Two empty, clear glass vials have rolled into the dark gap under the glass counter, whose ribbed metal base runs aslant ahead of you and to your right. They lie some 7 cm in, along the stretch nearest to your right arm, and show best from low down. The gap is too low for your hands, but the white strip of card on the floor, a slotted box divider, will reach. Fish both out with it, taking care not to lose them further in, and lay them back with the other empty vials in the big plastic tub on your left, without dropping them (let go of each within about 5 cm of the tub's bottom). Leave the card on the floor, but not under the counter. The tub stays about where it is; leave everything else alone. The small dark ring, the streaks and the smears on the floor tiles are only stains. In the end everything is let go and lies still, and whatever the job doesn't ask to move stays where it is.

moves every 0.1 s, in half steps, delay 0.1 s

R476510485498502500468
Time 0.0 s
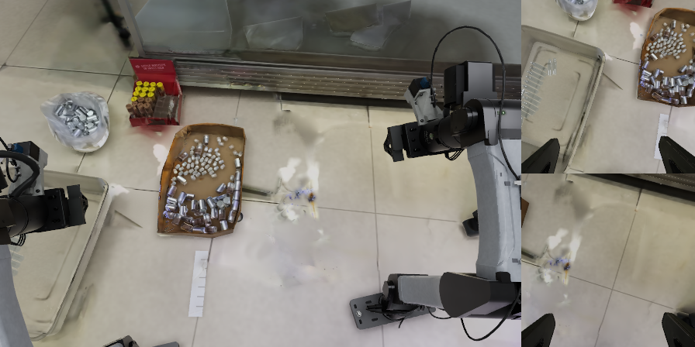C561 R579650351490589545598501519092 L407646314490586550598501517093

R455520471496502499468
R438524460498506500485
R439516458502510500500
R443514457502514500500
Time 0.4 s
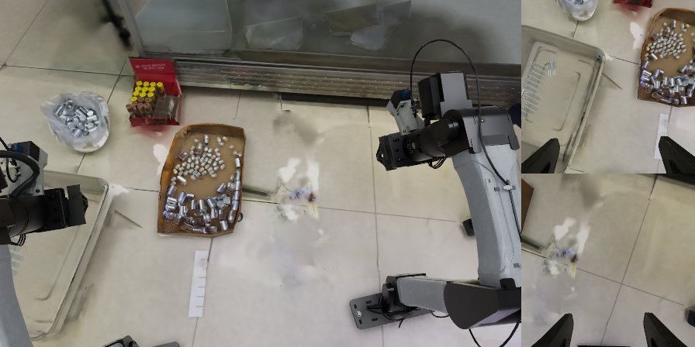C561 R571655346489591540597502522061 L407646314490586550598501517093

R445516459502516500500
R444518463502518500500
R446518463502518500500
R445516465502520500500
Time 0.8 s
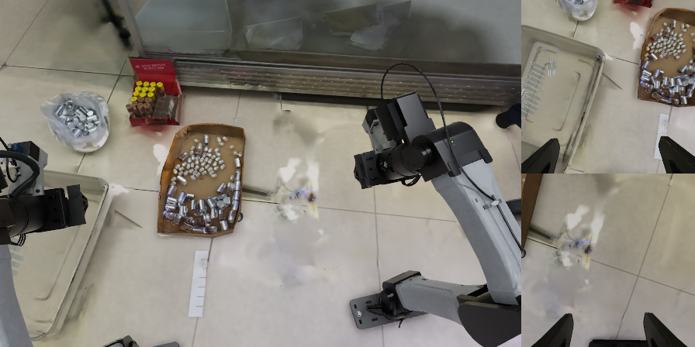C561 R559660338491592537598501522061 L407646314490586550598501517093

R445516465504520501500
R445518465504520503500
R445520465502520502500
R443520467502520502500
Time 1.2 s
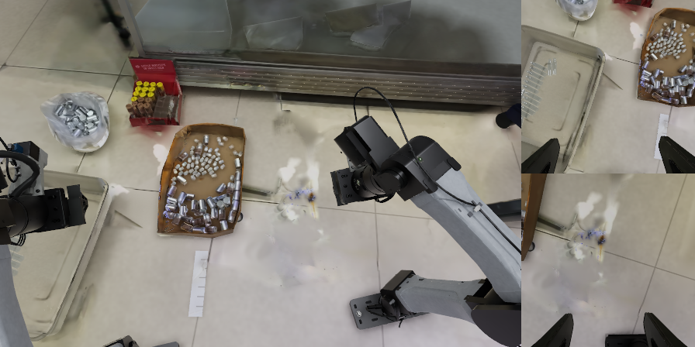C561 R548664331492593535598501519061 L407646314490586550598501517093

R441524468500520500500
R441528468500520500500
R441528468500520500500
R439526468500518502500
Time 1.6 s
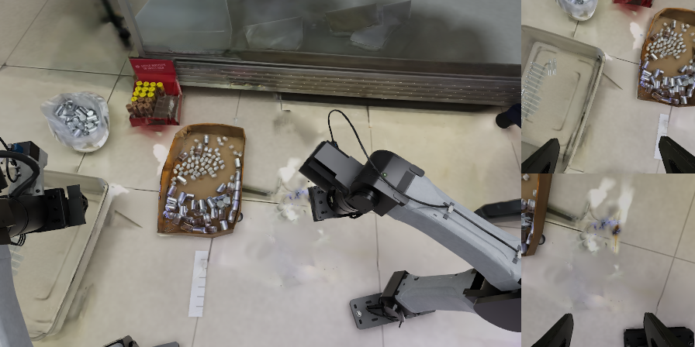C561 R537669324495594533599500516061 L407646314490586550598501517093

R437526468502518502500
R435524467502516502500
R433522467501516504500
R430518471501516506500
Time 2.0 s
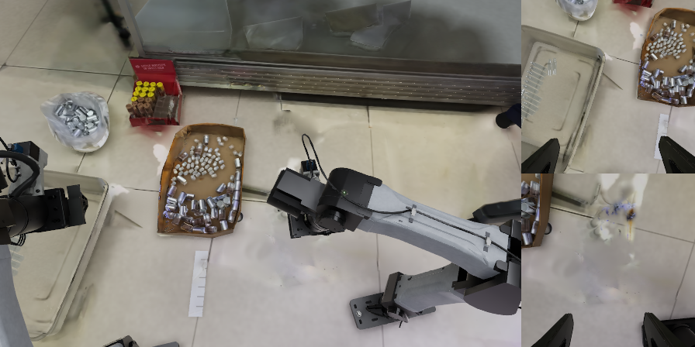C561 R527675316498595530599498512061 L407646314490586550598501517093

R424512469502514509500
R420508469502514509500
R421510467502512509500
R421512467502512509500
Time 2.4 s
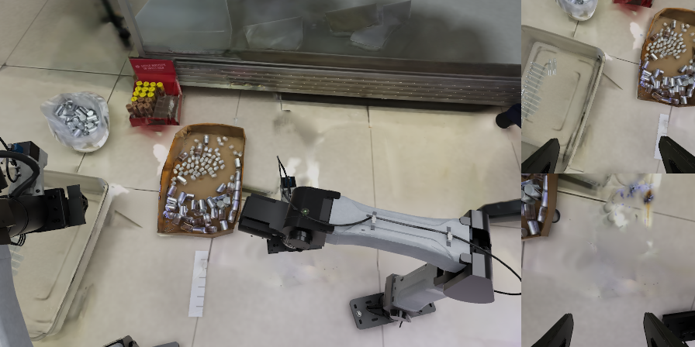C561 R517680309501596528600497508061 L407646314490586550598501517093

R419512464500512510500
R417512464500512510500
R418512462498512510500
R416514460498510510500
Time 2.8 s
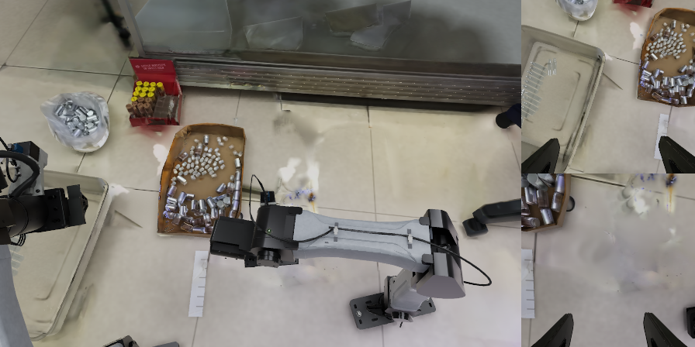C561 R505685303502596527600496505061 L407646314490586550598501517093

R417516456496510509500
R417516454494508509500
R417518454494508509500
R419518452494508509500
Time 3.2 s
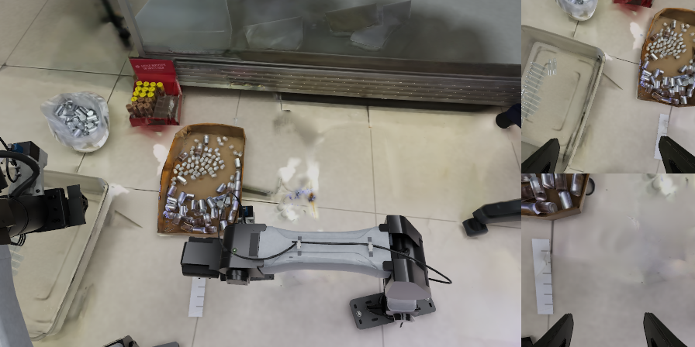C561 R493690297502597525600497502061 L407646314490586550598501517093

R422518451493508507500
R424522451493508505500
R425526453493508505500
R449516466495506505500
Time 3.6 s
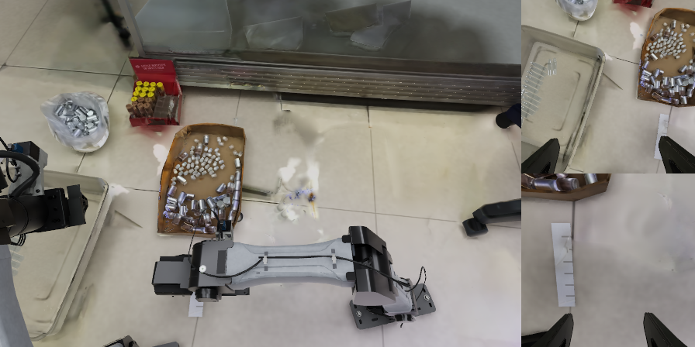C561 R481694290501597523600499499061 L407646314490586550598501517093

R461520470497504506500
R464522475497504506500
R462526475
R464530477
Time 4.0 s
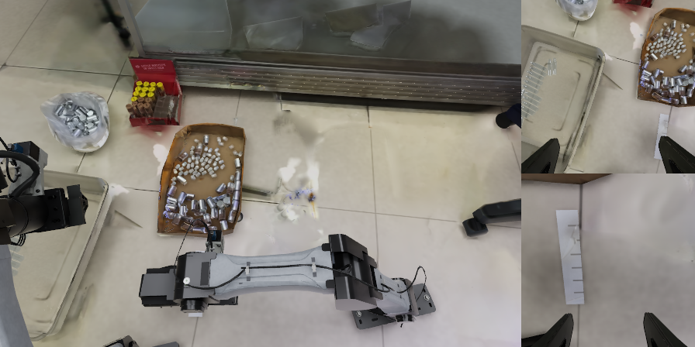C561 R476699287502598521600498497061 L407646314490586550598501517093

R467526480499502506500
R470518484499500506500
R474514485499500506500
R474512485499500506500
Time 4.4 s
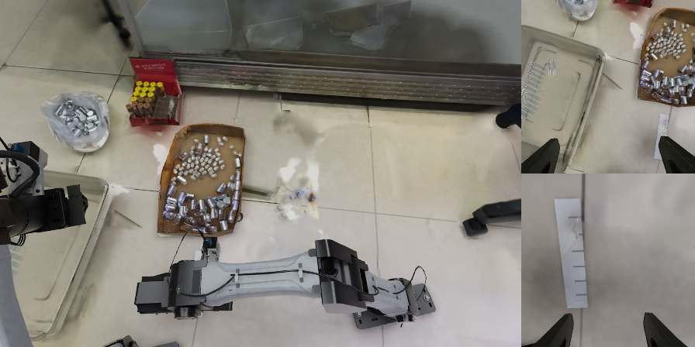C561 R474704285503598521600498496061 L407646314490586550598501517093

R476512485499500506500
R476512485499500506500
R476512485
R480508486
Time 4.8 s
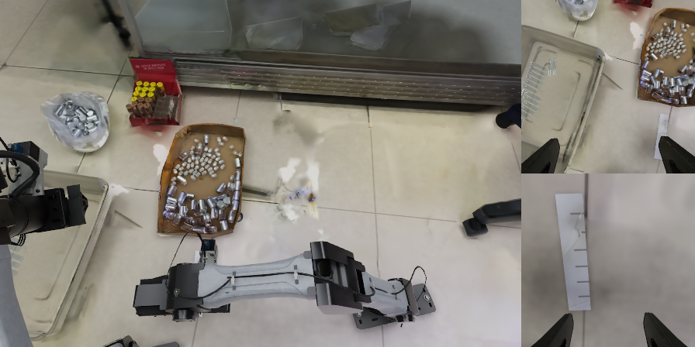C561 R472706285503598521600498496061 L407646314490586550598501517093

R482504488
R484498489
R484498489
R483498491
R483498491
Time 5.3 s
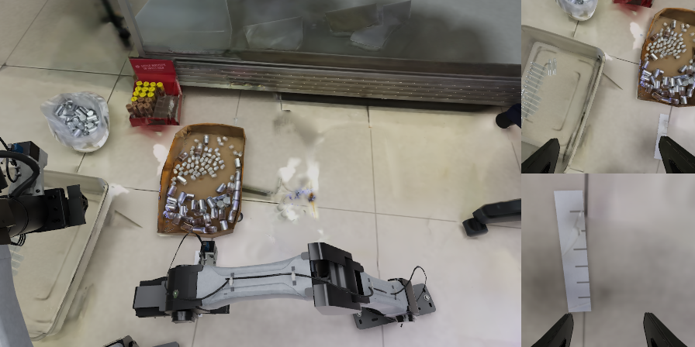C561 R472707284503598521600498496061 L407646314490586550598501517093

R487498492
R491500494
R494500497
hold
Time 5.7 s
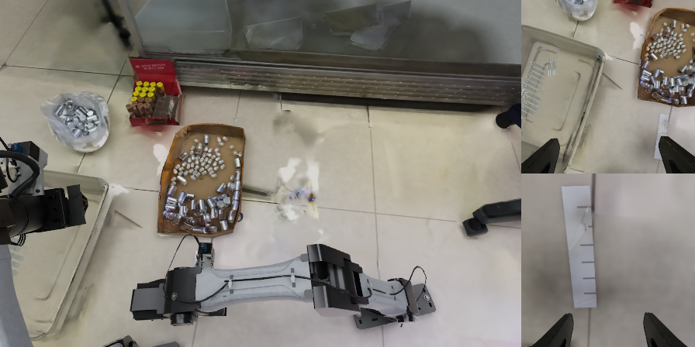C561 R470707283501598521600500496061 L407646314490586550598501517093

hold
hold
R489520494
R478538490500498500500
R472554485
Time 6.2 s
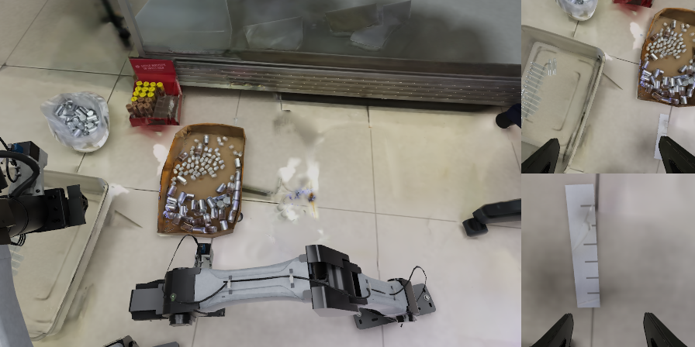C561 R468708283499598521600501496061 L407646314490586550598501517093

R476554485
R484538489
R485526491500498500500
R485520493
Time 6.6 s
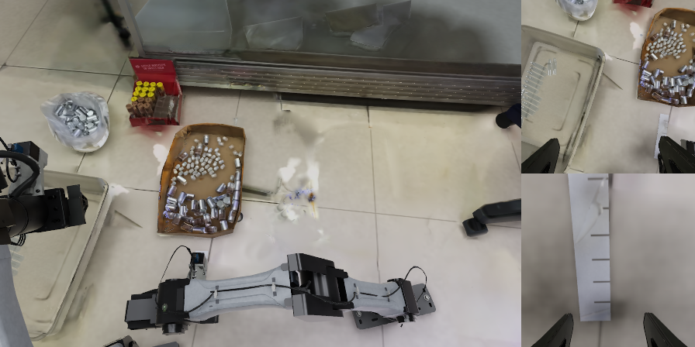C561 R465717280501598521600500497061 L407646314490586550598501517093

R487522493
R491522494
R494520497
R494516497
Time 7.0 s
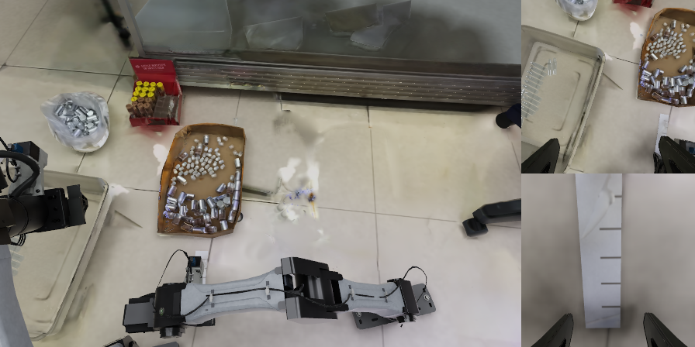C561 R463721279500598521600500498061 L407646314490586550598501517093

R494514497
R494516497
R496514497
R500508498
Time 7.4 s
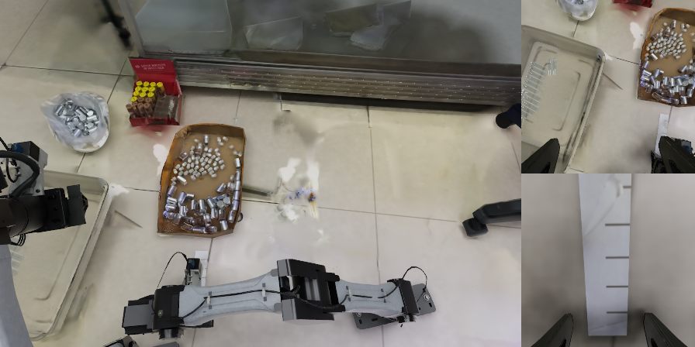C561 R461723279500598521600501498061 L407646314490586550598501517093

R502506498
R502506498
R502506498
R502506498
R502506498
R502506498
R502506500
R502504500
R502504498
R502506498
R502504500
R502504500
R502504498500500500494
R502504500500500498494
R502504500500500498488
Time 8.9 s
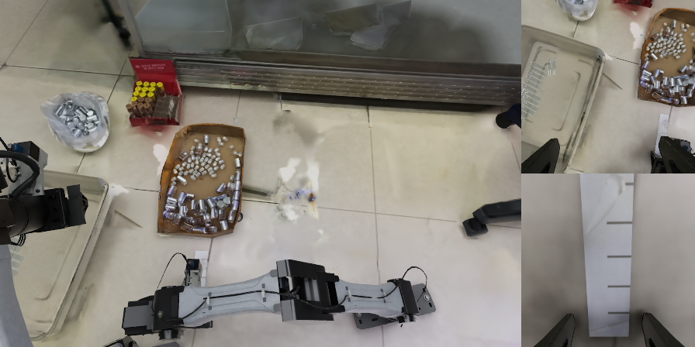C561 R461724279500598521600501498057 L407646314490586550598501517093

R502504502500500500488
R502504502500500500488
R504504503500500498488
R504504503500500498488
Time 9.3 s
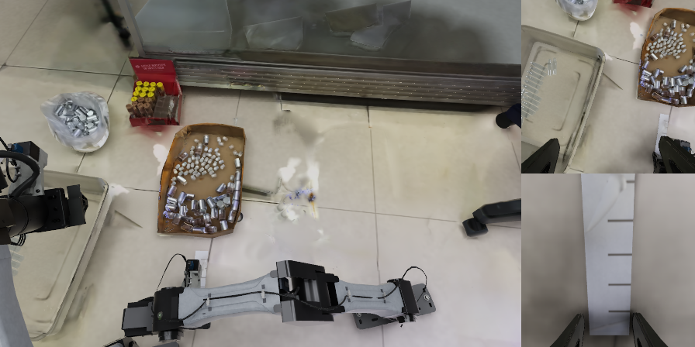C561 R461724278499598521600501498040 L407646314490586550598501517093

R504504503500500500488
R504504503500500498492
R504504503500500498493
R504504503500500498494
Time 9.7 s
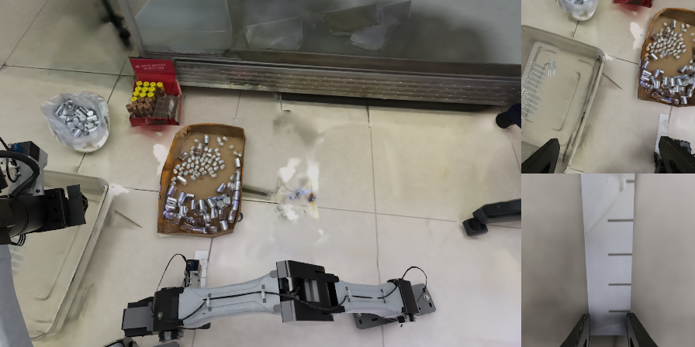C561 R461724278499598521600501498032 L407646314490586550598501517093

R504504503500500498504
R512486502
R520468504504500499500
R528450503
R536434503508500500500
R536416505508500501500
R529400506509500506500
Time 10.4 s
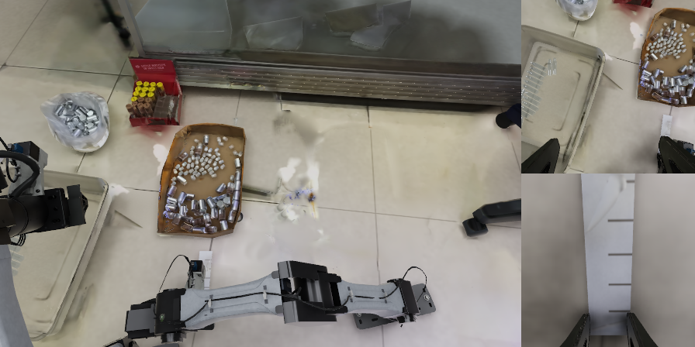C561 R465723278503598522600497498032 L407646314490586550598501517093

R513404508508500512500
R502416511508500514500
R500434512508500512500
R502444511506500509500
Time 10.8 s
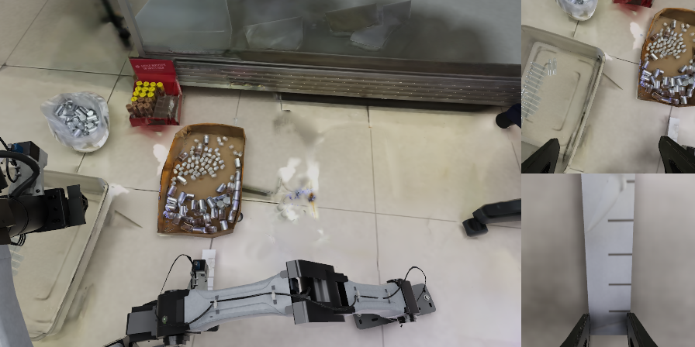C561 R467718277503597523600497499032 L407646314490586550598501517093

R502444511506500509500
R502444511506500509500
R500448510504500509500
R497460506502500509500
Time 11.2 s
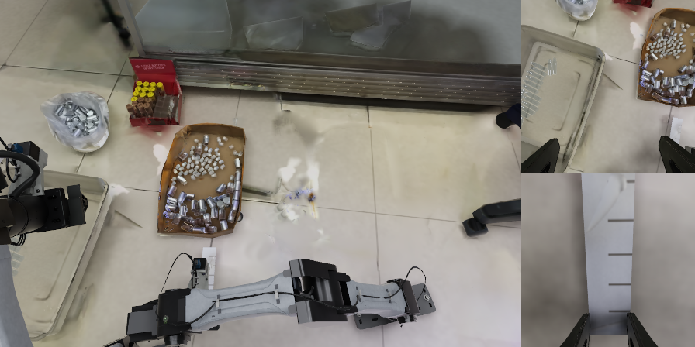C561 R468714278502597525600498499032 L407646314490586550598501517093

R499480504
hold
R502504500
hold
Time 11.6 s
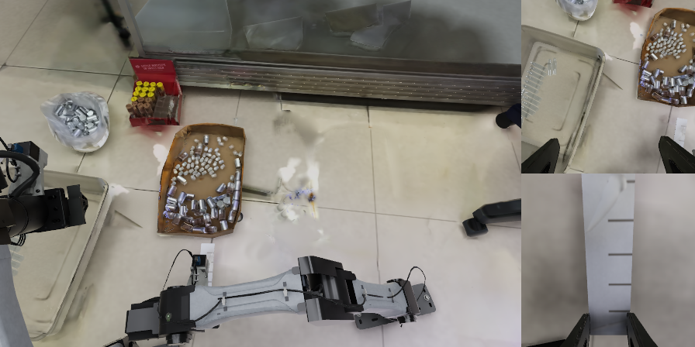C561 R467710279499597526600501499032 L407646314490586550598501517093

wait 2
R526504511
R553504522500498498500
R569496531500496500500
R567488535500492502500
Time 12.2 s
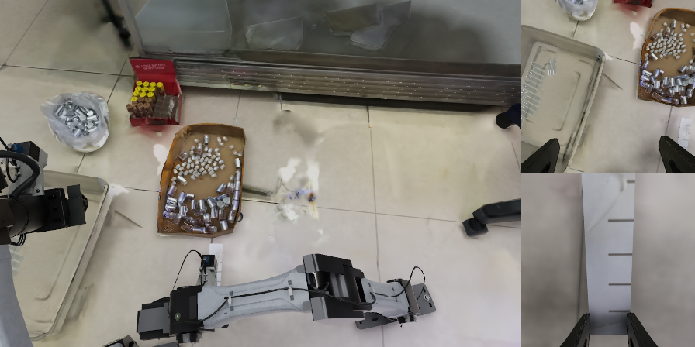C561 R474712279501597526600499499032 L407646314490586550598501517093

R568488541500492502500
R569496546500492500500
R571500544500492500500
R569500544500490498500
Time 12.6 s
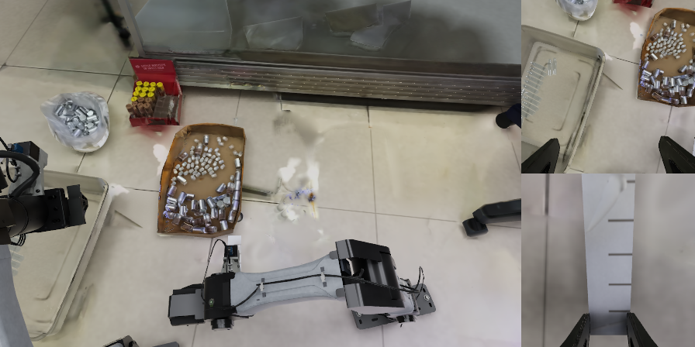C561 R487711285499597526600500502032 L407646314490586550598501517093

R567498545500490498500
R564500547500490500500
R562502548500490500500
R562502550500488498500
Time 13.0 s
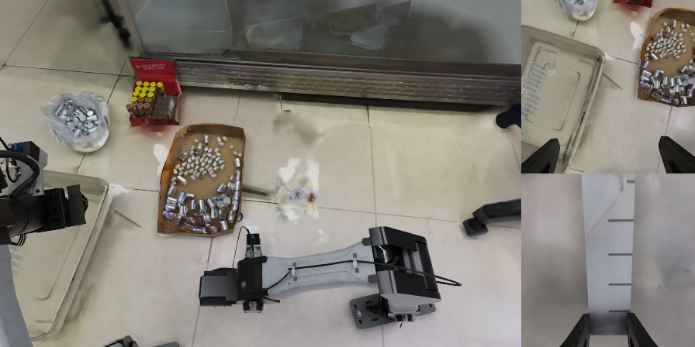C561 R499711291499597526600500504032 L407646314490586550598501517093

R559502552500486498500
R559504552498486498500
R559504556498486498500
R557504555498484498500
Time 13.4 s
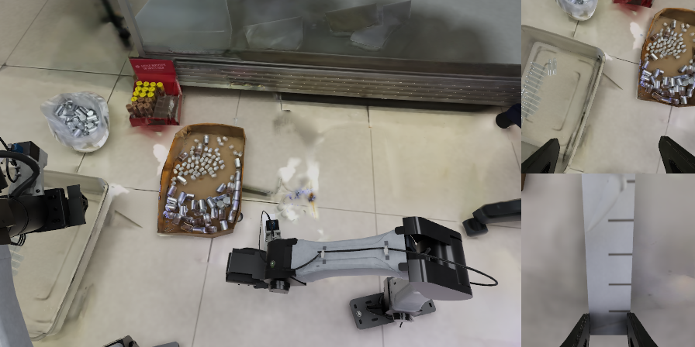C561 R511711300498597526600500507032 L407646314490586550598501517093

R555506555498482498500
R553506555496482497500
R553508555494482497500
R551508552494480499500
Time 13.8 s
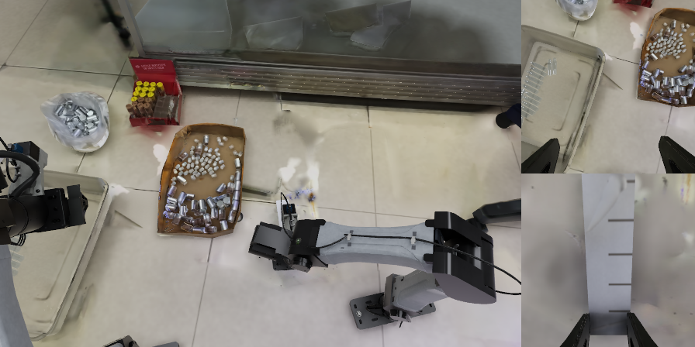C561 R521711310498596527599500510032 L407646314490586550598501517093

R552508550494478499500
R550508550494478499500
R549508552492478499500
R548508550492476499500
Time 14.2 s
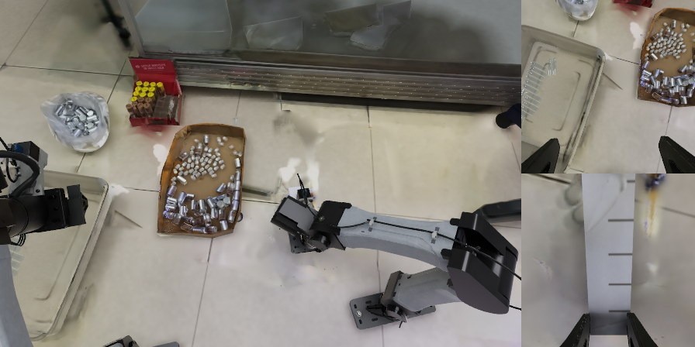C561 R531711320497596527599499514032 L407646314490586550598501517093

R548508550494476501500
R546508549494476501500
R548508550494476501500
R545508551494476501500
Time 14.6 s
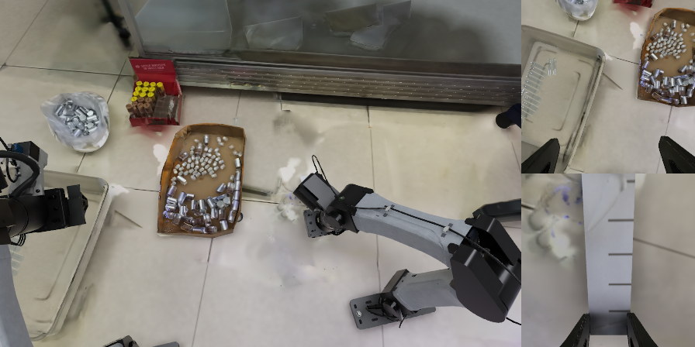C561 R542711330497597526598498518032 L407646314490586550598501517093

R545508551493474503500
R543508553493474503500
R543508555493474503500
R540508558493474505500
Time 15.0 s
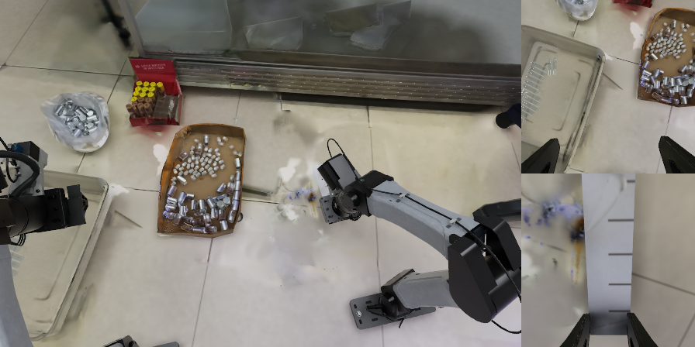C561 R553712339498597524597497523032 L407646314490586550598501517093

R534502566497474507500
R533498571499476508500
R533498573499476508500
R535500574500476508500
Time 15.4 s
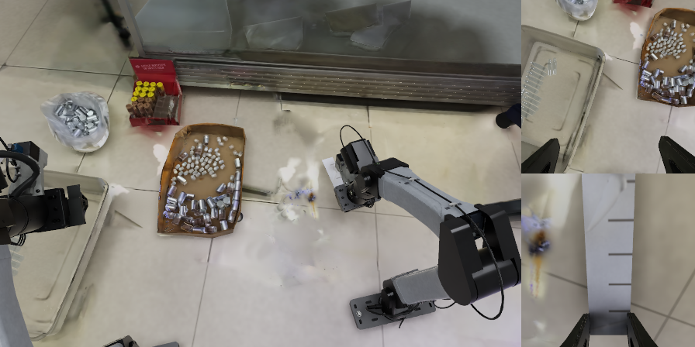C561 R562713347497598521596497529032 L407646314490586550598501517093

R537500574500476508500
R539500574500476508500
R540500577500478508500
R541502573500478508500
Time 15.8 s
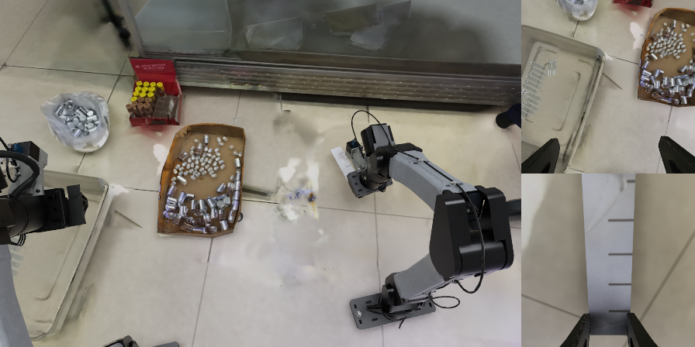C561 R572713358496598521594497534032 L407646314490586550598501517093

R542506571499480508500
R540510569499480508500
R535520564500482508500
R528526554500484508500
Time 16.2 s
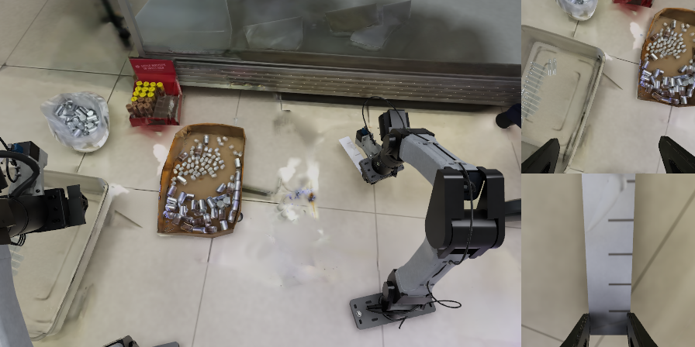C561 R581713368495598520592496539032 L407646314490586550598501517093

R522528547500488510500
R514526545502490511500
R509524540502492511500
R505522536502494509500
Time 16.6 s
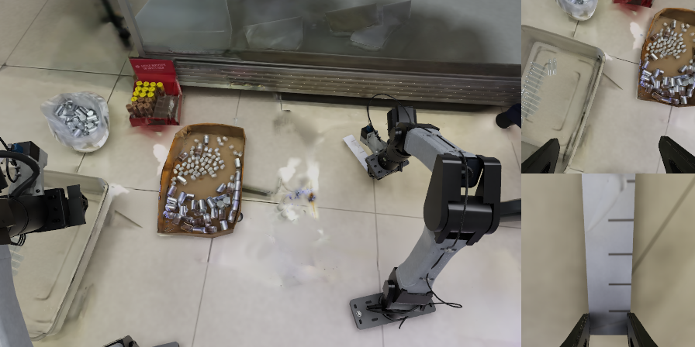C561 R586717372494598519590497543032 L407646314490586550598501517093

R504520531502494509500
R504518531502496509500
R504518531502496509500
R504518531504496511500
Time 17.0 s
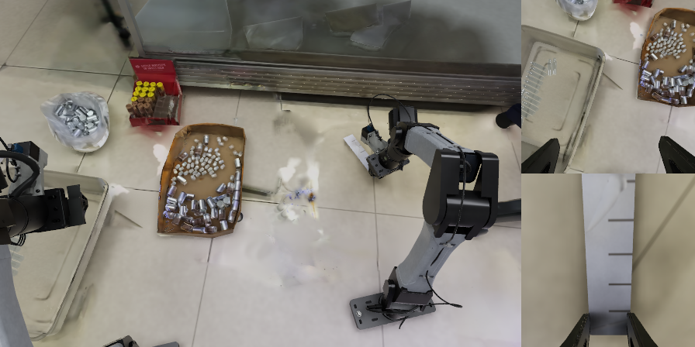C561 R587719374494598518590497544032 L407646314490586550598501517093

R505518529502496511500
R501514525502496511500
R496512522502496509500
R494510521502496509500
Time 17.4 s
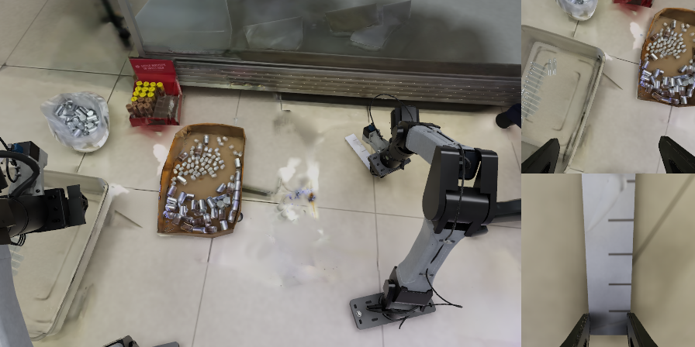C561 R589721376494598519590497544032 L407646314490586550598501517093

R494510519502496509500
R494510519502496511500
R494510519502498511500
R495508515500498508500
R496502509
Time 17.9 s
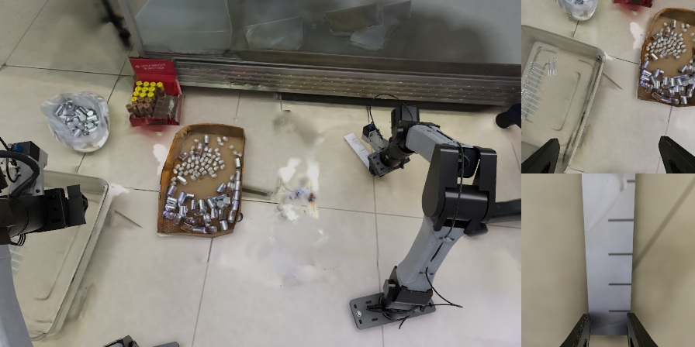C561 R589722377492598519590499544032 L407646314490586550598501517093

R497500506
hold
hold
hold
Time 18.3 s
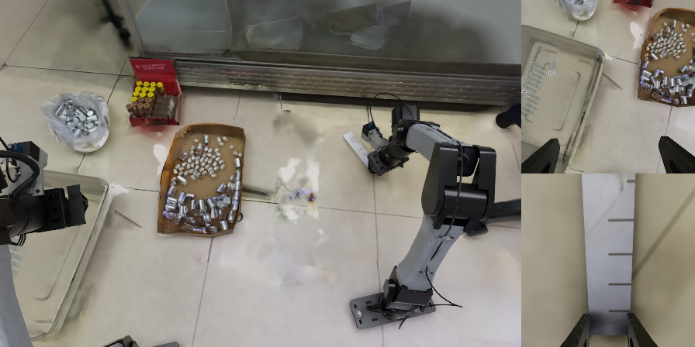C561 R588722378490598519589501545032 L407646314490586550598501517093

hold
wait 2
R500500500500500500525
R500500500500500500525
R500500500500500500514
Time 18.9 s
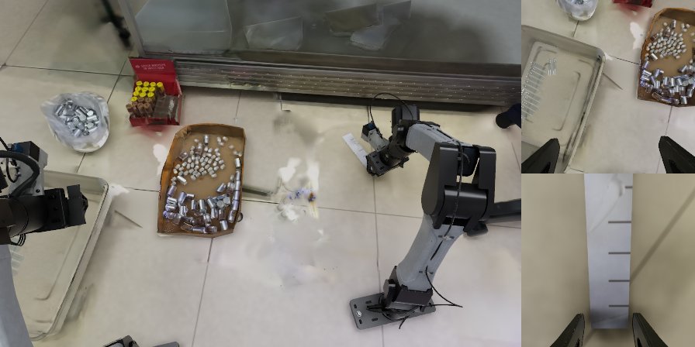C561 R588722378489598519589501545049 L407646314490586550598501517093

hold
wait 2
R503482496513500507500
R503462493528500513500
R501450482535500519500
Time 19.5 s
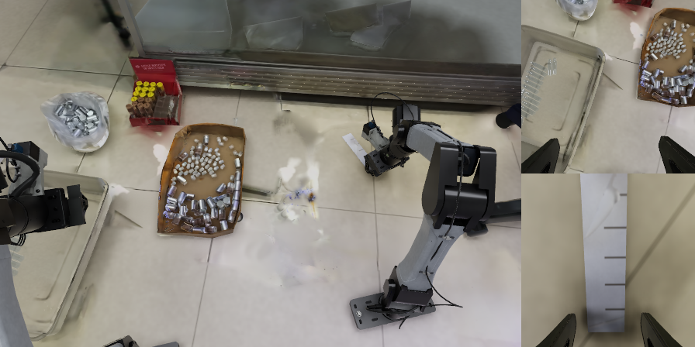C561 R589722380488597524589500545056 L407646314490586550598501517093

R496438477541498522500
R489444482542496524500
R486458475538494525500
R483470472536492525500
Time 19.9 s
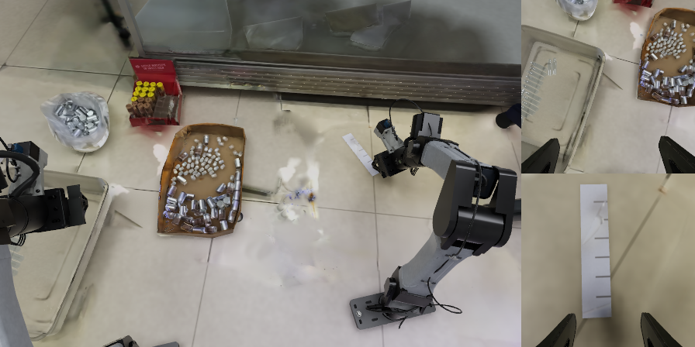C561 R591714379481587546590497543056 L407646314490586550598501517093

R482476474538492525500
R480476474538492527500
R479476472538492527500
R479476472537494529500
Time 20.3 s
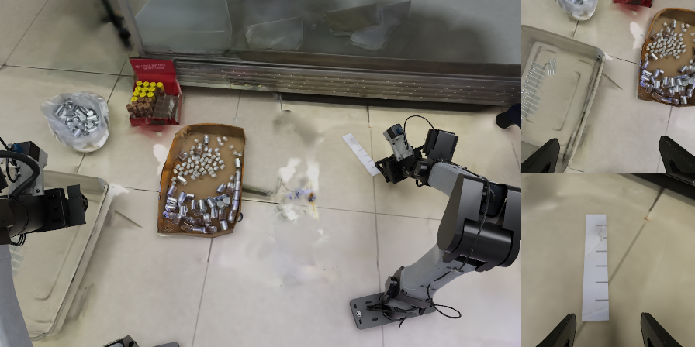C561 R592711379472571565590496543056 L407646314490586550598501517093

R477476471537494529500
R477486473531494530500
R475496473527494530500
R474512477514494525500
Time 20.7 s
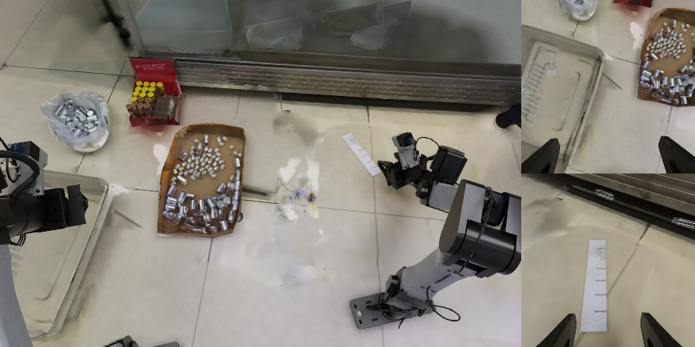C561 R593706379466549580590492543056 L407646314490586550598501517093

R474536475496494522500
R477540479491496517500
R483532485494498511500
R485530485494500509500
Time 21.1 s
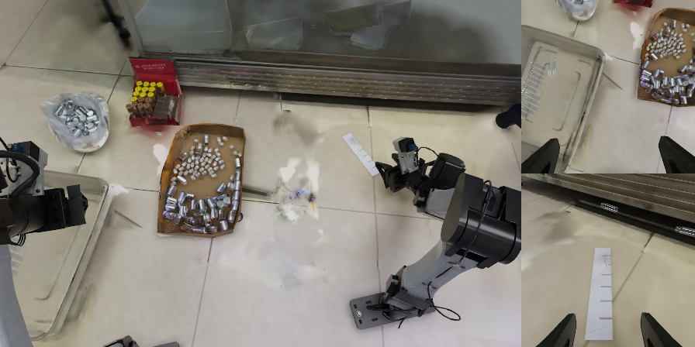C561 R591709378461542582589496545056 L407646314490586550598501517093

R485530485495500507500
R483532485495500507500
R485528483493500507500
R485522481491500506500
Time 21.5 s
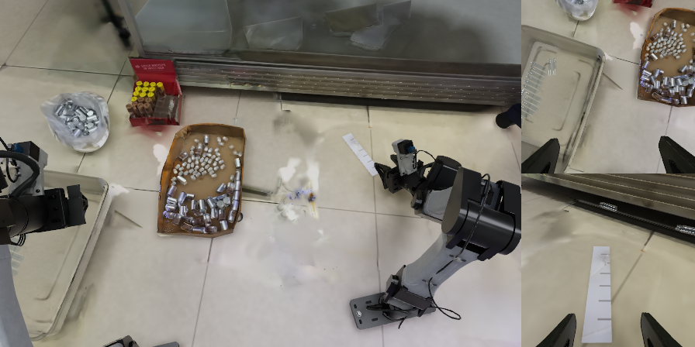C561 R591711379461541582589496545056 L407646314490586550598501517093

R487514483493500507500
R487514483493500507500
R487514483493500507500
R487514483493500505500
R488510486495500505500
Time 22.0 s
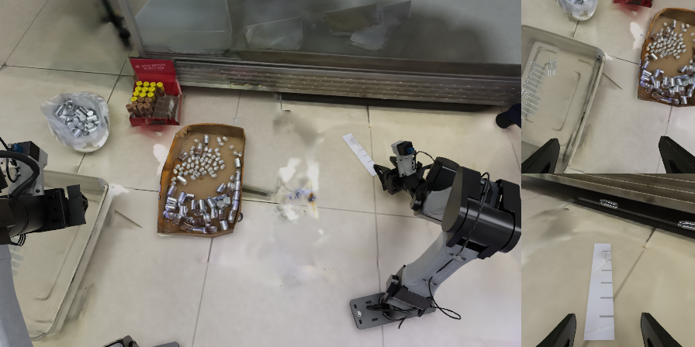C561 R591713378460542582590498544056 L407646314490586550598501517093

R492506490
R494502497
R496498499
R496496501
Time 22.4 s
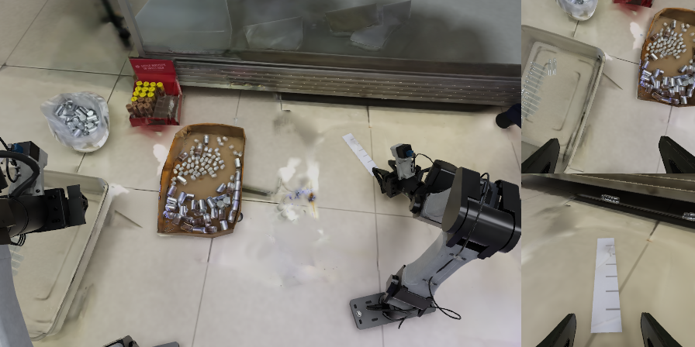C561 R590714376460543581590501544056 L407646314490586550598501517093

R496496501
hold
hold
hold
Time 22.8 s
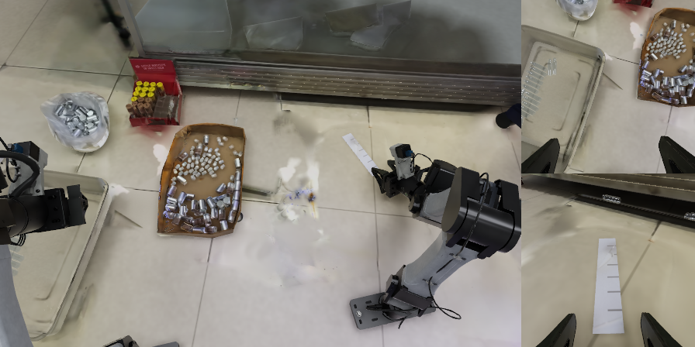C561 R590714376460543581590501544056 L407646314490586550598501517093

hold
R498514502
R497528504
R496540501
R494546497491500502500
R496538501
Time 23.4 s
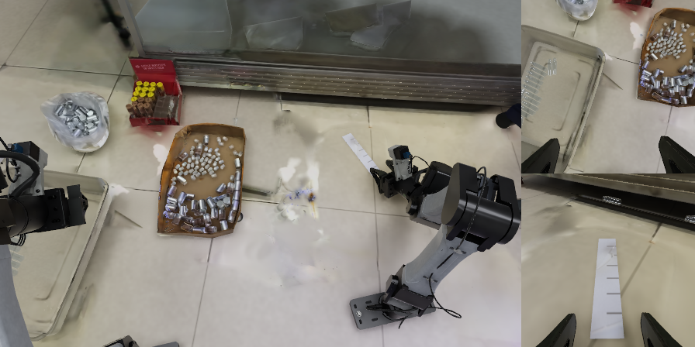C561 R589716377459541582589499545056 L407646314490586550598501517093

R500534502
R502528502
R502526502
R501524504
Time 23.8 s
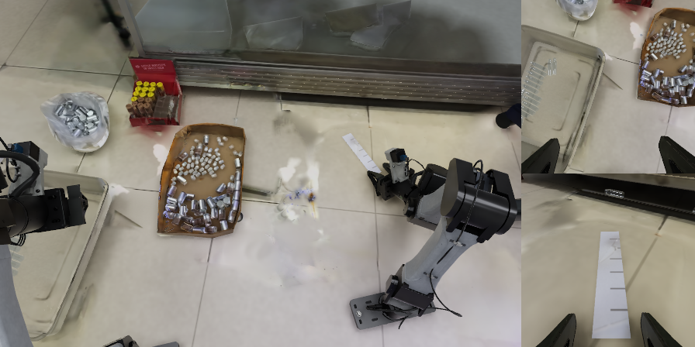C561 R588720377459542581589500546056 L407646314490586550598501517093

R504528503
R506528503
R506522503
R506514503
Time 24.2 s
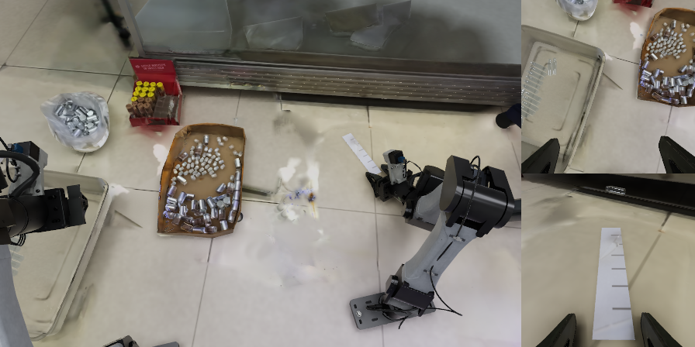C561 R588722377458542581589500546056 L407646314490586550598501517093

R505510505
R505510505
R507510505
R507510503
R507510503
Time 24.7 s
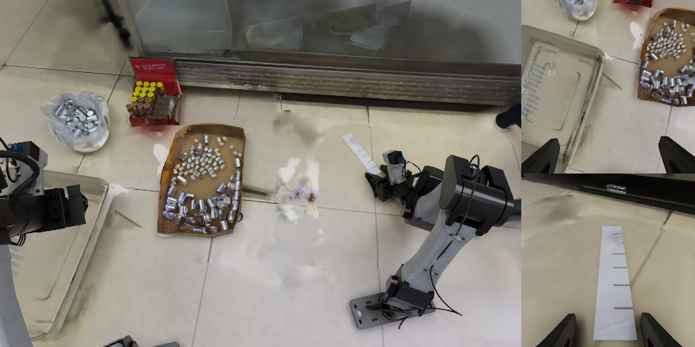C561 R587723377458542581589501546056 L407646314490586550598501517093

R507510503
R507508503
R506508501
R506508501
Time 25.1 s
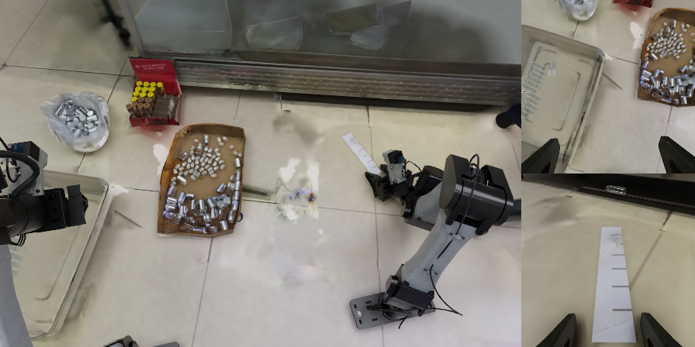C561 R587723378458541581589501546056 L407646314490586550598501517093

R506508499
R504508499
R504508499
R505508497
R505506497
R505506497
R503506496
R505506497
R505506497498502498468
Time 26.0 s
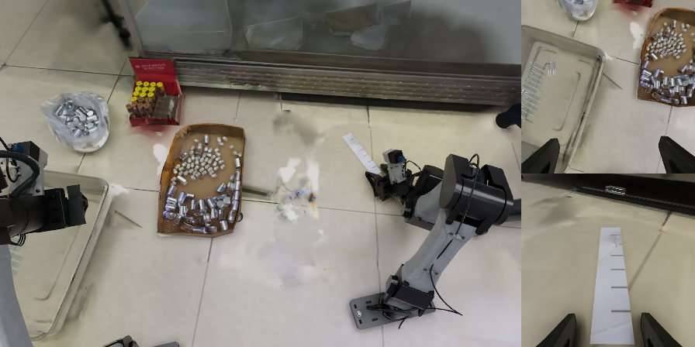C561 R588723378458541581589501546056 L407646314490586550598501517093

R505506497498502498468
R505506497498502498485
R505506497498502498493
R505506497498502498493
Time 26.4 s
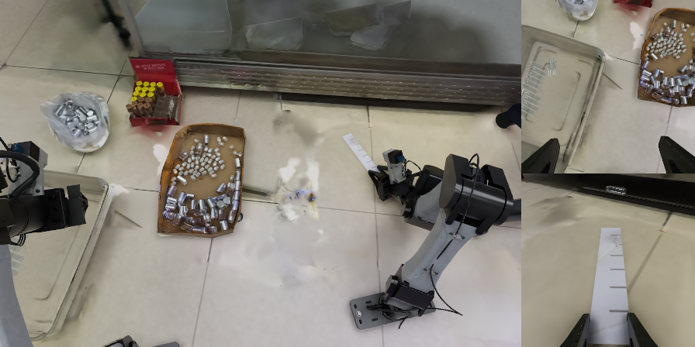C561 R587723378457541581589501546033 L407646314490586550598501517093

R505506497498502498492
R505486497504504501490
R504468499511506504490
R504450499517510507490
R499432496520508512490
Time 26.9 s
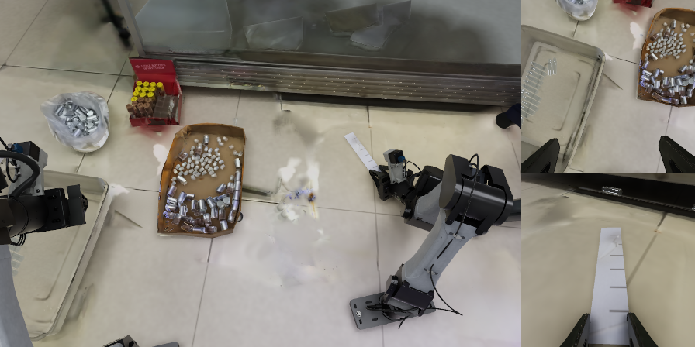C561 R589722378461540583590499543033 L407646314490586550598501517093

R495442495514502513490
R494448499512498510490
R494454501513496507490
R492456500513496505490
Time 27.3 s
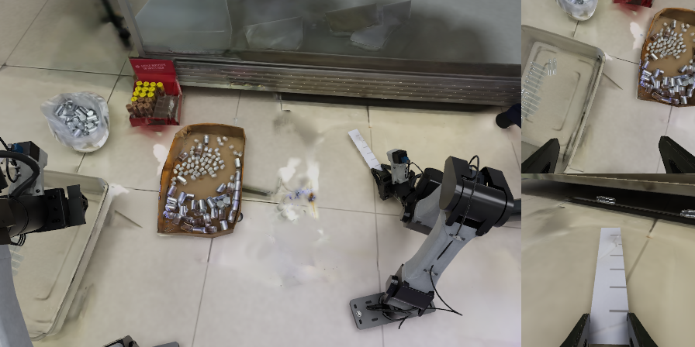C561 R589720378463537585592501540033 L407646314490586550598501517093

R492458500514494503490
R492460499512494502490
R490466498509494504490
R490476498507494503490
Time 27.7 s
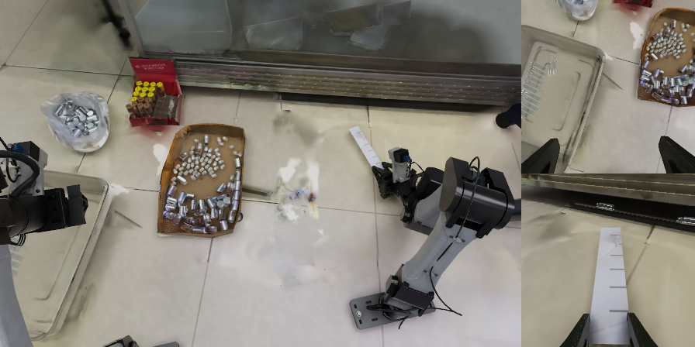C561 R589717378463534586592500540033 L407646314490586550598501517093

R491490496504496503490
R494496497
hold
hold
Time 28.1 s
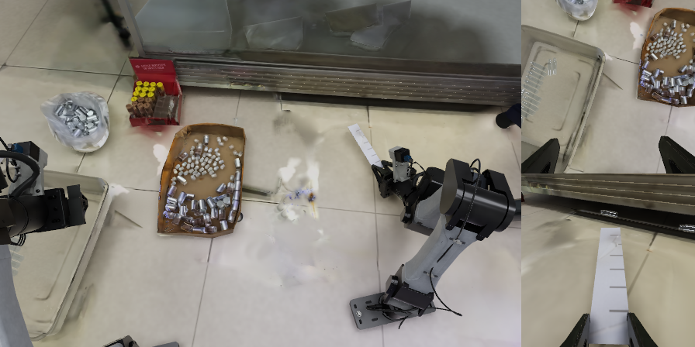C561 R588714378461531586591501541032 L407646314490586550598501517093

hold
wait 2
R512502523498498498490
R522504545494498497490
R534498566497498493490
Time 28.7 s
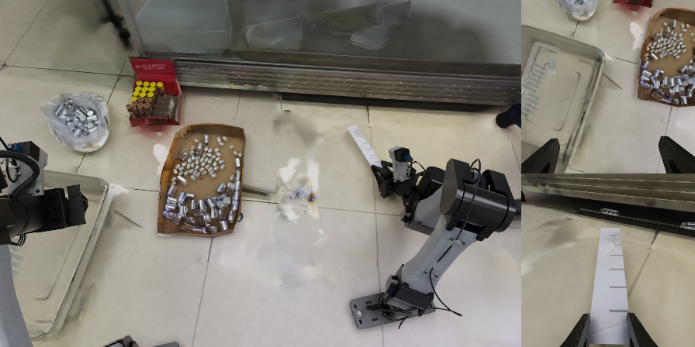C561 R588715379460533585591503542032 L407646314490586550598501517093

R539498573500498492490
R530508548499498494490
R522518543497498495490
R519520540495498495490
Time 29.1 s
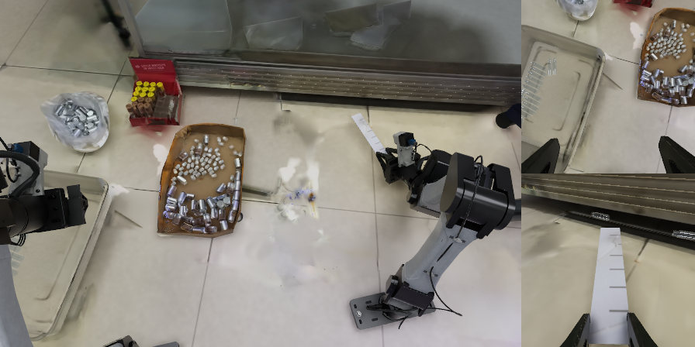C561 R592713388460534585591501542032 L407646314490586550598501517093

R520518544495498495490
R516516534
R511518530
R507522528
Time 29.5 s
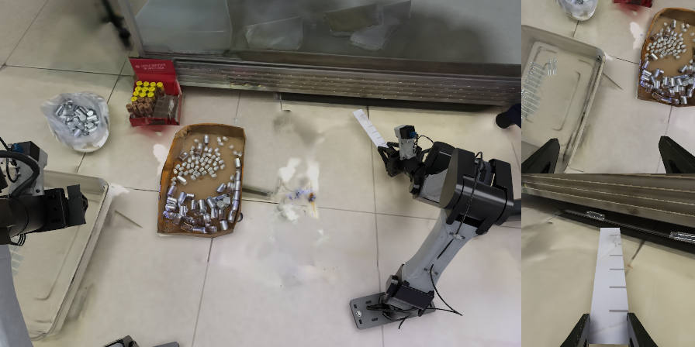C561 R594713394459536584590501543032 L407646314490586550598501517093

R507522528
R507522528494502497490
R507522528494502497490
R505520527495502495490
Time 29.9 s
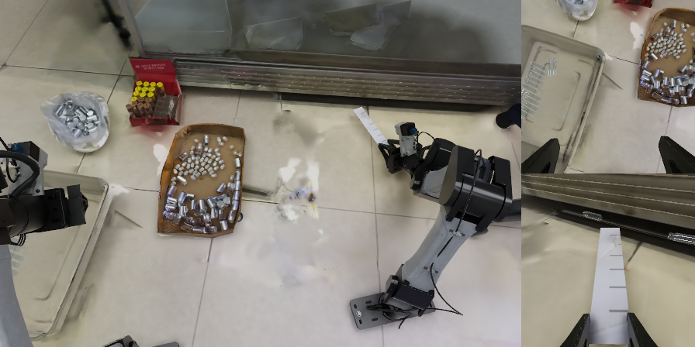C561 R596714397459536584590501543032 L407646314490586550598501517093

R503522527495502495490
R504522523495502495490
R505524519
R503524515
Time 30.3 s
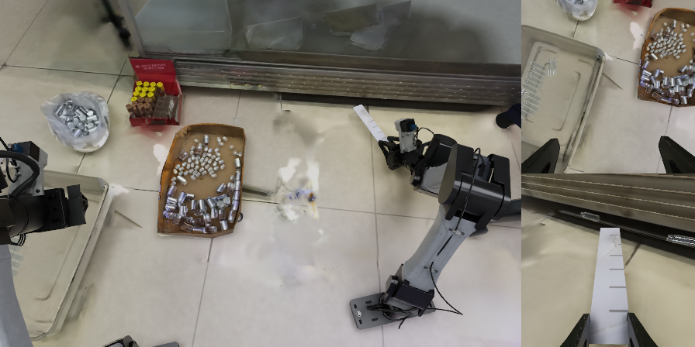C561 R596713399459537584590502543032 L407646314490586550598501517093

R502524513
R502524513
R502522511
R503518507
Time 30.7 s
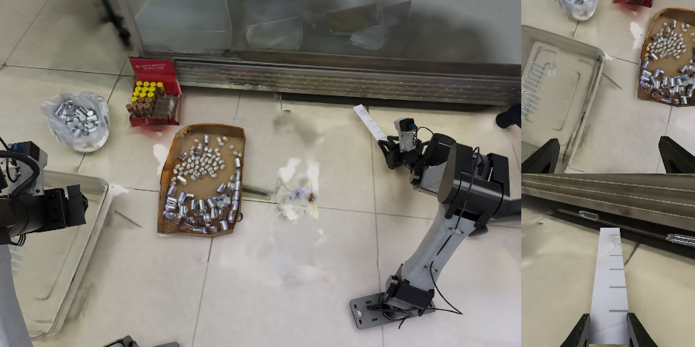C561 R596715400460538583590501543032 L407646314490586550598501517093

R501510504
R501504504
hold
hold
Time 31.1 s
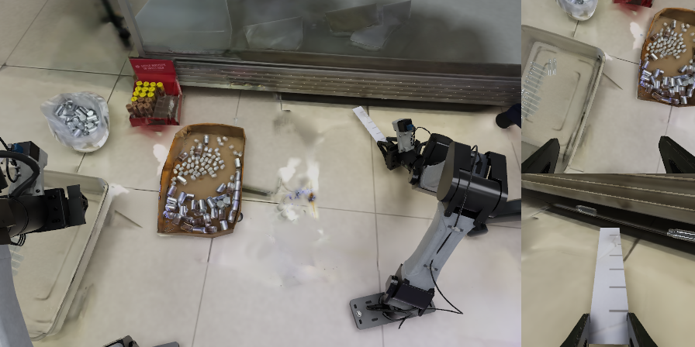C561 R596716400461540583591500542032 L407646314490586550598501517093

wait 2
R487504524502498502490
R475508546
R466512561504500503490
R465510565
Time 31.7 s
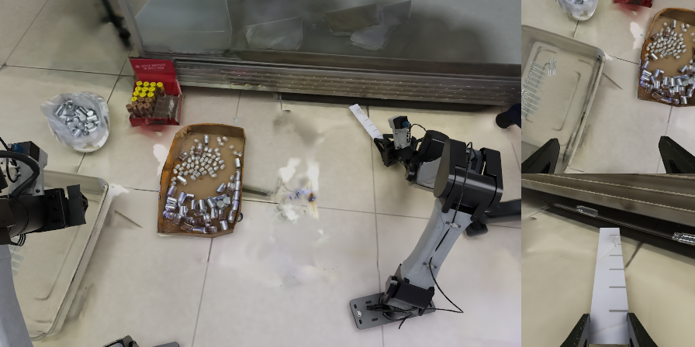C561 R593718405459539583590499544032 L407646314490586550598501517093

R471506568501506504490
R475504569499506504490
R475500569499506504490
R476502565499506506490
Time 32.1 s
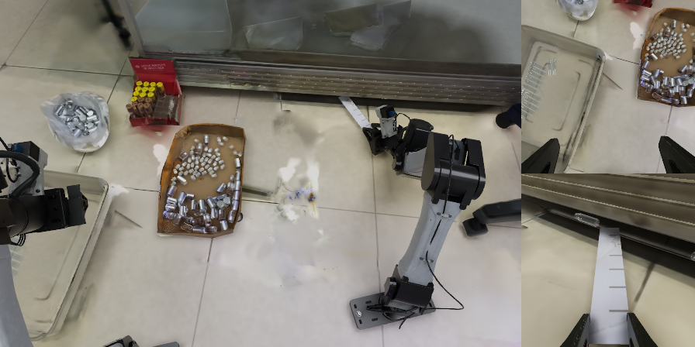C561 R587719417459537583589498545032 L407646314490586550598501517093

R486504544497506506490
R489508537495506505490
R491506535495506503490
R489504537
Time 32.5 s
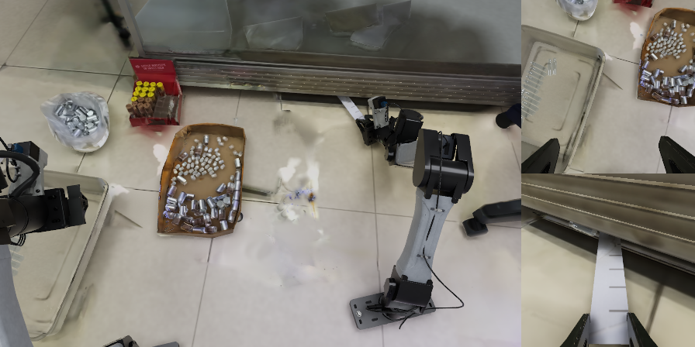C561 R584719425459537583590499544032 L407646314490586550598501517093

R489504528
R492506523
R496508520494504501490
R497510518494504501490
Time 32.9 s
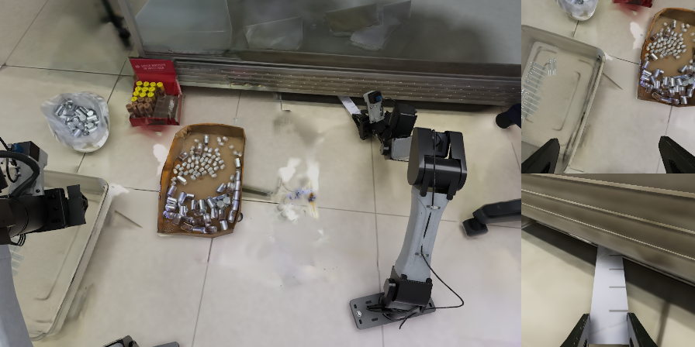C561 R581720430460538583590499544032 L407646314490586550598501517093

R495506517494502501490
R495506515
R495508515496502499490
R496506511
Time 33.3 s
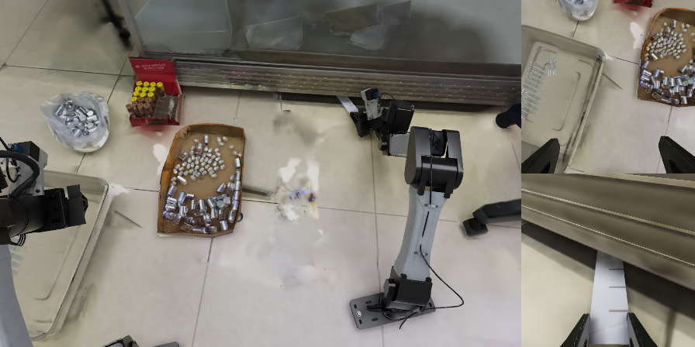C561 R580721433460540582590500544032 L407646314490586550598501517093

R499506508
R501504504
R504504503
R504504501
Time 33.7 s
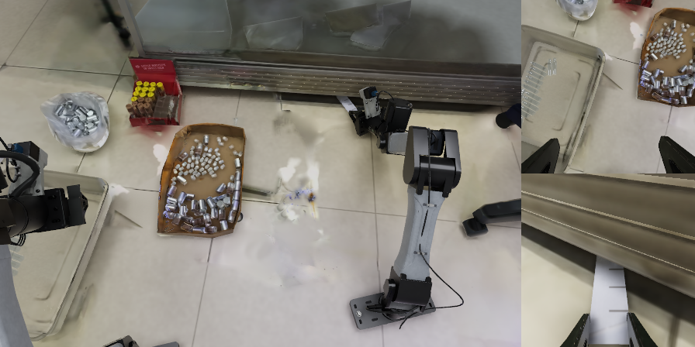C561 R580721434460541582590499544032 L407646314490586550598501517093

R502506500
R502504500
hold
hold
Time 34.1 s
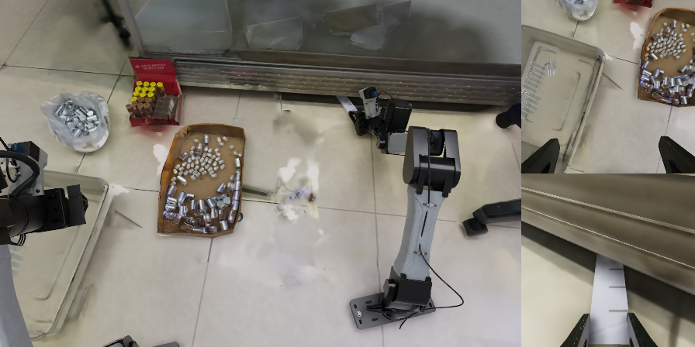C561 R580722434461541582590499543032 L407646314490586550598501517093

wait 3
R496504499498498502490
R492508500
R478506498500488500490
R466504496500478500490
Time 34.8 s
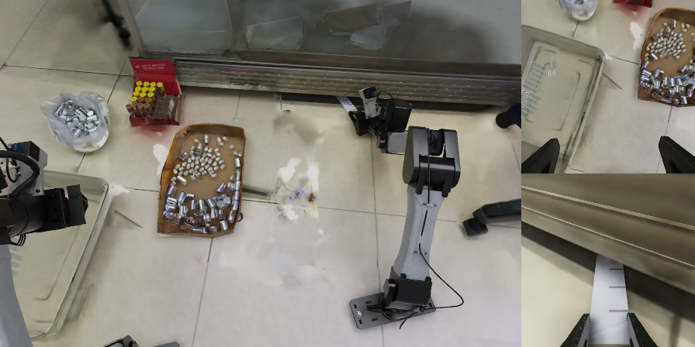C561 R580722434461542582590500543032 L407646314490586550598501517093

R458500494500470500490
R453498491502464498490
R451498489504460499490
R448498486504458499490
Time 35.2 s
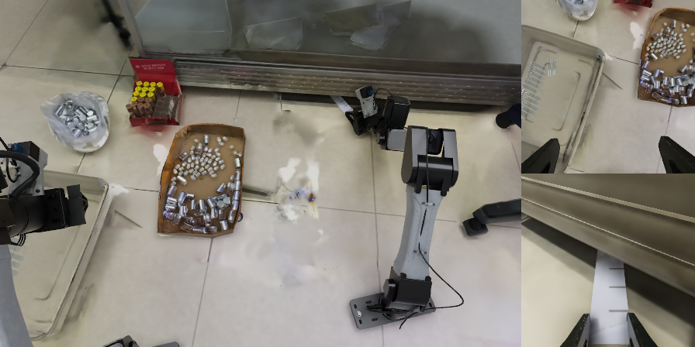C561 R576723435453544577586502552032 L407646314490586550598501517093

R443498481504458499490
R439498478504456499490
R431498475502456498490
R426498474504454499490
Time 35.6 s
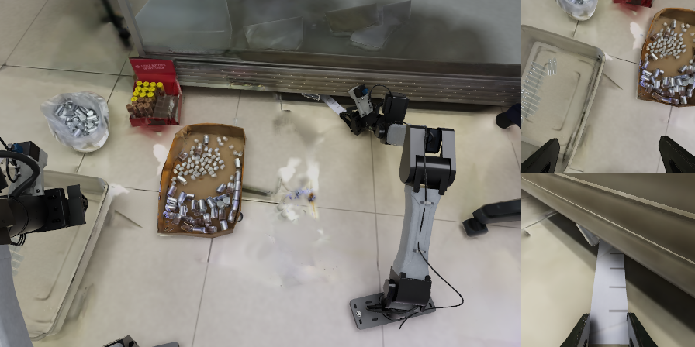C561 R570723434442545567576502565032 L407646314490586550598501517093

R424482473507458497490
R424468473511462496490
R425474466507472495490
R427480456503478494490
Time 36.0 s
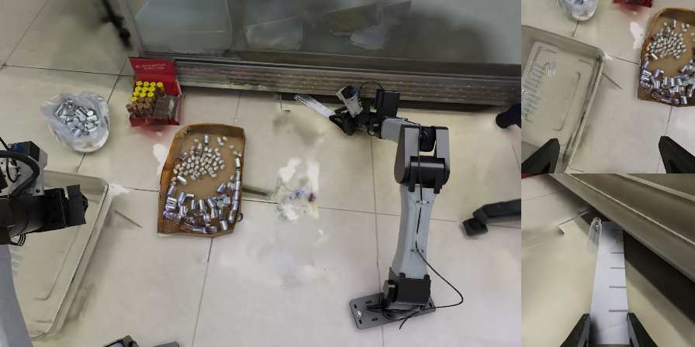C561 R561722431432548556564502577032 L407646314490586550598501517093

R428476450503484496490
R429474444505488497490
R435476443507492497490
R442476440505496497490
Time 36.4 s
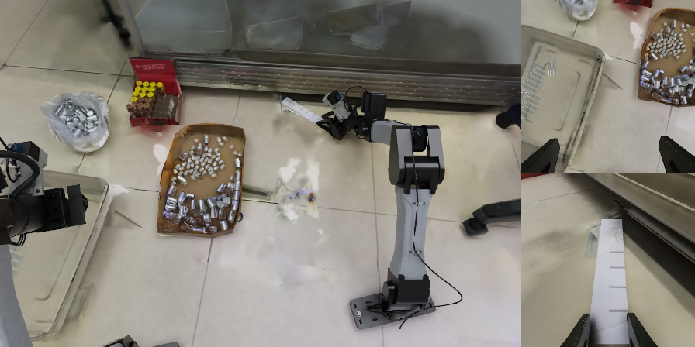C561 R549722424429548551558500581032 L407646314490586550598501517093

R457476437502502498490
R469474437500508498490
R504470438500522500490
R532464439500534502490
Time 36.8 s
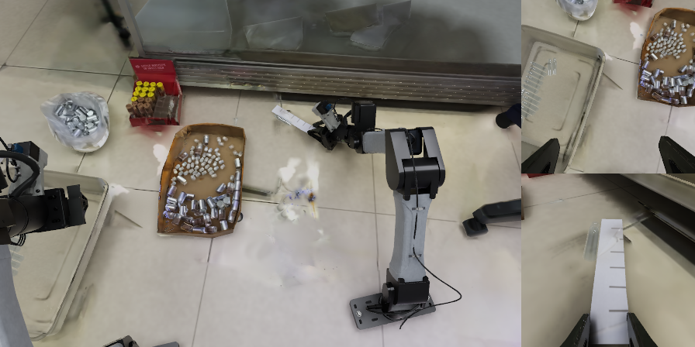C561 R542722415430549552559498581032 L407646314490586550598501517093

R553462443499544504490
R562458451501548504490
R561460459501552504490
R556466464499552504490
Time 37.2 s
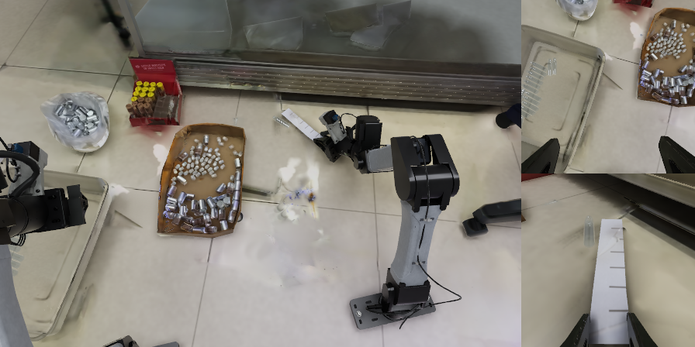C561 R548720405441548565573498568032 L407646314490586550598501517093

R548470474499556504490
R536472480501556504490
R525472484501556506490
R525474486501558506490
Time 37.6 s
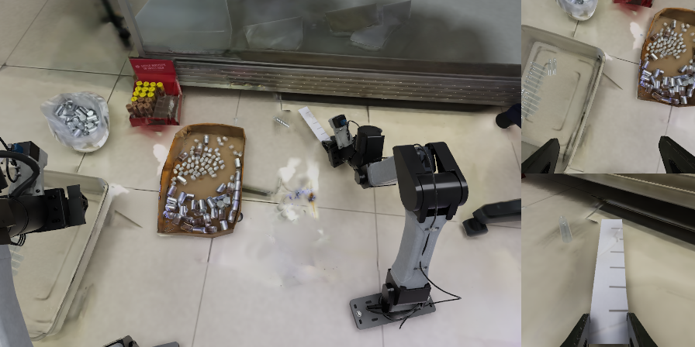C561 R553718401459549577588499547032 L407646314490586550598501517093

R531476487501560504490
R533478486502562502490
R532464494505562505490
R530450504509562506490
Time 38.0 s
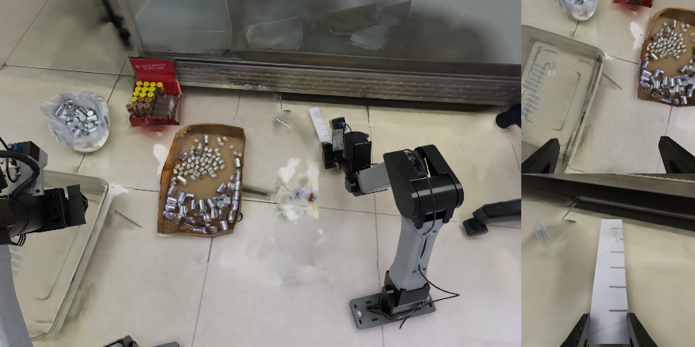C561 R554718400480550584597500523032 L407646314490586550598501517093

R533464498507564505490
R533474498506564503490
R533478496506564501490
R534482494506564501490
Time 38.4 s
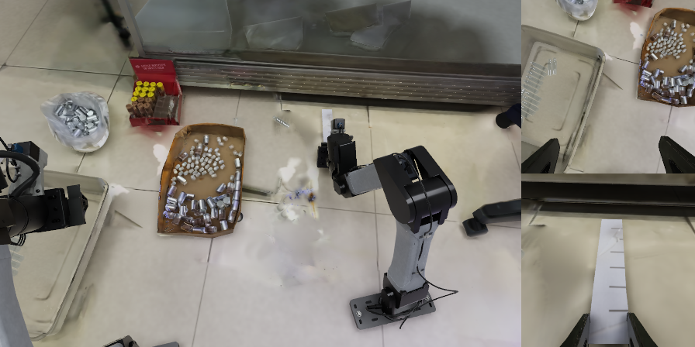C561 R556719398504553585600500495032 L407646314490586550598501517093

R534482494508564501490
R532484492508564501490
R534482494510562502490
R533476498512558502490
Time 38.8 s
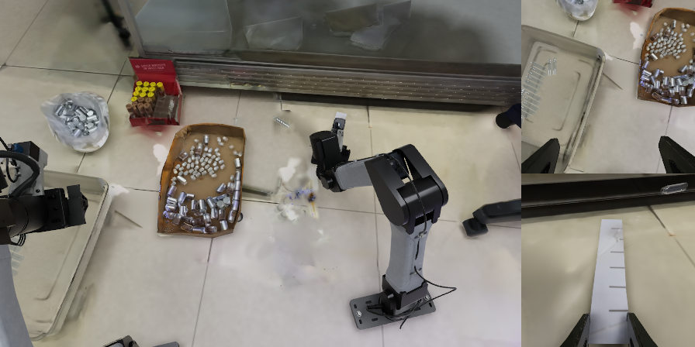C561 R558719397528555579595497468032 L407646314490586550598501517093

R535476511514544501490
R531478518516528501490
R528486515510516500490
R526492513506510499490
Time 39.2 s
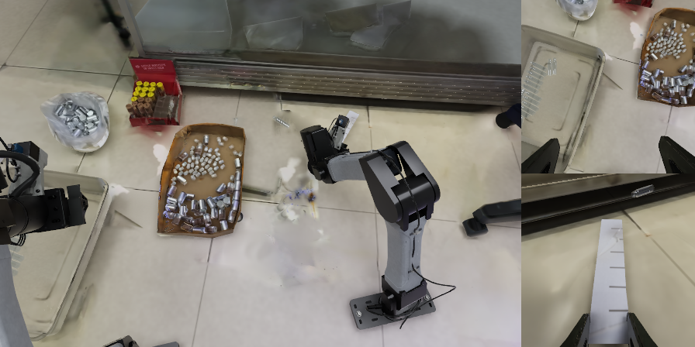C561 R560717399542552574587500451032 L407646314490586550598501517093

R523490517504508499490
R527490517504508499490
R527492517502508498490
R524494513503506496490
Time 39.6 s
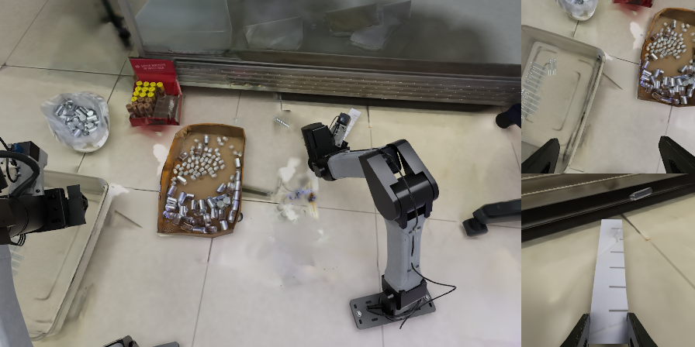C561 R561716401543551574586501449032 L407646314490586550598501517093

R519496508
R516496503
R514494503
R514492503
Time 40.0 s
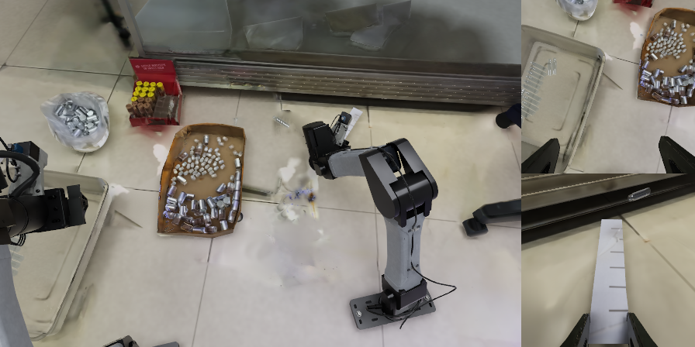C561 R562717402544551574586501448032 L407646314490586550598501517093

R514492503
R510494500
R506496499
hold
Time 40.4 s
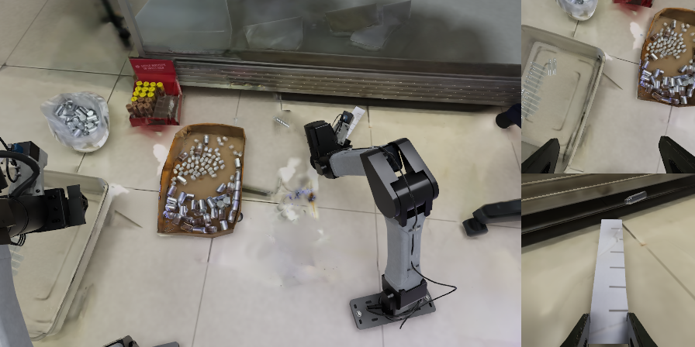C561 R564716403546550574585501447032 L407646314490586550598501517093

hold
hold
hold
R516506521
R533512543
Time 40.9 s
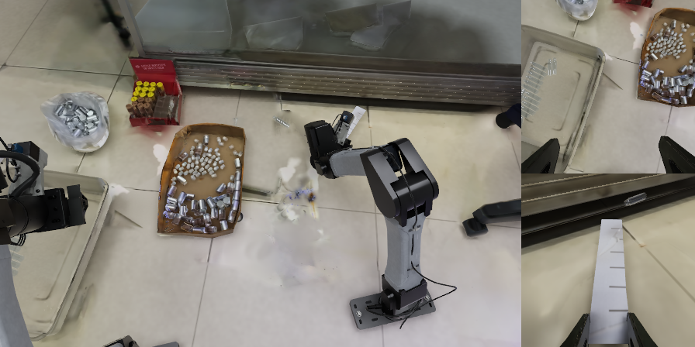C561 R564716403546549574585500447032 L407646314490586550598501517093

R543518563500500498490
R540524569
R531520571498492500490
R525514572498490502490
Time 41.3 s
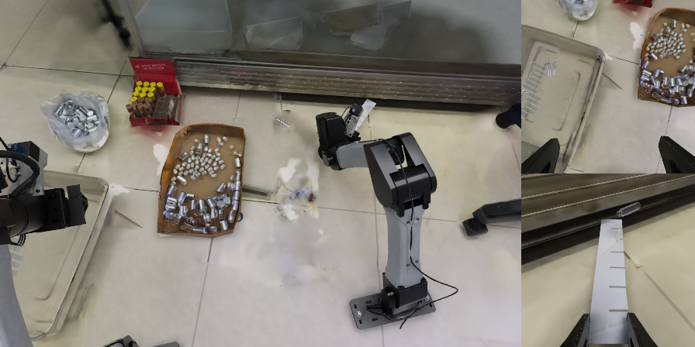C561 R573717412550547573582500443032 L407646314490586550598501517093

R512510553498490502490
R508512546496490501490
R504514543495490503490
R506514544495490503490
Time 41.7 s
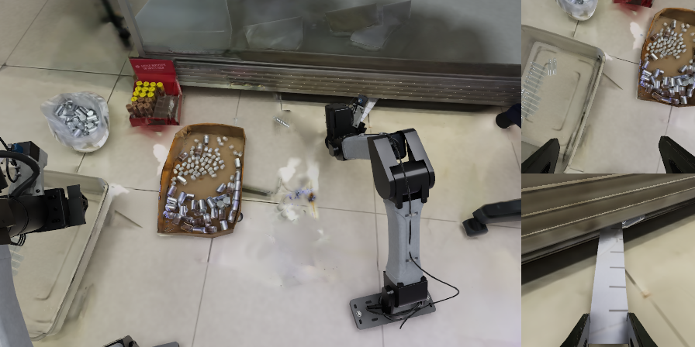C561 R579717421550546573583500444032 L407646314490586550598501517093

R506516534495492503490
R501520527493492505490
R498522524491492504490
R496520524493492507490
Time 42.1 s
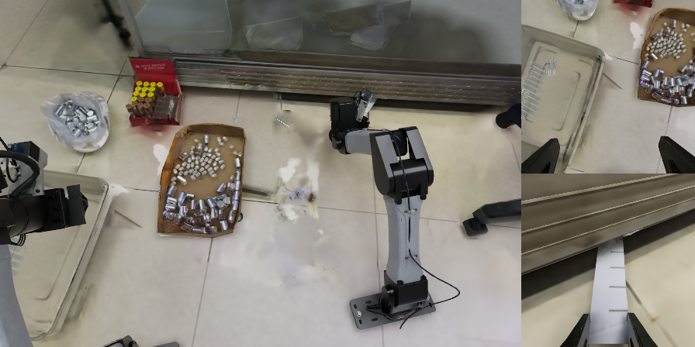C561 R582717426550547573583500444032 L407646314490586550598501517093

R498518522493492507490
R496518520493492507490
R496520520493492507490
R494520519493492507490
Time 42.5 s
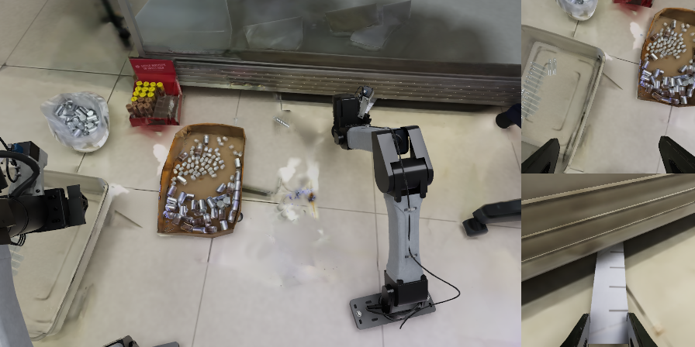C561 R583718428549549572583499445032 L407646314490586550598501517093

R491520515495494507490
R490516510497494506490
R489516506497494506490
R489516506497494506490
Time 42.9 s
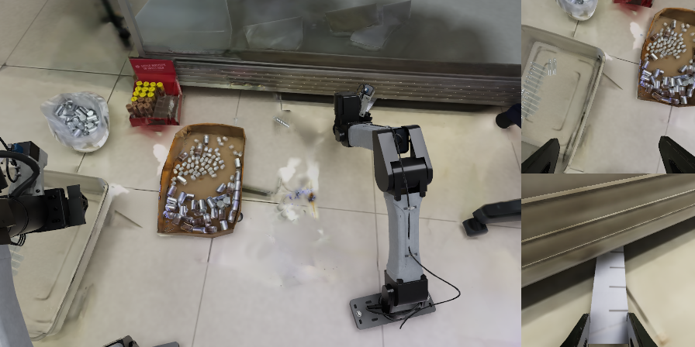C561 R584719430548550572583499445032 L407646314490586550598501517093

R489514506497494506490
R489516506497494506490
R491512504497496504490
R493508503
R496502501
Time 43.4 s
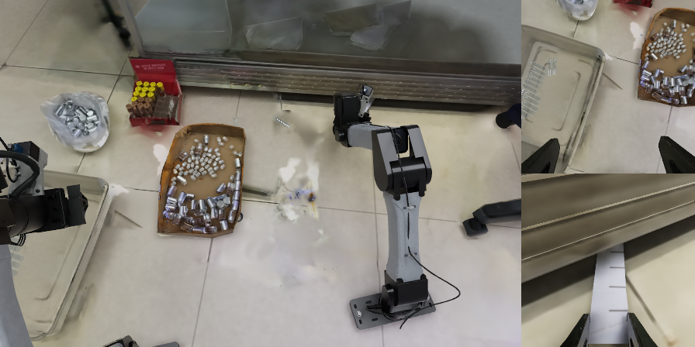C561 R583721430546552572585500447032 L407646314490586550598501517093

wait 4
R504502499
R509506498500504500490
R521508496500514500490
R536506493500524500490
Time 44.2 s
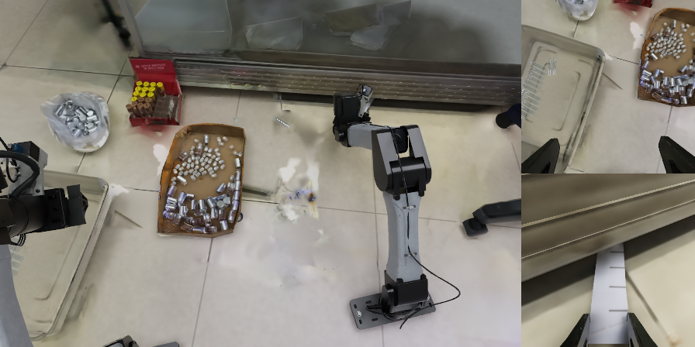C561 R583721430545553572585500447032 L407646314490586550598501517093

R542502492502534500490
R547496490502540498490
R547498487504544499490
R550498485504544499490
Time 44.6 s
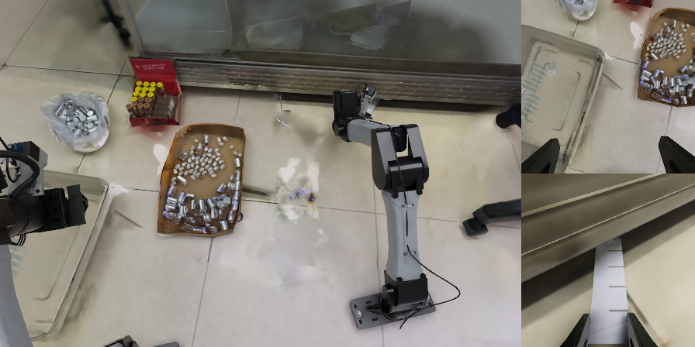C561 R586722430553555564577499437032 L407646314490586550598501517093

R557498480506546499490
R561498477506546499490
R570498473506546499490
R573500471506544499490
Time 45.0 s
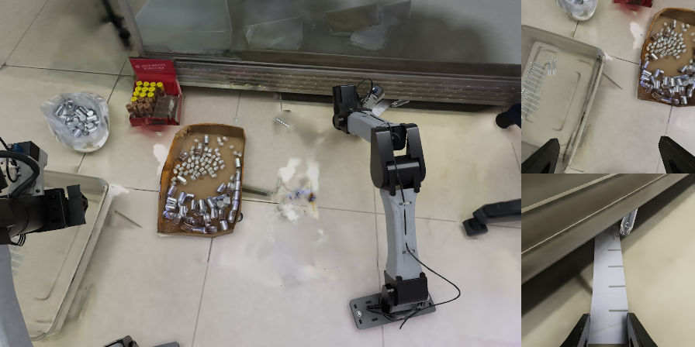C561 R592722428564557552564498423032 L407646314490586550598501517093

R574486465506538501490
R571476458506532501490
R569474458507524503490
R569474458507518503490
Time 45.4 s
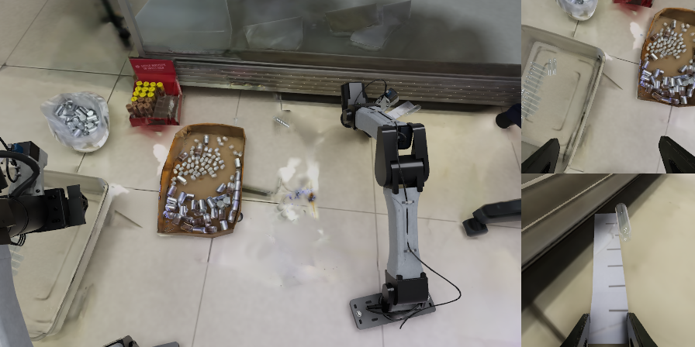C561 R602722423570558540550500413032 L407646314490586550598501517093

R569476446506512503490
R562476440506506503490
R542476437
R528476436
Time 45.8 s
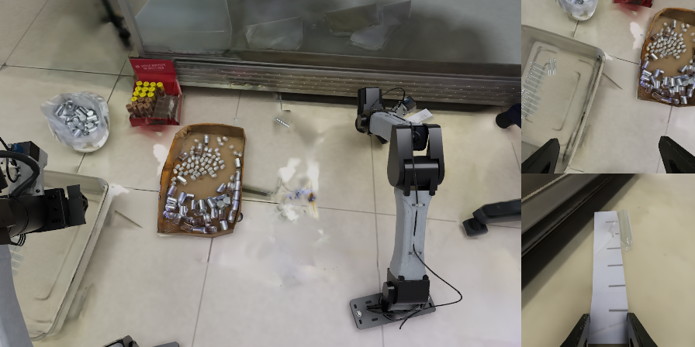C561 R613722416572559537543504410032 L407646314490586550598501517093

R491482441496498499490
R460486444494498497490
R444486453
R435486457501500494490
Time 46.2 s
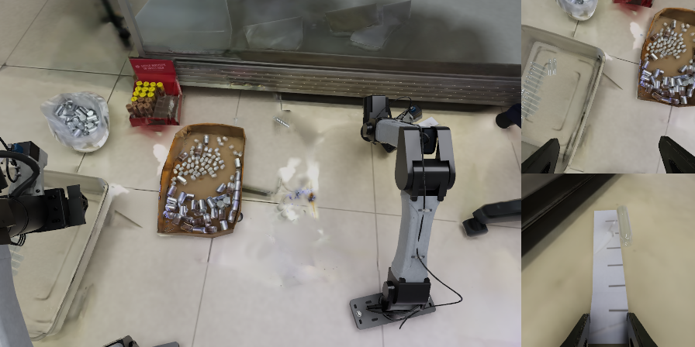C561 R613722408572560535543501410032 L407646314490586550598501517093

R440486464503500494490
R460486472
R470486474
R472486474
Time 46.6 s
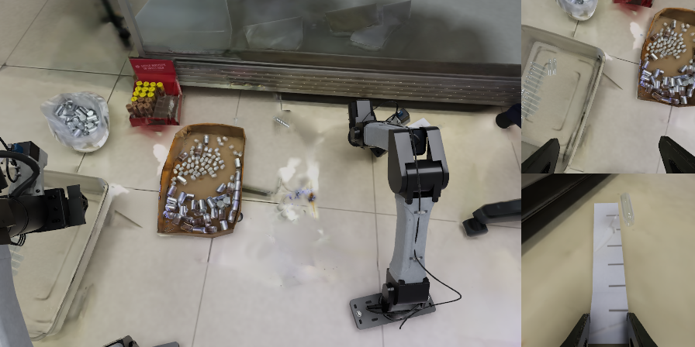C561 R605722405573558536544501410032 L407646314490586550598501517093

R471486472501500496490
R470486474
R472486474
R474488477
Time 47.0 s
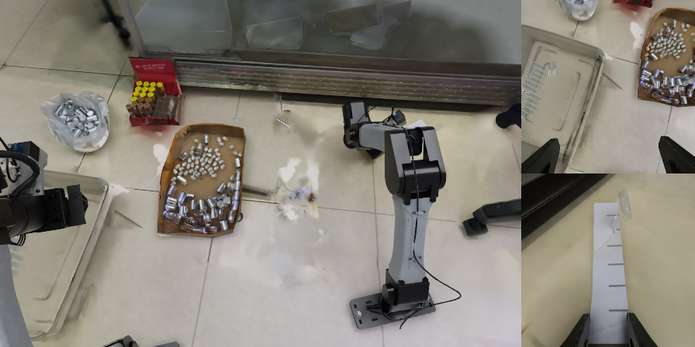C561 R602722403574558535543501410032 L407646314490586550598501517093

R474486477
R476488477501500496490
R479486480
R485486483
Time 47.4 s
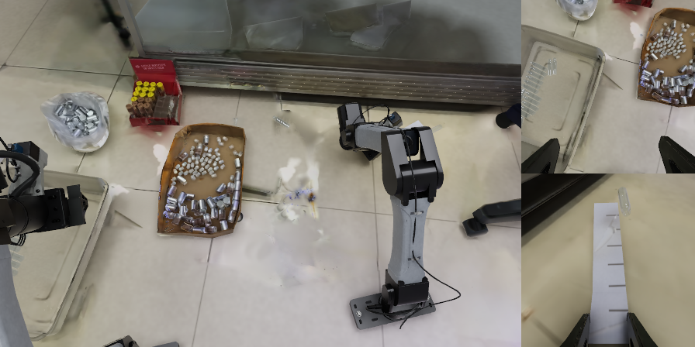C561 R599722402574557535543500410032 L407646314490586550598501517093

R491486484
R493486484
R493486484
R493486484
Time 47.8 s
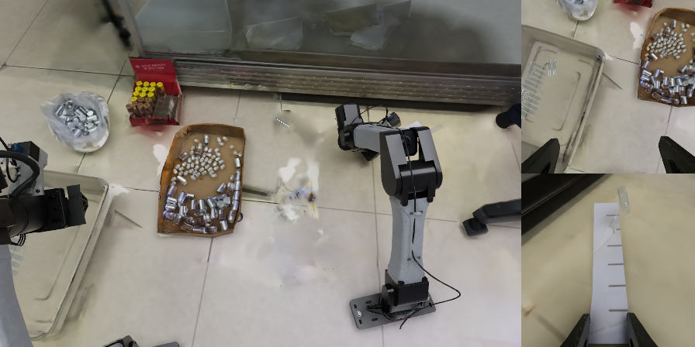C561 R598722401574557535542500409032 L407646314490586550598501517093

R496488489
R499488496
R502488498
R502488500
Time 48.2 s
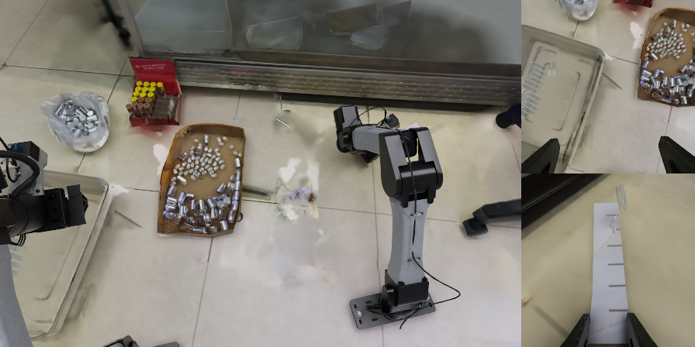C561 R597722400574557535543499410032 L407646314490586550598501517093

R502490502
R502492502
R502496500
hold
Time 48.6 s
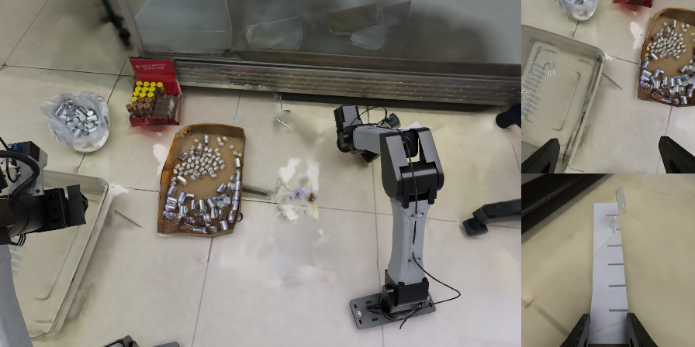C561 R597721400574557535543500410032 L407646314490586550598501517093

hold
hold
hold
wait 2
R500500502500500500515
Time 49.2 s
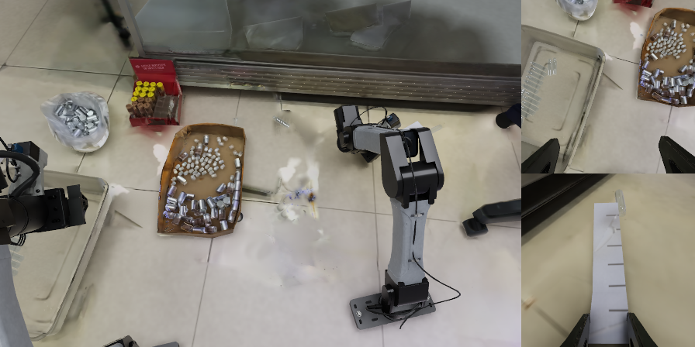C561 R598721400575556535543500410032 L407646314490586550598501517093

R500500502500500500515
R500500502500500500510
hold
hold
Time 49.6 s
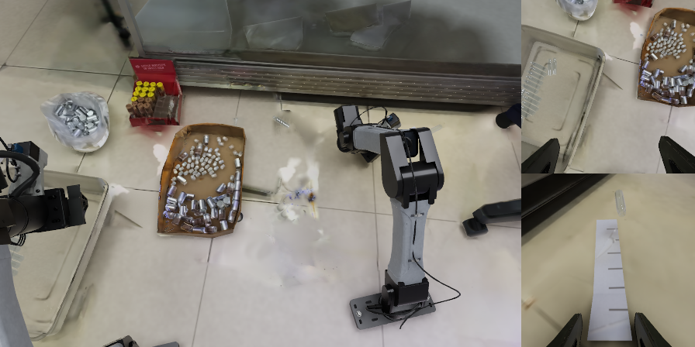C561 R598721400575556535543500410046 L407646314490586550598501517093

hold
R496472499
R491446496
R497428507506498501500
R505420519512500502500
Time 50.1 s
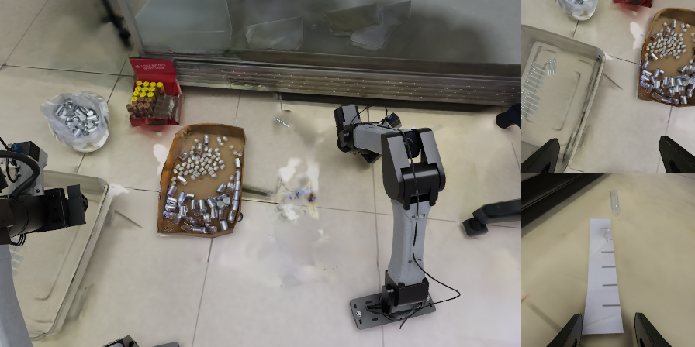C561 R597718397575557533543496410046 L407646314490586550598501517093

R530442524508500501500
R554468526
R572488528500498502500
R584494528
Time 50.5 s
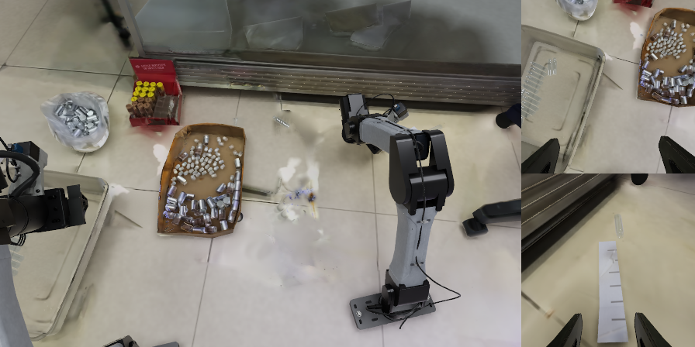C561 R601709400575555536543501410046 L407646314490586550598501517093

R582498530495492503500
R578502531493490503500
R576504531491490504500
R575508532491490504500
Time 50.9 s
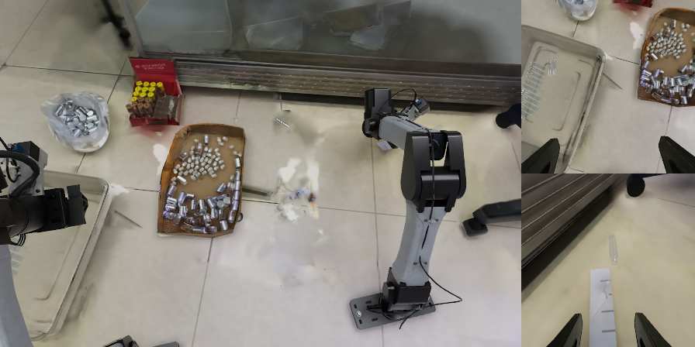C561 R615707404576554536542502409046 L407646314490586550598501517093

R576510539495490505500
R575522536493490505500
R550536528489490504500
R542546524489490506500
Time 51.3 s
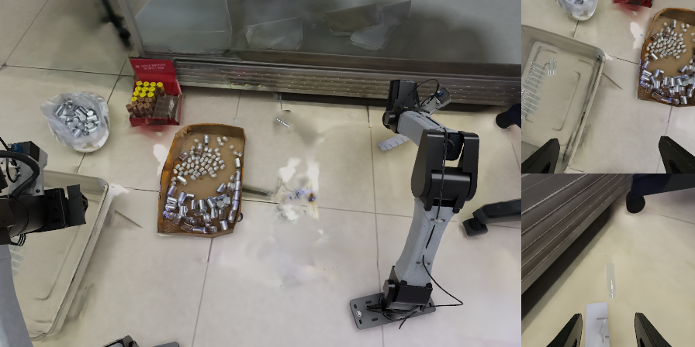C561 R627703408576554537542503409046 L407646314490586550598501517093

R540546526489490506500
R542540528493490505500
R537538521493492505500
R525548517493492505500
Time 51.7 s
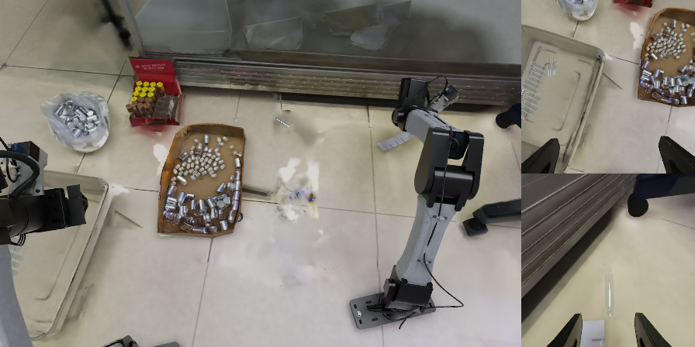C561 R633704410575555537543502410046 L407646314490586550598501517093

R515556517493492505500
R514560515493494505500
R514560513493494507500
R516558511493496505500
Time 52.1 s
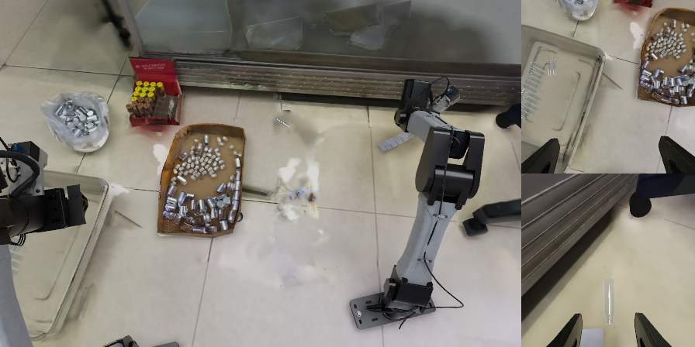C561 R635706411575555538545501411046 L407646314490586550598501517093

R516554513495496505500
R516554513495496505500
R514548511495496505500
R512542510495494505500
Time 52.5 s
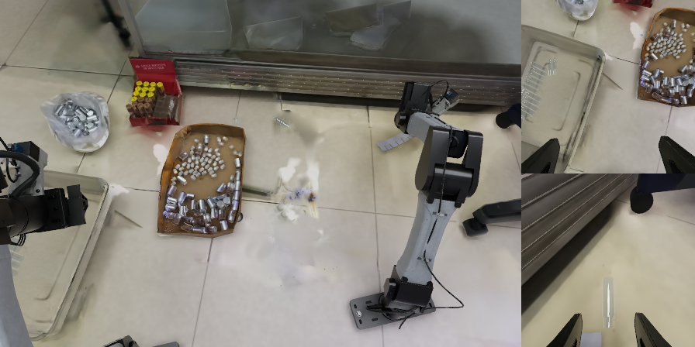C561 R636709411574555537545501410046 L407646314490586550598501517093

R510538510497494506500
R508538510495496505500
R509540508495496505500
R509540508495496505500
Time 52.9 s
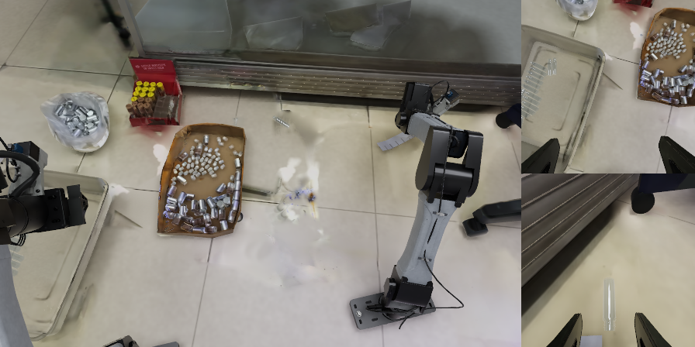C561 R637709412574555538545501411046 L407646314490586550598501517093

R506536503495496505500
R503520505
R501504506
R499498506
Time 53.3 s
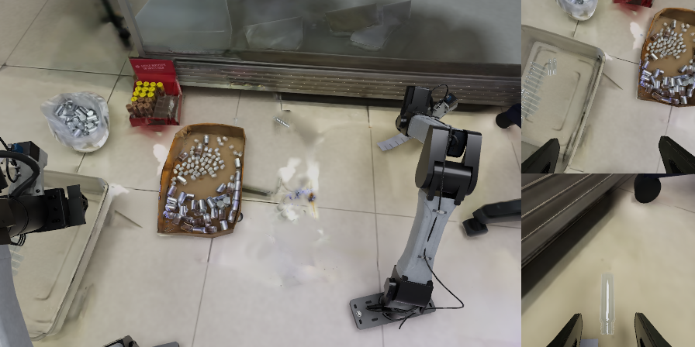C561 R638714412572558538546500411046 L407646314490586550598501517093

hold
hold
hold
R502514498
R502526498
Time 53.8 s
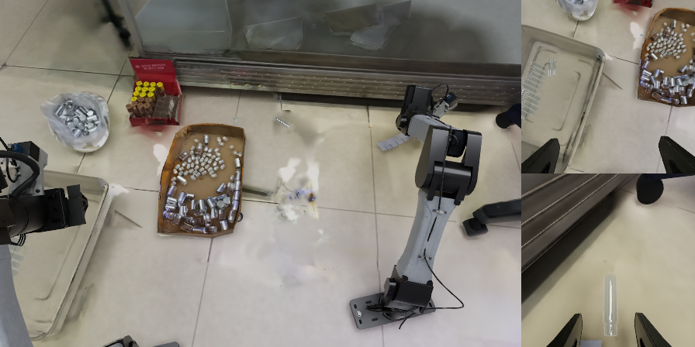C561 R638714413572558539547501412046 L407646314490586550598501517093

R501534494
R502536490
R502532488
R503532486494502501500
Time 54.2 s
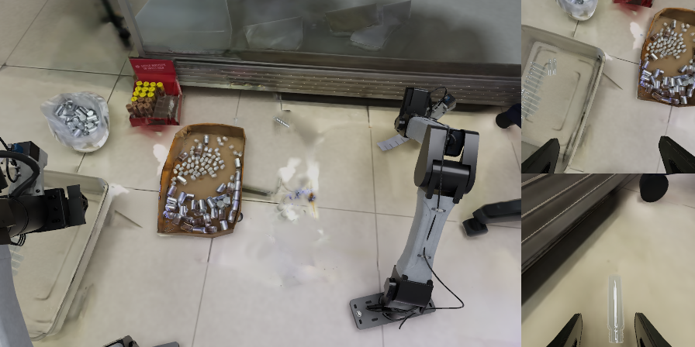C561 R638717414572556540547503412046 L407646314490586550598501517093

R503534486494502501500
R504534489
R504532489
R504524489
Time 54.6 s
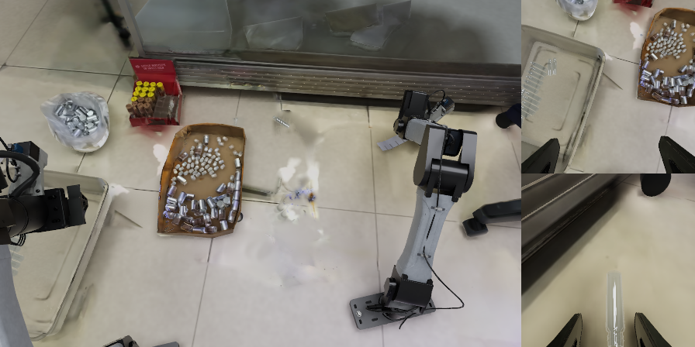C561 R638720414572557539546502411046 L407646314490586550598501517093

R502518488
R500514490
R500512490
R500512490
R500512490
R500512490
R500512490
R500512490
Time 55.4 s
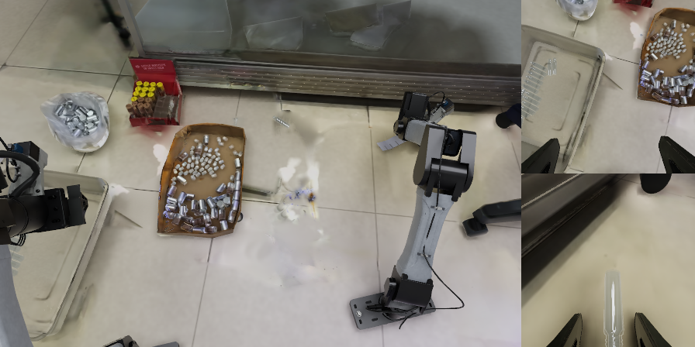C561 R639721414572557539546502411046 L407646314490586550598501517093

R499508494
R499504496
hold
hold
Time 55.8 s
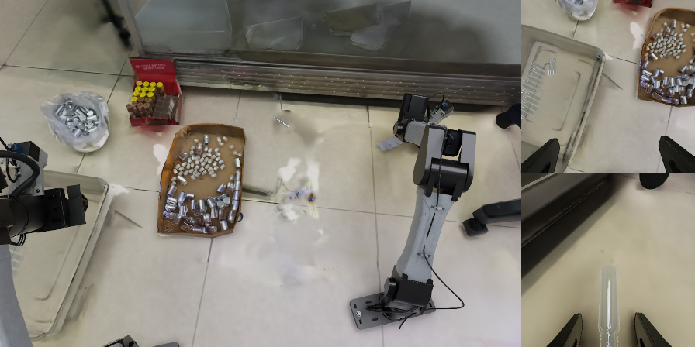C561 R639723413572558538546500411046 L407646314490586550598501517093

hold
hold
R500498500500500500495
R500498500500500500495
R500498500500500500492
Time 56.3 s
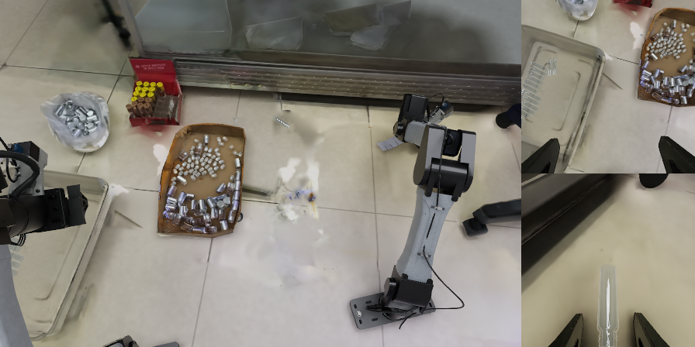C561 R639723413572558538546500411043 L407646314490586550598501517093

R500498500500500500492
R500498500500500500492
R500498500500500500492
R500498500500500500492
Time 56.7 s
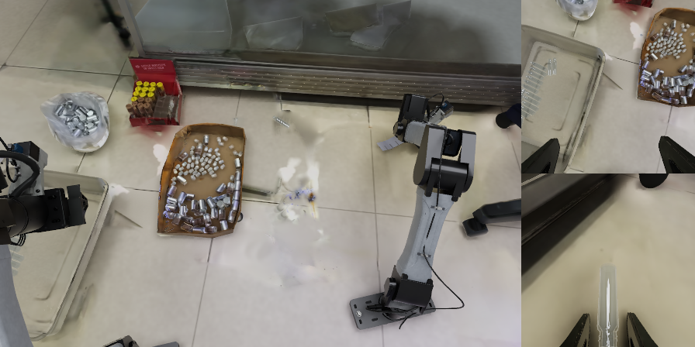C561 R639723413572558538546500411031 L407646314490586550598501517093

R500498500500500500492
R500498500500500500492
R500498500500500500492
R500498500500500498492
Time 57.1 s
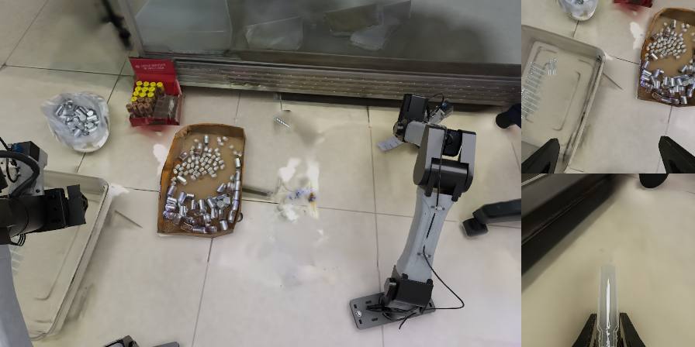C561 R639723413572558538546500411019 L407646314490586550598501517093

R500498500500500500493
R500498500500500500493
R500498500500500500495
R500498500500500500506
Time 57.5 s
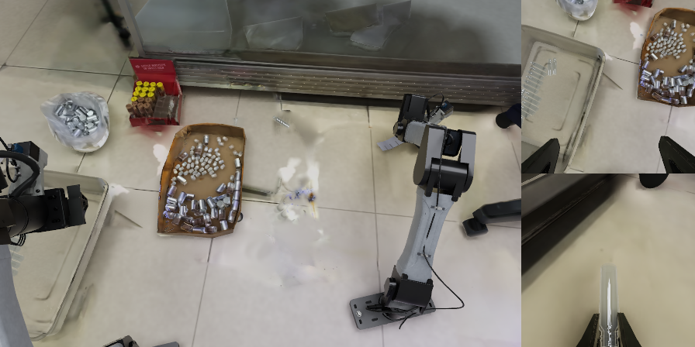C561 R639723413572558538546500411016 L407646314490586550598501517093

R491472494 L518506499499500494495
R482446486 L535512498498498487495
R470426478 L549518497497498481492
R466406477508498500500 L558520493498498479492
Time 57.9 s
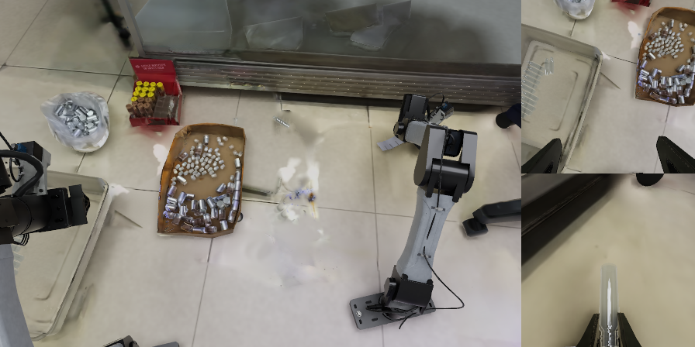C561 R638722410572560535546496411016 L409647315492587549599499517087

R453402479514492499500 L563518491498496477492
R441408477516486499500 L565516492499496475492
R432430471514478503500 L562518493499494475492
R425448468511474504500 L562518493499494475492
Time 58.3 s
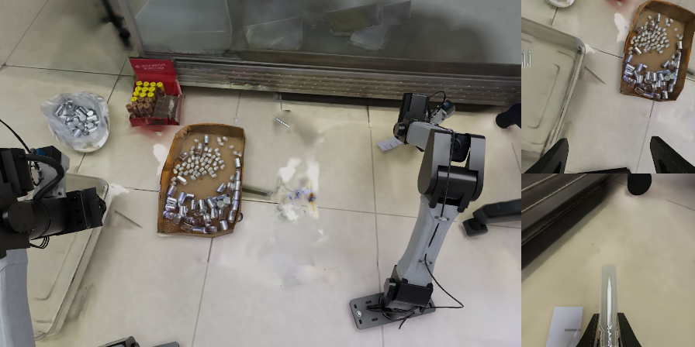C561 R632713403571560538549498413016 L418650314500588547598491517075

R419458464509468506500 L562518495499494475492
R417460466509466506500 L562516495501494476492
R417460466509466508500 L562516495499494475492
R416460468509466508500 L562516493499494473492
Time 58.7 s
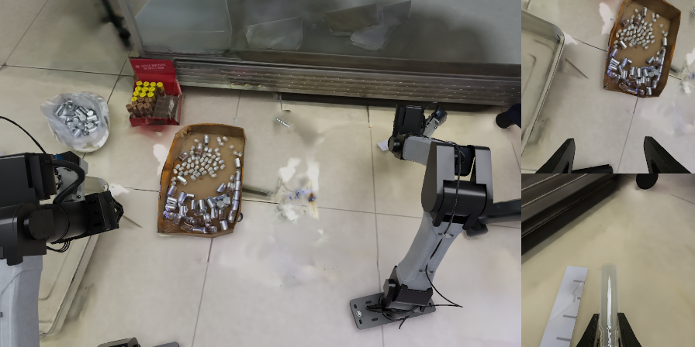C561 R621710394563561548560500420016 L427653313508588546596481519063

R415460468509466508500 L560516495499494473492
R415462468509464508500 L560516493497494475494
R415464466511464508500 L562516493497496475500
R415466466511464508500 L562518493497496475500
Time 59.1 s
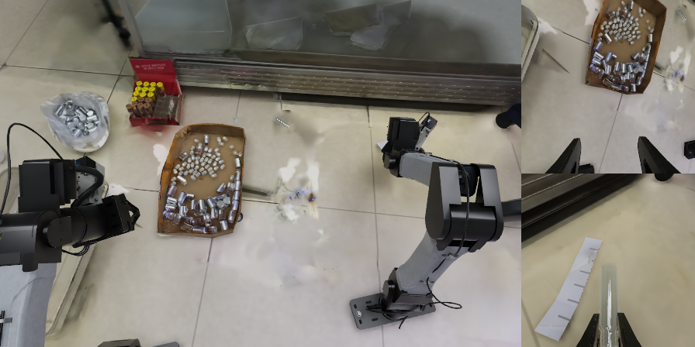C561 R610708386553562557572503430016 L436656313517587546594471520054

R413468463509464508500 L561518491497494475500
R413468463509466508500 L561518491497494475500
R413468463509466508500 L561516491497494475500
R416470462506466509500 L559518491495494475500
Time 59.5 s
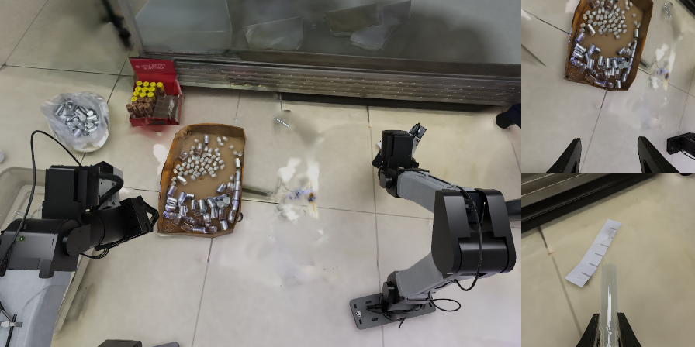C561 R598705378542563566582506443016 L445659313526585546590461521053

R416474458504466509500 L559518489493494474500
R415476455506466509500 L559518489493496474500
R415476455506466509500 L559518489495496475500
R415478453504466509500 L559518489495496475500
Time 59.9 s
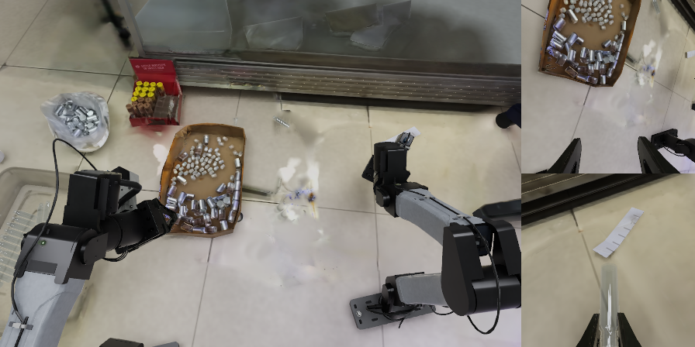C561 R587703370529563572590509456016 L453662313534582545585452523053

R417478454504466509500 L559518487493496474500
R417478454506466509500 L558518486492496476500
R417478452506468511500 L558518486492494476500
R418480450504468511500 L558518486492494476500
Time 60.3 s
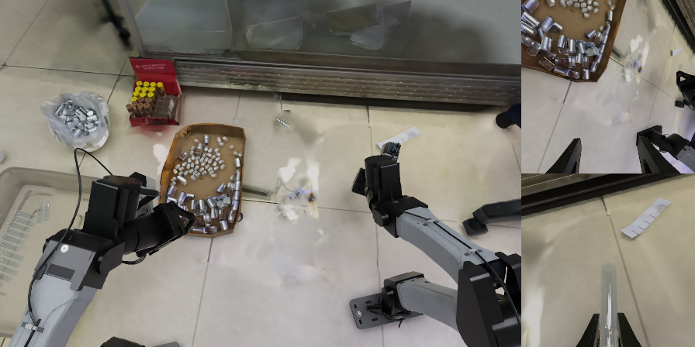C561 R575700361515563576595512472016 L463664313543578545579443523053

R418480450504468511500 L556518486490494476500
R420480450504470513500 L554520486490496476500
R420482450504470513500 L556520486490496476500
R420482448504472513500 L556520484490496478500
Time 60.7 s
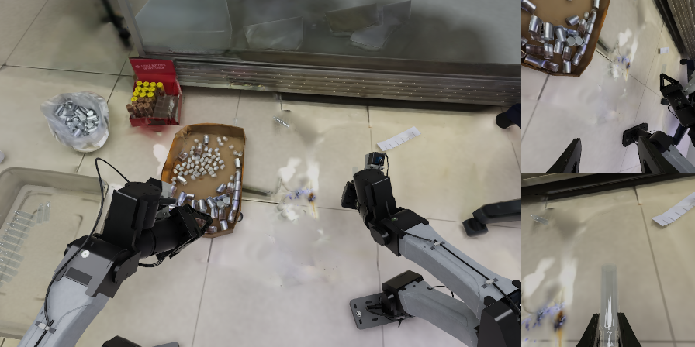C561 R563698353500563578598514489016 L472667313551573545572435525053

R423484447504472513500 L556520484490496478500
R426482447504476513500 L552520485490496478500
R430482448504478511500 L552522485490496478500
R432482449504478511500 L552522485490496480500
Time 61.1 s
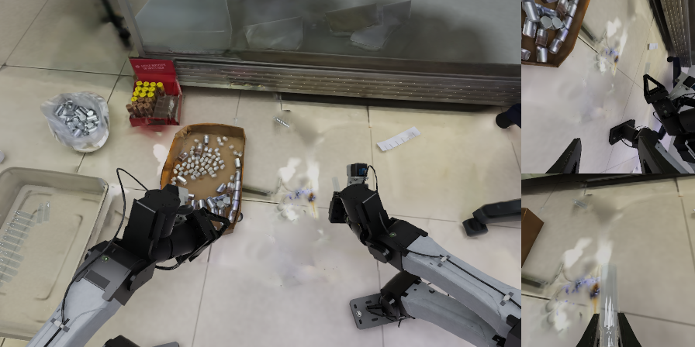C561 R550697343483562576598518508016 L481669312559567545564427526053

R436480449504480511500 L549524487489496482500
R436480449502480511500 L548528493491496484500
R436478449502480511500 L545536498490496488500
R434474451504480513500 L542542502489494492500
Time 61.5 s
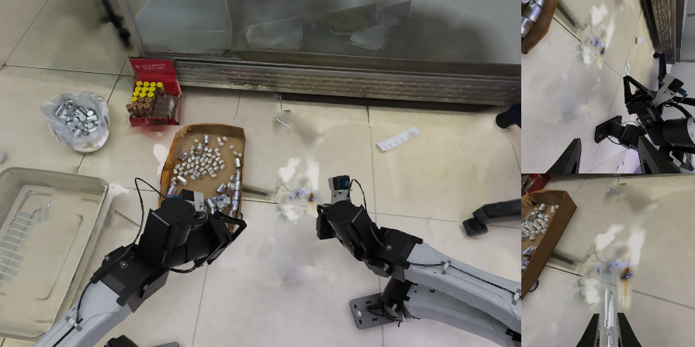C561 R538696334470562573595520523016 L490671311566560544555420526053

R432468453506480513500 L539544507489494494500
R430466452504480513500 L537544511493494497500
R430462458503482515500 L530546514492494500500
R435456465505484517500 L524544513493496503500
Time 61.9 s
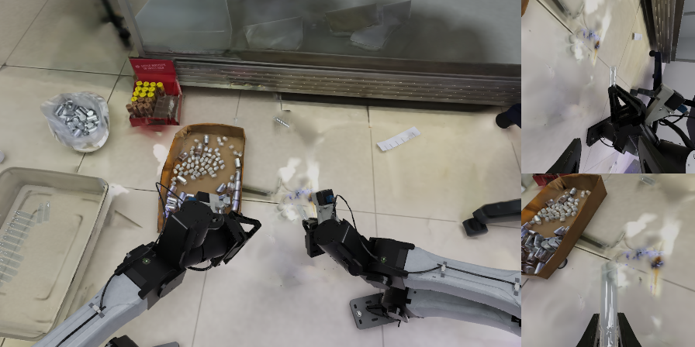C561 R528696325458562567590521537016 L498675313569558543550418528053

R442456473505488517500 L520538512495496503500
R458460484503494515500 L511528506
R464460487504496513500 L509526504
R464460487503494515500 L509524506
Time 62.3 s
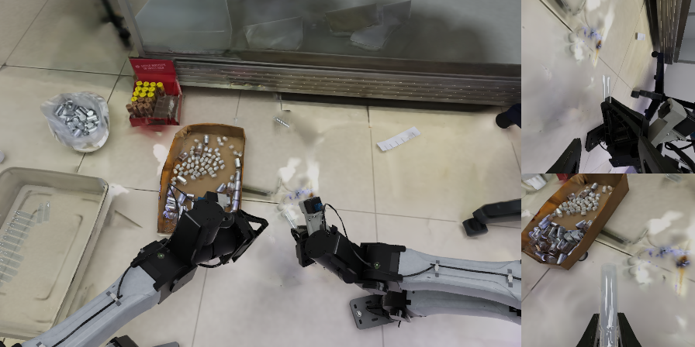C561 R522695320452561563587522545016 L501679315569558543550419530053

R462460487503494515500 L509526504
R465462489504494513500 L507526503
R467464490502496513500 L507522503
R467462490502496513500 L507522503
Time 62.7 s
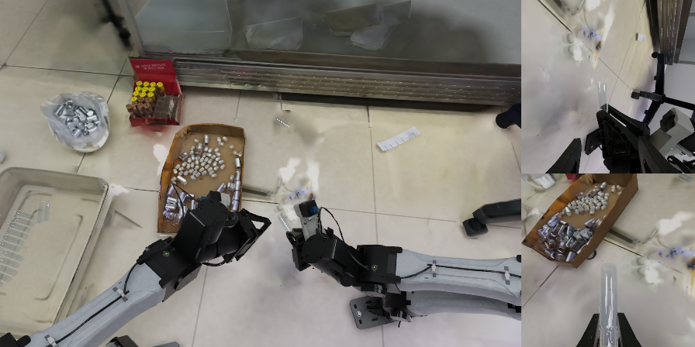C561 R519695318449560562585523548016 L502680316569558543550419530053

R467462490502496513500 L508522501
R467460490503496515500 L507520503
R473462493503498515500 L506518501
R478464496502498513500 L502516500
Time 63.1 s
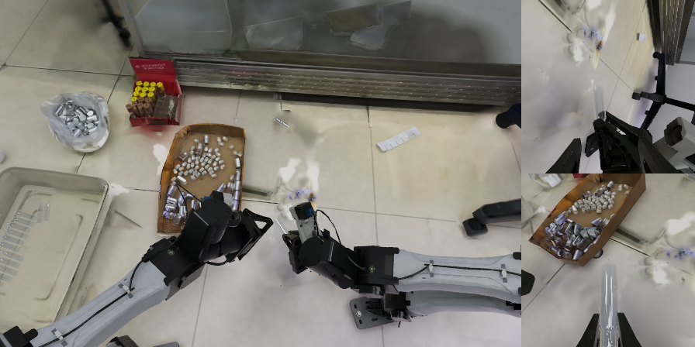C561 R517694316447559560583523551016 L504682317569558543550419530053

R482468499502500511500 L502512498
R482468499502500511500 L502512498
R482468499502500511500 L500512498
R482466499502500511500 L500512500
R486472501500500510500 L500512500
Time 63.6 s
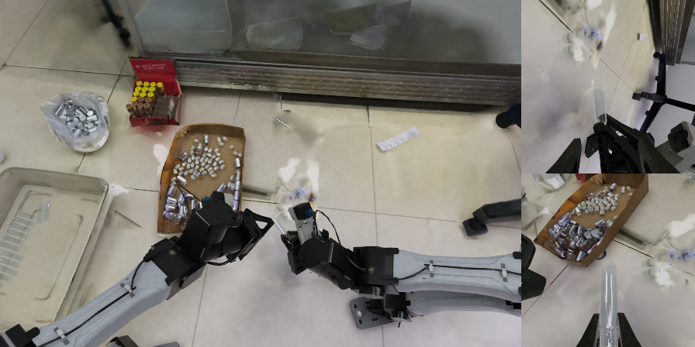C561 R515693316445558560582524551016 L504682317569559543550419530053

R492482500501502506500 L500510500
R498492500 L498506498
hold
hold
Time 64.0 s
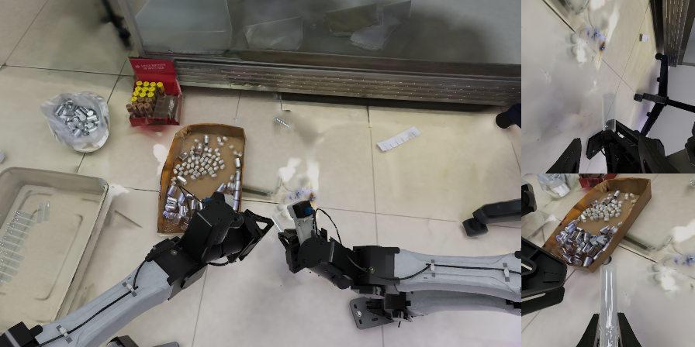C561 R514690316444556561582527551016 L504683317568560543551420531053

hold
hold
L514508511
L525516519
L530524522
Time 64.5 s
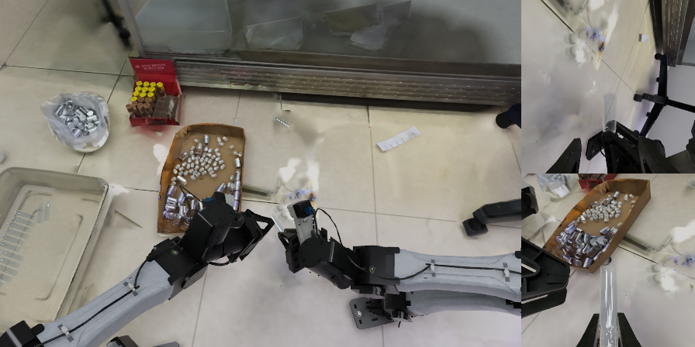C561 R514690316444555561582527551016 L505684318568559543551419531053

L525514519
L523500521
L523490521505498495500
L523488521505500495500
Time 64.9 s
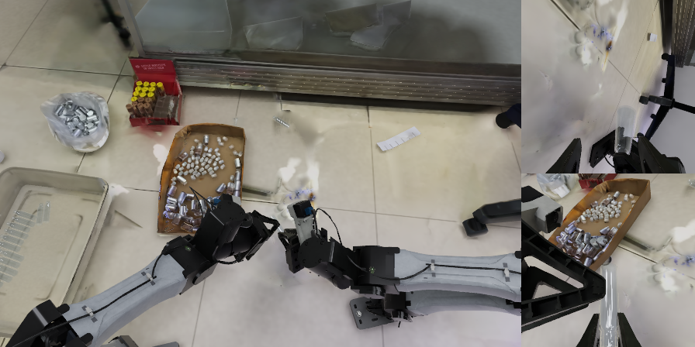C561 R514690316444556561582527551016 L508690319567561542552421532053

L523486521
L521488520
L525484521505500497500
L525484521505500495500
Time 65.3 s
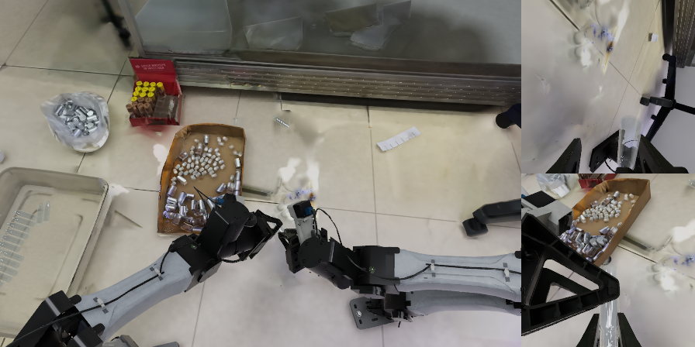C561 R514690316444556561582527551016 L509693320567562542552421532053

L521480520505500495500
L513478517505498497500
L512474514505498497495
L512474514505500495495
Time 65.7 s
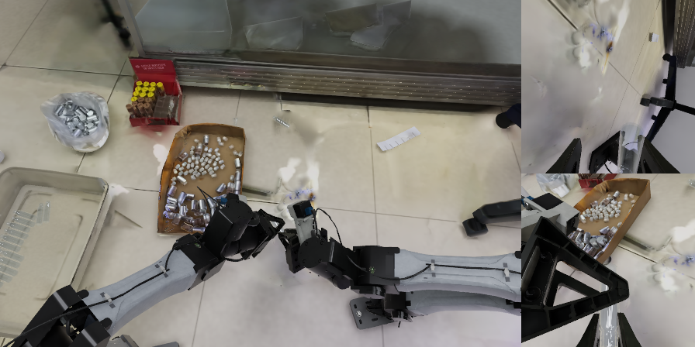C561 R514690316444556561582527551016 L511693321567561542552421532052

L512476512505500495492
L512476512505500495492
L508480510503500496492
L505488507502500498492
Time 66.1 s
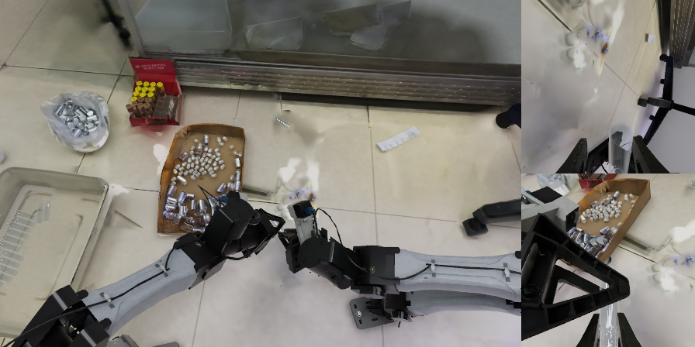C561 R514690316444556561582527551016 L512691322568560543551420531041

L502496502500500500492
L500502500498500500492
L500502500498500500492
L500502500500500500492
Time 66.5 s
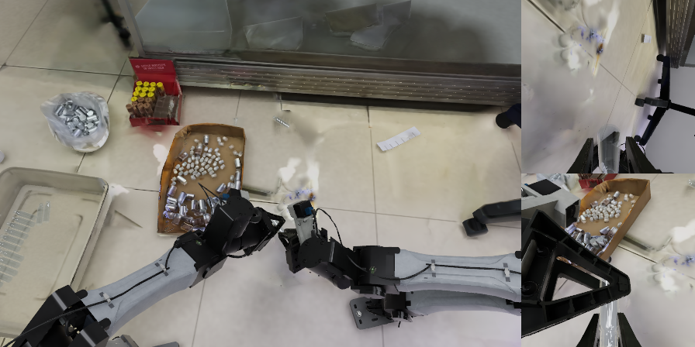C561 R514690316444556561582527551016 L512690323568559543550419531029

L500500500500500500492
L500500500500500500492
L500500500500500500492
L500500500500500500492
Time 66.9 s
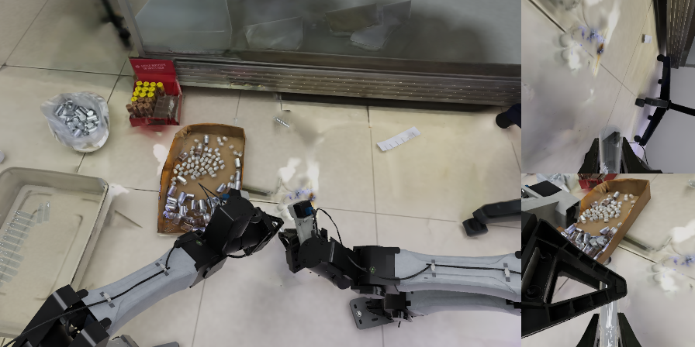C561 R514690316444555561582527551016 L512690323568559543550419531018

L500500500500500500493
L500500500500500500495
L500500500500500500495
L500500500500500500506
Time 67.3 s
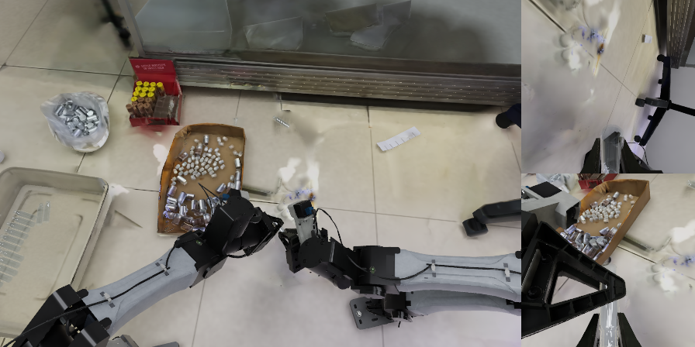C561 R514690316444555561582527551016 L512690323568559543550419531017

hold
hold
hold
R498502500498498500531
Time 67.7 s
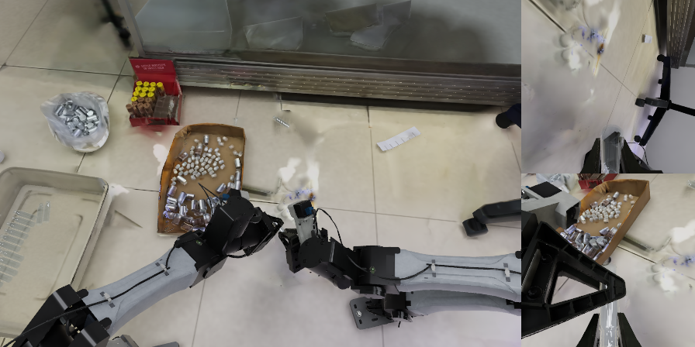C561 R514690316444555561582527551016 L512690323568559543550419531017

R498502500498498500531
R498502500498498500516
hold
hold
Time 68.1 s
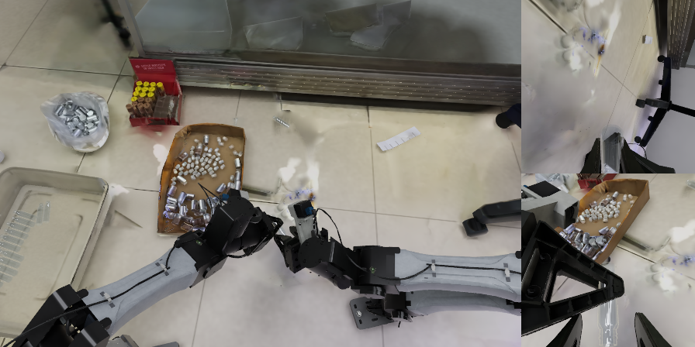C561 R514690316444556562582527550046 L512690323568559544551420531017

hold
R511492486 L486496512
R524482472 L473494523
R536476480 L448494517497502506500
R539474497503504507500 L428496505496504509500
R547486523504508503500 L421490489499506508500
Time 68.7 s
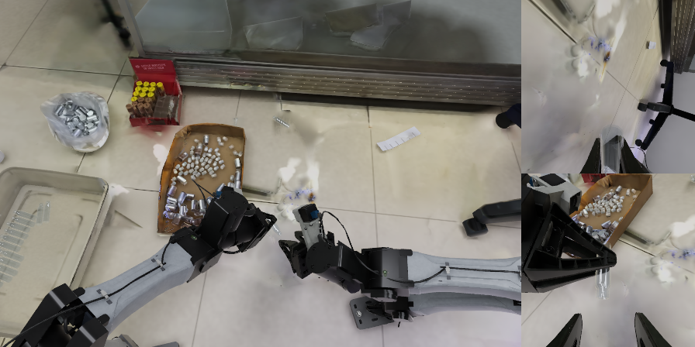C561 R518688312442557558580527553046 L507692325565563543552422535017

R550500536504506501500 L420478483503508505500
R548516546503502494500 L415490474501508506500
R543532543502496488500 L414508470496508509500
R529540542503492484500 L415514468494508511500
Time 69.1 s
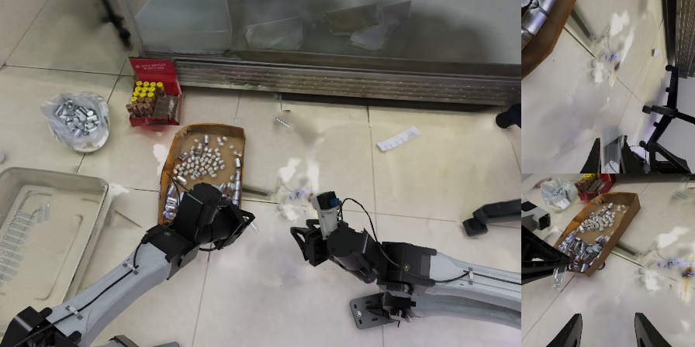C561 R524682319442552562581532549046 L493689325562566542555425537017

R519540542503488484500 L414510470496510511500
R510544543503486484500 L416508470498510510500
R506550544501484482500 L416508470498510510500
R502554543499484482500 L418510468496512509500
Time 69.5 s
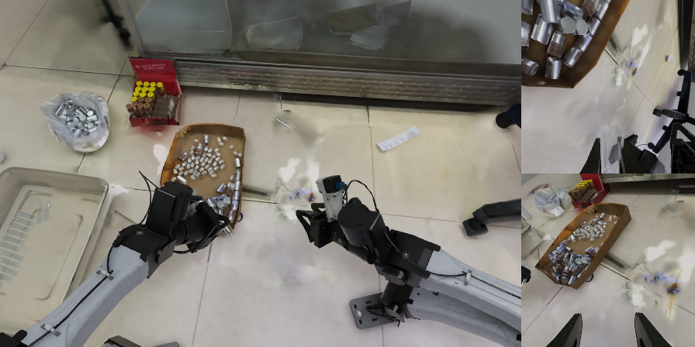C561 R527682329442550564581530550046 L479690323557572539559431541017

R502552543499484484500 L418510468496512509500
R502548543499484486500 L422504471500512508500
R502542545501484486500 L425496476503512507500
R499534547502484488500 L425492478505512507500
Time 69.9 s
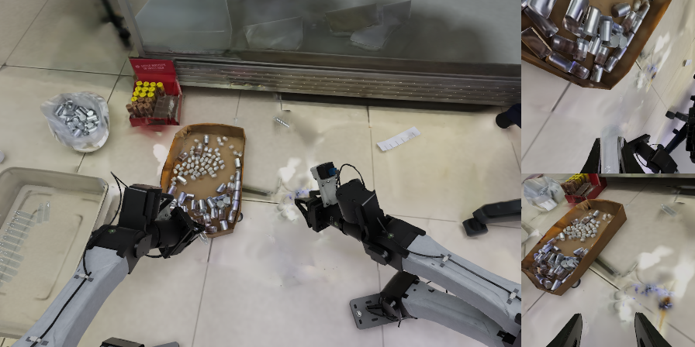C561 R527688339443554562581525553046 L464693319551579534564438547017

R497526548502486490500 L426490482505514507500
R494516552504486491500 L425484488507514507500
R494512554505488493500 L427484490509514508500
R496512554505488493500 L425490488507514507500
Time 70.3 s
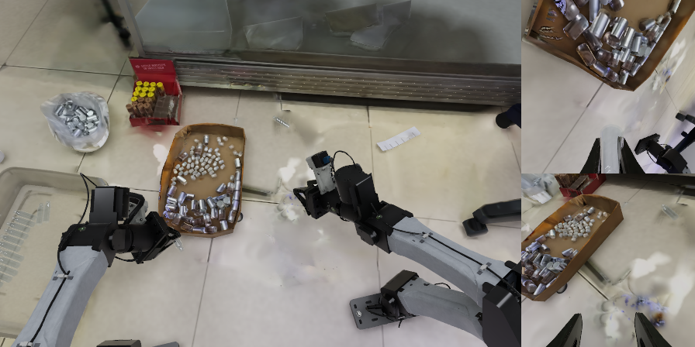C561 R527691348442556559579522557046 L449693315547583530567444549017

R498514555505488493500 L425496486502514509500
R497514557505490493500 L425498488502514509500
R497516557505490493500 L423498489504514509500
R499516557505490493500 L421498487504512509500
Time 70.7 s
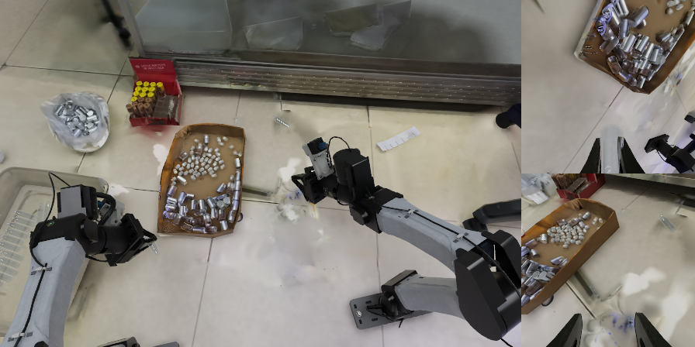C561 R526693358441555559577519561046 L436692313544586527570449550017

R499516557505490493500 L421500487502512511500
R499516557505490493500 L419500487502512513500
R499516557503490493500 L415502484499512514500
R499518557503492493500 L414504482497510514500
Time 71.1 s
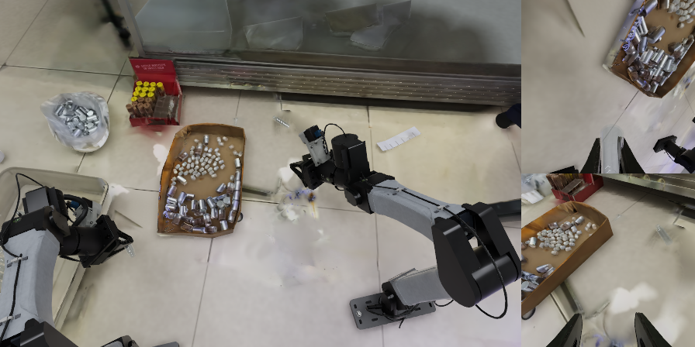C561 R526694369440555558575515564046 L422692312541588526572452550017

R499518557505492495500 L414506482497510514500
R500520555503492494500 L414506480497510514500
R501520557503492493500 L415504478495510513500
R501520557503492493500 L415504478495510513500
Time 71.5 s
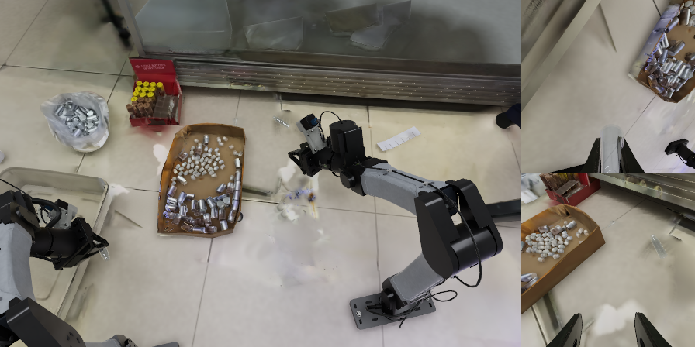C561 R525696379439555557574512567046 L408693310536591523575458551017

R502522555501492492500 L415506478495510515500
R504528554500492492500 L415506476493508513500
R504528556501492492500 L417504476493508513500
R504528556501492492500 L415506476493508513500
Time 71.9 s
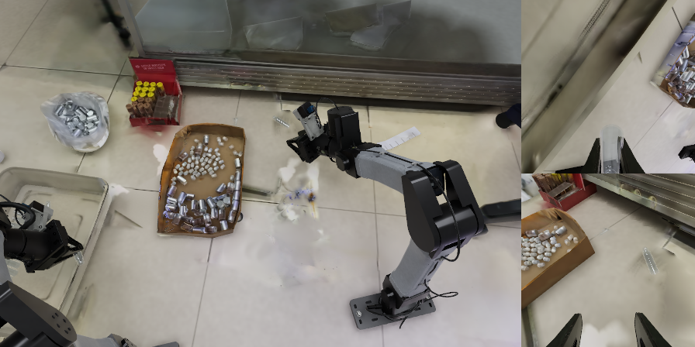C561 R525696390438555557572509569046 L393693308530593520578464551017

R504528554500492492500 L417506474492508513500
R504528554500492492500 L417506474492506511500
R504528556501492494500 L417506474492506511500
R504530556501492494500 L421514475492506511500
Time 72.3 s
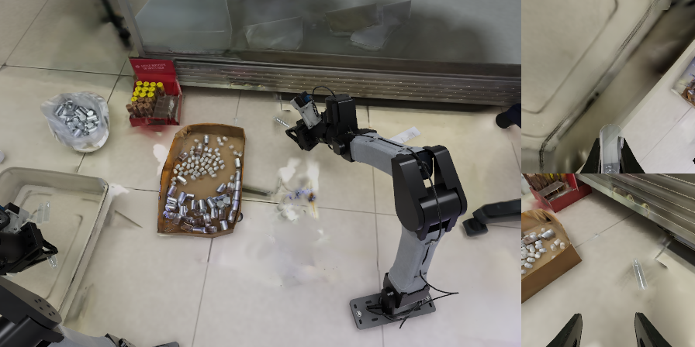C561 R524698400438555556569506572046 L379693305524596517580471552017

R504532554500492492500 L427522476490506510500
R504532554500492492500 L437536480490506510500
R504530556501492492500 L442548485490504512500
R503536551501494494500 L447562488490504512500
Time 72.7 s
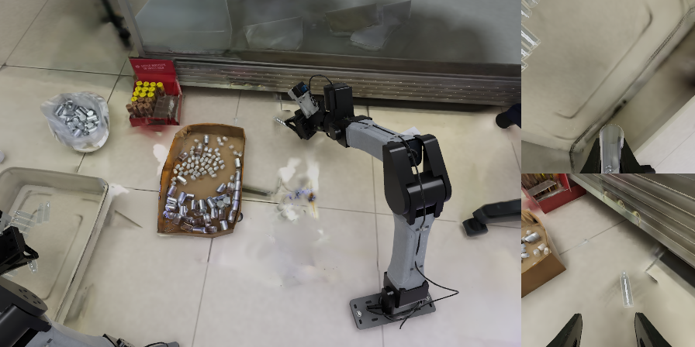C561 R524700411437556555567503574046 L367697304518597513582478552017

R502542545499494494500 L453570489488502512500
R503540525495496495500 L474552485489502504500
R503546515495496495500 L492556480490502500500
R502548513 L498560479492502499500
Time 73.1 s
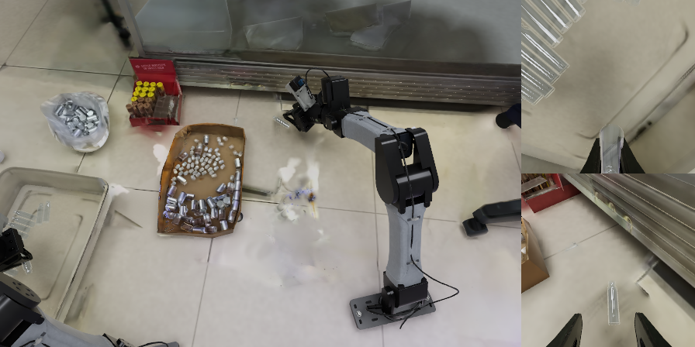C561 R523702418437556554565500576046 L359705305510599511584486552017

R500554512 L500566480490500498500
R503548505 L507552475489500494500
R504544503 L511546476491500494500
R501538504 L510542479495500495500
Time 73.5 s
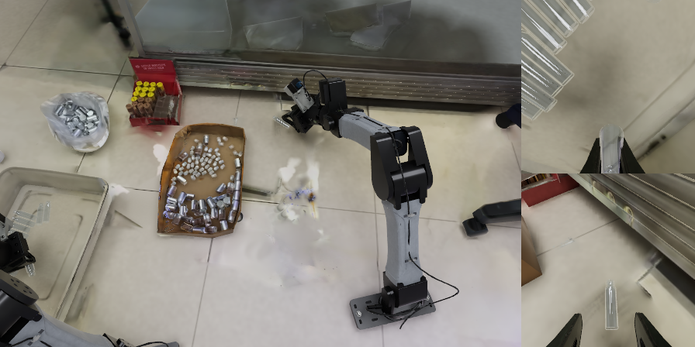C561 R523706420437557553564500576046 L357711305508599509585488552017

R502542502 L512544480495500493500
R500544500 L514542478493500493500
R500542500 L514540478493500493500
R500540500 L514538478493500493500
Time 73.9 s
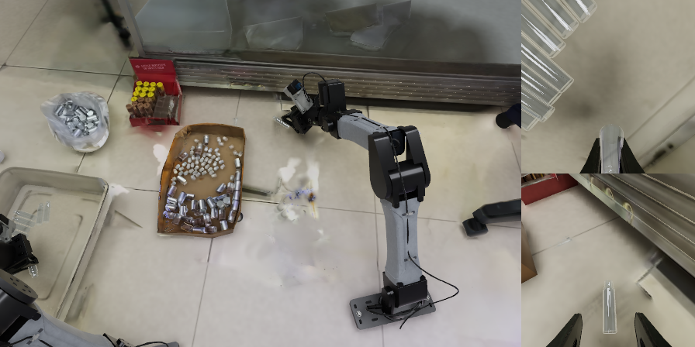C561 R522709420437556553564500576046 L357715305508599509585489552017

R500538500 L514538480495500493500
R500538500 L514538478495500493500
R500532498 L514532478493500493500
R502530498 L514526478493500493500
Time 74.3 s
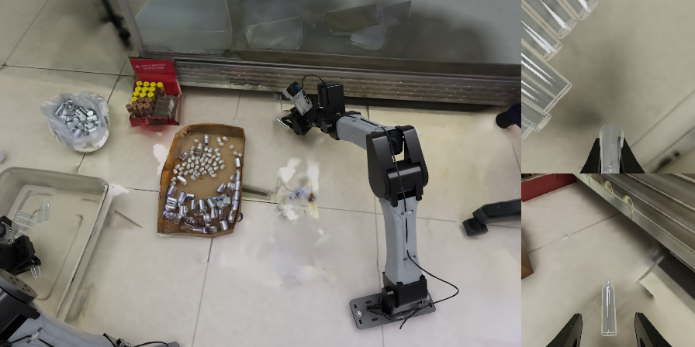C561 R522711421437557553564500577046 L357718305508599509585489552017

R502526498 L514520480495500493500
R502526498 L514518480495500493500
R502526498 L512518480495500495500
R502526498 L512518480495500495500
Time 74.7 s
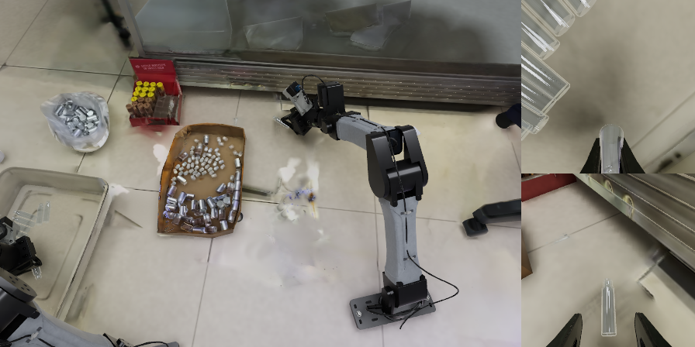C561 R522711421437557553564500577046 L358719305508599509585488552017

R503524496 L509516483497500495500
R502514498 L506510491
R502506498 L503506496
R500504498
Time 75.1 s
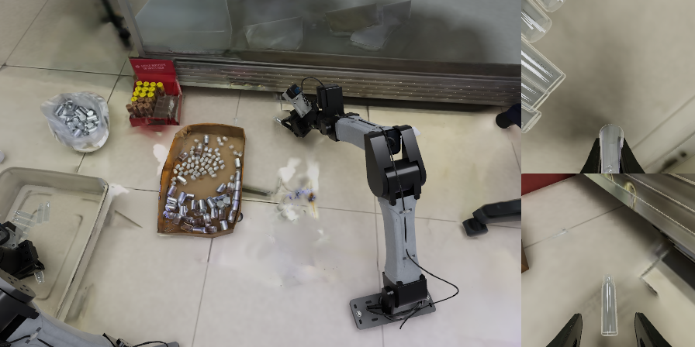C561 R522714421437558552564501577046 L359720303510599507584487552017

R500504498
R502504498
R502504498
R502504498
R500504498
R500504498
R500504498
R502504498
R500524500500498500500 L500500500500500500520
R496542501500494500500 L500500500500500500520
R492554499 L500484500500500500511
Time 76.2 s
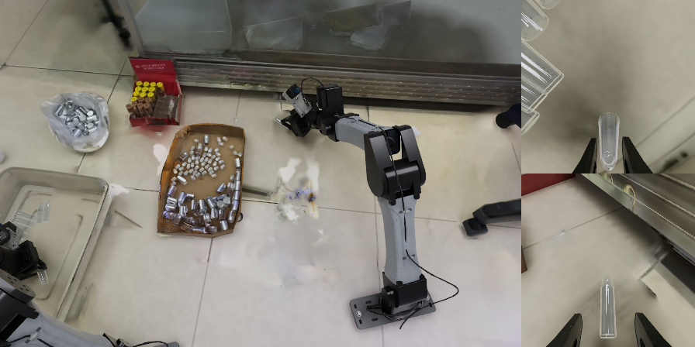C561 R522715421437557553564500577046 L359721303511599507585487552030

R490548498 L500470500
R489526502 L498462502
R491506504 L491462506
R493500503 L484456511505500507500
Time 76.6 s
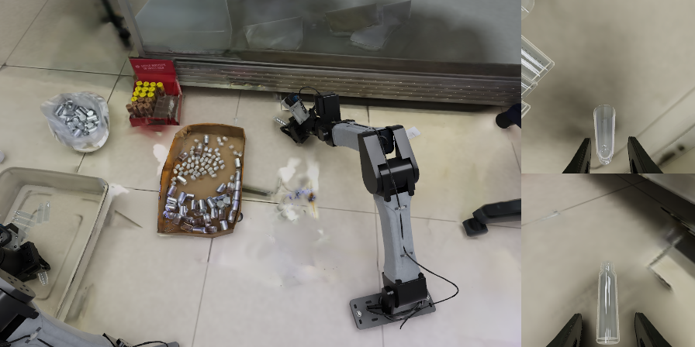C561 R522723421437558551563500577046 L361720301513599505584486552036

R493500503 L484452511505500507500
R493498503 L484450511504500509500
R495498503 L484450511506500509500
R495498503 L484448509506500509500
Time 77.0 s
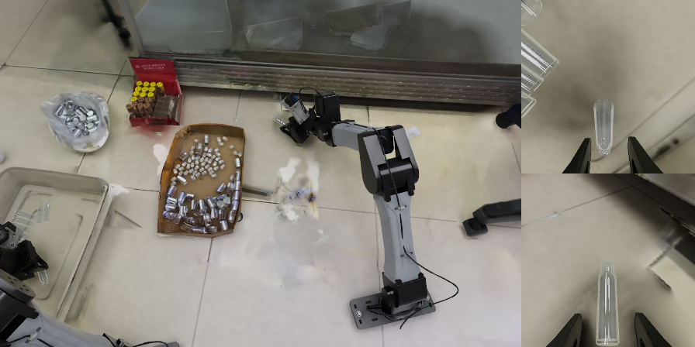C561 R522723421437558551563500577046 L361718301514599504584486552036

R496500501 L484446511506500509500
L481448513508500512500
L482452511508500512500
L486456512506500511500
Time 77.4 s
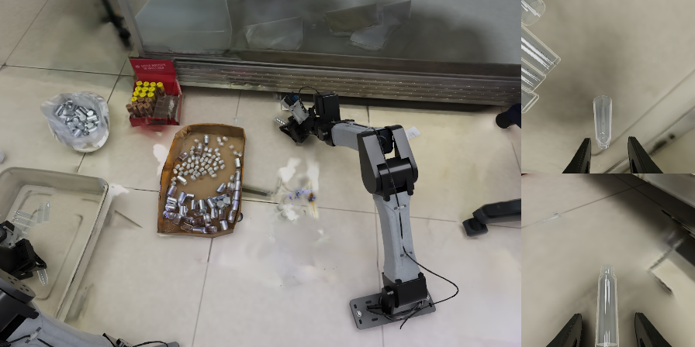C561 R521723422436558551563500578046 L361717301515599504584485552036

L484456511506500511500
L484456511508500512500
L484456511508500512500
L488464508506500509500
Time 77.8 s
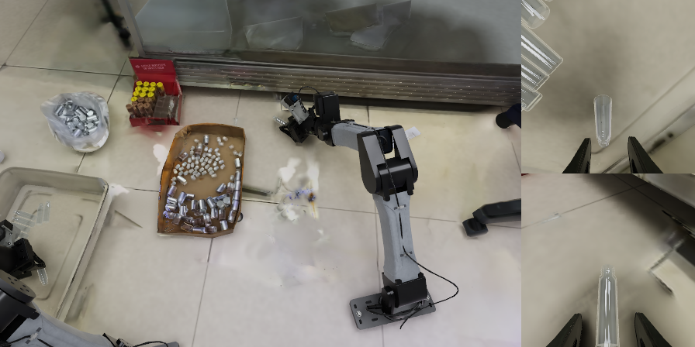C561 R521723422436557551563501578046 L360715302514599505584486552036

L493476505503500505500
L498494502
hold
hold
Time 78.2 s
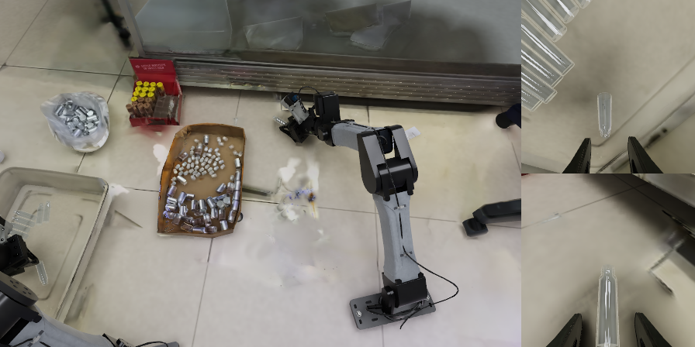C561 R521723422436557551563501578046 L358711303510599507585488552036

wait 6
L502504498
L502504498
R500498500500500500495
R500498500500500500495
R500498500500502500492
R500498500500502500492
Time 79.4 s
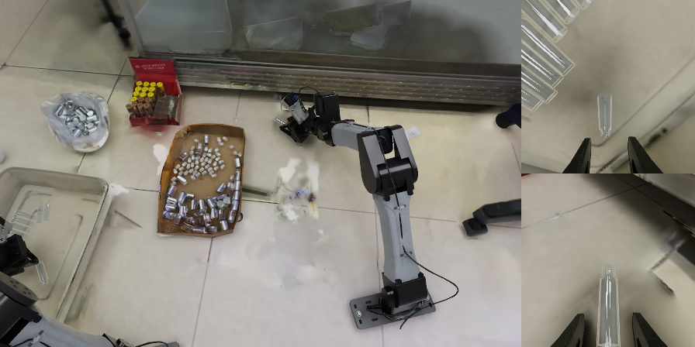C561 R521723422436557551562501578041 L358710303510599507585488552036

R502500500500502500492
R502500500500502500492
R502500500500502500492
R502500500500502500492
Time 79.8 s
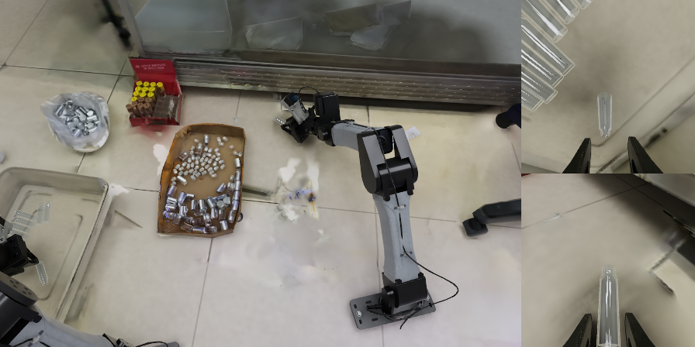C561 R521723422436557551562501578028 L358710303510599507585488552036

R502500500500502500492
R502500500500502498492
R502500500500502498492
R502500500500502500493
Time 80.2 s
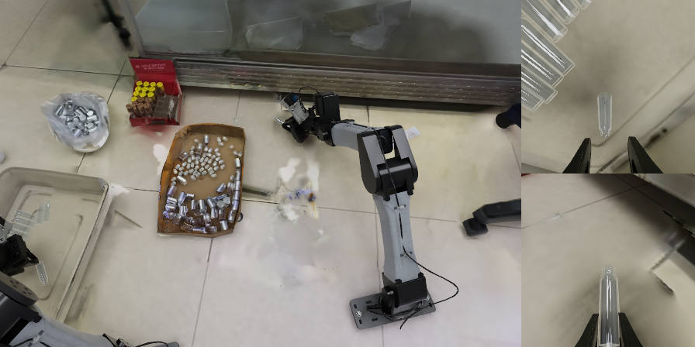C561 R521723422436557551562501578017 L358710303510599507585488552036

R502500500500502500493
R502500500500500500495
R500500498500500500506
R500478490 L514476499503500496517
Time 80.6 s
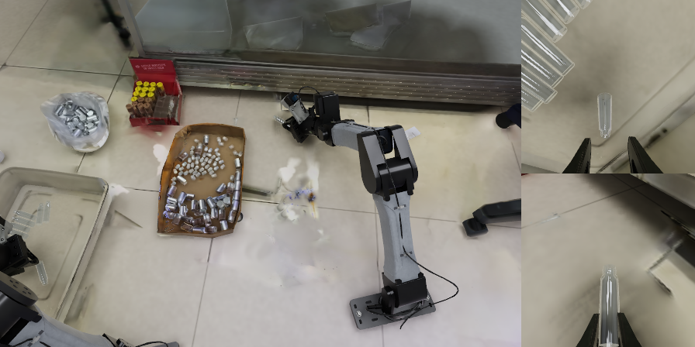C561 R521723422436557551563500578016 L358711303510599507585488552036

R499456484 L527452497505500493517
R499436475 L533430500510500492508
R497416473 L529410509517500497500
R491406470506500503500 L531402518522500502500
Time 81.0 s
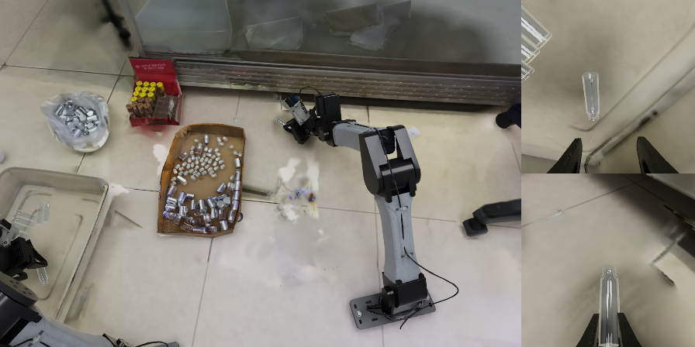C561 R522722419437560550563502577016 L365708300520598503583482553052

R487404463507502505500 L539406520522500502500
R483418450505502505500 L553424522521500498500
R484434442503504507500 L563440524521500496500
R485444438503504507500 L579452525520500494500
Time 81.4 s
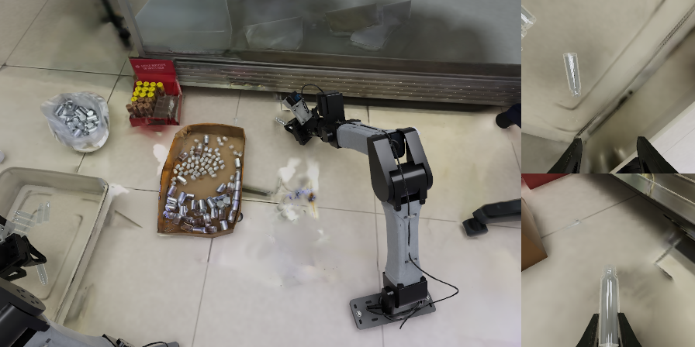C561 R522714412437560550564503576016 L371697300522597508582477552052

R488448435503506507500 L596464520516498489500
R488448435503506507500 L598468519515496486500
R488446435502508509500 L598470519515496486500
R488448437502508509500 L599470517515494486500
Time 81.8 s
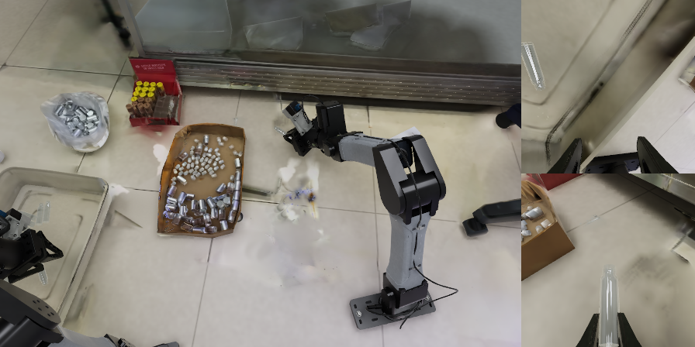C561 R521711400438559551566505575016 L383693302527595513582470549052

R489450437500508508500 L599472517515494486500
R490452435500508508500 L599472517515494486500
R490452435502508509500 L599474517515494486500
R490454435502508509500 L599474517515494485500
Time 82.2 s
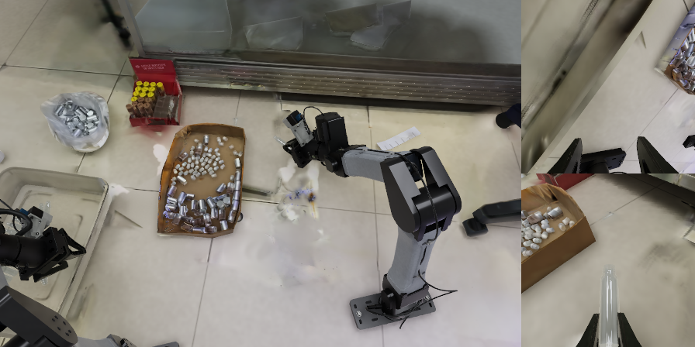C561 R520708389438559552569509572016 L398691302533593517580463548052

R489456437502508509500 L597474516515494485500
R491458437500508508500 L594474518515494485500
R492460435500510508500 L595474516515494485500
R492460435500510508500 L595474514513492484500
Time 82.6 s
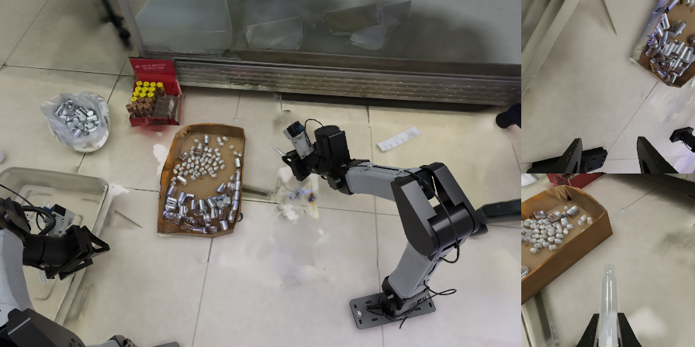C561 R519705377438558553571512570016 L412688304539590521578456546052

R491460437502510509500 L597476512513492484500
R493462438502510509500 L597476512512492482500
R495464438500510508500 L598476510512492480500
R495464438500510508500 L596476508510492479500
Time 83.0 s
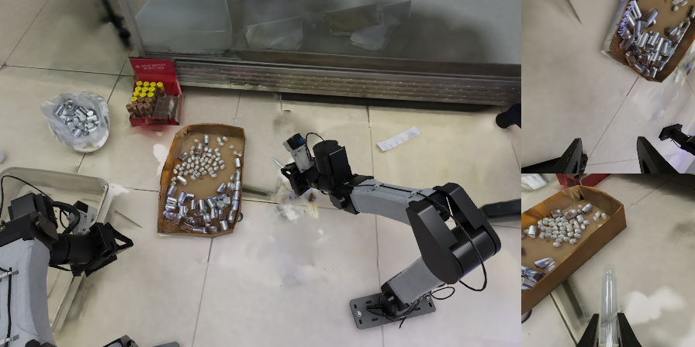C561 R517702365439558554573515567016 L426686306543587526576450543052

R495466438499512508500 L597476506508492479500
R498472435497512506500 L597476504506492479500
R500474437497512506500 L597478502506492479500
R500474437499512506500 L596478500504492478500
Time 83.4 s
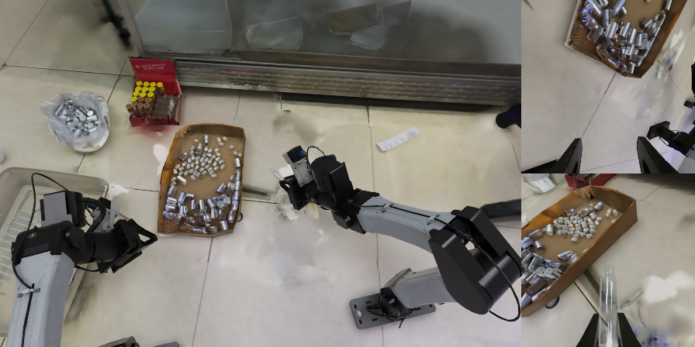C561 R516699354439557555574518564016 L440684308548582531573443539052

R500474437499512508500 L594478497502490478500
R502474437499514508500 L592480497502490478500
R501476439499514508500 L591482495500490478500
R503476442499516508500 L587484494498490479500
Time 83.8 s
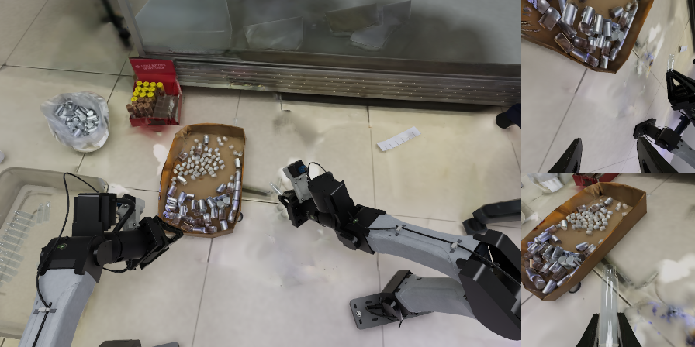C561 R515697342439557555576520562016 L455681310554576535568435534052

R505478442497516506500 L582486495497490481500
R505476442497516506500 L580488497499488484500
R504474444499516508500 L578488496501488486500
R504474444500518510500 L576488496501488486500
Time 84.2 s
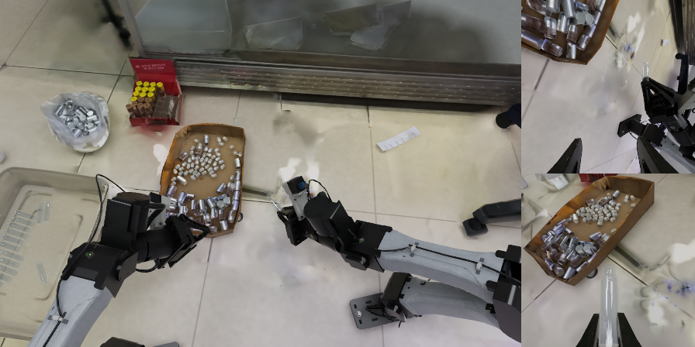C561 R514694330440558555577523559016 L471678311561570537562428531052

R506478444499518508500 L573488500501488486500
R508478445499520508500 L573490502501488486500
R508474449498520510500 L573496504498488487500
R505470474502518513500 L570508507496488491500
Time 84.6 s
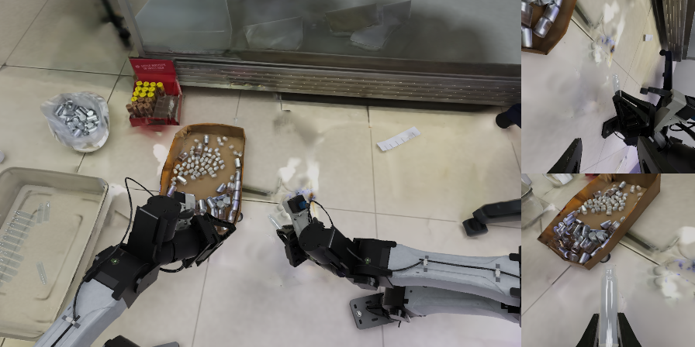C561 R513694317442559556579524557016 L485674311567562540556422528052

R504468499504518513500 L565516512498488491500
R502470511504514511500 L556524519497490493500
R500472508505508507500 L543530518496492497500
R499474504505504507500 L534532515496492499500
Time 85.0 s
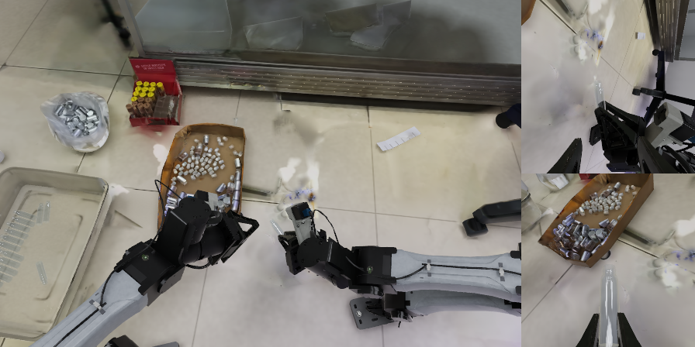C561 R514693315444558559581526552016 L496676314569559542552420529052

R497474504503502505500 L528524511500494498500
R496476501503502505500 L523518508
R496480501 L517518505
R496486501 L516516503
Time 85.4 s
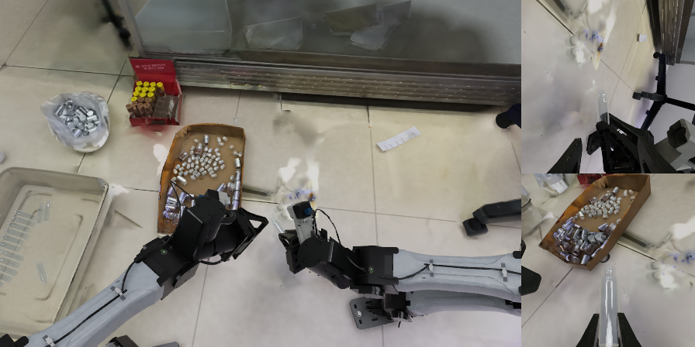C561 R514691316444557561582527551016 L501680317568559543551419530052

R498494502 L516514501
L516510503
L516510503
L514508503
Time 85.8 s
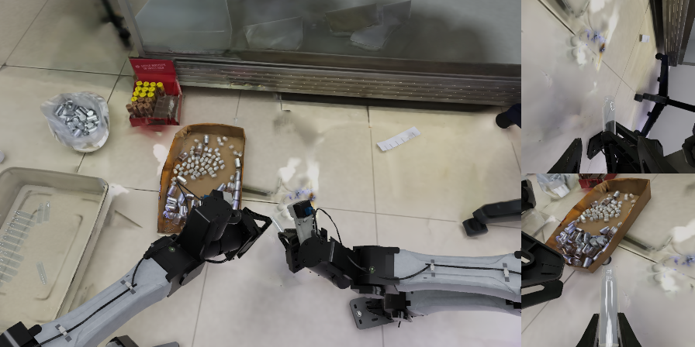C561 R514690316444556561582527551016 L503683318568560543551420531052

L511502498
L509498498
L507494497
L507494497
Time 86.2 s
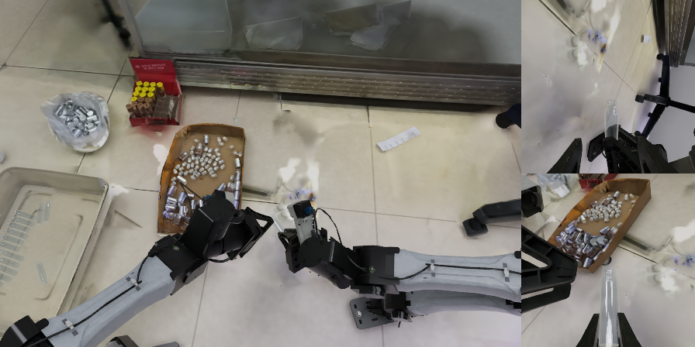C561 R514690316444556561582527551016 L504684319568560543552420531052

L507494495
L507494495
L503496496
hold
hold
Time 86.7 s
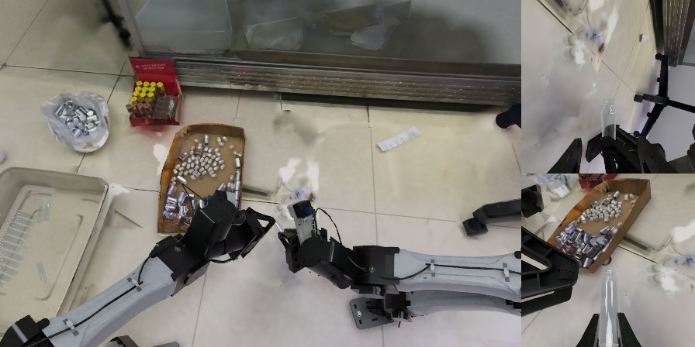C561 R514690316444556561582527551016 L505684319568559543551420531052

hold
L500496498
L500494498
L500494498
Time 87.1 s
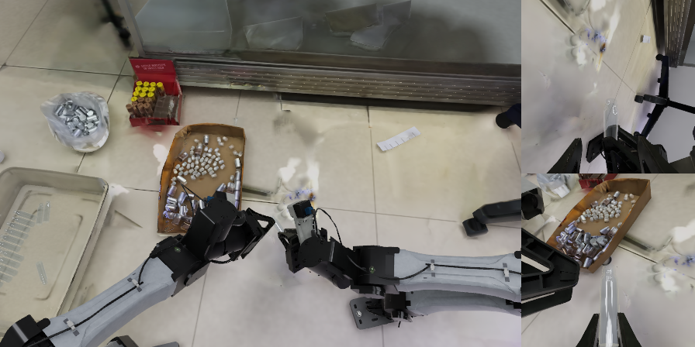C561 R514690316444556561582527551016 L505684318568560543551420531052

L500494500
L500494500
L500496500
hold
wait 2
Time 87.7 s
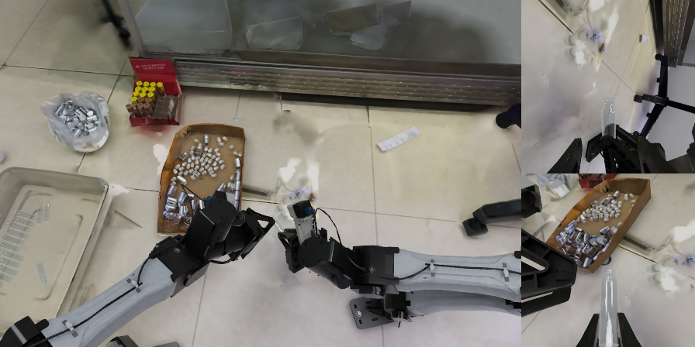C561 R514690316444556561582527551016 L505684318568559543551419531052

hold
L511510506
L522518512
L526530515
L520538514493500505500
L515530515495498503500
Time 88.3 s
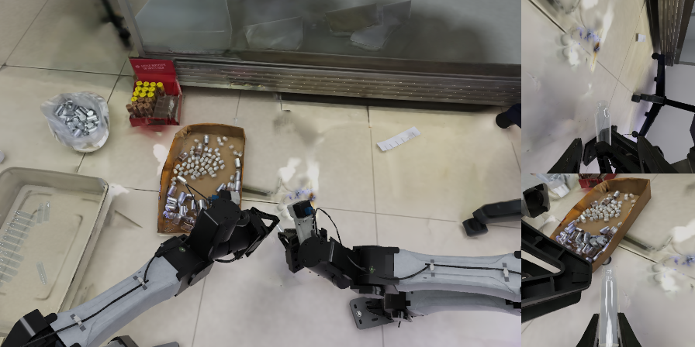C561 R514690316444556561582527551016 L508685319569558544550418529052

L517518515
L519516516
L517518515
L519514516
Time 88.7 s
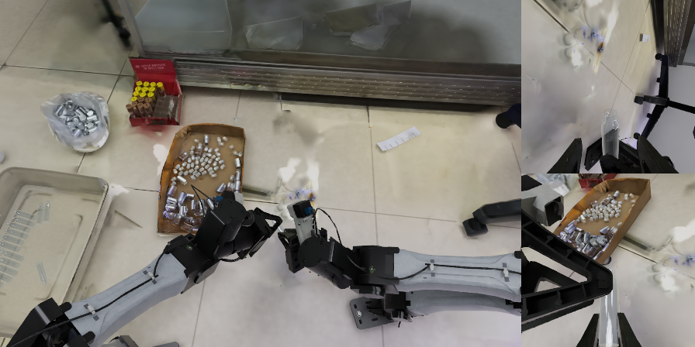C561 R514690316444556561582527551016 L509688320568559543550419530052

L519510518
L519506516
L515500515
L514494515
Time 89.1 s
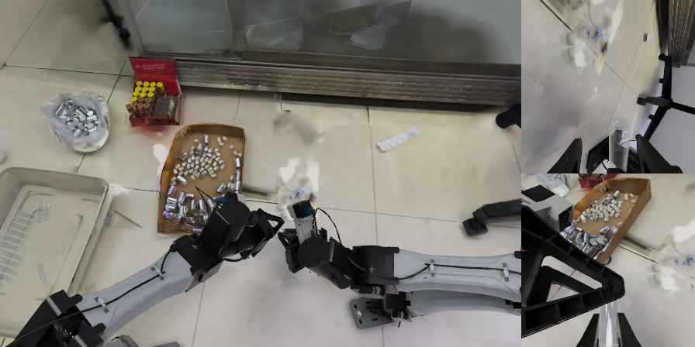C561 R514690316444556561582527551016 L510691321568560543551420531052

L512492514500500498495
L512494514500500500495
L508496510500500500492
L503500507500500500492
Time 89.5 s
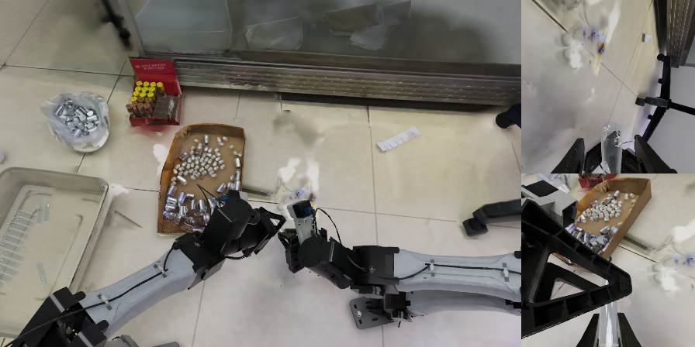C561 R514690316444556561582527551016 L512690322568559543550419530047

L500502502498500500492
L500502502498500502492
L500500502500500500492
L500500500500500500492
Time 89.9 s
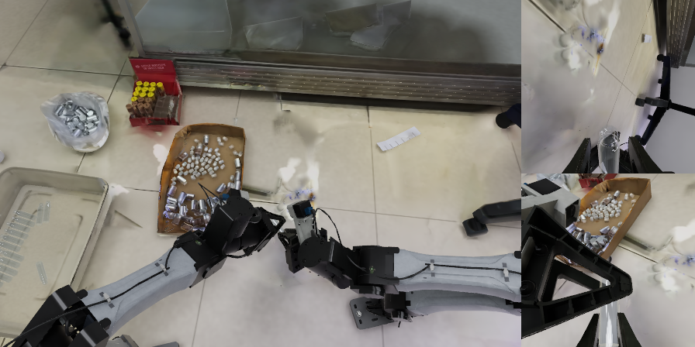C561 R514690316444556561582527551016 L512690323568559543550419531034

L498502500500500500492
L498502500500500500492
L498502500500500500492
L498502500500500500492
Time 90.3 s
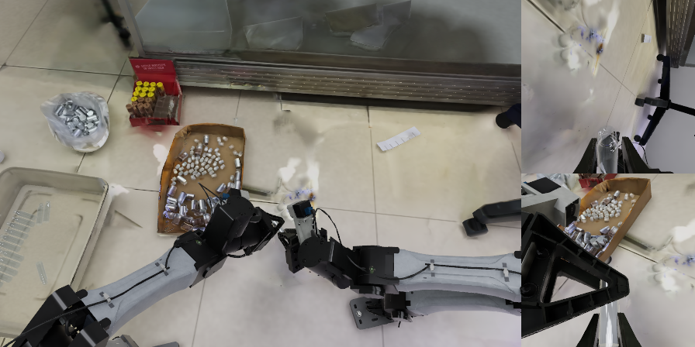C561 R514690316444556561582527551016 L512690323568559543551419531023

L498502498500500500492
L498500498500500500492
L498500498500500500493
L498500498500500500495
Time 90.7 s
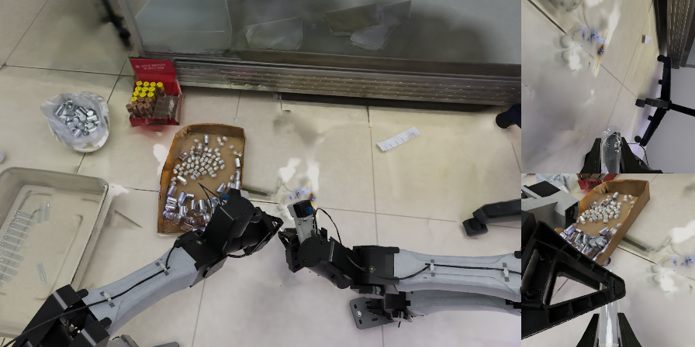C561 R514690316444555562582527550016 L512690323568559544551420531017

L498500498500500500495
L498500498500500500506
hold
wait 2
R500500498500500500531
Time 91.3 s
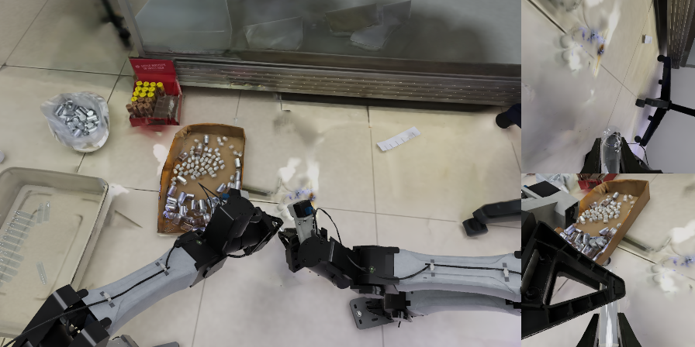C561 R514690316444555562582527550016 L512690323568559544551420531017

R500500498500500500531
R502500502500500500516
hold
hold
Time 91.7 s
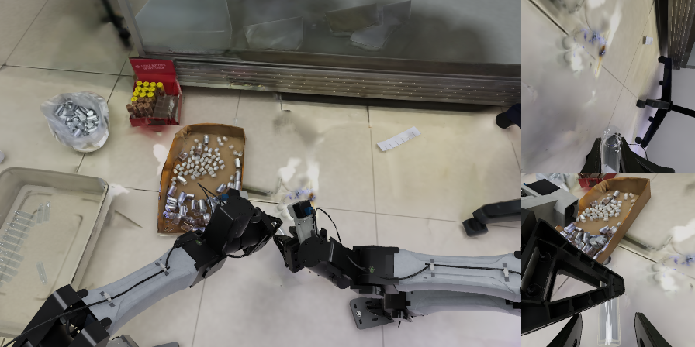C561 R514690316444556561582527551046 L512691323567560544551420531017

hold
R517486485 L488496512
R536474472 L473492523500502500500
R551462487 L447494521497502504500
R554454514503506505500 L428494513496502509500
R558454539504508503500 L422490502498506510500
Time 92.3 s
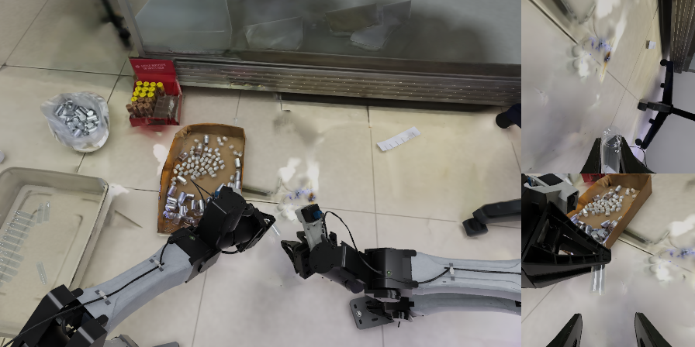C561 R519687312442557558580528553046 L506691325565562543552422535017

R558460548 L421494497498508510500
R537474529 L418502493498508512500
R515488507503492496500 L418508491496508511500
R503496496503492496500 L418506491498510512500
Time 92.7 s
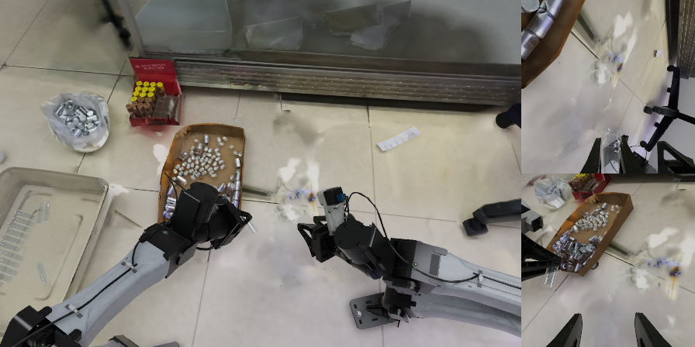C561 R527681319443555562582530549046 L492690326561567542555426538017

R504500499503496494500 L420504493498510512500
R508502501 L420504493498510512500
R507502503 L422502493498510510500
R507500503 L421498497500510510500
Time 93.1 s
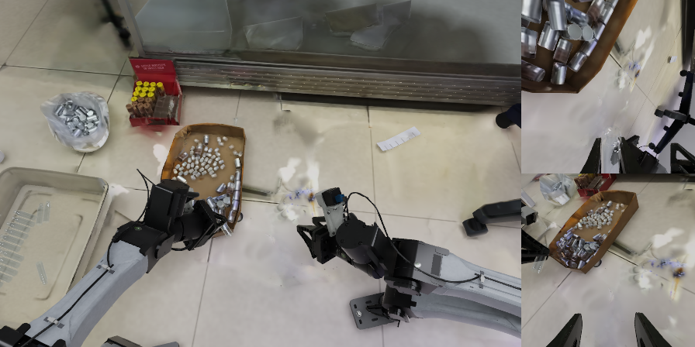C561 R527681318442555560580529552046 L477692324556573538560432542017

R506500503 L423492500500512510500
R504498503 L424486504502512509500
R502498502 L425478510507512507500
L424480512506512509500
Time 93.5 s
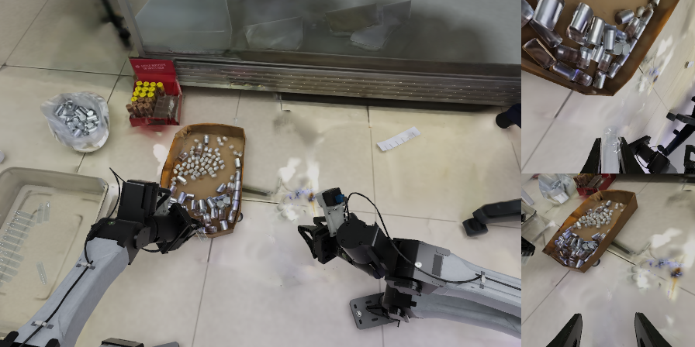C561 R527681318442555560581528552046 L462694322552579533564439547017

L423484510504512509500
L422488512504512511500
R502498502 L421492511502512511500
L421494511502512511500
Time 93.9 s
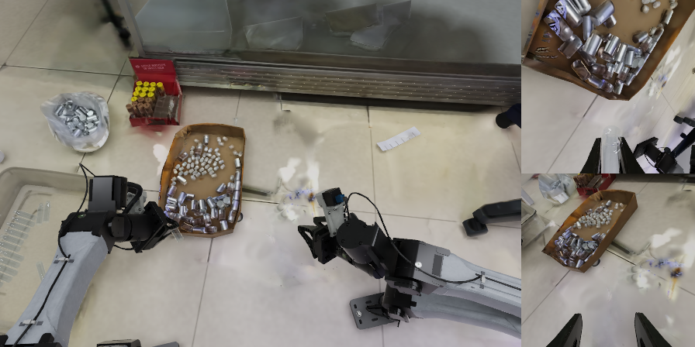C561 R528681318442555560581528552046 L448693321547583531567444548017

L418494513502512511500
L417496511502512511500
L415498510500512512500
L413498510500512512500
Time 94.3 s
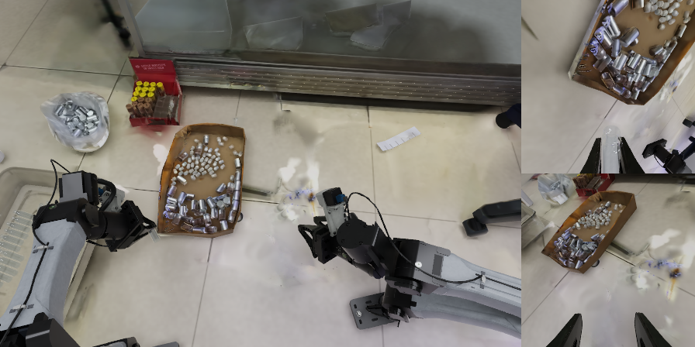C561 R528681318443555561581528552046 L434692321544586528570448550017

L409500509499512514500
L407502507499510516500
L405504507497510518500
L404504504495510517500
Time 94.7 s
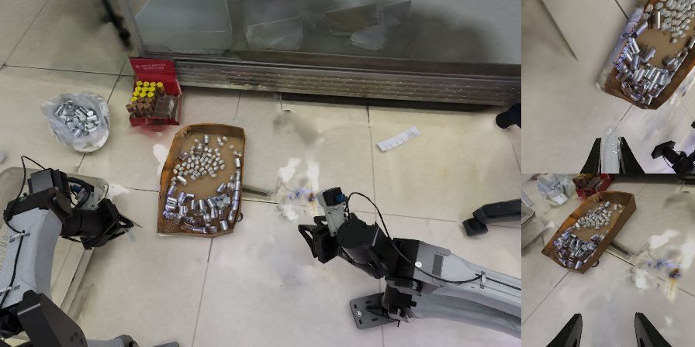C561 R528681318443555561581528552046 L421692321540588526573453549017

L402506502495508515500
L402508502493508515500
L402506500493508515500
L402508500493508517500
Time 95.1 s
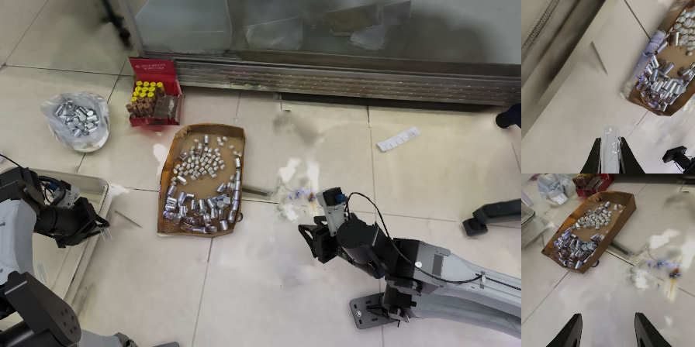C561 R528681318443555561581528552046 L406692322534591523576459551017

L401508498493508517500
L401508496491508515500
L401508496489508514500
L401510496489506514500
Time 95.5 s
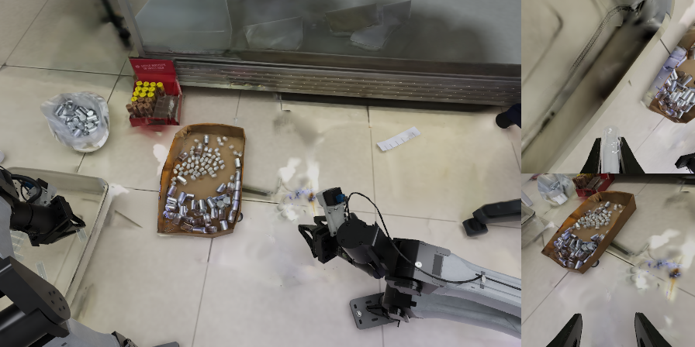C561 R528681318443555561581528552046 L392692321528594520579466551017

L401510494491506515500
L406518492489506514500
L410526493489506514500
L420542495488506512500
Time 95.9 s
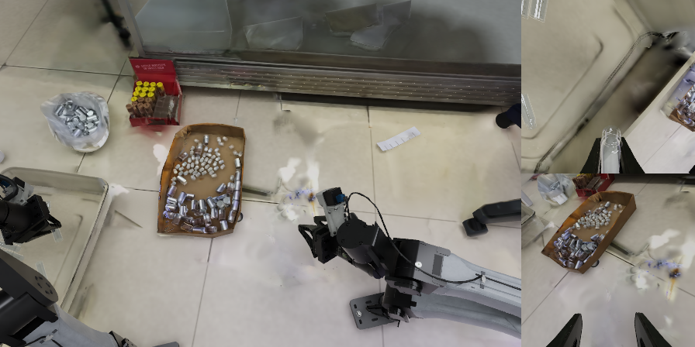C561 R528681318443555561581528552046 L377693321521596517581473552017

L428554495488506512500
L436568496486504512500
L439576499487504514500
L456558496490502510500
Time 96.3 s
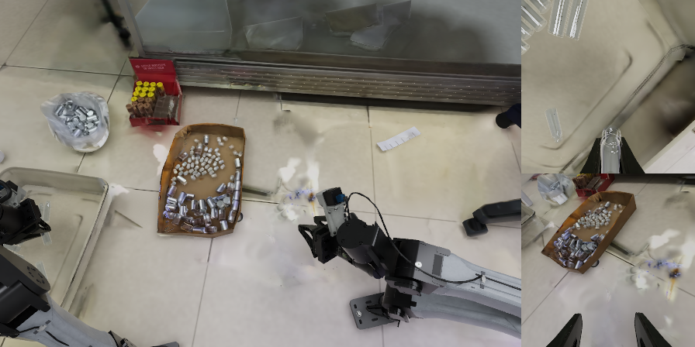C561 R528681318443555561581528552046 L367701322515598513583480552017

L469560490489502506500
L478566486487502502500
L485574485488502500500
L491562482486502497500
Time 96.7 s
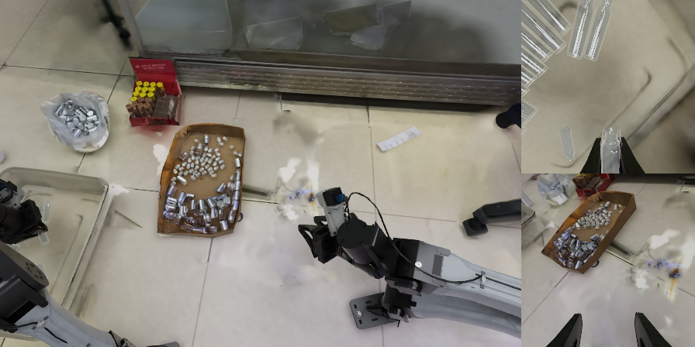C561 R528681318443555561581528552046 L362707324509599512585486551017

L495554481489502496500
L495550485491502496500
L497554485491500496500
L497552483491500496500
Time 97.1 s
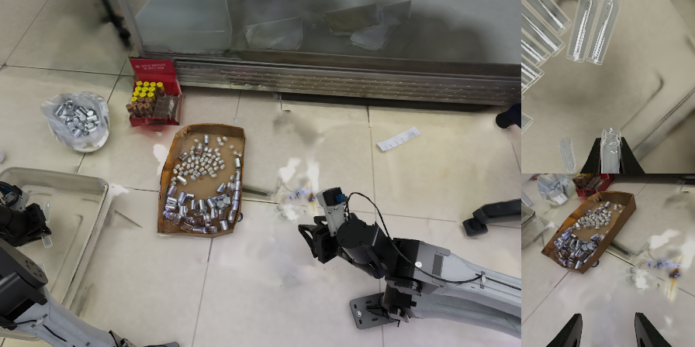C561 R528681318443555561581528552046 L362712323508599511585487551017

L499550482491500496500
L499546484491500494500
L499546484491500494500
L499546484491500494500
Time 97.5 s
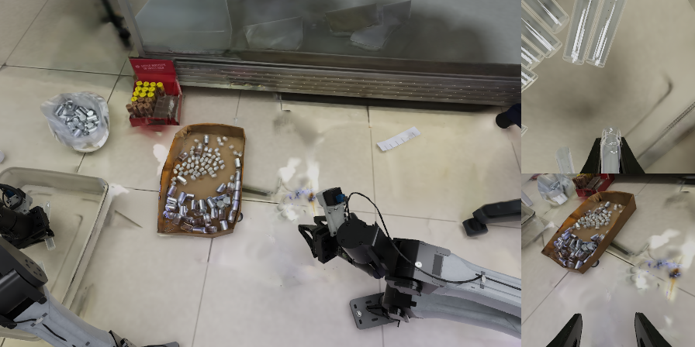C561 R528681318443555561581528552046 L362715323508599511585487551017

L499542484491500494500
L499536484491500494500
L499532484493500497500
L499530486493500497500
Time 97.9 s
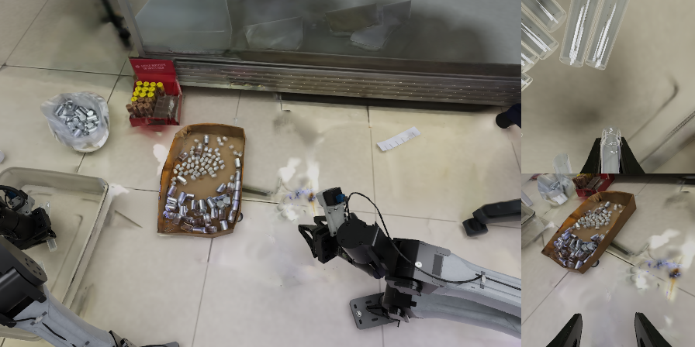C561 R528681318443555561581528552046 L362717323509599510585487551017

L499528484493500497500
L497524485493500497500
L499522486493500497500
L500516490494502497500
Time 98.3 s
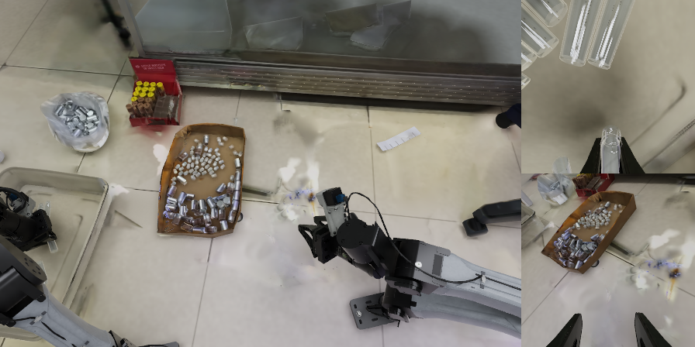C561 R528681318443555561581528552046 L362719322509599509584487552017

L501506496
hold
hold
hold
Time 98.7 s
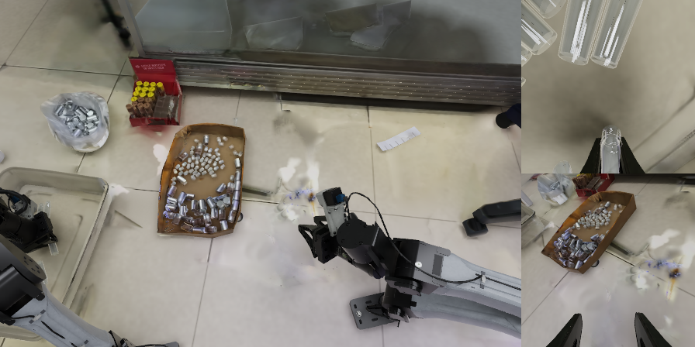C561 R528681318443555561581528552046 L361721321510599507585488551017

L500498500500500500520
L500498500500500500520
L498498502500500500511
hold
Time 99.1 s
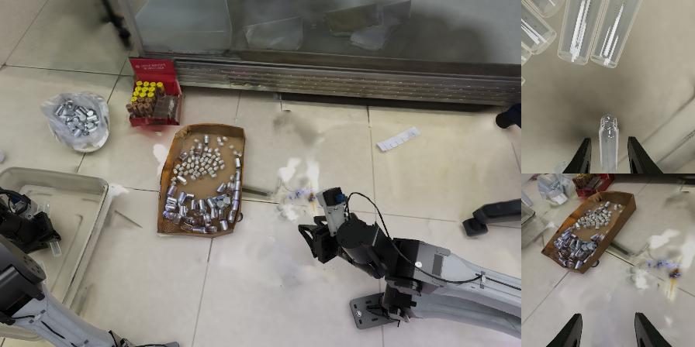C561 R528681318443555561581528552046 L362721321510599507585488551035

hold
L495496503
L495470503
L495444503
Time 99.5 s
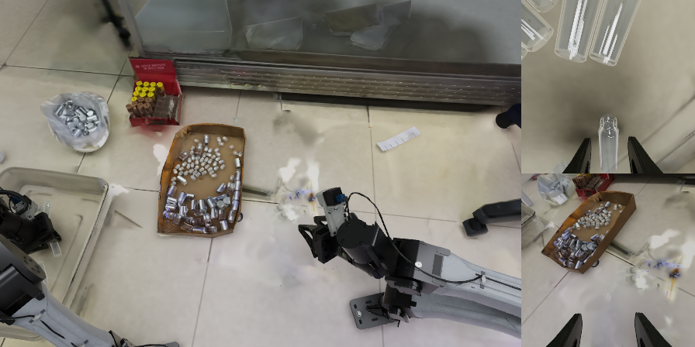C561 R528681318443555561581528552046 L362721321511599506585487551036

L493424507
L490412508507500505500
L490406510507500507500
L490398510508500510500
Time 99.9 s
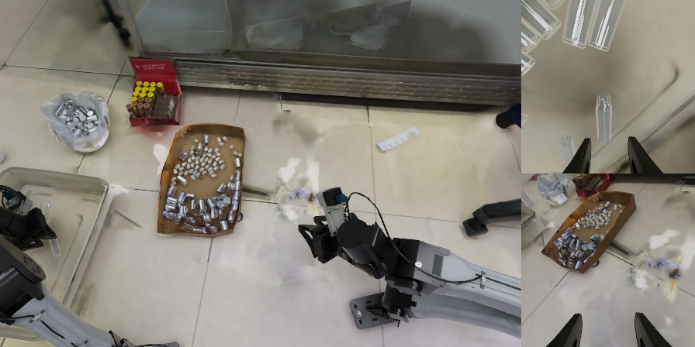C561 R528681318443555561581528552046 L362713320514599503584486552036

L490392512510500510500
L492392511510500510500
L492390511510500510500
L494392509510500510500
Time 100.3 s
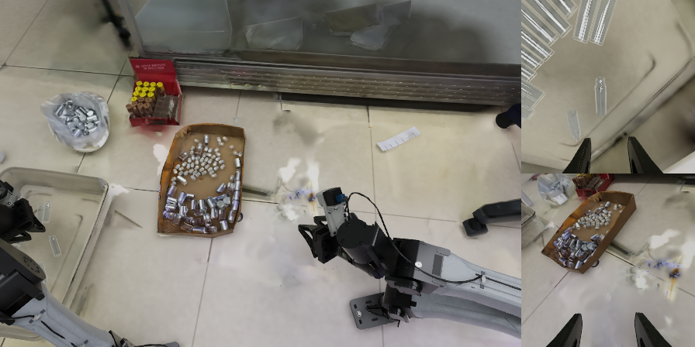C561 R528681318443555561581528552046 L362700321515599503584486552036

L494422509510500510500
L495456507509500508500
L500476502505500505500
L502478502505500505500
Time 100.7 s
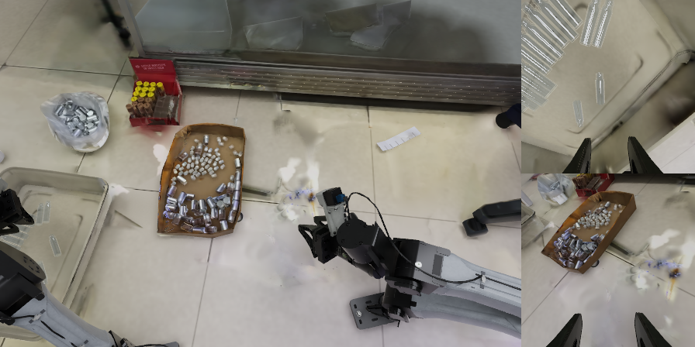C561 R528681318443555561581528552046 L361691322512599505585487552036

L500478502505500505500
L500478502505500505500
L500480502505500505500
L502480502505500505500
L502482500
L502488500
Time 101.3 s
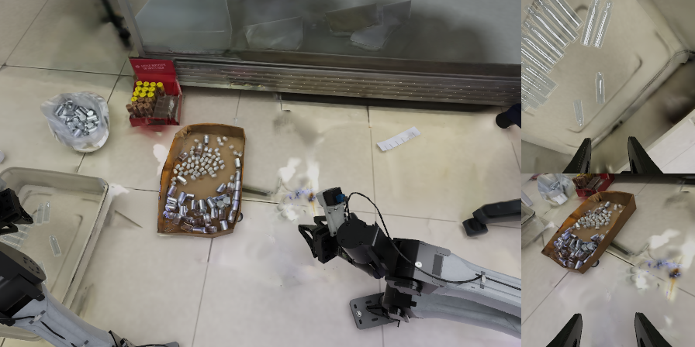C561 R528681318443555561581528552046 L361689321511599506585487551036

hold
L502506500
L502506500
L502506500
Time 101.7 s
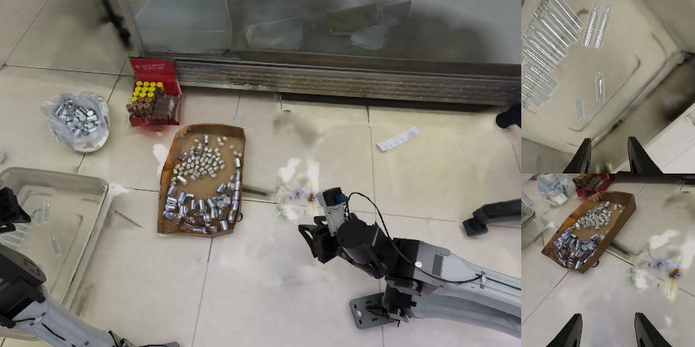C561 R528681318443555561581528552046 L361688321510599508585488551036

L502506500
L502506500
L502506500
L502506500
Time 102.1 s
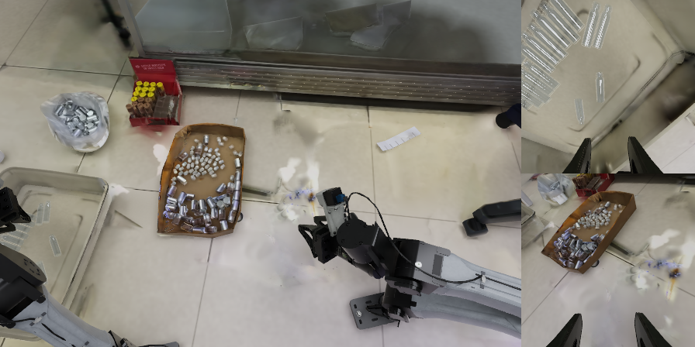C561 R528681318443555561581528552046 L361688321510599508585488551036

L502506500
L502506500
L502506500
L500506500
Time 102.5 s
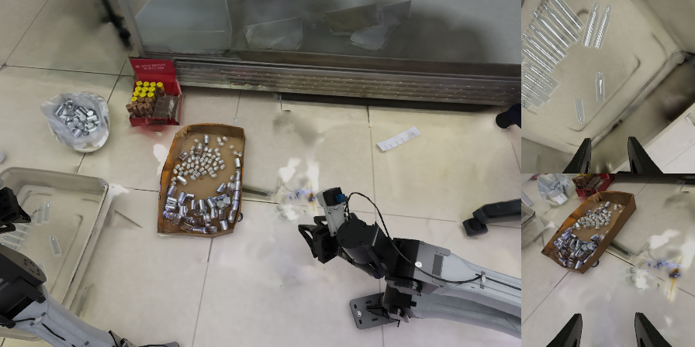C561 R528681318443555561581528552046 L361688321510599508585488551036

L500504500
hold
hold
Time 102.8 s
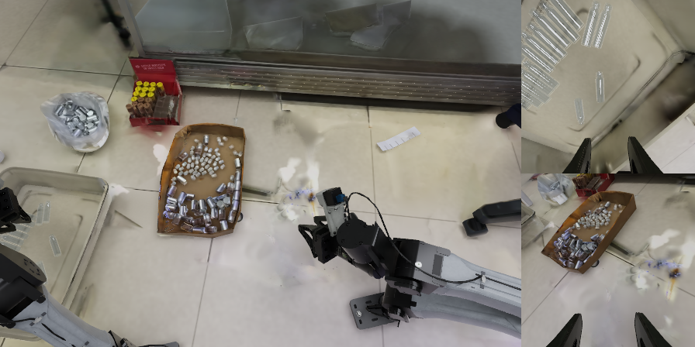C561 R528681318443555561581528552046 L361688321510599507585488551036

done
